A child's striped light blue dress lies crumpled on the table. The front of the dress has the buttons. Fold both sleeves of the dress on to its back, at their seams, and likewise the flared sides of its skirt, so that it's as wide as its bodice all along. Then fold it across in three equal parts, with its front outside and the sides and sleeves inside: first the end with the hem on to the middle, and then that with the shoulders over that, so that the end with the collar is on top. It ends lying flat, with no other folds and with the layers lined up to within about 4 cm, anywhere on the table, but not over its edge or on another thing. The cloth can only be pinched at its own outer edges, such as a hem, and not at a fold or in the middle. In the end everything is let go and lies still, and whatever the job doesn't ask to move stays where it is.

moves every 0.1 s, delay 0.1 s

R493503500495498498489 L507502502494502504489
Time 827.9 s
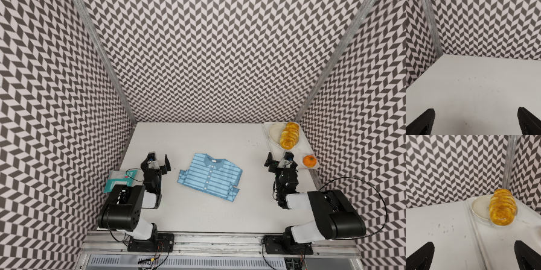C551 R598688373520512597598504479093 L433694372484516598599500516094

R486505500490497496489 L513504504488504508489
R473509500482493492474 L526506509479510514474
R464510502477490489480 L533505513473514520480
R461517501472488487473 L537514512466518524473
R462526498467487485483 L538525507461521526483
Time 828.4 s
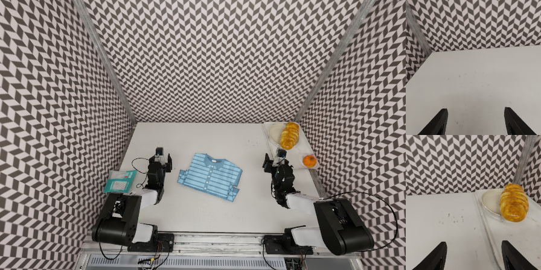C551 R588688374512525596599496489060 L442693376493530595599513503060

R463532495465484484480 L537533502459526526480
R463532493466482484489 L538534500460530525489
R461531491468479486491 L540536498461534522491
R458533490468476487500 L543533496463538519500
R457533489469473489500 L545529495466541515500
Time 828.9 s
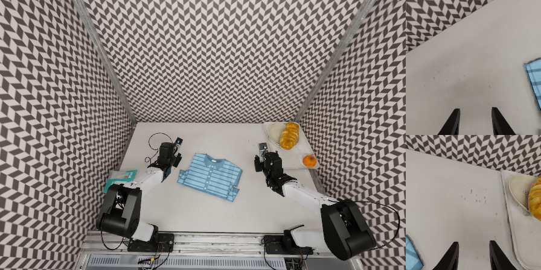C551 R572695375499556583597481514035 L457699383506566575586534463035

R456530489470471491500 L545524495469544511500
R455526489473470494500 L546522494472546507500
R453525488475468496500 L547521492473548503500
R452524487476466498500 L548519491475550499500
R452523487478465500500 L549517490477551495500
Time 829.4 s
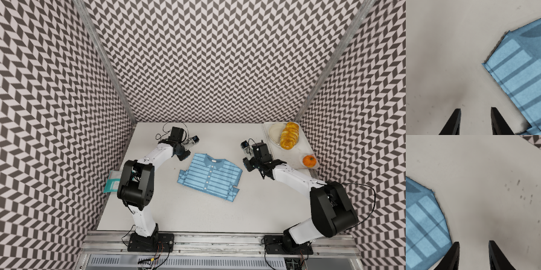C551 R556704375481580557584483551034 L473706388526587541551524417034

R455520487481466502500 L545515486480547492500
R458517486483468503500 L542512483481544490500
R467513485486474504500 L532508479484535490500
R474509486490480504500 L525503480487526490500
R484505487493487503500 L515500477490517493500
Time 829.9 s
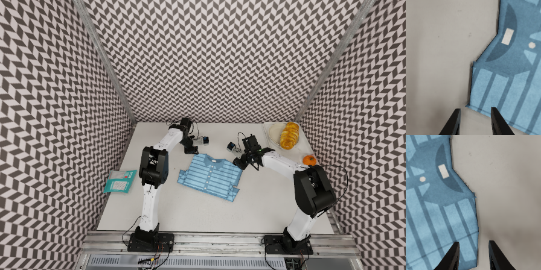C551 R541711374464588532561497579034 L488712392543590508505506400034

R489503490495492502500 L510498481492510494500
R492501493496495501500 L508497485494506496500
R493501495497496501500 L507498489495504496500
R493501496497496501500 L507498491496503496500
R494502496497497501500 L507498492496503496500
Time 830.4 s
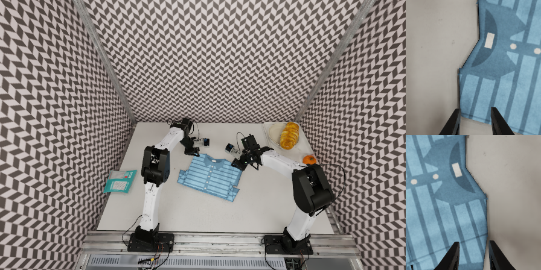C551 R539711372461588526556500583034 L489712389546589500496502400034

R495502497498498501500 L506498494496502497500
R497501497 L504499496497501498500
R499500498 L502501497
L500501498
hold
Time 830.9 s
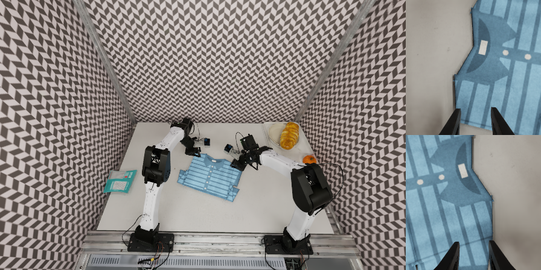C551 R538712371459588523554503584034 L491711388549587496494499400034

hold
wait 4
R495503513 L503504509500498501500
R490505525500501500500 L507507517501495501500
R487515531 L508513520501495501500
R488523528 L508518517500495501500
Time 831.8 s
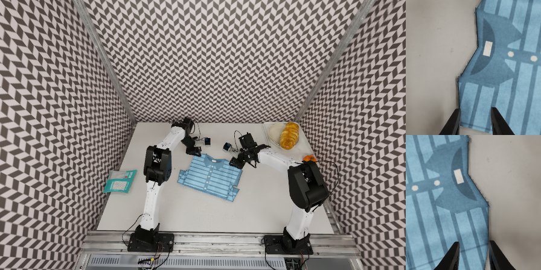C551 R536713376459588524554503584034 L492713390549587496495498400034

R494528515 L504521513501496501500
R497527509 L501523510502497501500
R498515506502502500494 L499515507502498501494
R498507505502502500494 L499510505502498501494
R500505502 L498506504
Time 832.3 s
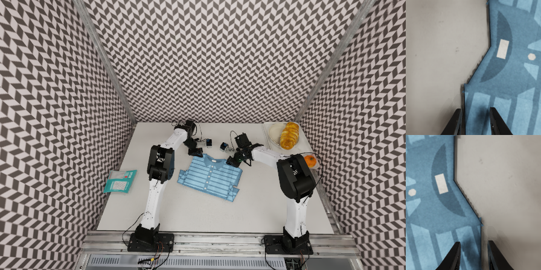C551 R534721381459588523554503584030 L494720392549587496497497400030

R501506501 L498505503
R502506500 L498504501
R502506500 L498504501
R502506500500501499471 L497503500500498502471
R502506499500501499471 L497502500500499502471
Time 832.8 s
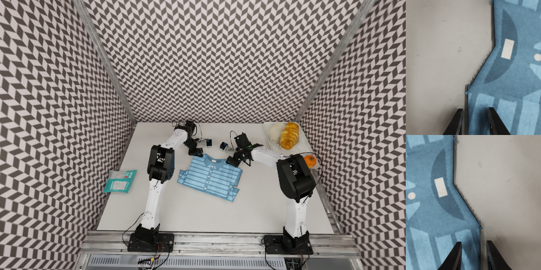C551 R533721382459588524554503584020 L494721393550587498498498400020

R502504499500501499489 L497502499500499502489
R501502499500500500489 L497501499500500502489
R501500500500500500489 L497501499500500502489
L497501499
L497500499
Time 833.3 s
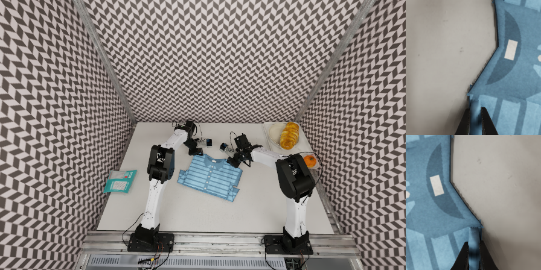C551 R534723382460588524555502583011 L494721393550587498499499400011

L497500499
L498500500
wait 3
R501489500507499501490 L498490500506500496490
R501479499514499502490 L498480499511501491490
R501459502525492505490 L498461503518506483490
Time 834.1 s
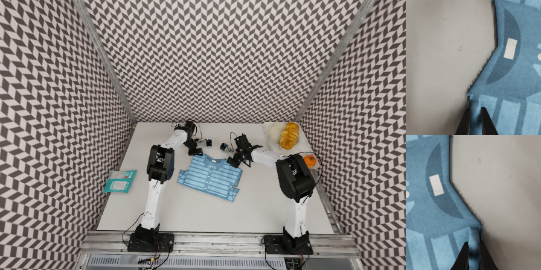C551 R534723381459588526555501583011 L494721392550587499499500400011

R500440508533486508490 L501442513525510475490
R497418525540480506490 L504419527533513473490
R494402538544476504490 L507401533538514473490
R496396547544481499490 L512390538542508477490
R496395550542487496490 L513389537543501481490
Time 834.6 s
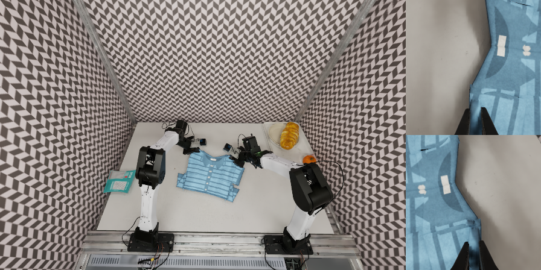C551 R535707383451575544541475588011 L490707394562577514493523403011

R497394552541491495490 L512391538542495484490
R501394554541494494490 L510392542541491485490
R506394555541497494490 L508393547541489487490
R508395556541498495490 L506394547541487489490
R508399555540498495490 L507393544541487491490
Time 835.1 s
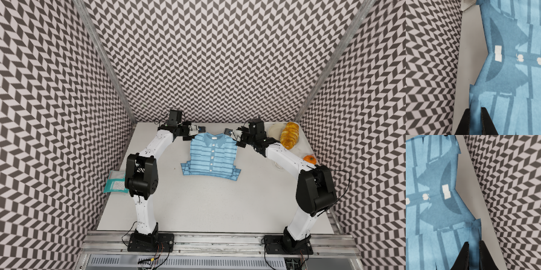C551 R534674402449554567528437573011 L491678407566556549505562422011

R507406554538499496490 L507387542542486492490
R507411549537500496490 L506378539545487492490
R506410543538501497490 L504371536547487492490
R505405534539502498490 L502372528547489493490
R505400528540503499490 L501375522546490494490
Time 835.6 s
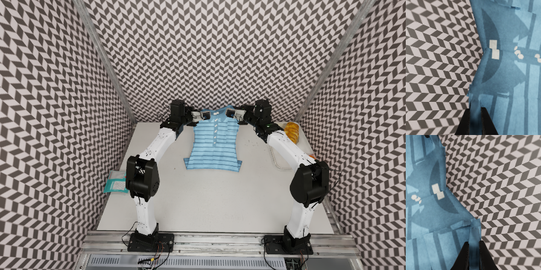C551 R536645421449526582523412542011 L493651422556529578518587454011

R505401517541506500490 L502385514545491495490
R506406509541507501490 L502397509544492496490
R506416503540509501490 L503413504542494497490
R506422501539510501490 L502421502541494498490
R506428499536510502490 L501425498539495498490
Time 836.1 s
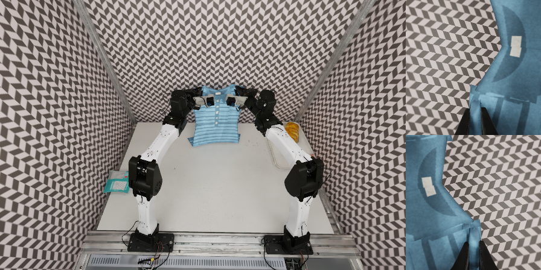C551 R536620429453492588522402503011 L494622428546493589522597497011

R504430495534509502490 L501424494537496498490
R504433492531508503490 L501426490535497498490
R505436490529507503490 L501429488533498498490
R505444490527507503490 L501438487531498498490
R505451490526507503490 L501447488530498498490
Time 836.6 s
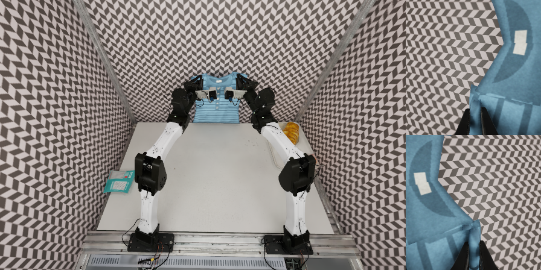C551 R536605431459466585520406472011 L494607431540467585521594527011

R504462490520506503490 L501459487524499498490
R504470489514504503490 L501466487518501498490
R505473488511503503490 L501469485514502498490
R505472488510503503490 L500469485513502498490
R505474489509503503490 L501470485512502498490
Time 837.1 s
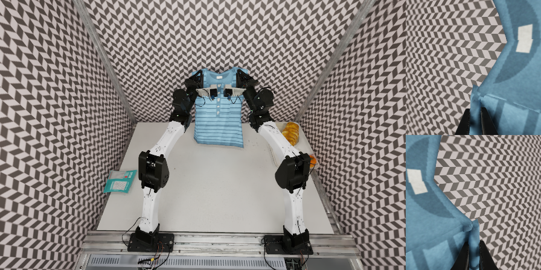C551 R536600431461456581518410460011 L494603431538456582519590539011

R505476490508502503490 L501471486512502498490
R504479491506502503490 L501474487511502498490
R503486494504501502490 L502482490508502499490
R502494497 L502493495504502500490
R501498499 L503501499
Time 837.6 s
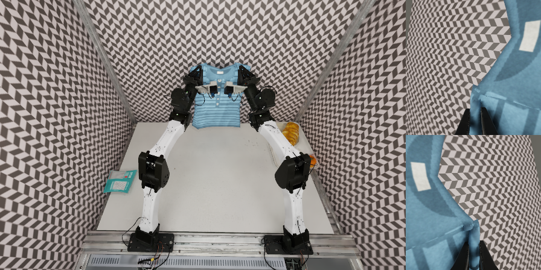C551 R537594428464449578519414453011 L493595428537447576522585548011

L503504502
L502504502
L501503502
hold
hold
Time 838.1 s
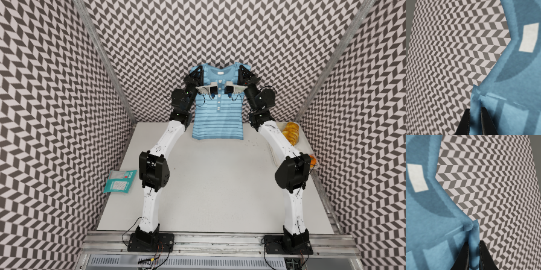C551 R537594428464449578520414453011 L494595428538447575522585549011

hold
hold
hold
hold
hold
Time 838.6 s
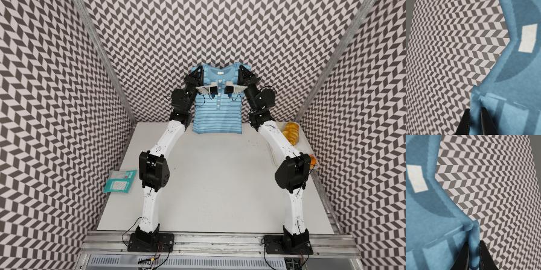C551 R537594428464449578520414453011 L494596428539447576522585548011

hold
hold
hold
L499498499
hold
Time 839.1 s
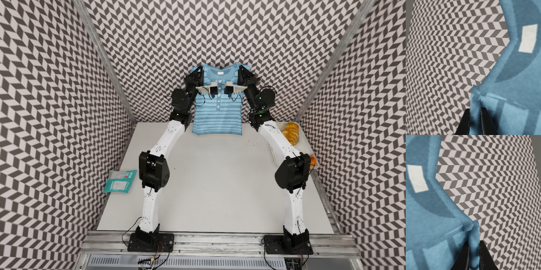C551 R537594429464450579519414453011 L494596428539448576522585548011

hold
hold
hold
R500498499
hold
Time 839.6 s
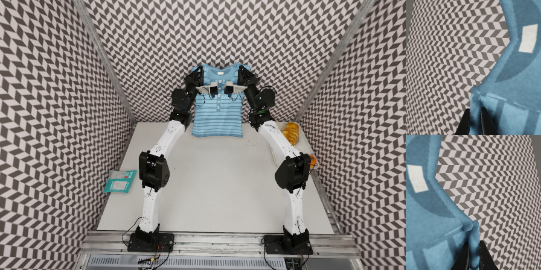C551 R537594429464450579519414453011 L494596428539448576522585548011

hold
R500498499
hold
hold
R500498499
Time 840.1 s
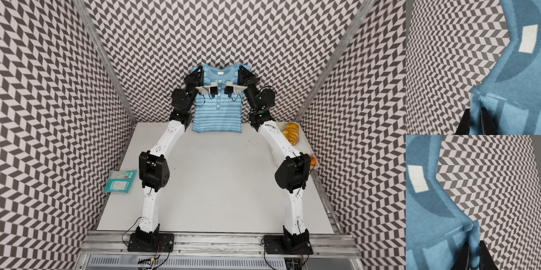C551 R537594429464450579519414454011 L494596428539448576522585548011

hold
hold
hold
hold
hold
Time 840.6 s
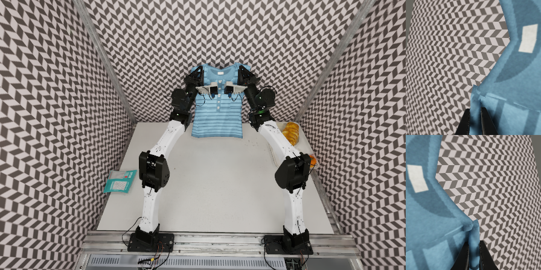C551 R537594429464450579519414454011 L494596428539448576522585548011

hold
hold
hold
hold
hold
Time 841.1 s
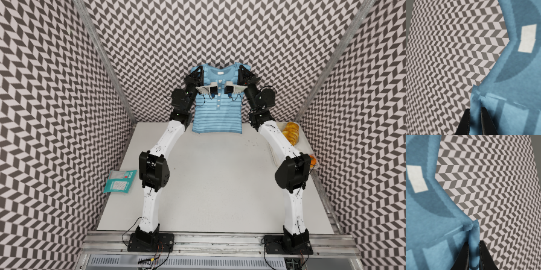C551 R537594429464450579519414453011 L494596428539448576522585548011

hold
hold
hold
hold
hold
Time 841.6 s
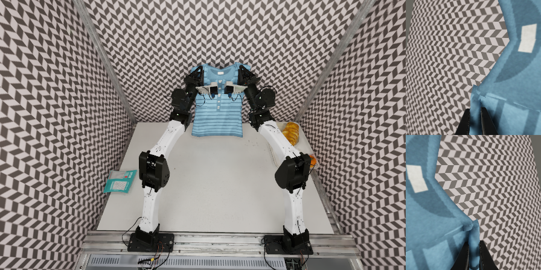C551 R537594429464450579519414453011 L494596428539448576522585548011

hold
hold
hold
hold
hold
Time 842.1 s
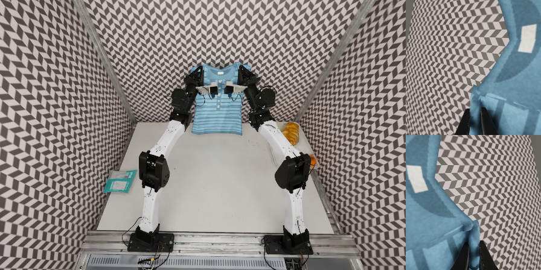C551 R537594429464450579519414453011 L494596428539448576522585548011

hold
hold
hold
hold
hold
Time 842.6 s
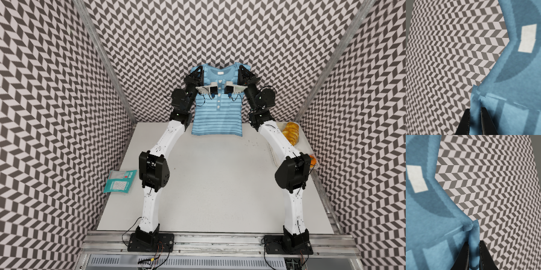C551 R537594429464450579519414453011 L494596428539448576522585548011

hold
hold
hold
hold
hold
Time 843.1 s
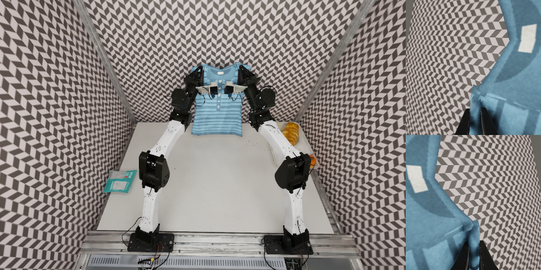C551 R537594429464450579519414453011 L494596428539448576522585548011

hold
hold
hold
hold
hold
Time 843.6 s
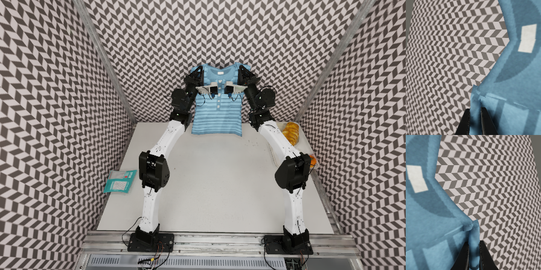C551 R537594429464450579519414453011 L494596428539448576522585548011

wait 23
R500505500495499500490 L500505500495501500490
R501510500491498500490 L500509499491503500490
R501515496485496500490 L500515497485504500490
R501519493481495500490 L501522496480505501490
R501521488476493500490 L502528492474506501490
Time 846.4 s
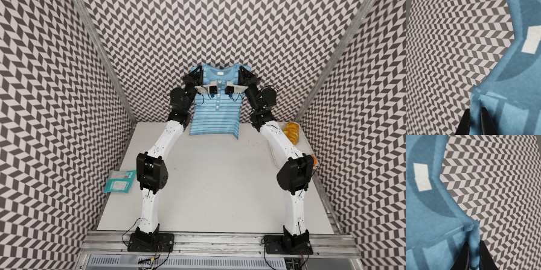C551 R537595427463455581520411460011 L494595426539451578524587543011

R500522485472493500490 L503531489470508502490
R500526478468492500490 L504535481466509502490
R500530473465491500490 L506537475463510502490
R499540465462491499490 L507546466461511502490
R497548460460490499490 L509553460459512502490
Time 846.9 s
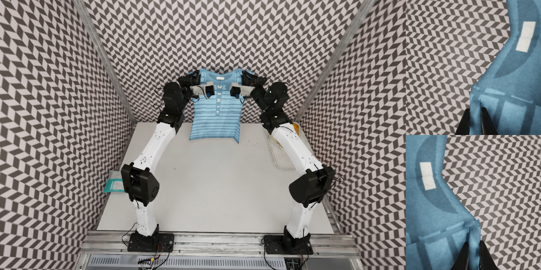C551 R538595416456479587523403489011 L491595416544475586527595514011

R497562456459490499490 L511567456459512503490
R495570453458490499490 L511575454460512503490
R495580452459490498490 L510585452463511503490
R495583451461490499490 L510588451466511502490
R495585449465491499490 L510586449470510502490
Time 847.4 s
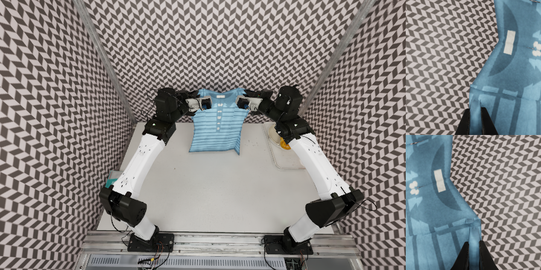C551 R539608397447515583522408531011 L491610396553510585525593474011

R495583447468491499490 L510581448474509501490
R495576444473492499490 L509575445477509501490
R496569443476493500490 L508569444479509500490
R496563440478493500490 L508563442479509500490
R496560439479493500490 L508561440479509500490
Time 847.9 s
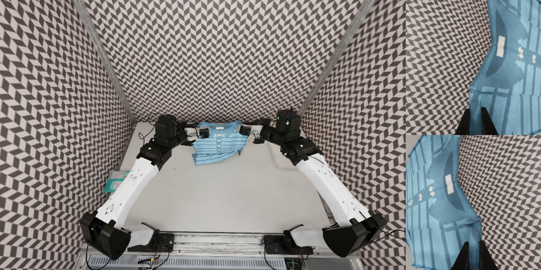C551 R539634374440541569517422561011 L490634373558532575521583448011

R496561438479493500490 L508563438479509500490
R497565438479494500490 L507567437478509501490
R497570438478494499490 L506572436477509501490
R498573438478494499490 L506575437477509502490
R498577437478493499490 L505581436477508502490
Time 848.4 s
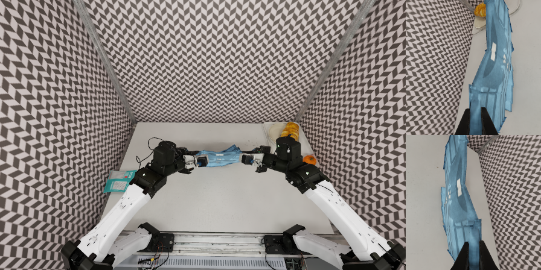C551 R538653349435553555512435575011 L491653349564545563517572432011

R499580436478493498490 L505584435477508503490
R498583435478493498490 L503587435477508503490
R498584435478493498490 L501587436478507504490
R499581438478494497490 L500584439478506505490
R500576442480495497490 L500580441479505505490
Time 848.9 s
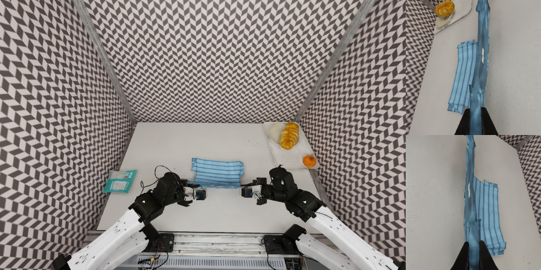C551 R538682322432564534502454589011 L492681322569557544507555417011

R500563452481496497490 L499568450479504505490
R501555458481497497490 L497559456479503505490
R501539471482498497490 L498542469480502504490
R501531477481498497490 L497535476480503505490
R501521485485498498490 L498525483484503504490
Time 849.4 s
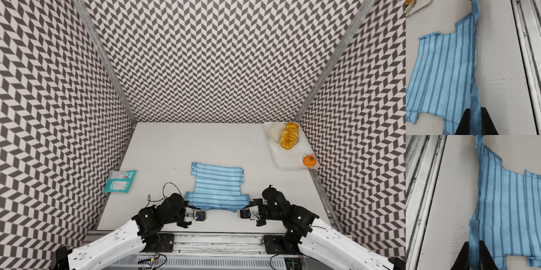C551 R537701305431571516494472596011 L492700305570566527500538407011

R501518488488498498490 L498521485487504504490
R502515490491499498490 L498518487491503503490
R502514492493499498490 L497517489492503504490
R503514492493499498490 L497517489493503504490
R503514492494499498490 L497516489493503504490
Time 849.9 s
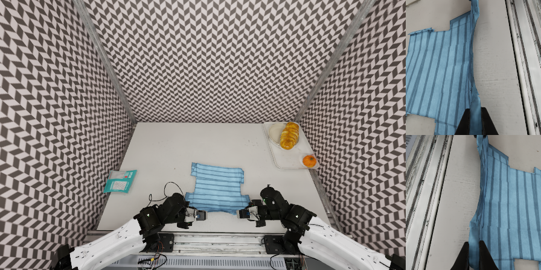C551 R536703303431572511493478597011 L492702304570568522500532405011

R503512493495499498490 L497515490494503503490
R502508495496500499490 L497510493496502502490
R501504498 L498505496497502502490
R500502499 L499502499
hold
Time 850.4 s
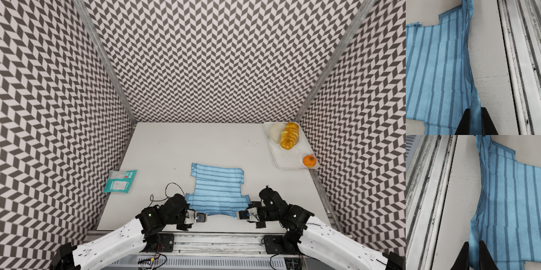C551 R537706301432573507492483598011 L491706301568571516496526403011

hold
L500497501
L501496502
L501496502
L501496502
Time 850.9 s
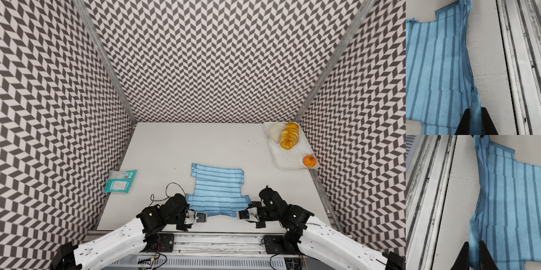C551 R537706301432573507492484598011 L491707301567572515496524403011

L501496502
L501496501
L501497501
L501498501
hold
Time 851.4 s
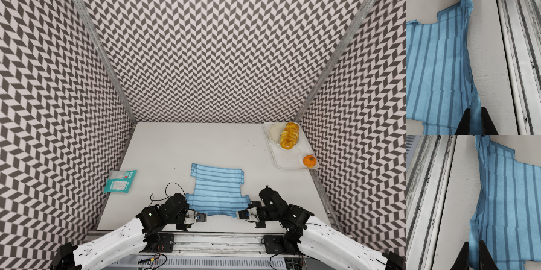C551 R537706301432573507492484598011 L491706301568572516496525403011

hold
hold
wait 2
R503490502509508501490 L497491502502493499490
R506480503518517503490 L495480504503487497490
R505455524527518504490 L495456525511486497490
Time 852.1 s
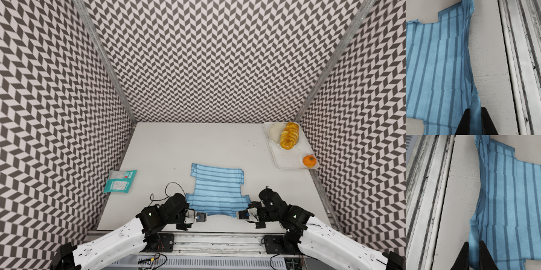C551 R537705300432572510494480598011 L491705301568572517498526403011

R507437551529520502490 L496436547517487498490
R508428590529521498490 L496427580523487501490
R505417609533516498490 L496428599527490503490
R500412627536509499490 L497431618530493504490
R493408634539503500490 L503425628534498503490
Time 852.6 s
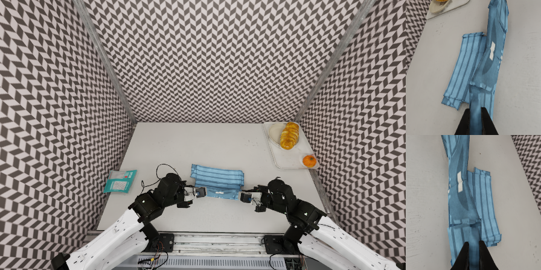C551 R540682326439562549518450585011 L490679327563562546518547413011

R490402643541500500490 L506417640537499501490
R489397648543500500490 L507413646539499501490
R490391645545501500490 L507406643541499500490
R491388640545502501490 L507405639541498500490
R493391623544503500490 L506407622541497500490
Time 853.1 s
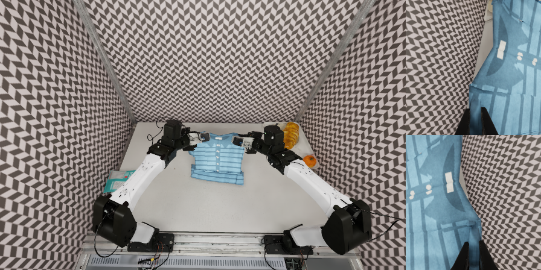C551 R539654387446540574522422558011 L492651386557542571522576438011

R495394609542504499490 L504410609541495501490
R498403578540506499490 L502418579542493501490
R500410555539507499490 L499424558542491501490
R503423528537509499490 L497436531541489501490
R504428514538511499490 L496438518541488500490
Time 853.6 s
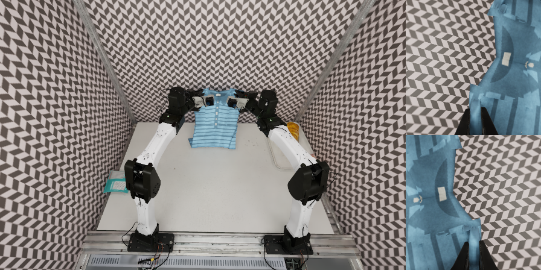C551 R536622425449502586523404516011 L495621424554503584523596482011

R505437505537511500490 L496443507539489499490
R506438501537512500490 L497446503538489498490
R503442498535511501490 L499451500534490498490
R503444496532510501490 L500454498531491498490
R504450494529509502490 L500461497527492497490
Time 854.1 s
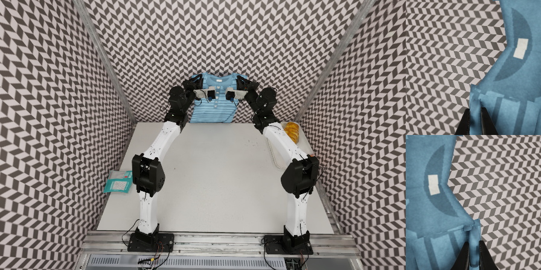C551 R536606430457472586521405479011 L494605429545468583522594524011

R505455494527508502490 L499468497524493497490
R505467494519507502490 L499480497516494497490
R504477494513506502490 L499490498510496498490
R504483494508505502490 L500496499505497498490
R503485495507504502490 L500498500503497497490
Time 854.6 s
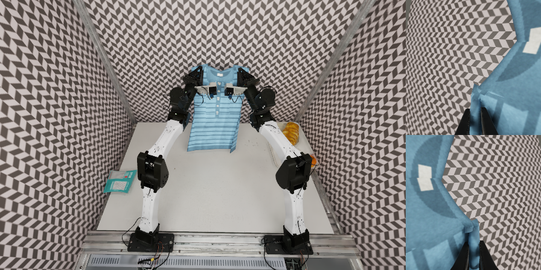C551 R537597429461454580520411458011 L494596428542450576521587545011

R503487496505503501490 L501500501502498497490
R503488497505503501490 L501500501502498497490
R502490497504503501490 L501501501501498498490
R501493498503502501490 L501501501
R500498499 L500501501
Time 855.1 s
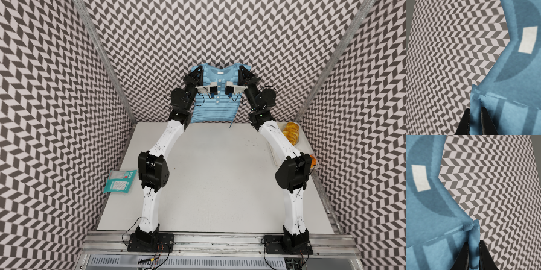C551 R537594428464450578519414454011 L494595428539448575522585548011

R500500501
hold
R500502501
hold
hold
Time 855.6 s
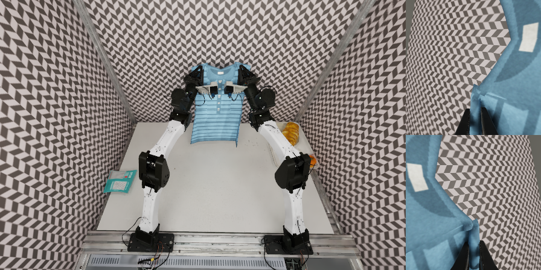C551 R537593428464449578519414452011 L494595428538447576522585548011

hold
hold
hold
hold
hold
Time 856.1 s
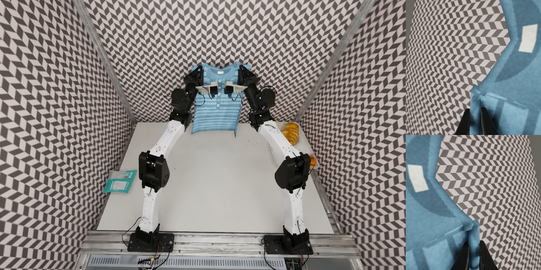C551 R537593428464449578519414452011 L494595428538447576522585548011

hold
hold
hold
hold
hold
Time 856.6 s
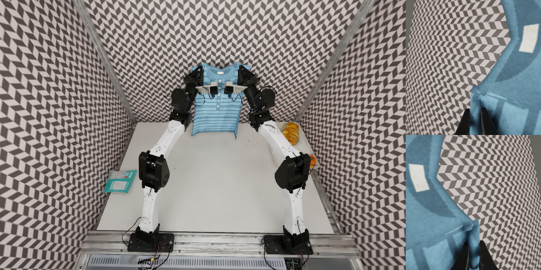C551 R537594428464449578519414453011 L494595428538447576522585548011

R501498499
R501498499
R500498499
R500498499
R500498499
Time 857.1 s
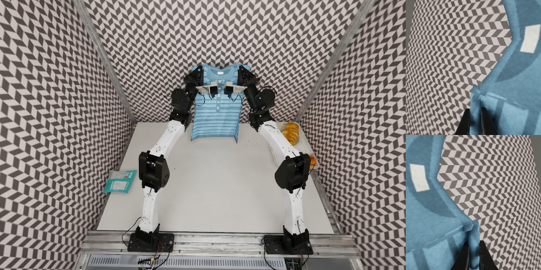C551 R537594429464449578519414453011 L494595428538447576522585548011

R500498499
R500498499
R500498499
R500498499
R500498499
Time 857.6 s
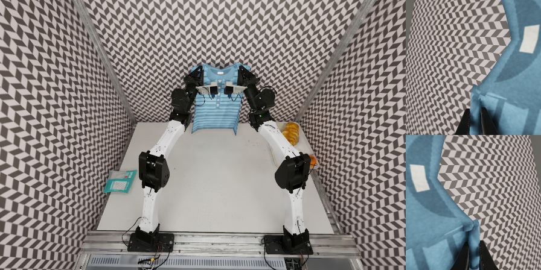C551 R537594429464449578519414453011 L494595428538447576522585548011

R500498499
R500498499
R500498499
R500498499
R500498499
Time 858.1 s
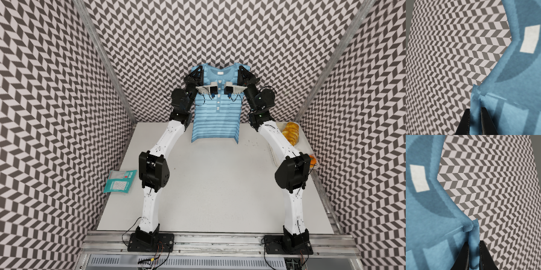C551 R537594429464450578519414453011 L494595428538447576522585548011

R500497499
R500497499
R501498499
R501497499
R501497498
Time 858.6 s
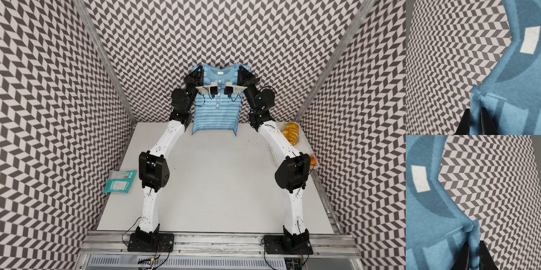C551 R537594429464450579519414453011 L494595428539447576522585548011

R500497498
R500497498
R501497499
R501497499
R501497499
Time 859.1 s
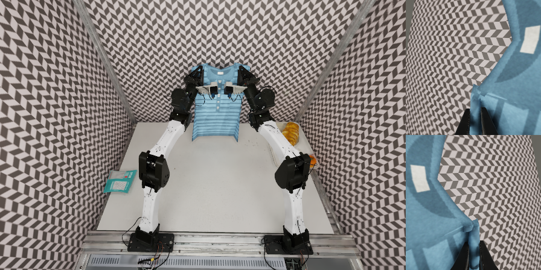C551 R537594429464450579519414453011 L494595428539447576522585548011

hold
hold
hold
hold
hold
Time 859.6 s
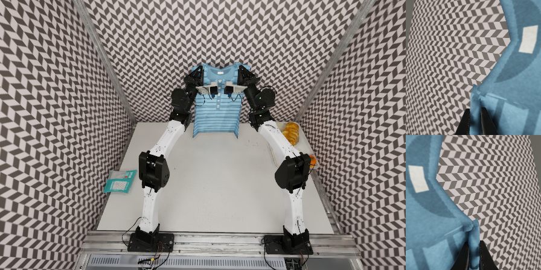C551 R537594428464449578519414453011 L494595428539447576522585548011

hold
hold
hold
hold
hold
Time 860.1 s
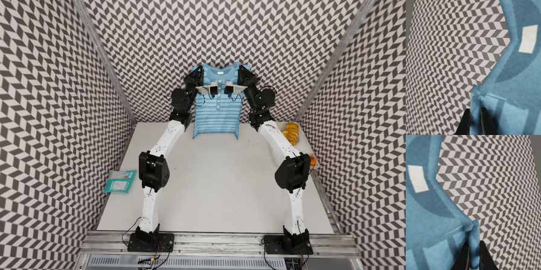C551 R537594428464449578519414453011 L494595428539447576522585548011

hold
hold
hold
hold
hold
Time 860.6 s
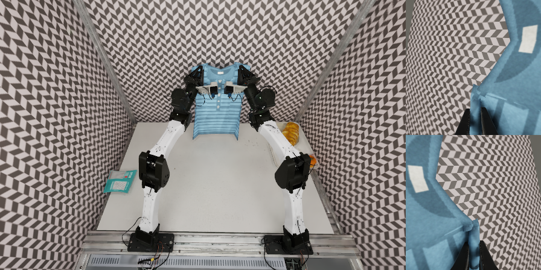C551 R537594428464449578519414453011 L494595428539447576522585548011

hold
hold
hold
hold
hold
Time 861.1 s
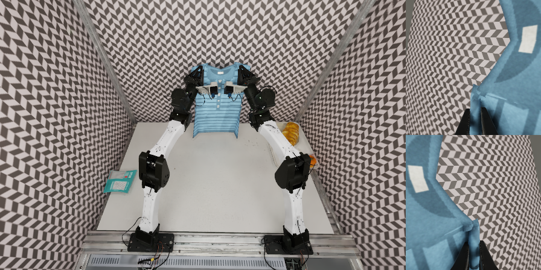C551 R537594428464449578519414453011 L494595428539447576522585548011

hold
hold
hold
hold
hold
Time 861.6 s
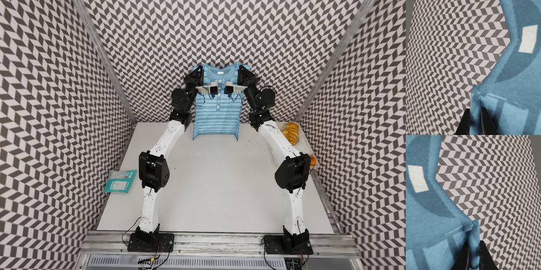C551 R537594428464449578519414453011 L494595428539447576522585548011

hold
hold
hold
hold
hold
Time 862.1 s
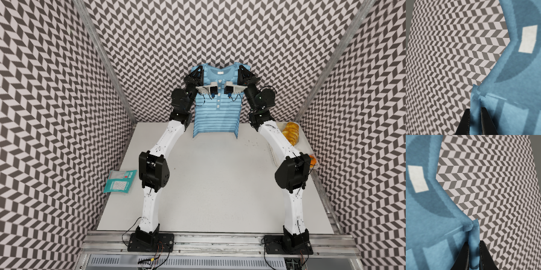C551 R537594428464449578519414453011 L494595428539447576522585548011

hold
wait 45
R500501498498500500490 L499500498495502500490
R499502496497499500490 L499501496491503500490
R499505491492498500490 L499502490485504500490
R500507486488497500490 L498496480482505499490
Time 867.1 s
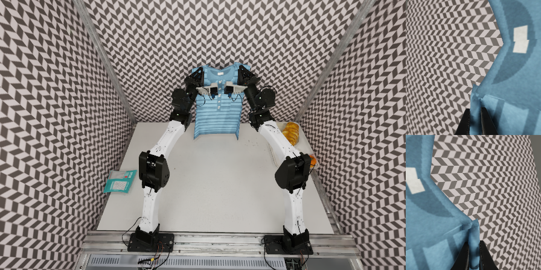C551 R537594428464450579519413454011 L495600430540453579521588542011

R499508478481495500490 L494485466480506497490
R496507472477493501490 L491477457479507496490
R492512466472492501490 L489482450476508496490
R488520463468491500490 L490492449472509497490
R486533461464490499490 L489509447468510497490
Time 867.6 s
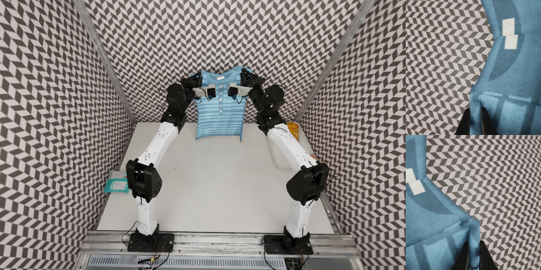C551 R537592418460467585522406475011 L493600421544476586522596515011

R485544460462490499490 L490520446465510498490
R485556458460490498490 L489531442464510498490
R484562455459490498490 L487534439466509498490
R485566451460491497490 L485538435469508498490
R485567447461491498490 L486538432473507498490
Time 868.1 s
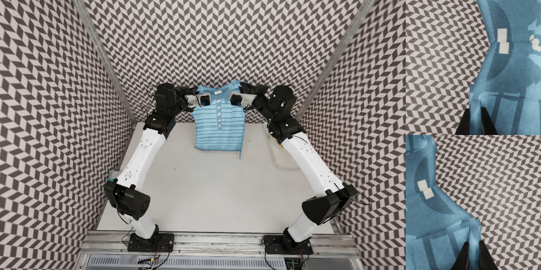C551 R533599399450500586524404515011 L489608401553510584522594475011

R488570443465492498490 L489539431477506498490
R491571441469493498490 L492539430481506497490
R496573440473494498490 L497541430483506497490
R499570441476494498490 L501541431484506497490
R501569441478494499490 L504541432485506497490
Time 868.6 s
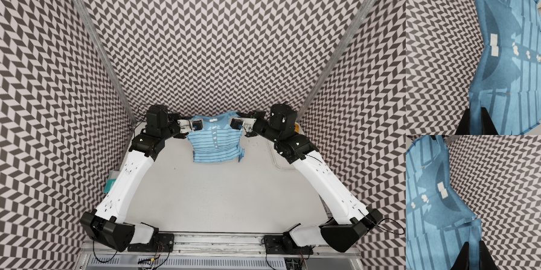C551 R530620375442531576520415549011 L484628377557535575519583447011

R501568442480494499490 L507542432485507497490
R502570441480494499490 L508547433485507497490
R503571441480493499490 L509549434485506497490
R505574442480493499490 L510552435485506497490
R506576441480493499490 L509554437485505497490
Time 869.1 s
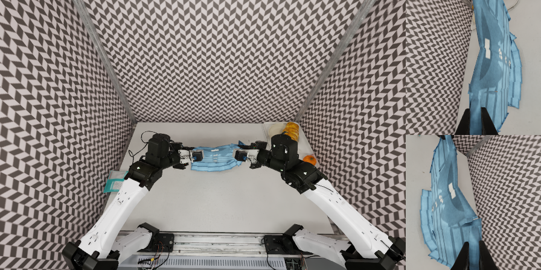C551 R533644351438546563515428568011 L486650351563549561513570430011

R505578441480493499490 L506556440485504498490
R505579440480493498490 L505558442485503498490
R504579441480492498490 L504559444485503499490
R504581442480492498490 L504560446485502499490
R504580443480493497490 L503559449486502499490
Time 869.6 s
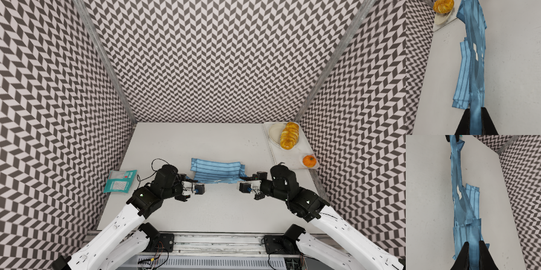C551 R535671327433558547508443582011 L489677325567561542504553416011

R504579444480493497490 L504558452486501499490
R503571450480493497490 L504551459487501498490
R505566457481495497490 L505544465486500498490
R503553466481495497490 L505531476487500497490
R502543471481495497490 L506523481486500497490
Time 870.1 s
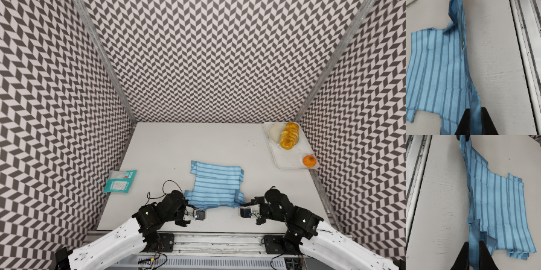C551 R537697307432568528499461592011 L490702305566571524495536407011

R500526481486496499490 L506510490491500496490
R499519487490496499490 L506501493494500495490
R500515490493497499490 L505495496497500495490
R501514491494498498490 L505494497498501495490
R502515492495498498490 L504495497499501496490
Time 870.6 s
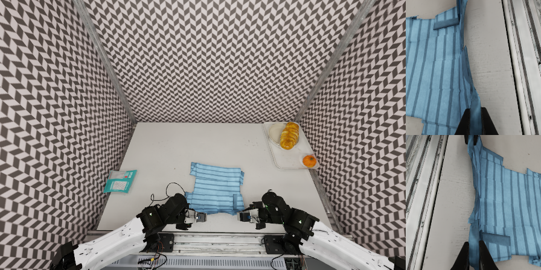C551 R537702303430569518496471595011 L490707302565573518497527404011

R502515493495498497490 L504495496499501496490
R503513494496499497490 L503496497499501497490
R502507496497499498490 L501498498
R501503498
R500501499
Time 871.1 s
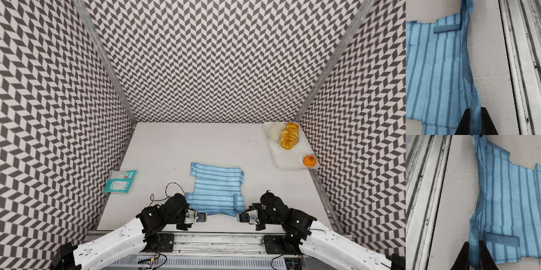C551 R537705301432571515494475597011 L491706301568572517497526403011

R501502499
hold
hold
hold
hold
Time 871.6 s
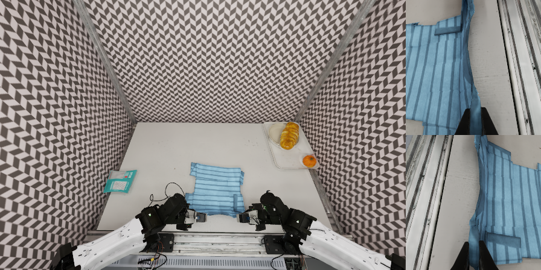C551 R537706301432572514494475597011 L491706301569571517496526403011

hold
R503490509504507501490 L497491509500494499490
R506479517508514503490 L495480517501489498490
R505460533513515503490 L495460533505488498490
R504444546516513502490 L498441547509490498490
R500428559517510500490 L499426560514493499490
R500422566518507499490 L500425561515497501490
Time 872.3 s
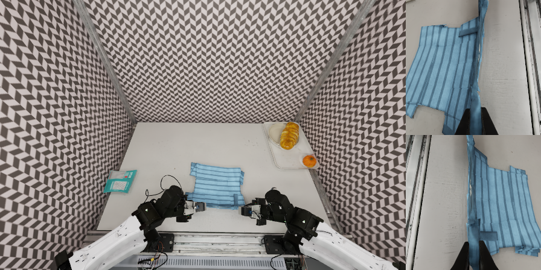C551 R538695310432567530508466594011 L490694312568568528510530405011

R499423565518503498490 L499428559516500502490
R499425562518501498490 L500429558517501502490
R498427559519499499490 L499431558517501503490
R497428558519499499490 L500430558517500502490
R497430559519499499490 L499433560517500502490
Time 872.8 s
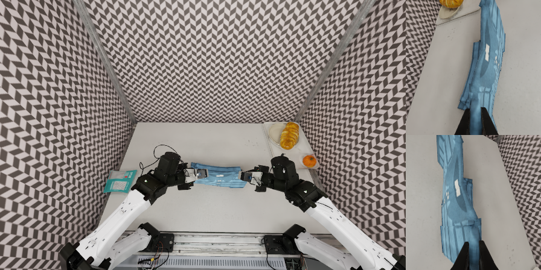C551 R539666339437560550517448584011 L491666338565561545515547413011

R497429560519500499490 L499435560517499502490
R497432560519501499490 L499439561517499502490
R497435561519501499490 L499440561517498502490
R497438561519502499490 L498443562517498502490
R498438563519502499490 L498444563517497502490
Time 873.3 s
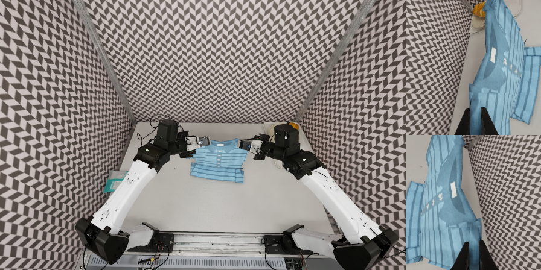C551 R538642364439549563518432571011 L493641364563551558518564425011

R498440563520502499490 L497448563518497502490
R499441564521503500490 L497451563519496502490
R499446564522504500490 L496456564523494502490
R498449564523504500490 L496456566527493502490
R499455561526505500490 L495461565531491501490
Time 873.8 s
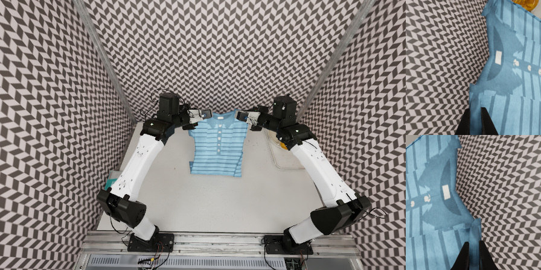C551 R537624391442536573520420556011 L495624389561537570520578441011

R501459558528507499490 L494461564533490501490
R502466551529508500490 L492466557533490501490
R503467547529508500490 L492467553532490500490
R504470541529508501490 L491470546530491499490
R505470537528508501490 L491473541528491499490
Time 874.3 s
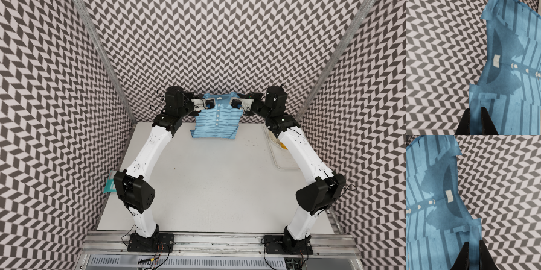C551 R536620411446519582521409535011 L496620410557516581522592467011

R505471532526508501490 L491477536525491499490
R504475529524507501490 L491481533522492499490
R505477524520507501490 L490484528518493499490
R506476520517506501490 L489484524515493499490
R507473512514505502490 L489482516512494499490
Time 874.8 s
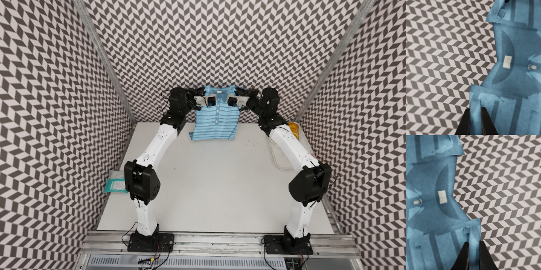C551 R535619423449503586521403515011 L497619421554498584523596487011

R507471506512504502490 L489477509510494499490
R506474503510504502490 L489477505509495499490
R505477502508504502490 L489480505507495499490
R505480503507504501490 L490483505506495499490
R505482503506504501490 L489485506506495499490
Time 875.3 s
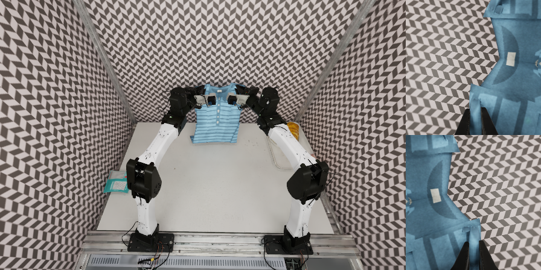C551 R536617424450497587522403510011 L497617423553494585523597492011

R504484502506503501490 L491487505505495499490
R503492502503502501490 L494494504503497499490
R501499502 L498501503
R500502502 L500503502
L500504502
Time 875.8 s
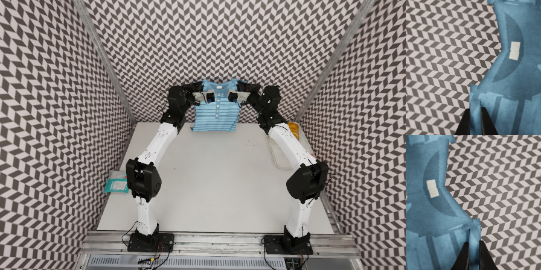C551 R537612425453492588523403504011 L494613424549489586525597498011

L500502501
hold
hold
hold
hold
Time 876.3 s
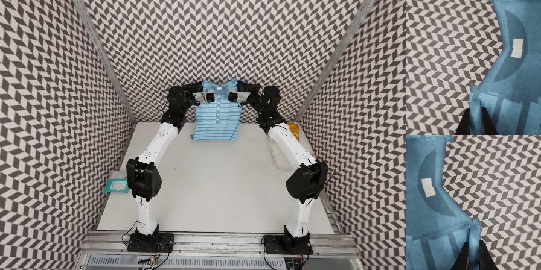C551 R537612425453492588523403504011 L494614425549489586525597498011

hold
hold
hold
hold
hold
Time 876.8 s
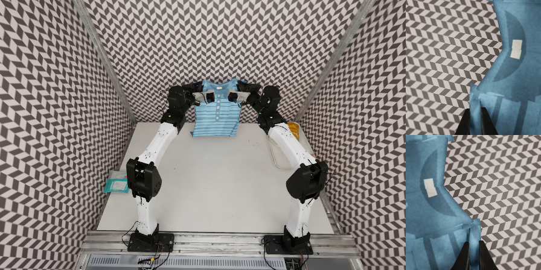C551 R537612425453492588523403504011 L494614425549489586525597498011

hold
hold
hold
hold
hold
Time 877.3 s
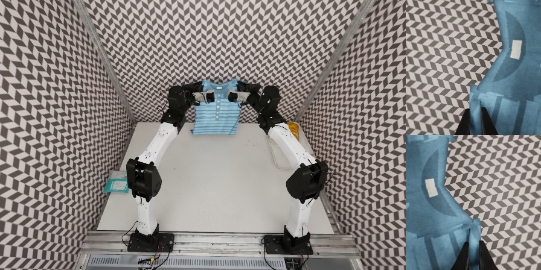C551 R537612425453492588523403504011 L494614425549489586525597498011

hold
hold
hold
hold
hold
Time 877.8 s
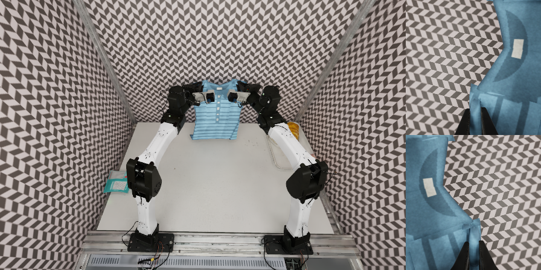C551 R537613425453493588523403504011 L494614425549489586525597498011

hold
hold
hold
hold
hold
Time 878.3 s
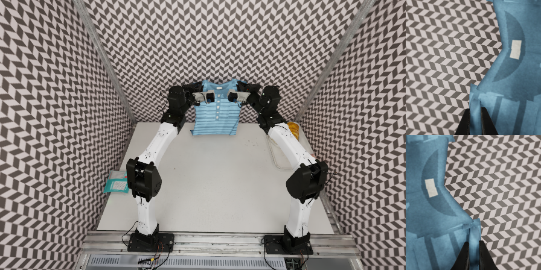C551 R537613425453493588523403504011 L494614425549489586525597498011

hold
hold
hold
hold
hold
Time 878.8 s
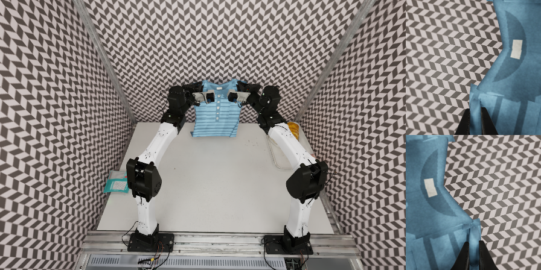C551 R537613425453493588523403504011 L494614425549489586525597498011

hold
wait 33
R500494494 L500494493
R501488488 L500488488
R501478477 L500478477
R502467467 L501468466
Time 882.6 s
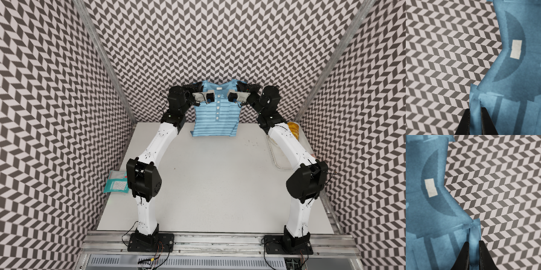C551 R537613425453494588523403505011 L494614425549491587524597497011

R503456456 L500455454
R502452450 L500449447
R501460453 L502455448
R502471459 L503467454
R501484470497502498490 L503481466497499502490
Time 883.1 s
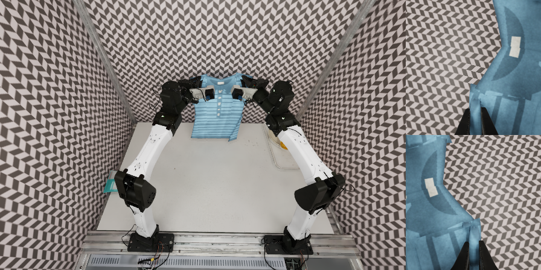C551 R537595409452489587524403501011 L493597410550486586526597500011

R502490478497502498490 L502488474496499502490
R502496489498502498490 L501494485497499502490
R503498495499502498490 L500495491
R503503505 L500501500
R503508513 L500506509
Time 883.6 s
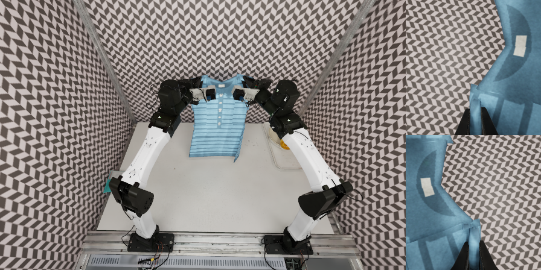C551 R537593404452493587524403505011 L494595405550491586525597496011

R502516525502502499490 L501514521503499501490
R500523536504502499490 L503522532504499501490
R500527544507503499490 L502526541507498501490
R501524545510503499490 L502525543510498501490
R501514539514504499490 L502516537514498501490
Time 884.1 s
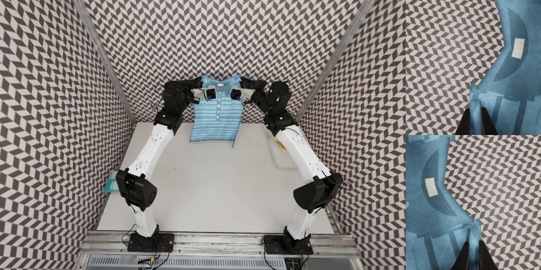C551 R537601415454492588523403504011 L494602415547489587525597498011

R501505534517504500490 L502507532516498501490
R501495524516503500490 L502498522515499501490
R502490517514502500490 L502492515513499501490
R504488509511502500490 L501488505511500500490
R504488504508502499490 L501487500509500500490
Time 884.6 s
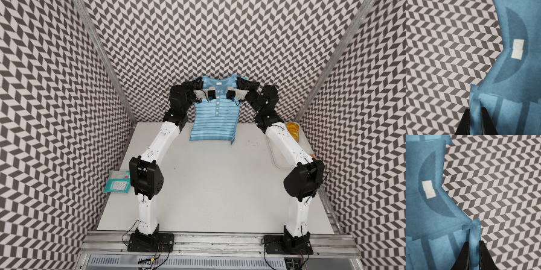C551 R536607427456482588523403492011 L494609427545481587525596509011

R503493502506501499490 L501490498506500501490
R502498502504501499490 L502495499504500501490
R501502503502501499490 L502498500503501502490
R501503504 L502499500503501502490
R501505504
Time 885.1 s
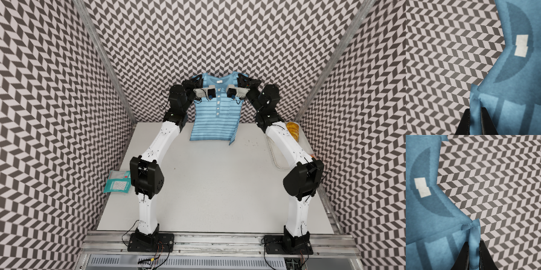C551 R536603426456477587524404487011 L494606427545476586525596514011

R501505504 L501501501
R501503502 L501502501
L500502501
hold
hold
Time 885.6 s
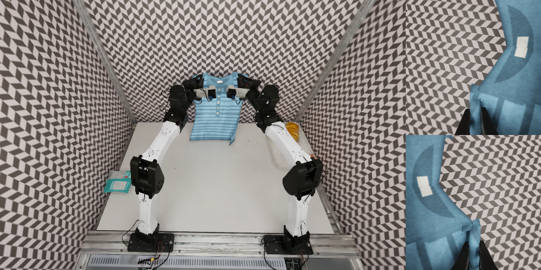C551 R537604427457477587523404486011 L495606427546475585524596516011

hold
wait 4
R500500501505501500490 L500497501504498500490
R500499502510503500490 L500494502509497500490
R499496503514504500490 L500488503513496500490
R499494504515505500490 L501484502515496500490
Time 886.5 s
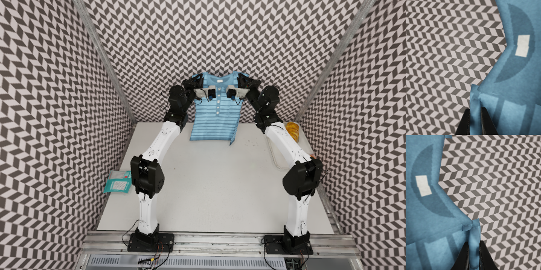C551 R537603427457472586523405481011 L495604427545471584524595520011

R500489503516505500490 L501478501516495499490
R501483500517506500490 L500469497518494499490
R501476497517505500490 L499465494518494499490
R501470494517505501490 L498466492517494499490
R500471492514504501490 L499473492513495498490
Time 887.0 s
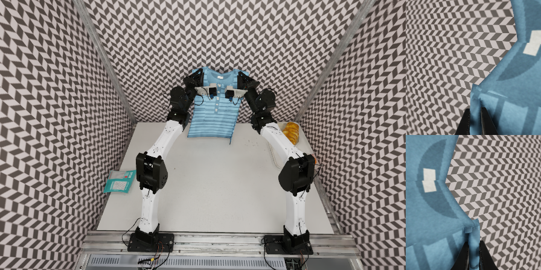C551 R537601429461459582520409464011 L495598428542455579522589539011

R500476492510503501490 L500482494509496498490
R498485494506502501490 L501491497504497499490
R497492497503502501490 L502496498
R497497500 L503498499
R497499501 L503498499
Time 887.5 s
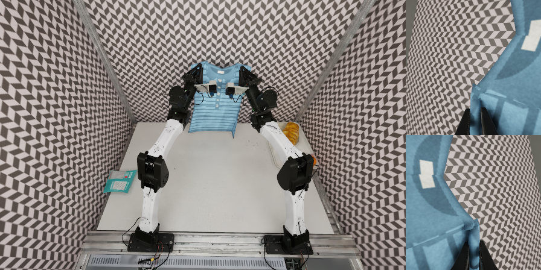C551 R538594427463450578519414453011 L494592427540448575522585548011

R497499501 L502498499
R497499500 L503499499
R497499500 L503499499
R498499500 L502499500
hold
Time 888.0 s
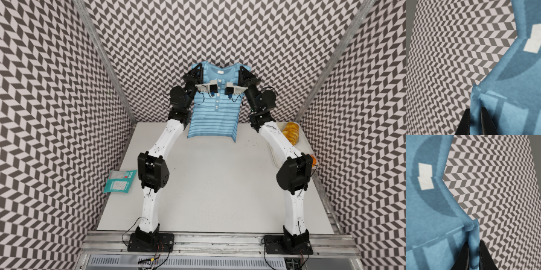C551 R537594427464449578520414453011 L494592427539447575522585548011

hold
R500502501 L500503502
R500502501 L500504502
R500502501 L501504502
R500502501 L501504502
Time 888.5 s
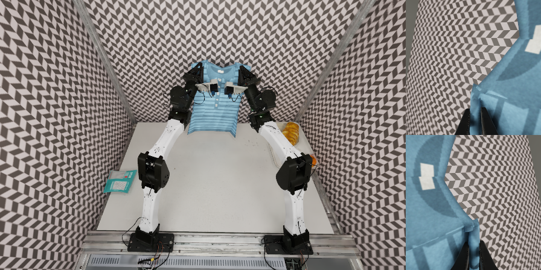C551 R537593427465449578520414452011 L494591426538446575522584549011

R500502501 L501504502
R500502501 L501503502
L500503501
R500502501 L500503501
hold
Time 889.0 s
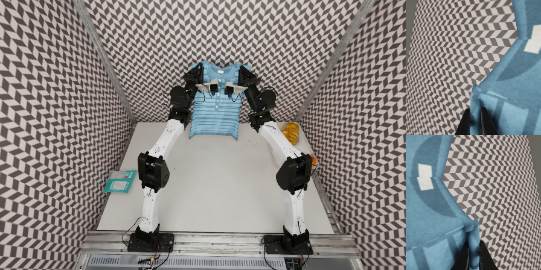C551 R537593427465449578520414452011 L494592427539447576522585548011

R500502501
R500502501
hold
hold
hold
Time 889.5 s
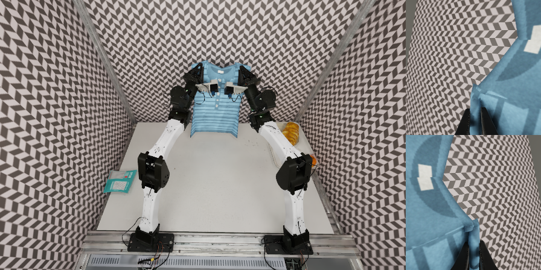C551 R537593427465449578520414453011 L494592427539447576522585548011

hold
hold
L500498499
L500498499
L500498499
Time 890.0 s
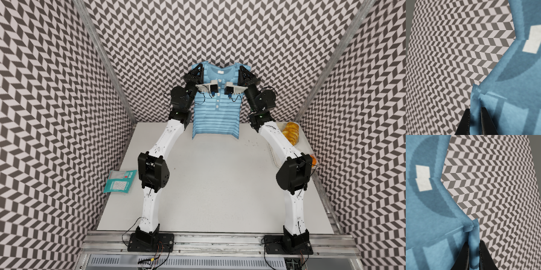C551 R537593427465449578520414453011 L494593427539448576521585548011

L500498499
L500498499
L500498499
L500498499
L500498499
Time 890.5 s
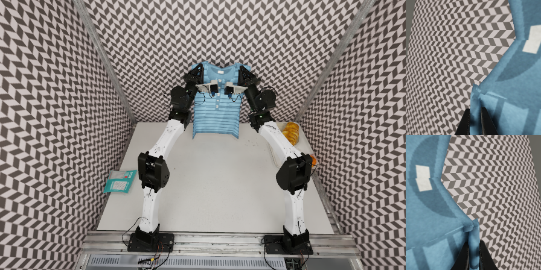C551 R537593427465449578520414453011 L494593427539448576521585548011

L501498499
L500498499
L500498499
L500498499
L500498498
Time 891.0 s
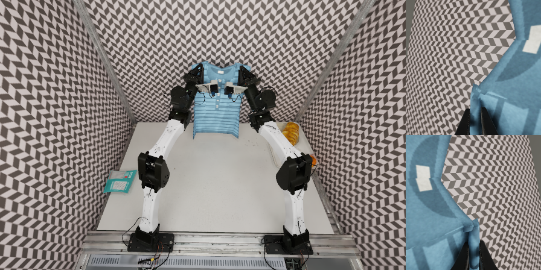C551 R537594427465449578519414453011 L494593427539448576521585548011

L500498499
L500498499
hold
hold
hold
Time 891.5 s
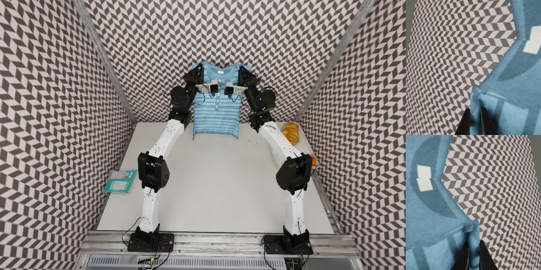C551 R537594427465449579519414453011 L495593427539448576522585548011

hold
hold
hold
hold
hold
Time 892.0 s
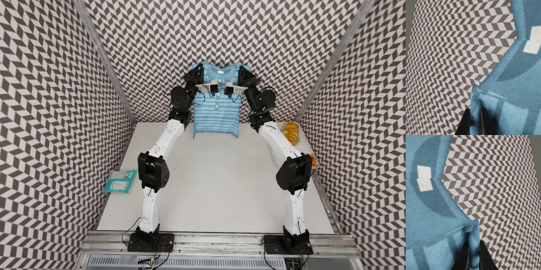C551 R537594427465449579519414453011 L495592427539448576522585548011

hold
hold
hold
hold
hold
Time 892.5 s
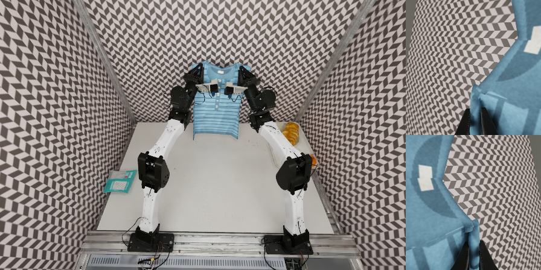C551 R537594427465449579519414453011 L494592427539447576522585548011

hold
hold
hold
hold
hold
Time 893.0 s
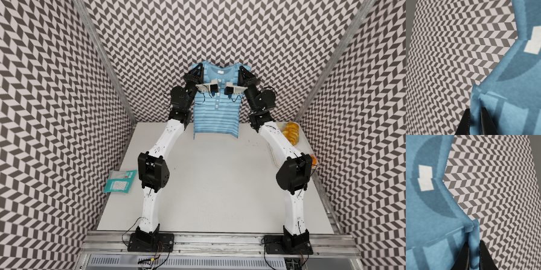C551 R537594427465449579519414453011 L494592427539447576522585548011

hold
hold
hold
hold
hold
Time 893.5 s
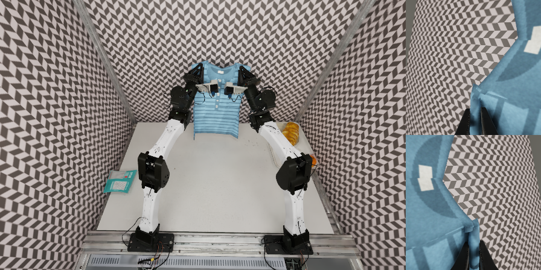C551 R537594427465449579519414453011 L494592427539447576522585548011

hold
hold
hold
hold
hold
hold
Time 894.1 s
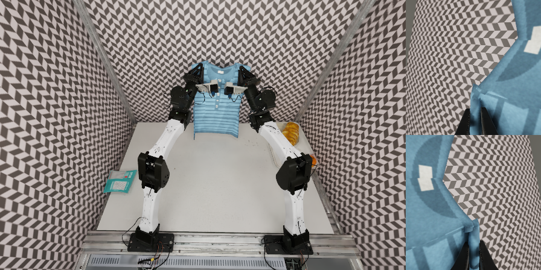C551 R537594427465449579519414453011 L494592427539447576522585548011

hold
hold
hold
hold
hold
hold
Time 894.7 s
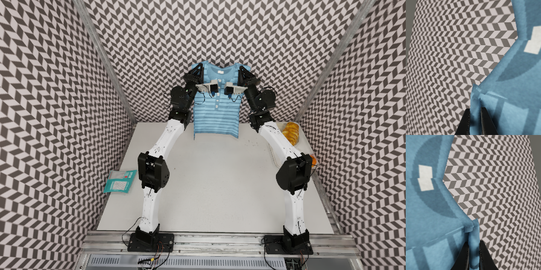C551 R537594427465449579519414453011 L494592427539447576522585548011

hold
hold
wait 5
R500499495 L500503495
R500499491 L500506491
R501496480 L500510481
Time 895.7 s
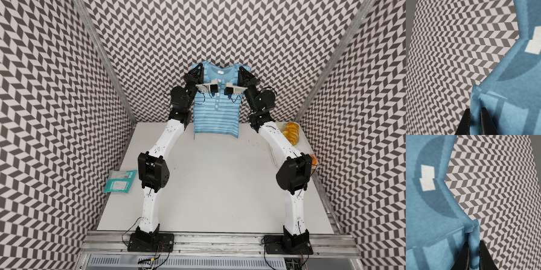C551 R537596428464451579519413455011 L495593427539448576522585548011

R502483466503500501490 L499504469
R504462449508500502490 L497487454505500498490
R506444439512500503490 L496471445508499497490
R507444441513501504490 L494468446509499496490
R508453447511502504490 L494474452508498497490
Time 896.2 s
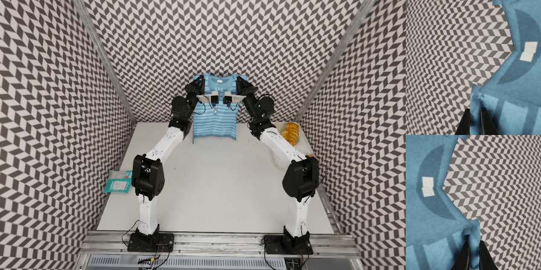C551 R535602421461458582517409461011 L496602419541453578520588542011

R508469463509502503490 L494486467506498498490
R506482476507502502490 L495496480503498498490
R506491493506503502490 L495505497502498499490
R506496502505503502490 L495510507
R506498513506503502490 L496513518
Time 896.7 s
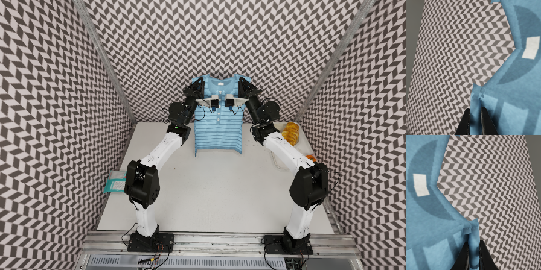C551 R536598412462453580519412457011 L495598411541448575522586547011

R505507526505502501490 L498522530
R503511534504502501490 L498526539
R505509535503502501490 L495524540
R505501528504501502490 L495515534
R503494522505500502490 L496509529
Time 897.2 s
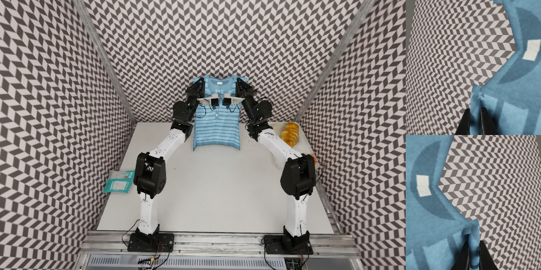C551 R536606425464453580518412457011 L496606423539448576521585548011

R503492516505499502490 L497506523
R502494514503499501490 L498508520
R502495508 L499510514497501500490
R502495504 L499510510496501500490
R502493500 L499509507496500500490
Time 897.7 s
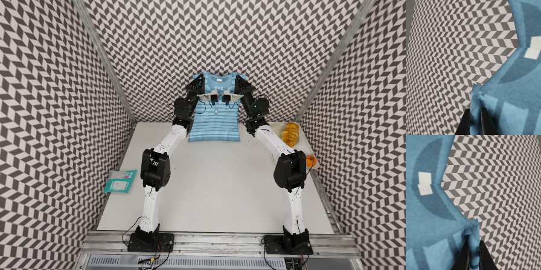C551 R536607431464451579519413454011 L495606429539445574522583550011

R502492499 L498508506
R502492499 L498508506
R503492499 L498507505
R503493499 L498507505
R502496500 L498506505
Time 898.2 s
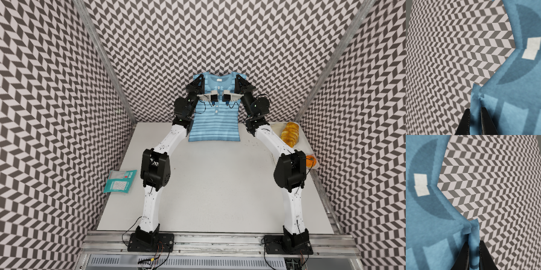C551 R536606431464450579519413454011 L495607430539446575522584549011

L498505504
L499504503
hold
hold
hold
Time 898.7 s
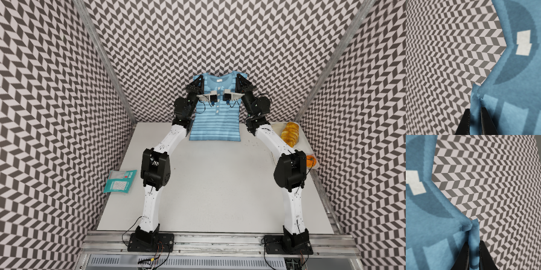C551 R537605431464450578520414453011 L495609431539448576522585547011

L500498499
L500498499
hold
hold
hold
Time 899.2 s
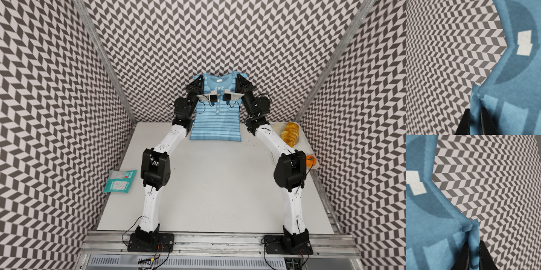C551 R537606431464450578519414454011 L495609431539448576522585547011

hold
hold
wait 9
R500492499 L500491498
R500484498 L500482497
R500475496 L500474496
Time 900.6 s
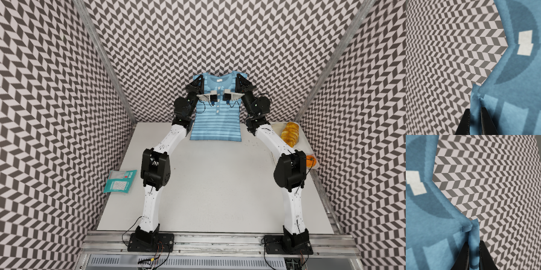C551 R537605431464450578520414453011 L495608431539447576522585548011

R500472496 L500470495
R500479494 L500477494
R500487493 L501485492
R499502487497500499490 L501498485497500501490
R501503477 L500500475
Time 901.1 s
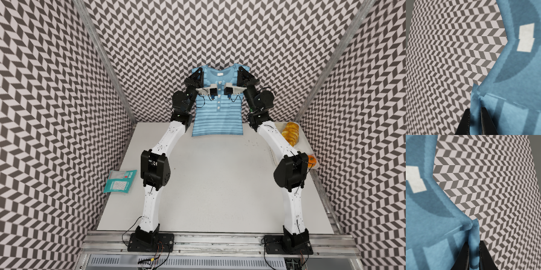C551 R537597430464449578520414453011 L494600430538447576522585548011

R502503461 L500501459
R503492446505501502490 L500495447505501499490
R504487433509501503490 L500495437508500499490
R505487429511502503490 L498497433509500498490
R507493429511502503490 L497502433509499498490
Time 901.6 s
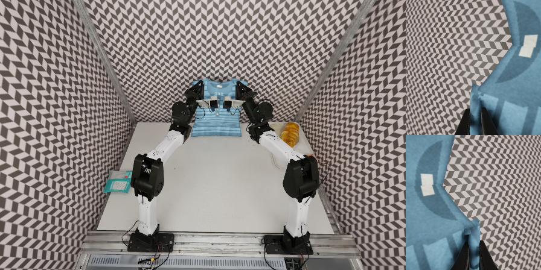C551 R535610420461458582518409462011 L495610418540454579521589541011

R508499432510503503490 L496505434509499498490
R508500439510503503490 L496504440509499498490
R508497444510503503490 L496502445509499498490
R509491454509503503490 L495496454508499498490
R509488460508503503490 L495493461508499499490
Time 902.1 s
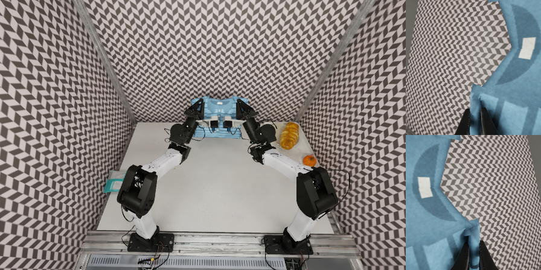C551 R535618400461456581518410460011 L495619399540453578521588542011

R509484471508503503490 L495489472507499499490
R508483479507502503490 L496488480506499499490
R507485485506502502490 L497490486505499499490
R507487487505502502490 L498492488503499500490
R506488487504502501490 L498493488503500500490
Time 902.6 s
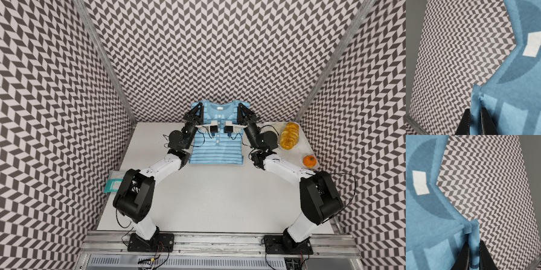C551 R535617394462452579519412456011 L494618393539449577522586546011

R506489488504502501490 L499494489
R505489489503502501490 L499494490
R503491492503501501490 L500495493
R501496496 L500498496
hold
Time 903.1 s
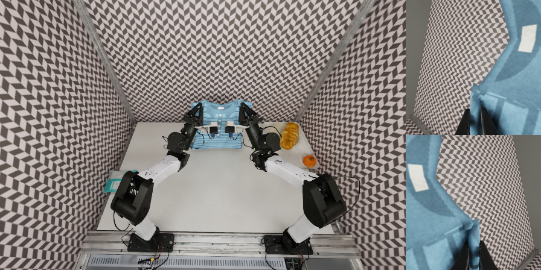C551 R537614391464449578519414452011 L494616390539447575522585548011

R500504501 L500502501
R499503502
R500502501
hold
hold
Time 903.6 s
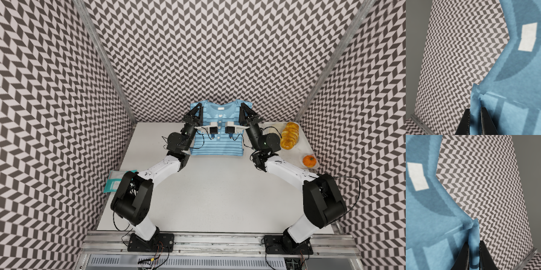C551 R537614391464448578519414452011 L494616390539447575522585549011

hold
hold
hold
hold
hold
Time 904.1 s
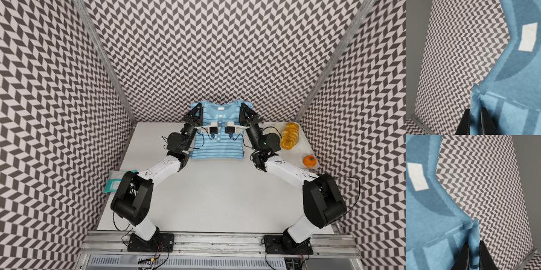C551 R537614391464448578519414452011 L494616390539447575522585549011

hold
hold
hold
hold
hold
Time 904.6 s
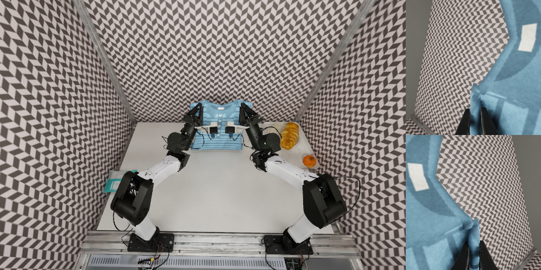C551 R537614391464449578519414452011 L494616390539447575522585549011

hold
hold
hold
hold
hold
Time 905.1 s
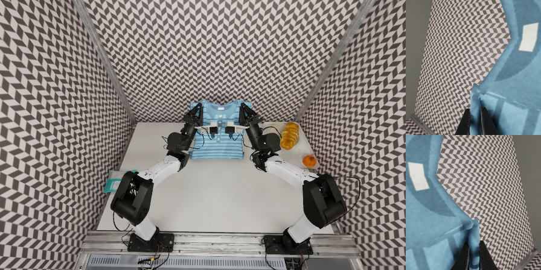C551 R537614391464449578519414453011 L494616390539447575522585549011

hold
hold
hold
hold
hold
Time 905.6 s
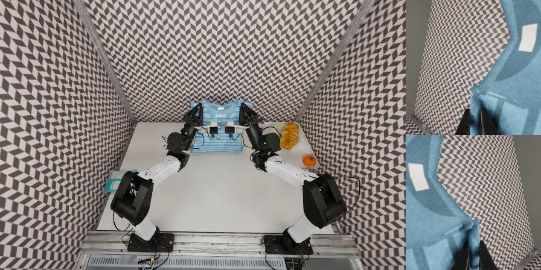C551 R537614391464449578519414453011 L494616390539447575522585548011

hold
hold
hold
hold
hold
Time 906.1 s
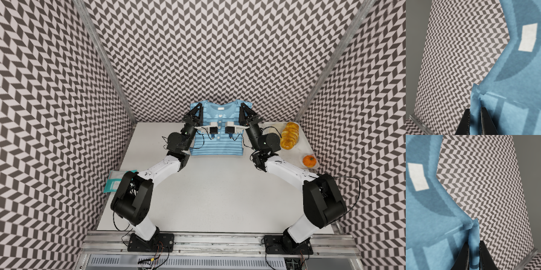C551 R537614391464449578519414453011 L494616390539447575522585548011

hold
hold
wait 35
R500499506491497500490 L500499505492502500490
R500498512483495500490 L500498511483504500490
R500494523479494500490 L500495522479505500490
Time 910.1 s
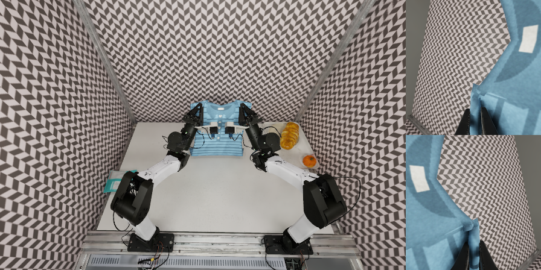C551 R536616392463453580519412457011 L494617392540450577522587545011

R501488531479494501490 L497490528478506499490
R501492540480494501490 L494490535480505499490
R499504547478494499490 L495500541479505500490
R495518552476494498490 L500514546477505501490
R493529553474494497490 L503526548475506503490
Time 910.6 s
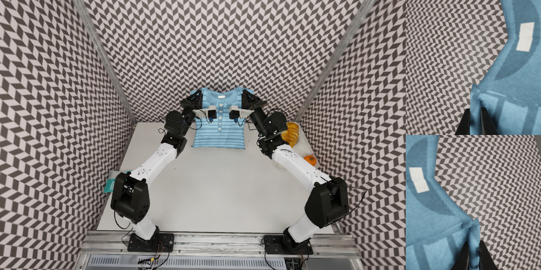C551 R538605402459466585524406474011 L493608403543464583526593526011

R493531544474494497490 L502527539475506503490
R494526535476494498490 L501522529477506502490
R496521520477494499490 L500516514478506501490
R497519511478494499490 L500513505479505501490
R497521498478494499490 L499515492479505501490
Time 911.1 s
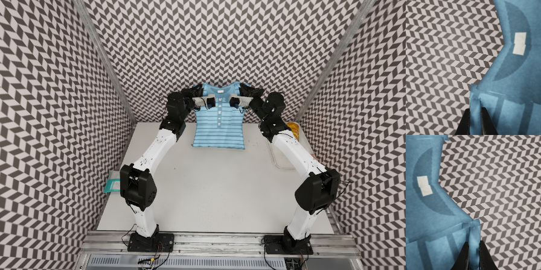C551 R538608415454488588524403499011 L494611416548486586525597501011

R497522489478495499490 L499517484479505501490
R498524478478495499490 L498521472478505501490
R500516465480495499490 L496512459480505500490
R501508451483494500490 L495502445484505499490
R501508443484494501490 L496502437485505498490
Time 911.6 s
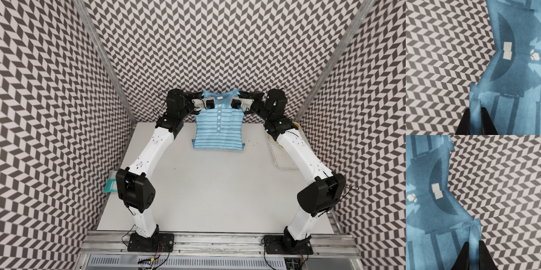C551 R538617410450511586522406525011 L494619411552510585523594475011

R499519441483494501490 L498513435485505499490
R496530441482494500490 L502525434483506499490
R496540440481494500490 L502537434482506500490
R496544440481494500490 L502541434482506500490
R497545439482494500490 L501542434483506499490
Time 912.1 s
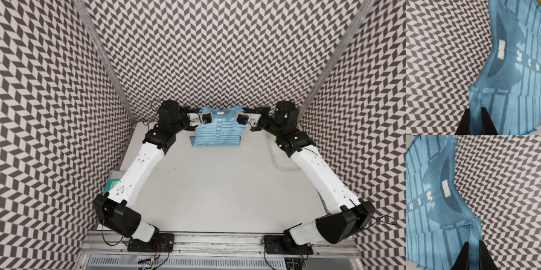C551 R539624386445527579521413544011 L492625387556525578521587456011

R497544439483494500490 L501542433483506499490
R497547439483494500490 L501545434484506499490
R497549440483493500490 L501547434484506499490
R497553440482493500490 L501551435483506499490
R497555441482493500490 L500553436483506499490
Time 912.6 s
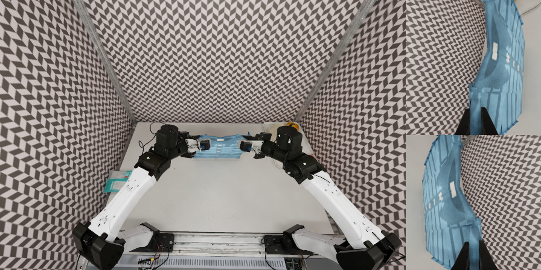C551 R539641361440542568517424562011 L492643362561541568518576438011

R497558440482493500490 L500556436483506500490
R497560440482493500490 L500559436483506500490
R498562440482493500490 L500561437483506500490
R498562441482493500490 L499563439483506500490
R498564442482494499490 L498565441483505501490
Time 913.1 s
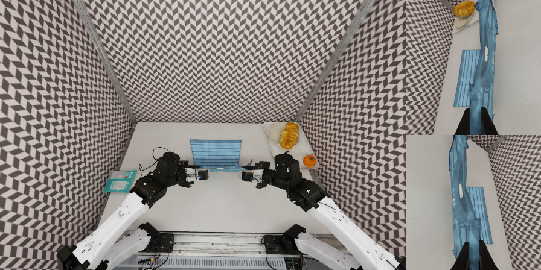C551 R538664337435555553511438577011 L492664337566554552511562422011

R498565443481494499490 L498566442483505501490
R499565446481494498490 L497566445483504501490
R501565450482495497490 L496565448484504502490
R501560455482496497490 L496561454484503502490
R501556459483496497490 L497556459484503502490
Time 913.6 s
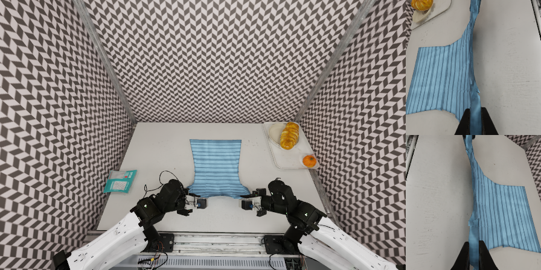C551 R537689314431564533501455589011 L492690313569565533501544410011

R501544469483497497490 L498545469484502501490
R500533477484497498490 L500535477485502501490
R498519485484497499490 L501522484485503500490
R497514488483495499490 L502516486484504499490
R497510490486495500490 L502510489488504498490
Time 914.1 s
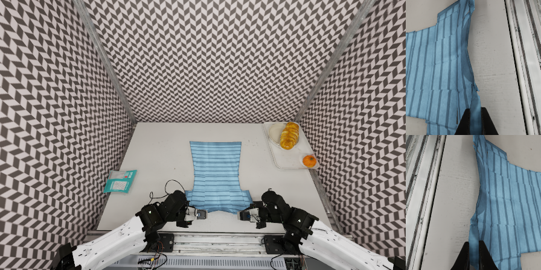C551 R538704303433572517496474596011 L491704304566573518497526404011

R497503492491496501490 L502505491492504498490
R495497493496495502490 L502501492496504497490
R496496495498496502490 L501500494498503497490
R497496496499496502490 L501500495499502498490
R497497496499497501490 L501500496499502498490
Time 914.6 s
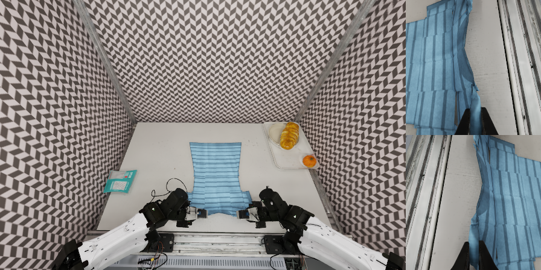C551 R538707302433574509494483598011 L491707302566575511496518402011

R498497497 L500501496
R498498498 L499502497
L499503498
L498504498
L499503498
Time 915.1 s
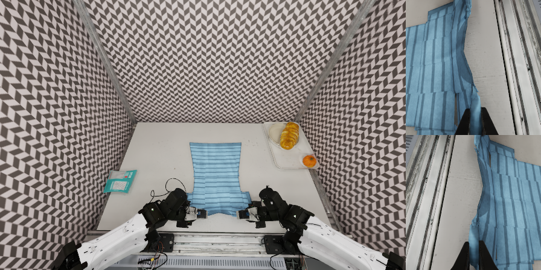C551 R537706301432573508493483598011 L491706301568573509495517402011

L499502499
hold
hold
R501500500500500500523 L500500500500500500523
R500499500500500500523 L500499500500500500523
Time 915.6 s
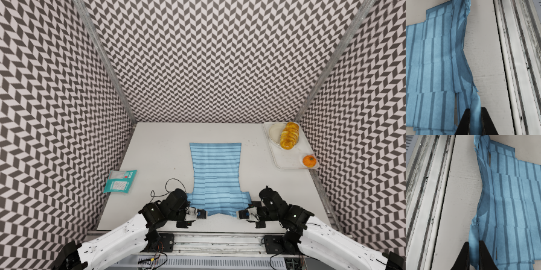C551 R537706301432573507493483598013 L491707301567573509495517402013

R501488502499502499519 L499488508498498502518
R502477504499504499500 L497478516497495503500
R506478511496514496500 L495476542492484506500
R512489515493524493500 L493481563487475509500
R518502517490532490500 L489493573483467512500
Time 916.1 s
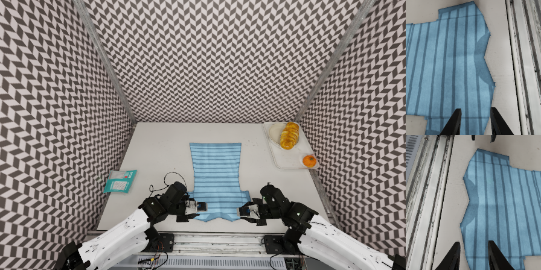C551 R537699303432573510497484599033 L490701309564576513504513401033

R520507519490537489500 L487498573483464512500
R520506523492540491500 L486498572486460511500
R520505525493542493500 L485496575489457511500
R521504527495544495500 L483498577490454510500
R520503528497544496500 L481500579491452510500
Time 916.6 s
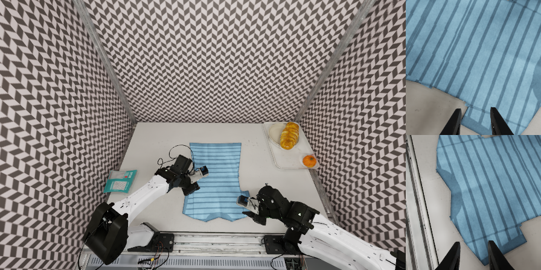C551 R542700308447581524534494594033 L488701338545587520546496411033

R520503528500544498500 L479503580493450509500
R520504529502545500500 L478504581495449509500
R520507530504545503500 L477509581498449508500
R520511531506545504500 L475512581500448507500
R520516531508545506500 L474517581502448506500
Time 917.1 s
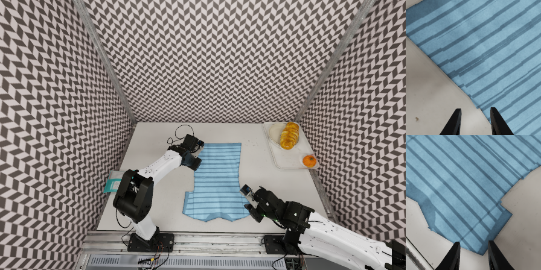C551 R548702315464584542572496569033 L485703369523592532586496450033

R521521529510544507500 L474519581505447505500
R520519528512541509500 L475520575507451504500
R517516528514537510500 L475519568508454503500
R513508524513530510500 L477513551507463503500
R510503520512523509500 L479508537506471503500
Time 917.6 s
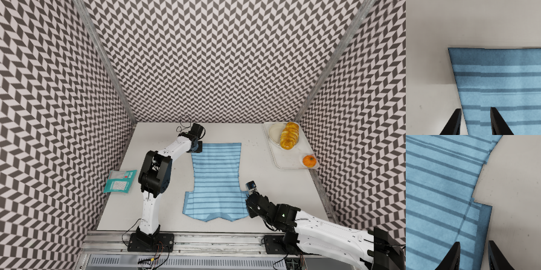C551 R554711322483580557595497532033 L482712398501591542600499501033

R508499515510516507500 L481504519504481504500
R507497512509511504500 L484502510502487504500
R507499508507508502500 L486503505501491505500
R508501506505506500500 L487503505501493505500
R509502505505505499500 L488504505500494505500
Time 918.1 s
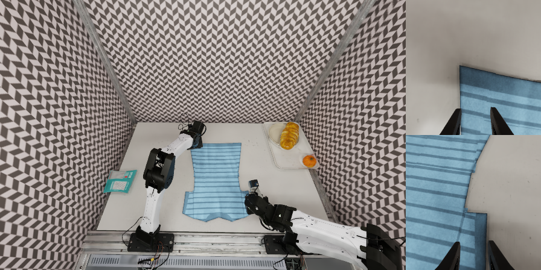C551 R554711325485576564598502520033 L481712404494589545598497517033

R509502504504505499500 L488504504500495505500
R508502504504504499500 L490504503500496504500
R505499503503503499500 L492503501500497503500
R502499502 L495501501
hold
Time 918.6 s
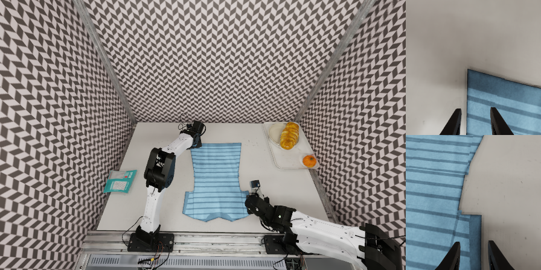C551 R556712326489573567599501516033 L478713405489588545598501522033

hold
hold
hold
R501514500499501500500 L498513508500503500500
R502526502499503500500 L494526515500505500500
R502528502499503501500 L495529515500504499500
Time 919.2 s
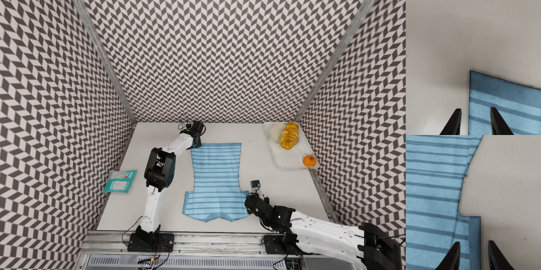C551 R556713327490573568599500515033 L477715406488588545597502522033

R500522503 L499525510500504499500
R495510505502501505500 L505514506502504498500
R493506506503501506500 L509510504502504498500
R496505504501501504500 L508511501501504498500
R498503503 L507512497499504498500
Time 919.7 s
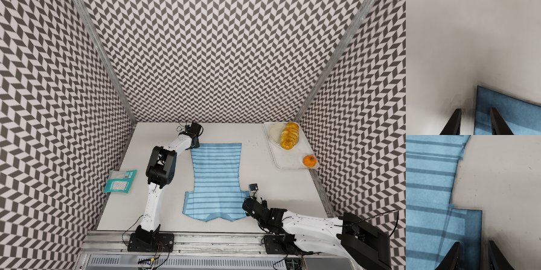C551 R557722326491574567599500514033 L474721410487588546597502522033

R501502501 L506510496499504499500
R502502500 L506510495499504499500
R502503499 L506510495498504499500
R502503499 L506510494498504499500
R501503499 L505510494498503499500
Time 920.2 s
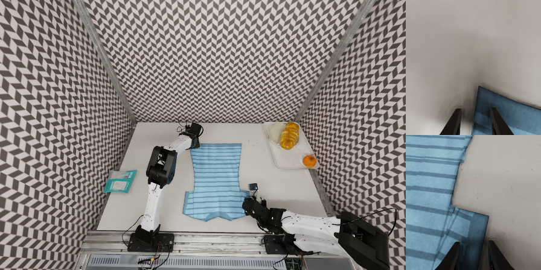C551 R556722327490573568599501513033 L475722410488587547598502521033

R501502499 L505510494498503499500
R501502498 L504510494497502499500
R501502498 L503509493497502499500
R501502498 L503510493497502499500
R501502498 L503509493497502500500
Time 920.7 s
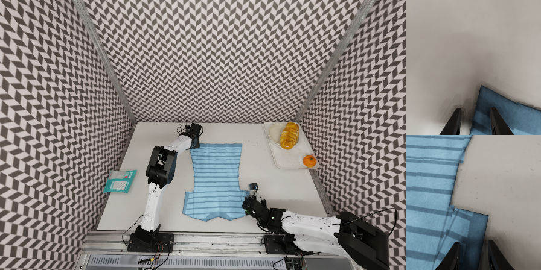C551 R556722327490573568599502513033 L475722411489587549598501521033

R501502498 L502509493497502500500
R501502498 L502509492496502500500
R501502498 L501509492496501500500
R501505499 L501509492496501500500
R501509499 L501509492496501500500
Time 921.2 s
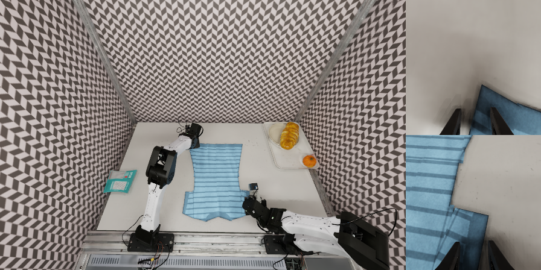C551 R556722327490573568599502512033 L475722411489586549598501520033

R501509499 L501509492496501500500
R501507498 L500509492496501500500
R502506498 L500509492496501500500
R503506497 L500509492496501500500
R503506497499499498500 L500509492495501500500
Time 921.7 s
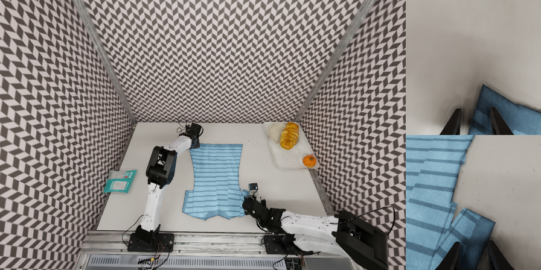C551 R555722328489572569599503512033 L475722411490586550598500520033

R503506497498499497500 L500509491495501501500
R503507497498499497500 L500509491495501501500
R503506496498499497500 L500509491495501501500
R503506496498499497500 L499509491495501501500
R503506496498499497500 L499509491495501501500
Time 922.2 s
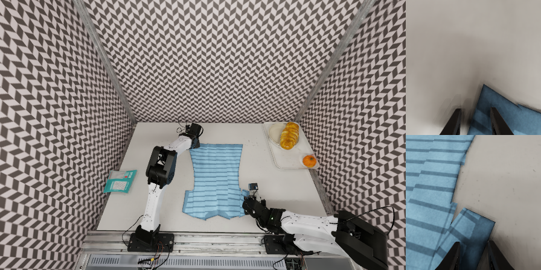C551 R555722328489571569599504512033 L475722411490586550598500520033

R503507496498499497500 L499509492495501501500
R504506496498499497500 L499508492496501501500
R504506496498499497500 L500507493496501500500
R504506496498499497500 L499508493496501500500
R504506496498499497500 L499507493496501500500
R504506496498499497500 L500507493496501500500
R504506496498499497500 L500507493496501500500
R504506496498499497500 L500507493496501500500
R504506496498499497500 L500507493496501500500
R504506496498499497500 L500507493496501500500
R504506496498499497500 L500507493496501500500
R504506496497499497500 L500507493496501500500
R504500496497499497500 L500499493496501500500
R504493496497499497500 L500490493496501500500
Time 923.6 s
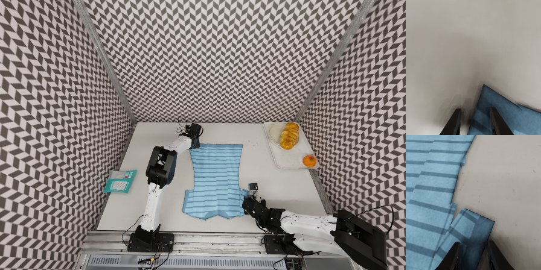C551 R555722328489571569599504512033 L475722411490586550598500520033

R504494496498499497495 L499490493496501500495
R502495497498499498495 L500491494497501500495
R500496499 L500491496
R499496500 L500491496
R498495500 L500491496
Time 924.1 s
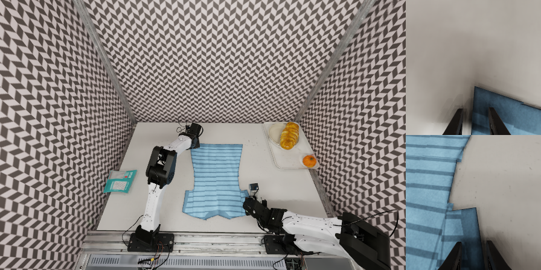C551 R557722327490573568599502512029 L475722410490587548598501520029

R498495501 L500491496
R498496501500500500471 L500491497499500500471
R498496502501500500471 L500491497499500500471
R497497502501500501488 L500493498499500500488
R497496503502500501489 L501492505503500500489
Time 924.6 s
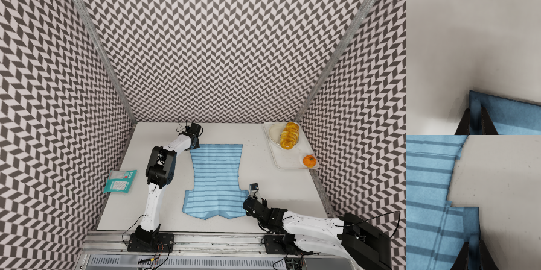C551 R557722326491574566599500513012 L475722408489589544598502519011

R497497503502500501489 L502492509505499499489
R497497503 L502492509505499499490
R497497503 L502493509505499499490
R498497503 L502493508504499499490
R498494503501500495490 L502491508507499504490
R498491503500500489490 L502489507511499509490
R497483503499501483490 L503482506516500516490
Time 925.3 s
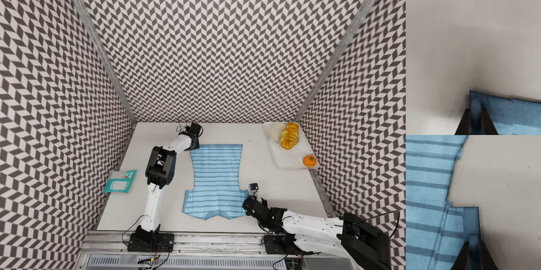C551 R557722327493575566599498513012 L475722407489589544598503519011

R500478501498503480490 L503475506521501521490
R504476500498504481490 L503468506521502519490
R508478498497505483490 L504463509521502517490
R508481496497506485490 L505460512521502514490
R504482496497506485490 L506457514520503512490
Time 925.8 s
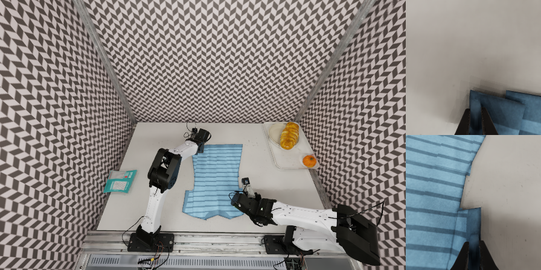C551 R552712328506577563597482513012 L478719405475579557597521514011

R498485496498506487490 L511456513519504510490
R495486497499507488490 L515458513518504509490
R493490497500507488490 L518463511516504509490
R491492498501507488490 L520468510513504510490
R490497498502506487490 L520474509510503511490
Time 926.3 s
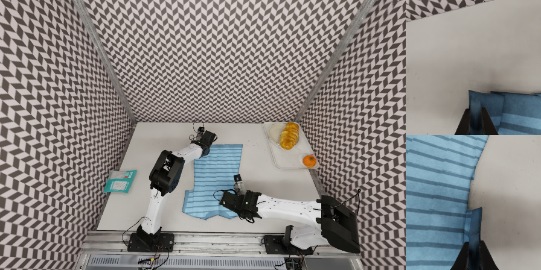C551 R545707328518579559595471510012 L485713406472568568595532508011

R490499498502506486490 L521478510508502511490
R490503499503506484490 L521486511505502513490
R491505499503505483490 L518499509502501517490
R496508499504505483490 L511510505498501518490
R502509499504504484490 L507514503496501518490
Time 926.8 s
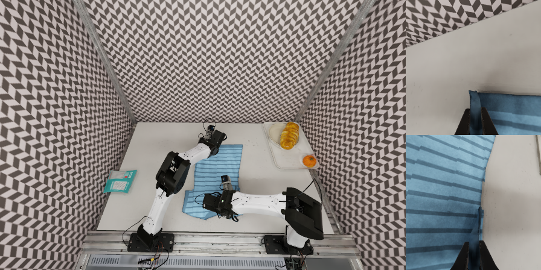C551 R536710328532575557590457506012 L495708407470562573590543501011

R507505499504503487490 L501509503496500515490
R509502499504502490490 L498504505498499511490
R508497500504501493490 L496499505501498508490
R507496500504501494490 L496498505503498506490
R507496500503500494490 L497498505504497504490
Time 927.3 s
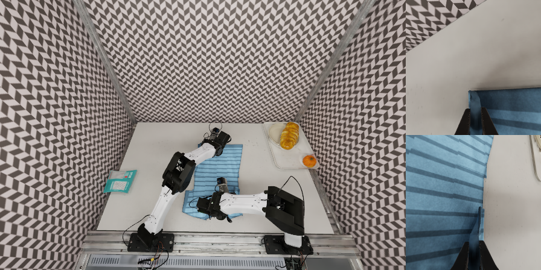C551 R535713328540572557586449502012 L497712407464563569584554494011

R507496500503500494490 L498498506504497503490
R507496500502500495490 L499498506504498502490
R507496500502500495490 L500498506505498502490
R506497499502500496490 L500498505504498501490
R504498499501500497490 L501498505504498501490
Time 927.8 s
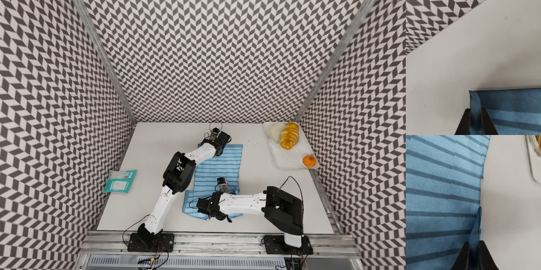C551 R536713328542570558585447501012 L496712407461561569582557496011

R503499500 L501497504503499500490
L501497503
L501497501
hold
hold
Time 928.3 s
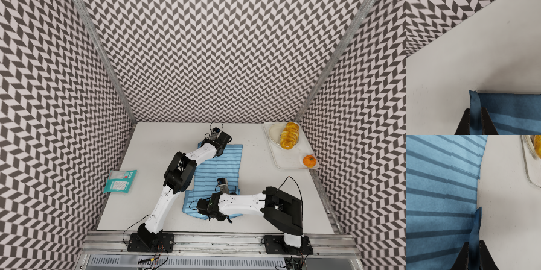C551 R537712328544568559584445501012 L496711408460559570582558498011

hold
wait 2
R500500500500500500523 L500499499500500499523
R500499500500500500523 L500498500500500499523
R504488506500500501518 L495487492500500498518
R508478512500500502500 L491476484499501497500
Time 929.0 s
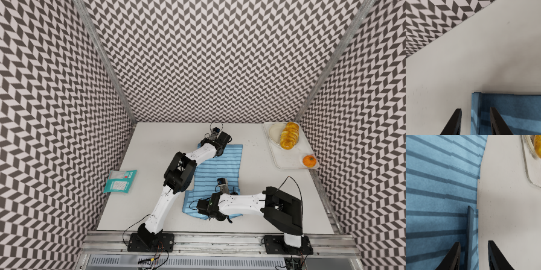C551 R537712328544568559584445501033 L496711408460559570582558498033

R521476535500502508500 L475475458499502492500
R534477555500504514500 L465473437500504485500
R540485570500505518500 L461476423501505479500
R533493575500503520500 L468479427504505475500
R517500575500500521500 L477485431504505473500
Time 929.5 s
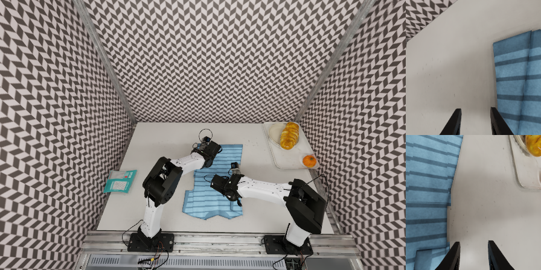C551 R552705345543573553589455490033 L481707384466565567585552492033

R508502576500498523500 L482493430502505473500
R498502577500498524500 L489498427501505474500
R491502582501498525500 L495502424500506474500
R484507584501499525500 L501508422499506475500
R482511581500500525500 L502513421498505476500
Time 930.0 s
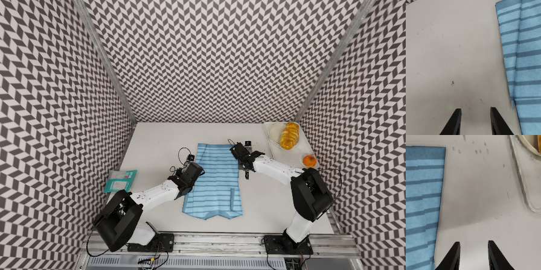C551 R563707373532582547595475480033 L471705353488570570595528488033

R479513573500500523500 L504518427496504479500
R478512566500501522500 L502521432495503483500
R480509547500500517500 L499520449494500488500
R482506532500499514500 L495518463494498492500
R486503516500498510500 L491512481496495497500
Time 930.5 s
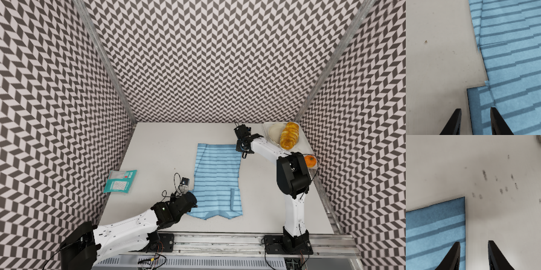C551 R561713399517588545597494475033 L474709327514571570597503478033

R488500509501498508500 L489510490497495500500
R490499507502499506500 L490507495498496501500
R491498508502499505500 L491506497498497502500
R492498508502499505500 L492506497499499502500
R491498509503499505500 L492506498
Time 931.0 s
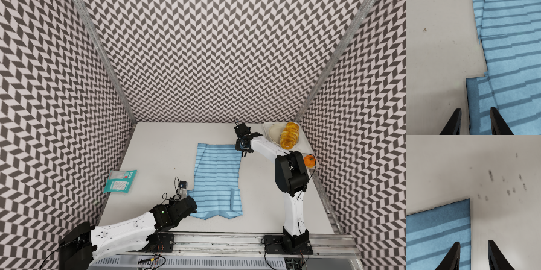C551 R560714400514589543597497475033 L473710324513572568598499482033

R493499508503499505500 L493505498
R495499507502499503500 L496503499
R497499506502500502500
R498499504
R499499502
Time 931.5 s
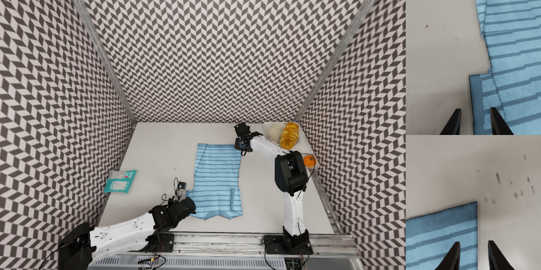C551 R558714401510589544597501476033 L472711323512572568598500482033

hold
hold
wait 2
R502506504
R504513510500499499500
R505519515 L501514507500494501500
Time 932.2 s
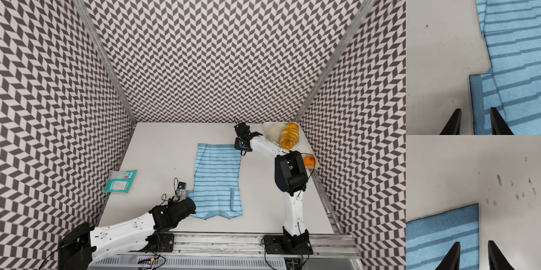C551 R558714402510589545597502476033 L472712323512572568598501482033

R506522517 L502529514500487501500
R504519511 L503530513500488500500
R501515507 L505521510502491496500
R499510503502497500500 L510503509505495490500
R499510501501497500500 L507505505503497492500
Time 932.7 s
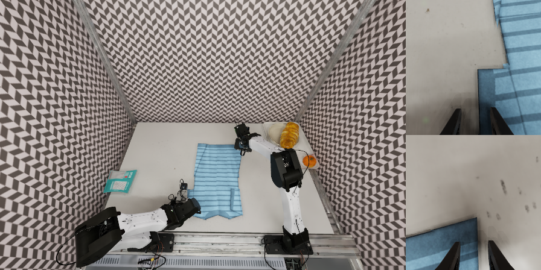C551 R560721407510589545597502475033 L471721325501574568599508490033

R500511498 L505505503501498495500
R501510496 L504505501499499496500
R502510495498498498500 L503505499498499497500
R502510494498498498500 L502505498498500497500
R502510494497498498500 L502505497498500498500
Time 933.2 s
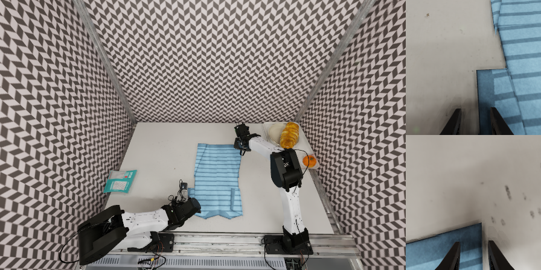C551 R559722409509587548597503476033 L472721327503571570600504492033

R502508494497499498500 L502504497497500498500
R501505497 L501504497497500499500
R501504497 L501504497497500499500
R501504497 L501504497
R501504497 L501504497
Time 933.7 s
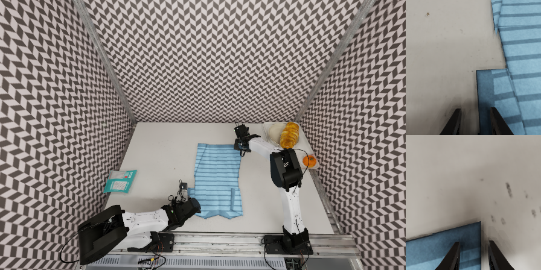C551 R559723408509588547597502477033 L472722327503571571600502493033

R501504497 L500503497
R501504497 L500503497
R501504497 L500503497
R501504497 L500503497
R501504497 L500503497
R501504497 L500503497
R502504497 L500503497
R502503497 L500503497
R502503497 L500503497
R501503498 L500503497
R501503498 L500503497
R501502499 L500503497
R501502499 L500503497
R500502499 L499503497
R500502499 L500503497
R500502499 L500503497
R500502499 L499503497
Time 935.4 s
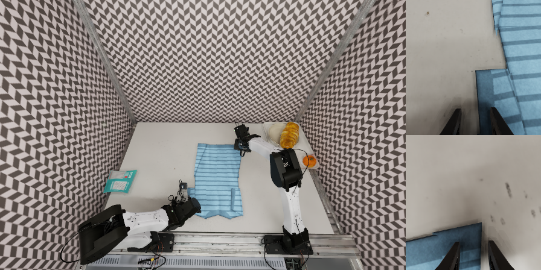C551 R559723408510588547597502477033 L472722327503571571600501494033

R500502499 L500503497
R500502499 L499503497
R500502499 L499503497
R500497499 L499498497
R500491499 L500493497
R500491499500500501495 L500493497498502501495
R500492499500500501495 L500493499500501501495
R500492499 L499494501
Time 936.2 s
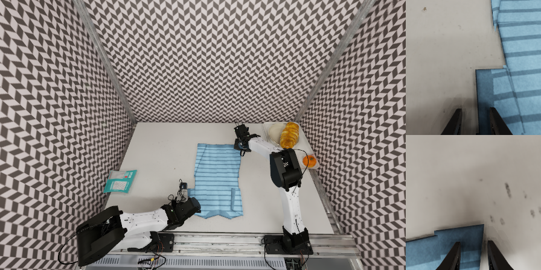C551 R559723408510588546597501477030 L472722326504573568600501493030

R500492498 L499494502
R500492498 L499494502
R500492498 L499494502
R499492499500499501471 L499494503502500501471
R499492499500499501471 L499494503503499500471
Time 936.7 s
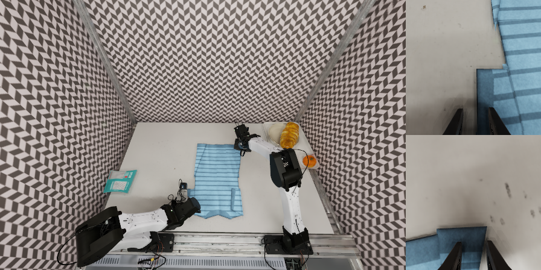C551 R560723408511588546597501476021 L472722326504574567600502492020

R498492500501499501488 L500494504503499500489
R497492501501499501489 L502495504503500499489
R497492501501499501489 L502495505503499499489
R498492501501499501489 L502495505503499499490
R498493503 L502495504503499499490
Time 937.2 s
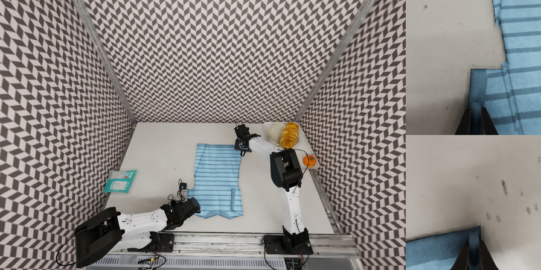C551 R560723407511589544597499476011 L471721325503574567600503492012

R497493505503500501490 L503495504
R497491505506500496490 L503493504501500505490
R498489505509501490490 L503490503500500510490
R498483504514500481490 L503485501498499517490
R495476504519499474490 L499483498496498521490
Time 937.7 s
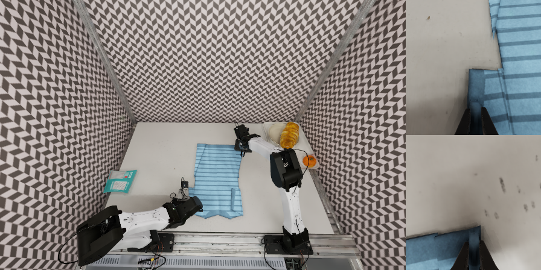C551 R561723406515588545597495477011 L473718327500573569599507492012

R492469506520498475490 L495482496495497520490
R493464510521498479490 L492483495495496517490
R493460514521498483490 L492485494494495515490
R492456515521497485490 L496487494494495515490
R485455516521496487490 L502489494495495514490
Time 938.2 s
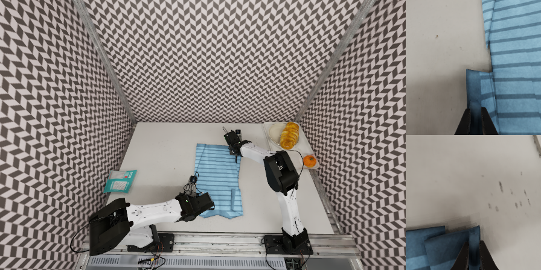C551 R557719403533576556594472483011 L478708328487574566597524493012

R480457515520496488490 L505491494496495513490
R476463514517496489490 L507495494497494512490
R476468513514497488490 L509498495498494512490
R475474514511498486490 L510502495499494513490
R474481515508499484490 L510505495499495515490
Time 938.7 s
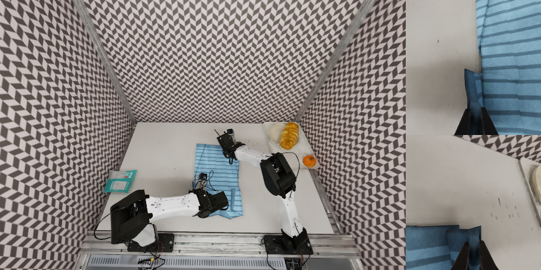C551 R549711404537565566590458490011 L486704328476573564594534496012

R477496511504499481490 L509509496499495517490
R481508506500499479490 L508511496500495518490
R487513504497499481490 L503513496500495517490
R490511505497499483490 L498514495500496517490
R495506505499499487490 L492511496500496514490
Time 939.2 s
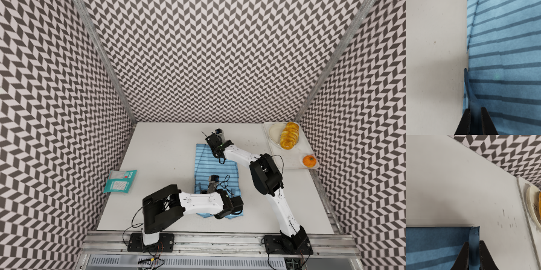C551 R539712407545559567581441498011 L495708328463569562588548499012

R497502505500500491490 L490508496501497511490
R498499504502501494490 L489504496501498509490
R497498506504501496490 L490501496500499507490
R498498505506502497490 L490501496500499506490
R498498506506502498490 L491501496499499506490
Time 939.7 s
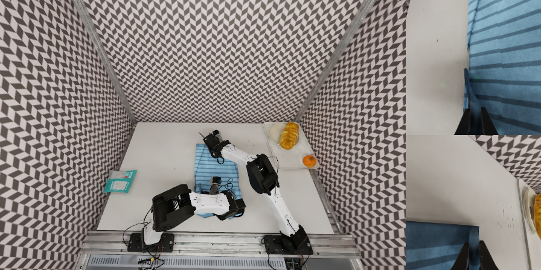C551 R538714407548559565576435504011 L495710328457566562585553502012

R497498506506502498490 L491501496499499506490
R497498506506502499490 L491502496499499506490
R497498506506502499490 L492502497499499505490
R497497505505501500490 L495501498500499504490
R498496505505501501490 L497500499
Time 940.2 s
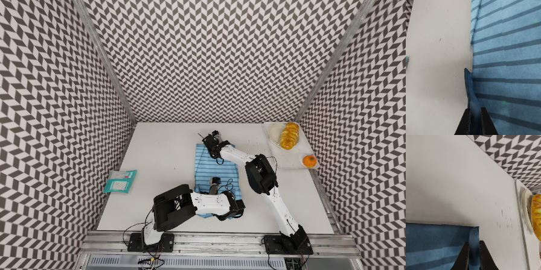C551 R538714407550557566574432502011 L493711327454564562582557502012

R499496504503501502490
R499498502
hold
hold
hold
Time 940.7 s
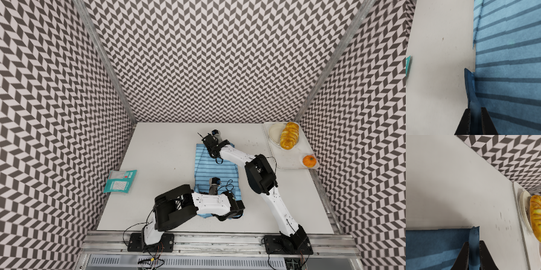C551 R537713408550555567574433499011 L493711327453563562581558503012

hold
R500501500500500500523 L500500500500501500523
R500500500500500500523 L500500500500500500523
R499489500496497501518 L499494500499500499518
R498477500493494502500 L499489500
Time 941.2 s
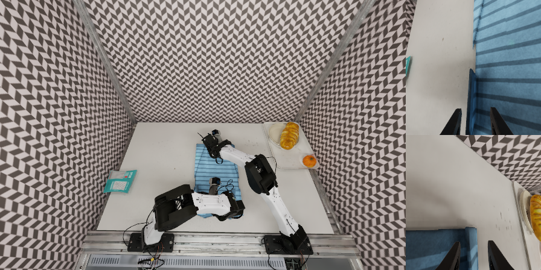C551 R537713408550555567574433499032 L493710327453563562581558503033

R494478502484485504500 L495479501498501497500
R490481502477476507500 L491471502496501495500
R489482502473469510500 L484467503493502490500
R488480503473464512500 L476469504490502488500
R485479502476460514500 L471480503487502488500
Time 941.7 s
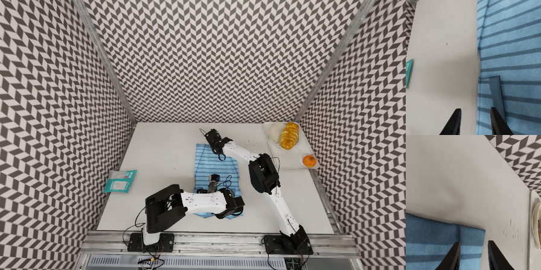C551 R535713409534571561575440527033 L491702328458566562585553501033

R480481500478456515500 L474489502485503487500
R476483497481453517500 L478498501484505485500
R474483496485452519500 L481502501484505484500
R473483496489451521500 L483505502485506483500
R473482496493450522500 L486507502485507482500
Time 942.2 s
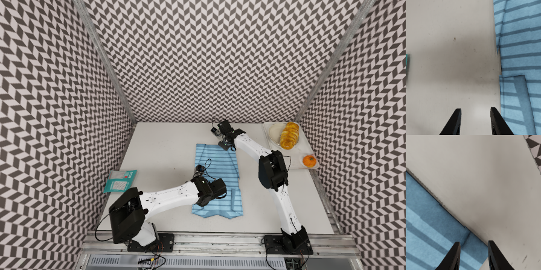C551 R532715411496589546561466571033 L478696331468580551592540495033

R472483496498450525500 L487511502486508481500
R471490494501450526500 L488512502486508480500
R472500492503454525500 L493512503488509480500
R473504493505457525500 L497512504490509480500
R476503492505466522500 L503510503493509483500
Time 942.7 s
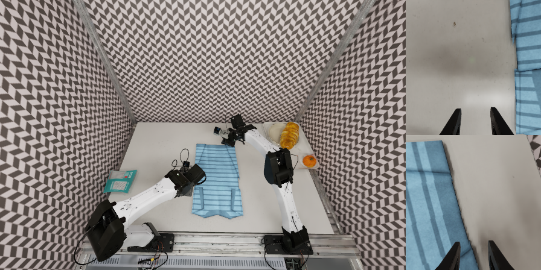C551 R526713413454583531526479594033 L467699332482591536597523490033

R480496493506473519500 L507508502496509485500
R484490493505482514500 L512503502498508488500
R487487495504487510500 L512501503500506490500
R490489495503491508500 L511499504502504491500
R493491496501493506500 L510498504502503492500
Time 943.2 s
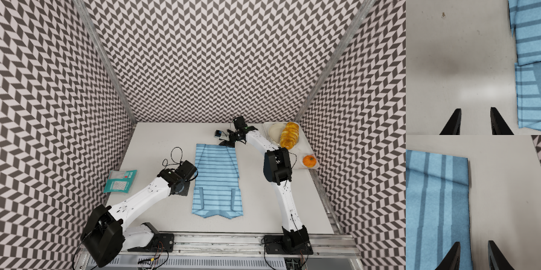C551 R522714412437575522508477597033 L465702332491595530597515483033

R495494495500494506500 L509498504502502492500
R495495495500495505500 L508498504502502493500
R497497495499496504500 L507498503502502494500
R498498496499497503500 L505499502502501496500
R500500497 L503500501
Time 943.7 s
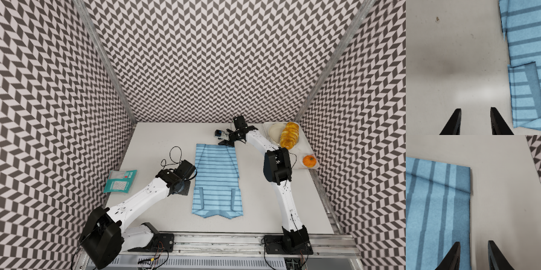C551 R520713412433572521504476597033 L467702333497595531598510482033

R501501498
R501502499
R501502499
R500502499
R500502499
R500502499
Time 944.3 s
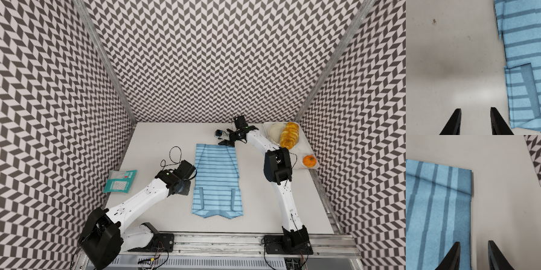C551 R520712411432570520503476597033 L468702333498595532598508481033

R500502499
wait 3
R493509500
R487516500
R482523501
R477525501500501499500
R481520502
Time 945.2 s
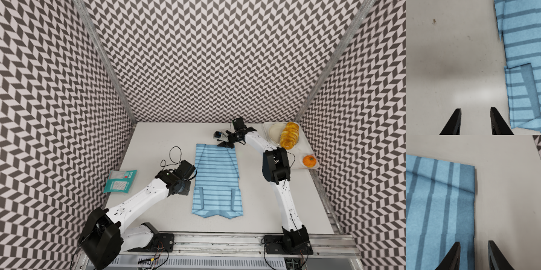C551 R518718411432571518503479598033 L468702333498595532598508481033

R488514504
R496508507503502499500
R500512506502503499500
R501512504501502498500
R501512503501502498500
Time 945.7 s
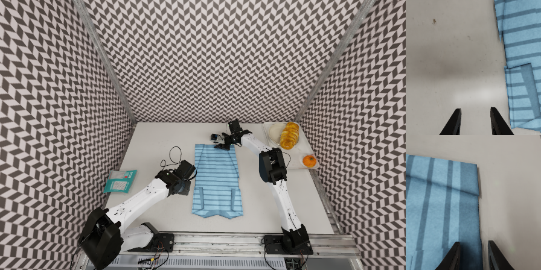C551 R513721411431570518502477597033 L468702333498595532598508481033

R502512501500502497500
R502512501499502497500
R502512500499502497500
R502512500499502497500
R502512500499502497500
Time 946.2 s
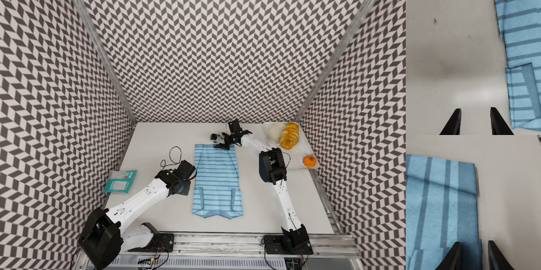C551 R513721411431570519503476597033 L468702333498595532598508481033

R502512499499502498500
R502511497498501498500
R502511496497501498500
R502511494496500497500
R502511494497500497500
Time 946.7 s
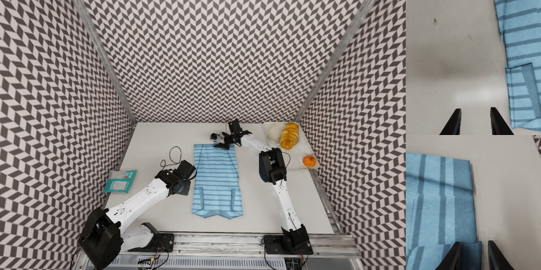C551 R513721413431569521504474597033 L468702333498595532598508481033

R502510495497500498500
R502509495497500498500
R502509496497500498500
R502509496497500498500
R502509496497500498500
R502509496497500498500
R503509496497500498500
R502509496497500498500
R503509496497500498500
R502509496497501498500
R502509496497501498500
R503501496498500498500
R502494496498500498500
R503494496498500498495
R503494496498500498495
R503494498
R503493499
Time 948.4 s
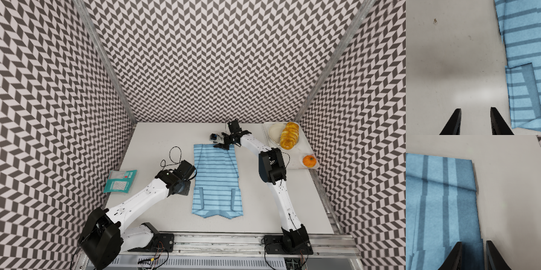C551 R513721412431570520504476597028 L468702333498595532598508481033

R503493499
R503493499
R503493500500501499471
R503493501500501500471
R501493501500500501489
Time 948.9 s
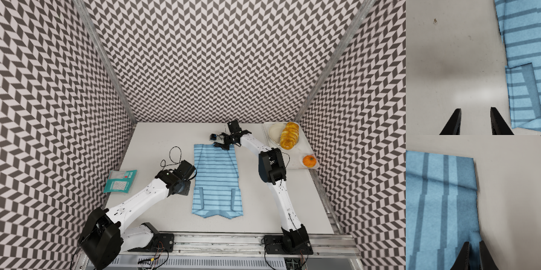C551 R513722411433572519504477597011 L468702333498595532598508481033

R500492502501500501489
R500491502501500502489
R499492503
R499492503
R498479502507499501490
R498467501512499501490
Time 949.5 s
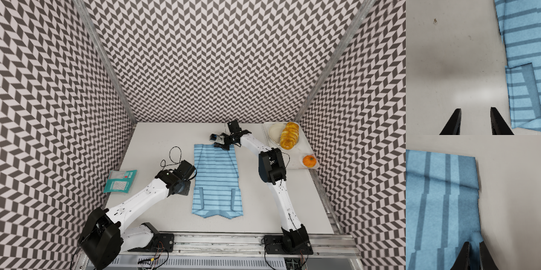C551 R514722411433572519504478598011 L468702333498595532598508481033

R498443496520500501490
R496420495527499501490
R489399491532498503490
R481381491537496506490
R479380481536496508490
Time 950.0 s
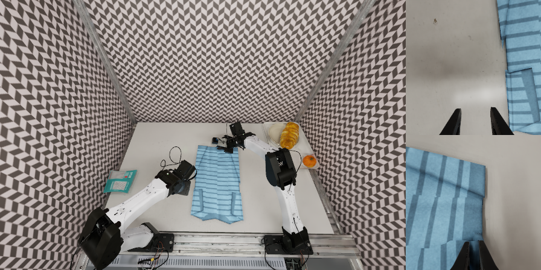C551 R518713401441577526503470595011 L468702333498595532598508481033

R481388473534497508490
R483403463530498508490
R484412457527498508490
R484426451525498509490
R484436446525499510490
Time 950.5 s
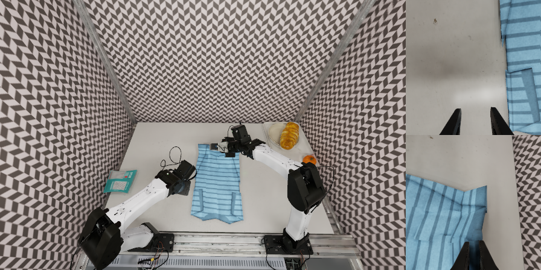C551 R515689382442571540497449586011 L468702333498595532598508481033

R485453443523499511490
R484464444522500512490
R484477451521501513490
R483486457521502514490
R483499471520502515490
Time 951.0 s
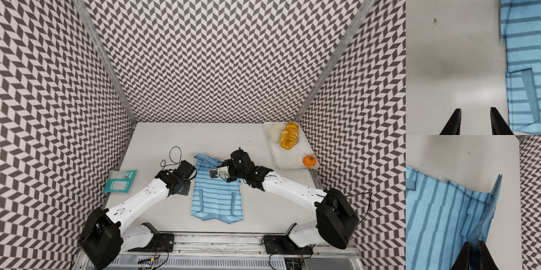C551 R514692352443569546491439579011 L468702333498595532598508481033

R482507481519503517490
R481507495518503519490
R478505502517503520490
R476490510516502521490
R473475513515501522490
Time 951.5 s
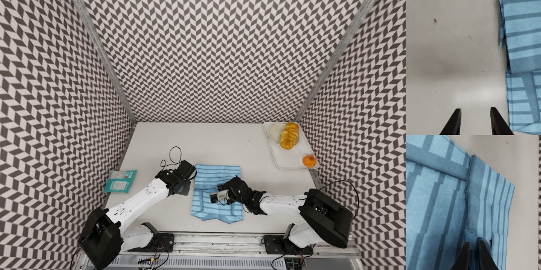C551 R516715338447568551488434575011 L468702333498595532598508481033

R473462514514500521490
R476462511511499519490
R478461510509499517490
R479462509508499516490
R480465508507498515490
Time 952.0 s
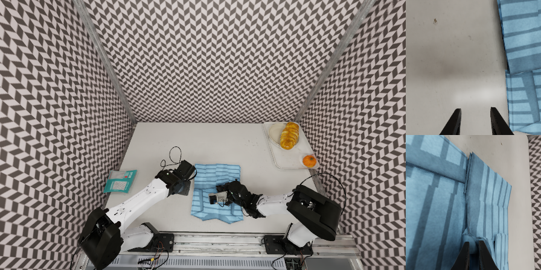C551 R514716340444562556492429571011 L468702333498595532598508481033

R480465507507498515490
R481466507507498514490
R483469507507499513490
R485473505506498511490
R488477504505498509490
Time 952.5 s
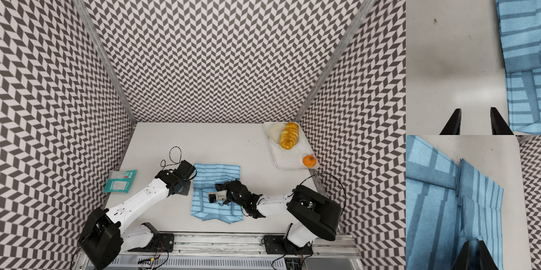C551 R512713341441556558497427568011 L468702333498595532598508481033

R492482504504499506490
R495489503503500504490
R499497501
R501502499
R502505499
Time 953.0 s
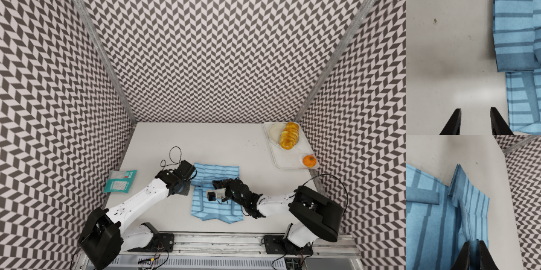C551 R509706342436548560503424565011 L468702333498595532598508481033

R502506499
R502505499
R503505499
R503505499
R503505499
R503505499
R503505499
R503504499499500498523
R502504499499500498523
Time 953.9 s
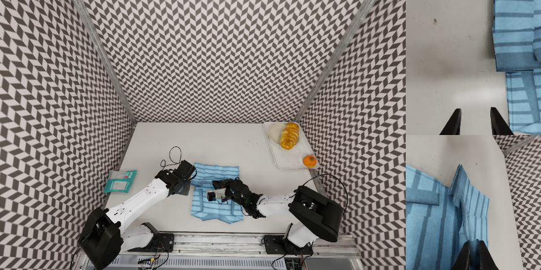C551 R508706342436548560503424565013 L468702333498595532598508481033

R502493495497499498518
R501480492495499498500
R497478477484495498500
R492481464474491498500
R491494451464488497500
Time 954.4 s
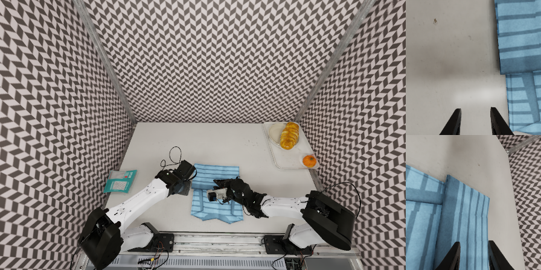C551 R509701339435553555500428570033 L468702333498595532598508481033

R495509442457486494500
R498521436454485492500
R498523433453485493500
R497526436456486495500
R496531440459487495500
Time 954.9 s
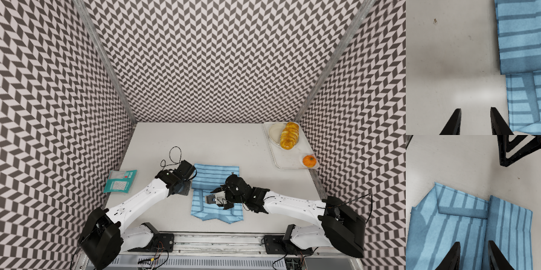C551 R505703320432572516486467593033 L468702333498595532598508481033

R497526453467489497500
R496517465476492499500
R496504479485494501500
R496499486491496502500
R497497491494497502500
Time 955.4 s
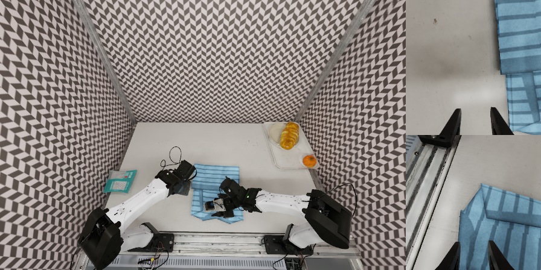C551 R505713307435575486477498597033 L468702333498595532598508481033

R497498493495497501500
R498498494496497501500
R498498495497498501500
R498498497498498501500
R498499498
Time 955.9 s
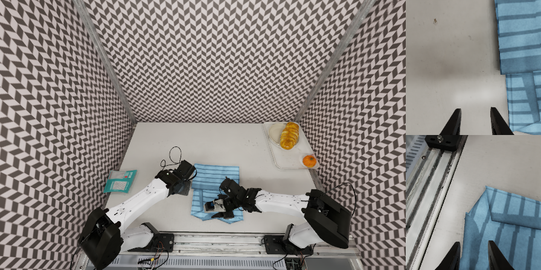C551 R504713305435574483476501597033 L468702333498595532598508481033

hold
hold
hold
hold
hold
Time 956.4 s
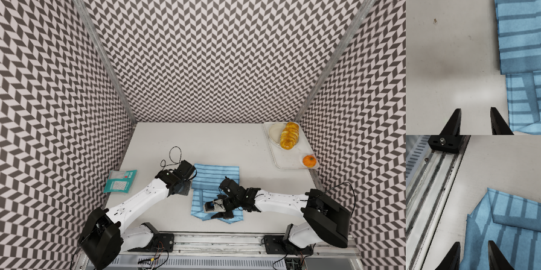C551 R504712305434573481475503597033 L468702333498595532598508481033

hold
R492504496500504500500
R485508491500508500500
R483518492501508500500
R488526498502508500500
R496528505502508500500
R499523507502507500500
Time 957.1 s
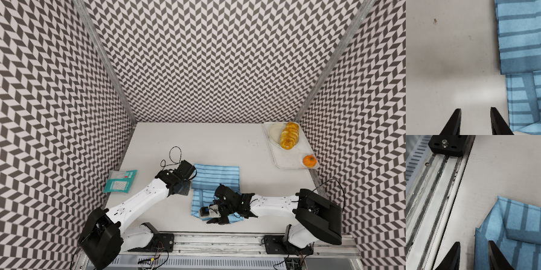C551 R499717300435573481477504597033 L468702333498595532598508481033

R499514507503505502500
R498510507503504502500
R500508505503503501500
R502507504502503500500
R503506504502503500500
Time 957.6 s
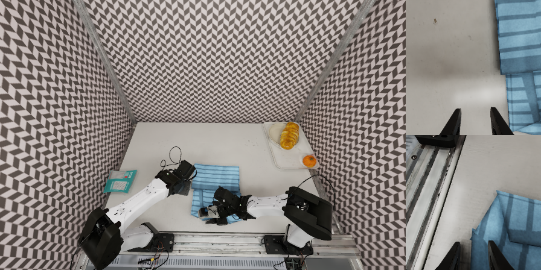C551 R498722301434573484480503598033 L468702333498595532598508481033

R504506503502503500500
R505506503502503499500
R505506503501503499500
R504505502
R504505501
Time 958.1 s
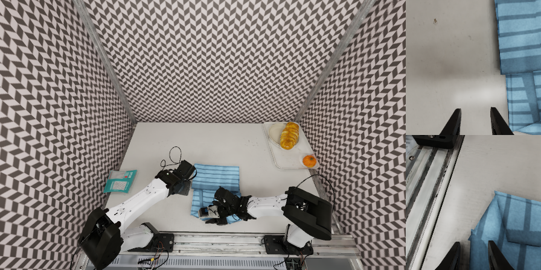C551 R498722301432572485481502598033 L468702333498595532598508481033

R504505501
R504505500
R505505500
R504505499
R504504499
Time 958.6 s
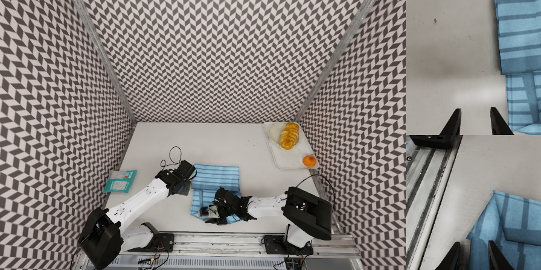C551 R498722302432572486482501598033 L468702333498595532598508481033

R504504499
R504504499
R504504499
R504504499
R504504499
R504504498
R503503498
R502503498
R502503499
R502502499
R502502499
R502502499
R502502499
R502502499
R502502499
R502502499
R502502499
R502497499
R502492499
R502492499500500499495
R501493500500500499495
R498492502
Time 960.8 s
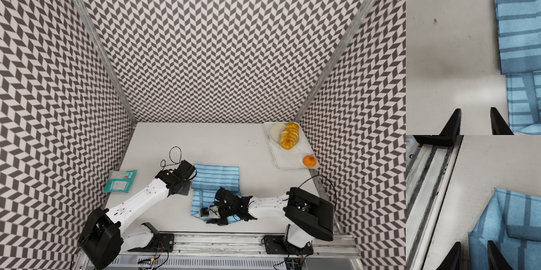C551 R499722301433573485482503598030 L468702333498595532598508481033

R497492503
R496492503
R496492502
R496493502502500502471
R495493503502500503471
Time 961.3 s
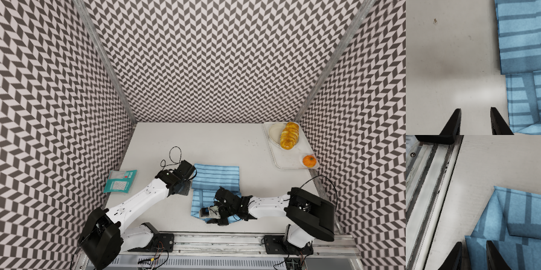C551 R500722301434574485482504598020 L468702333498595532598508481033

R495494503502500503488
R494493503502500504489
R494493503502500504489
R494493503502500503490
R495494503502500503490
R495494502502500503490
R496483503496500506490
R496472503491501510490
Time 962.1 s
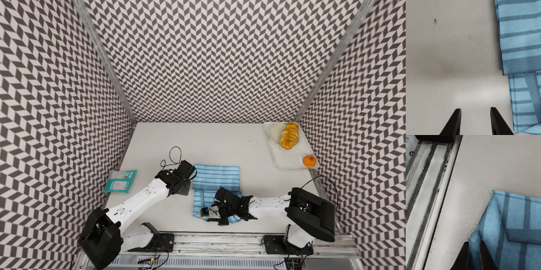C551 R500722301435575486482504598012 L468702333498595532598508481033

R496450506481502515490
R495430509474503520490
R494419514471503520490
R493414516472502520490
R496420522473502517490
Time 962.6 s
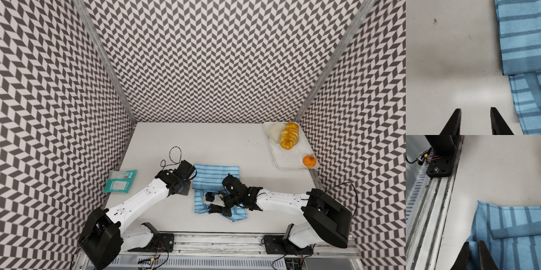C551 R501705308424561479491521597012 L468702333498595532598508481033

R501427527474502514490
R504436535477502511490
R505442541480501510490
R505458548480500508490
R506473552480500506490
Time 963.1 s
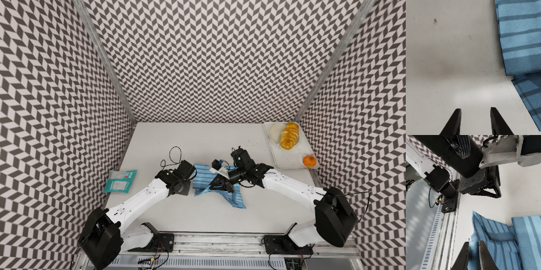C551 R503680327414545477498542591011 L468702333498595532598508481033

R507490554482500506490
R507499555485500506490
R506510554487501506490
R505517555488502506490
R504532545490501505490
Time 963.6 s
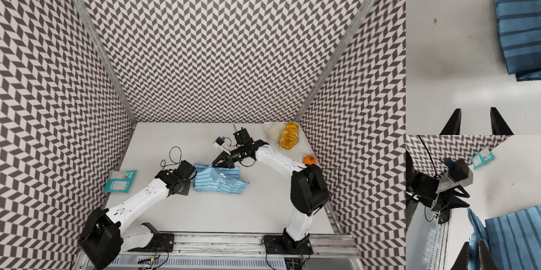C551 R507681354411540477506560580011 L468702333498595532598508481033

R502543537492501505490
R500548525493501505490
R498546519495502505490
R496531514498502506490
R497522509499502505490
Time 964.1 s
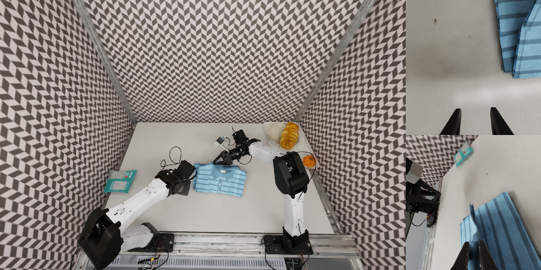C551 R509701366411540477513569571011 L468702333498595532598508481033

R497510507500500505490
R497504506501500505490
R497503505501499505490
R497502504501499505490
R498502503500499505490
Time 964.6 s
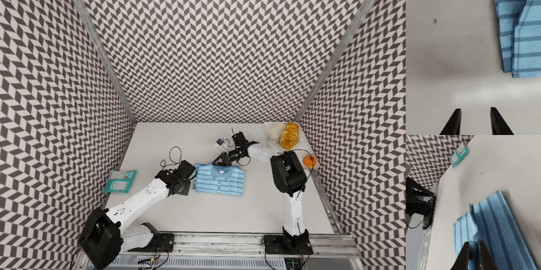C551 R509704367411540479514569571011 L468702333498595532598508481033

R498503503500499505490
R498502502499499504490
R499500500499499504490
R499498499499499503490
R499497499
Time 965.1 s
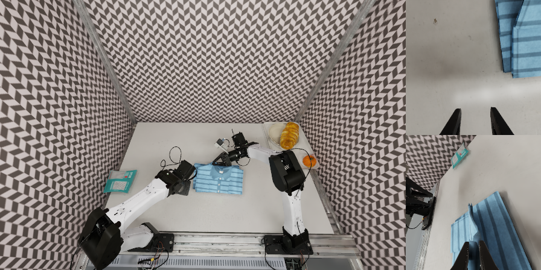C551 R508705368410537479512570571011 L468702333498595532598508481033

R500498499
hold
hold
hold
hold
R500500500500500499523
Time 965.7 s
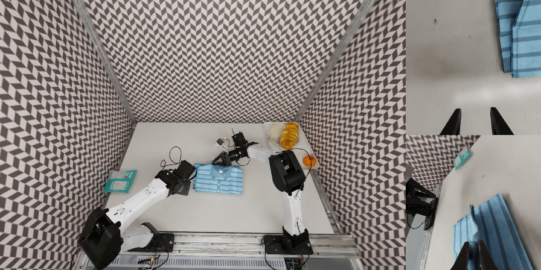C551 R508704368409535478510570571011 L468702333498595532598508481033

R500500500500500499523
R506484498500500499518
R511469497
R537455491
R560440486505500501500
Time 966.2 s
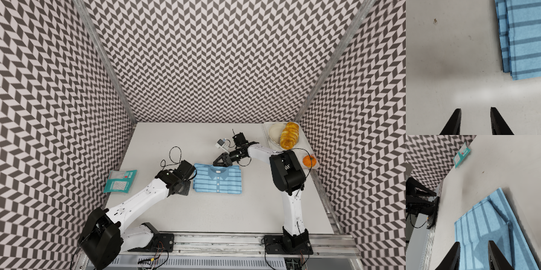C551 R511704366410536477512573567033 L468702333498595532598508481033

R574451480506499502500
R575471475506498503500
R553493472503496502500
R533503472501494501500
R512502476501494501500
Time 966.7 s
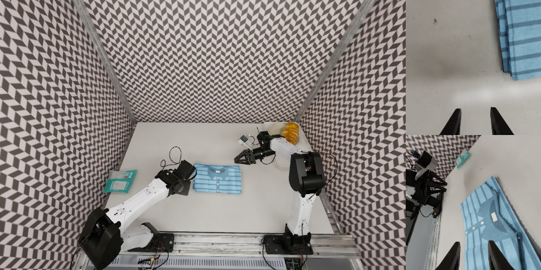C551 R538694364408537483515570570033 L468702333498595532598508481033

R502500483500494501500
R500500488499496500500
R500499491
R499499493
R499499494
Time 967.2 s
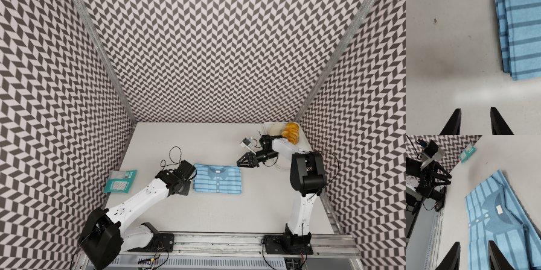C551 R540694360409536480511569572033 L468702333498595532598508481033

R499500496
R500500497
hold
hold
hold
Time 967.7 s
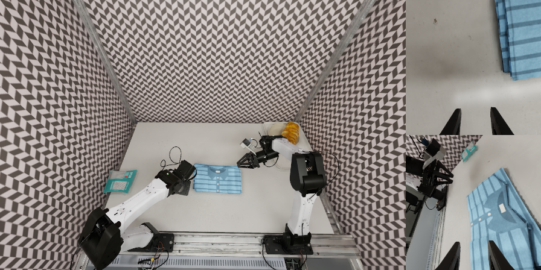C551 R540694359409536479511570571033 L468702333498595532598508481033

hold
hold
hold
hold
hold
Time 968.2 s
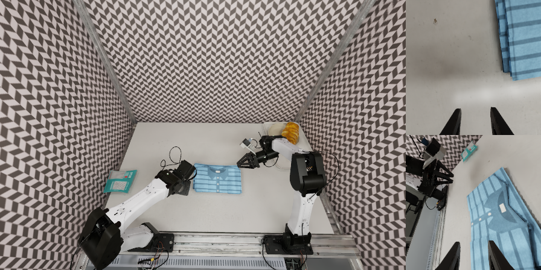C551 R540694359409536478510570571033 L468702333498595532598508481033

hold
hold
hold
hold
hold
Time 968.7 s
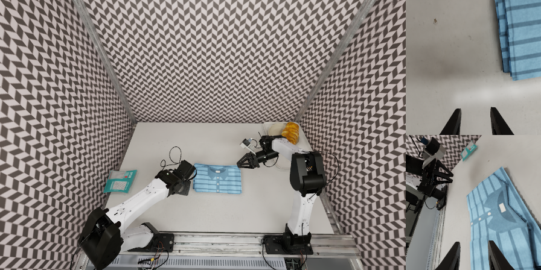C551 R540694359409536478511569571033 L468702333498595532598508481033

hold
hold
hold
hold
hold
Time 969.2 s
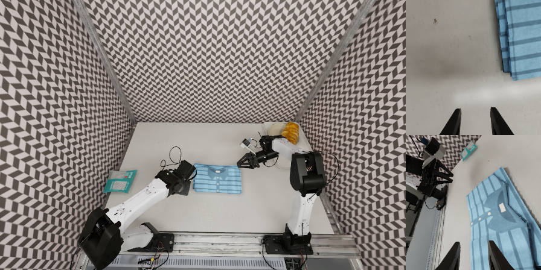C551 R540694359409536478511569571033 L468702333498595532598508481033

done
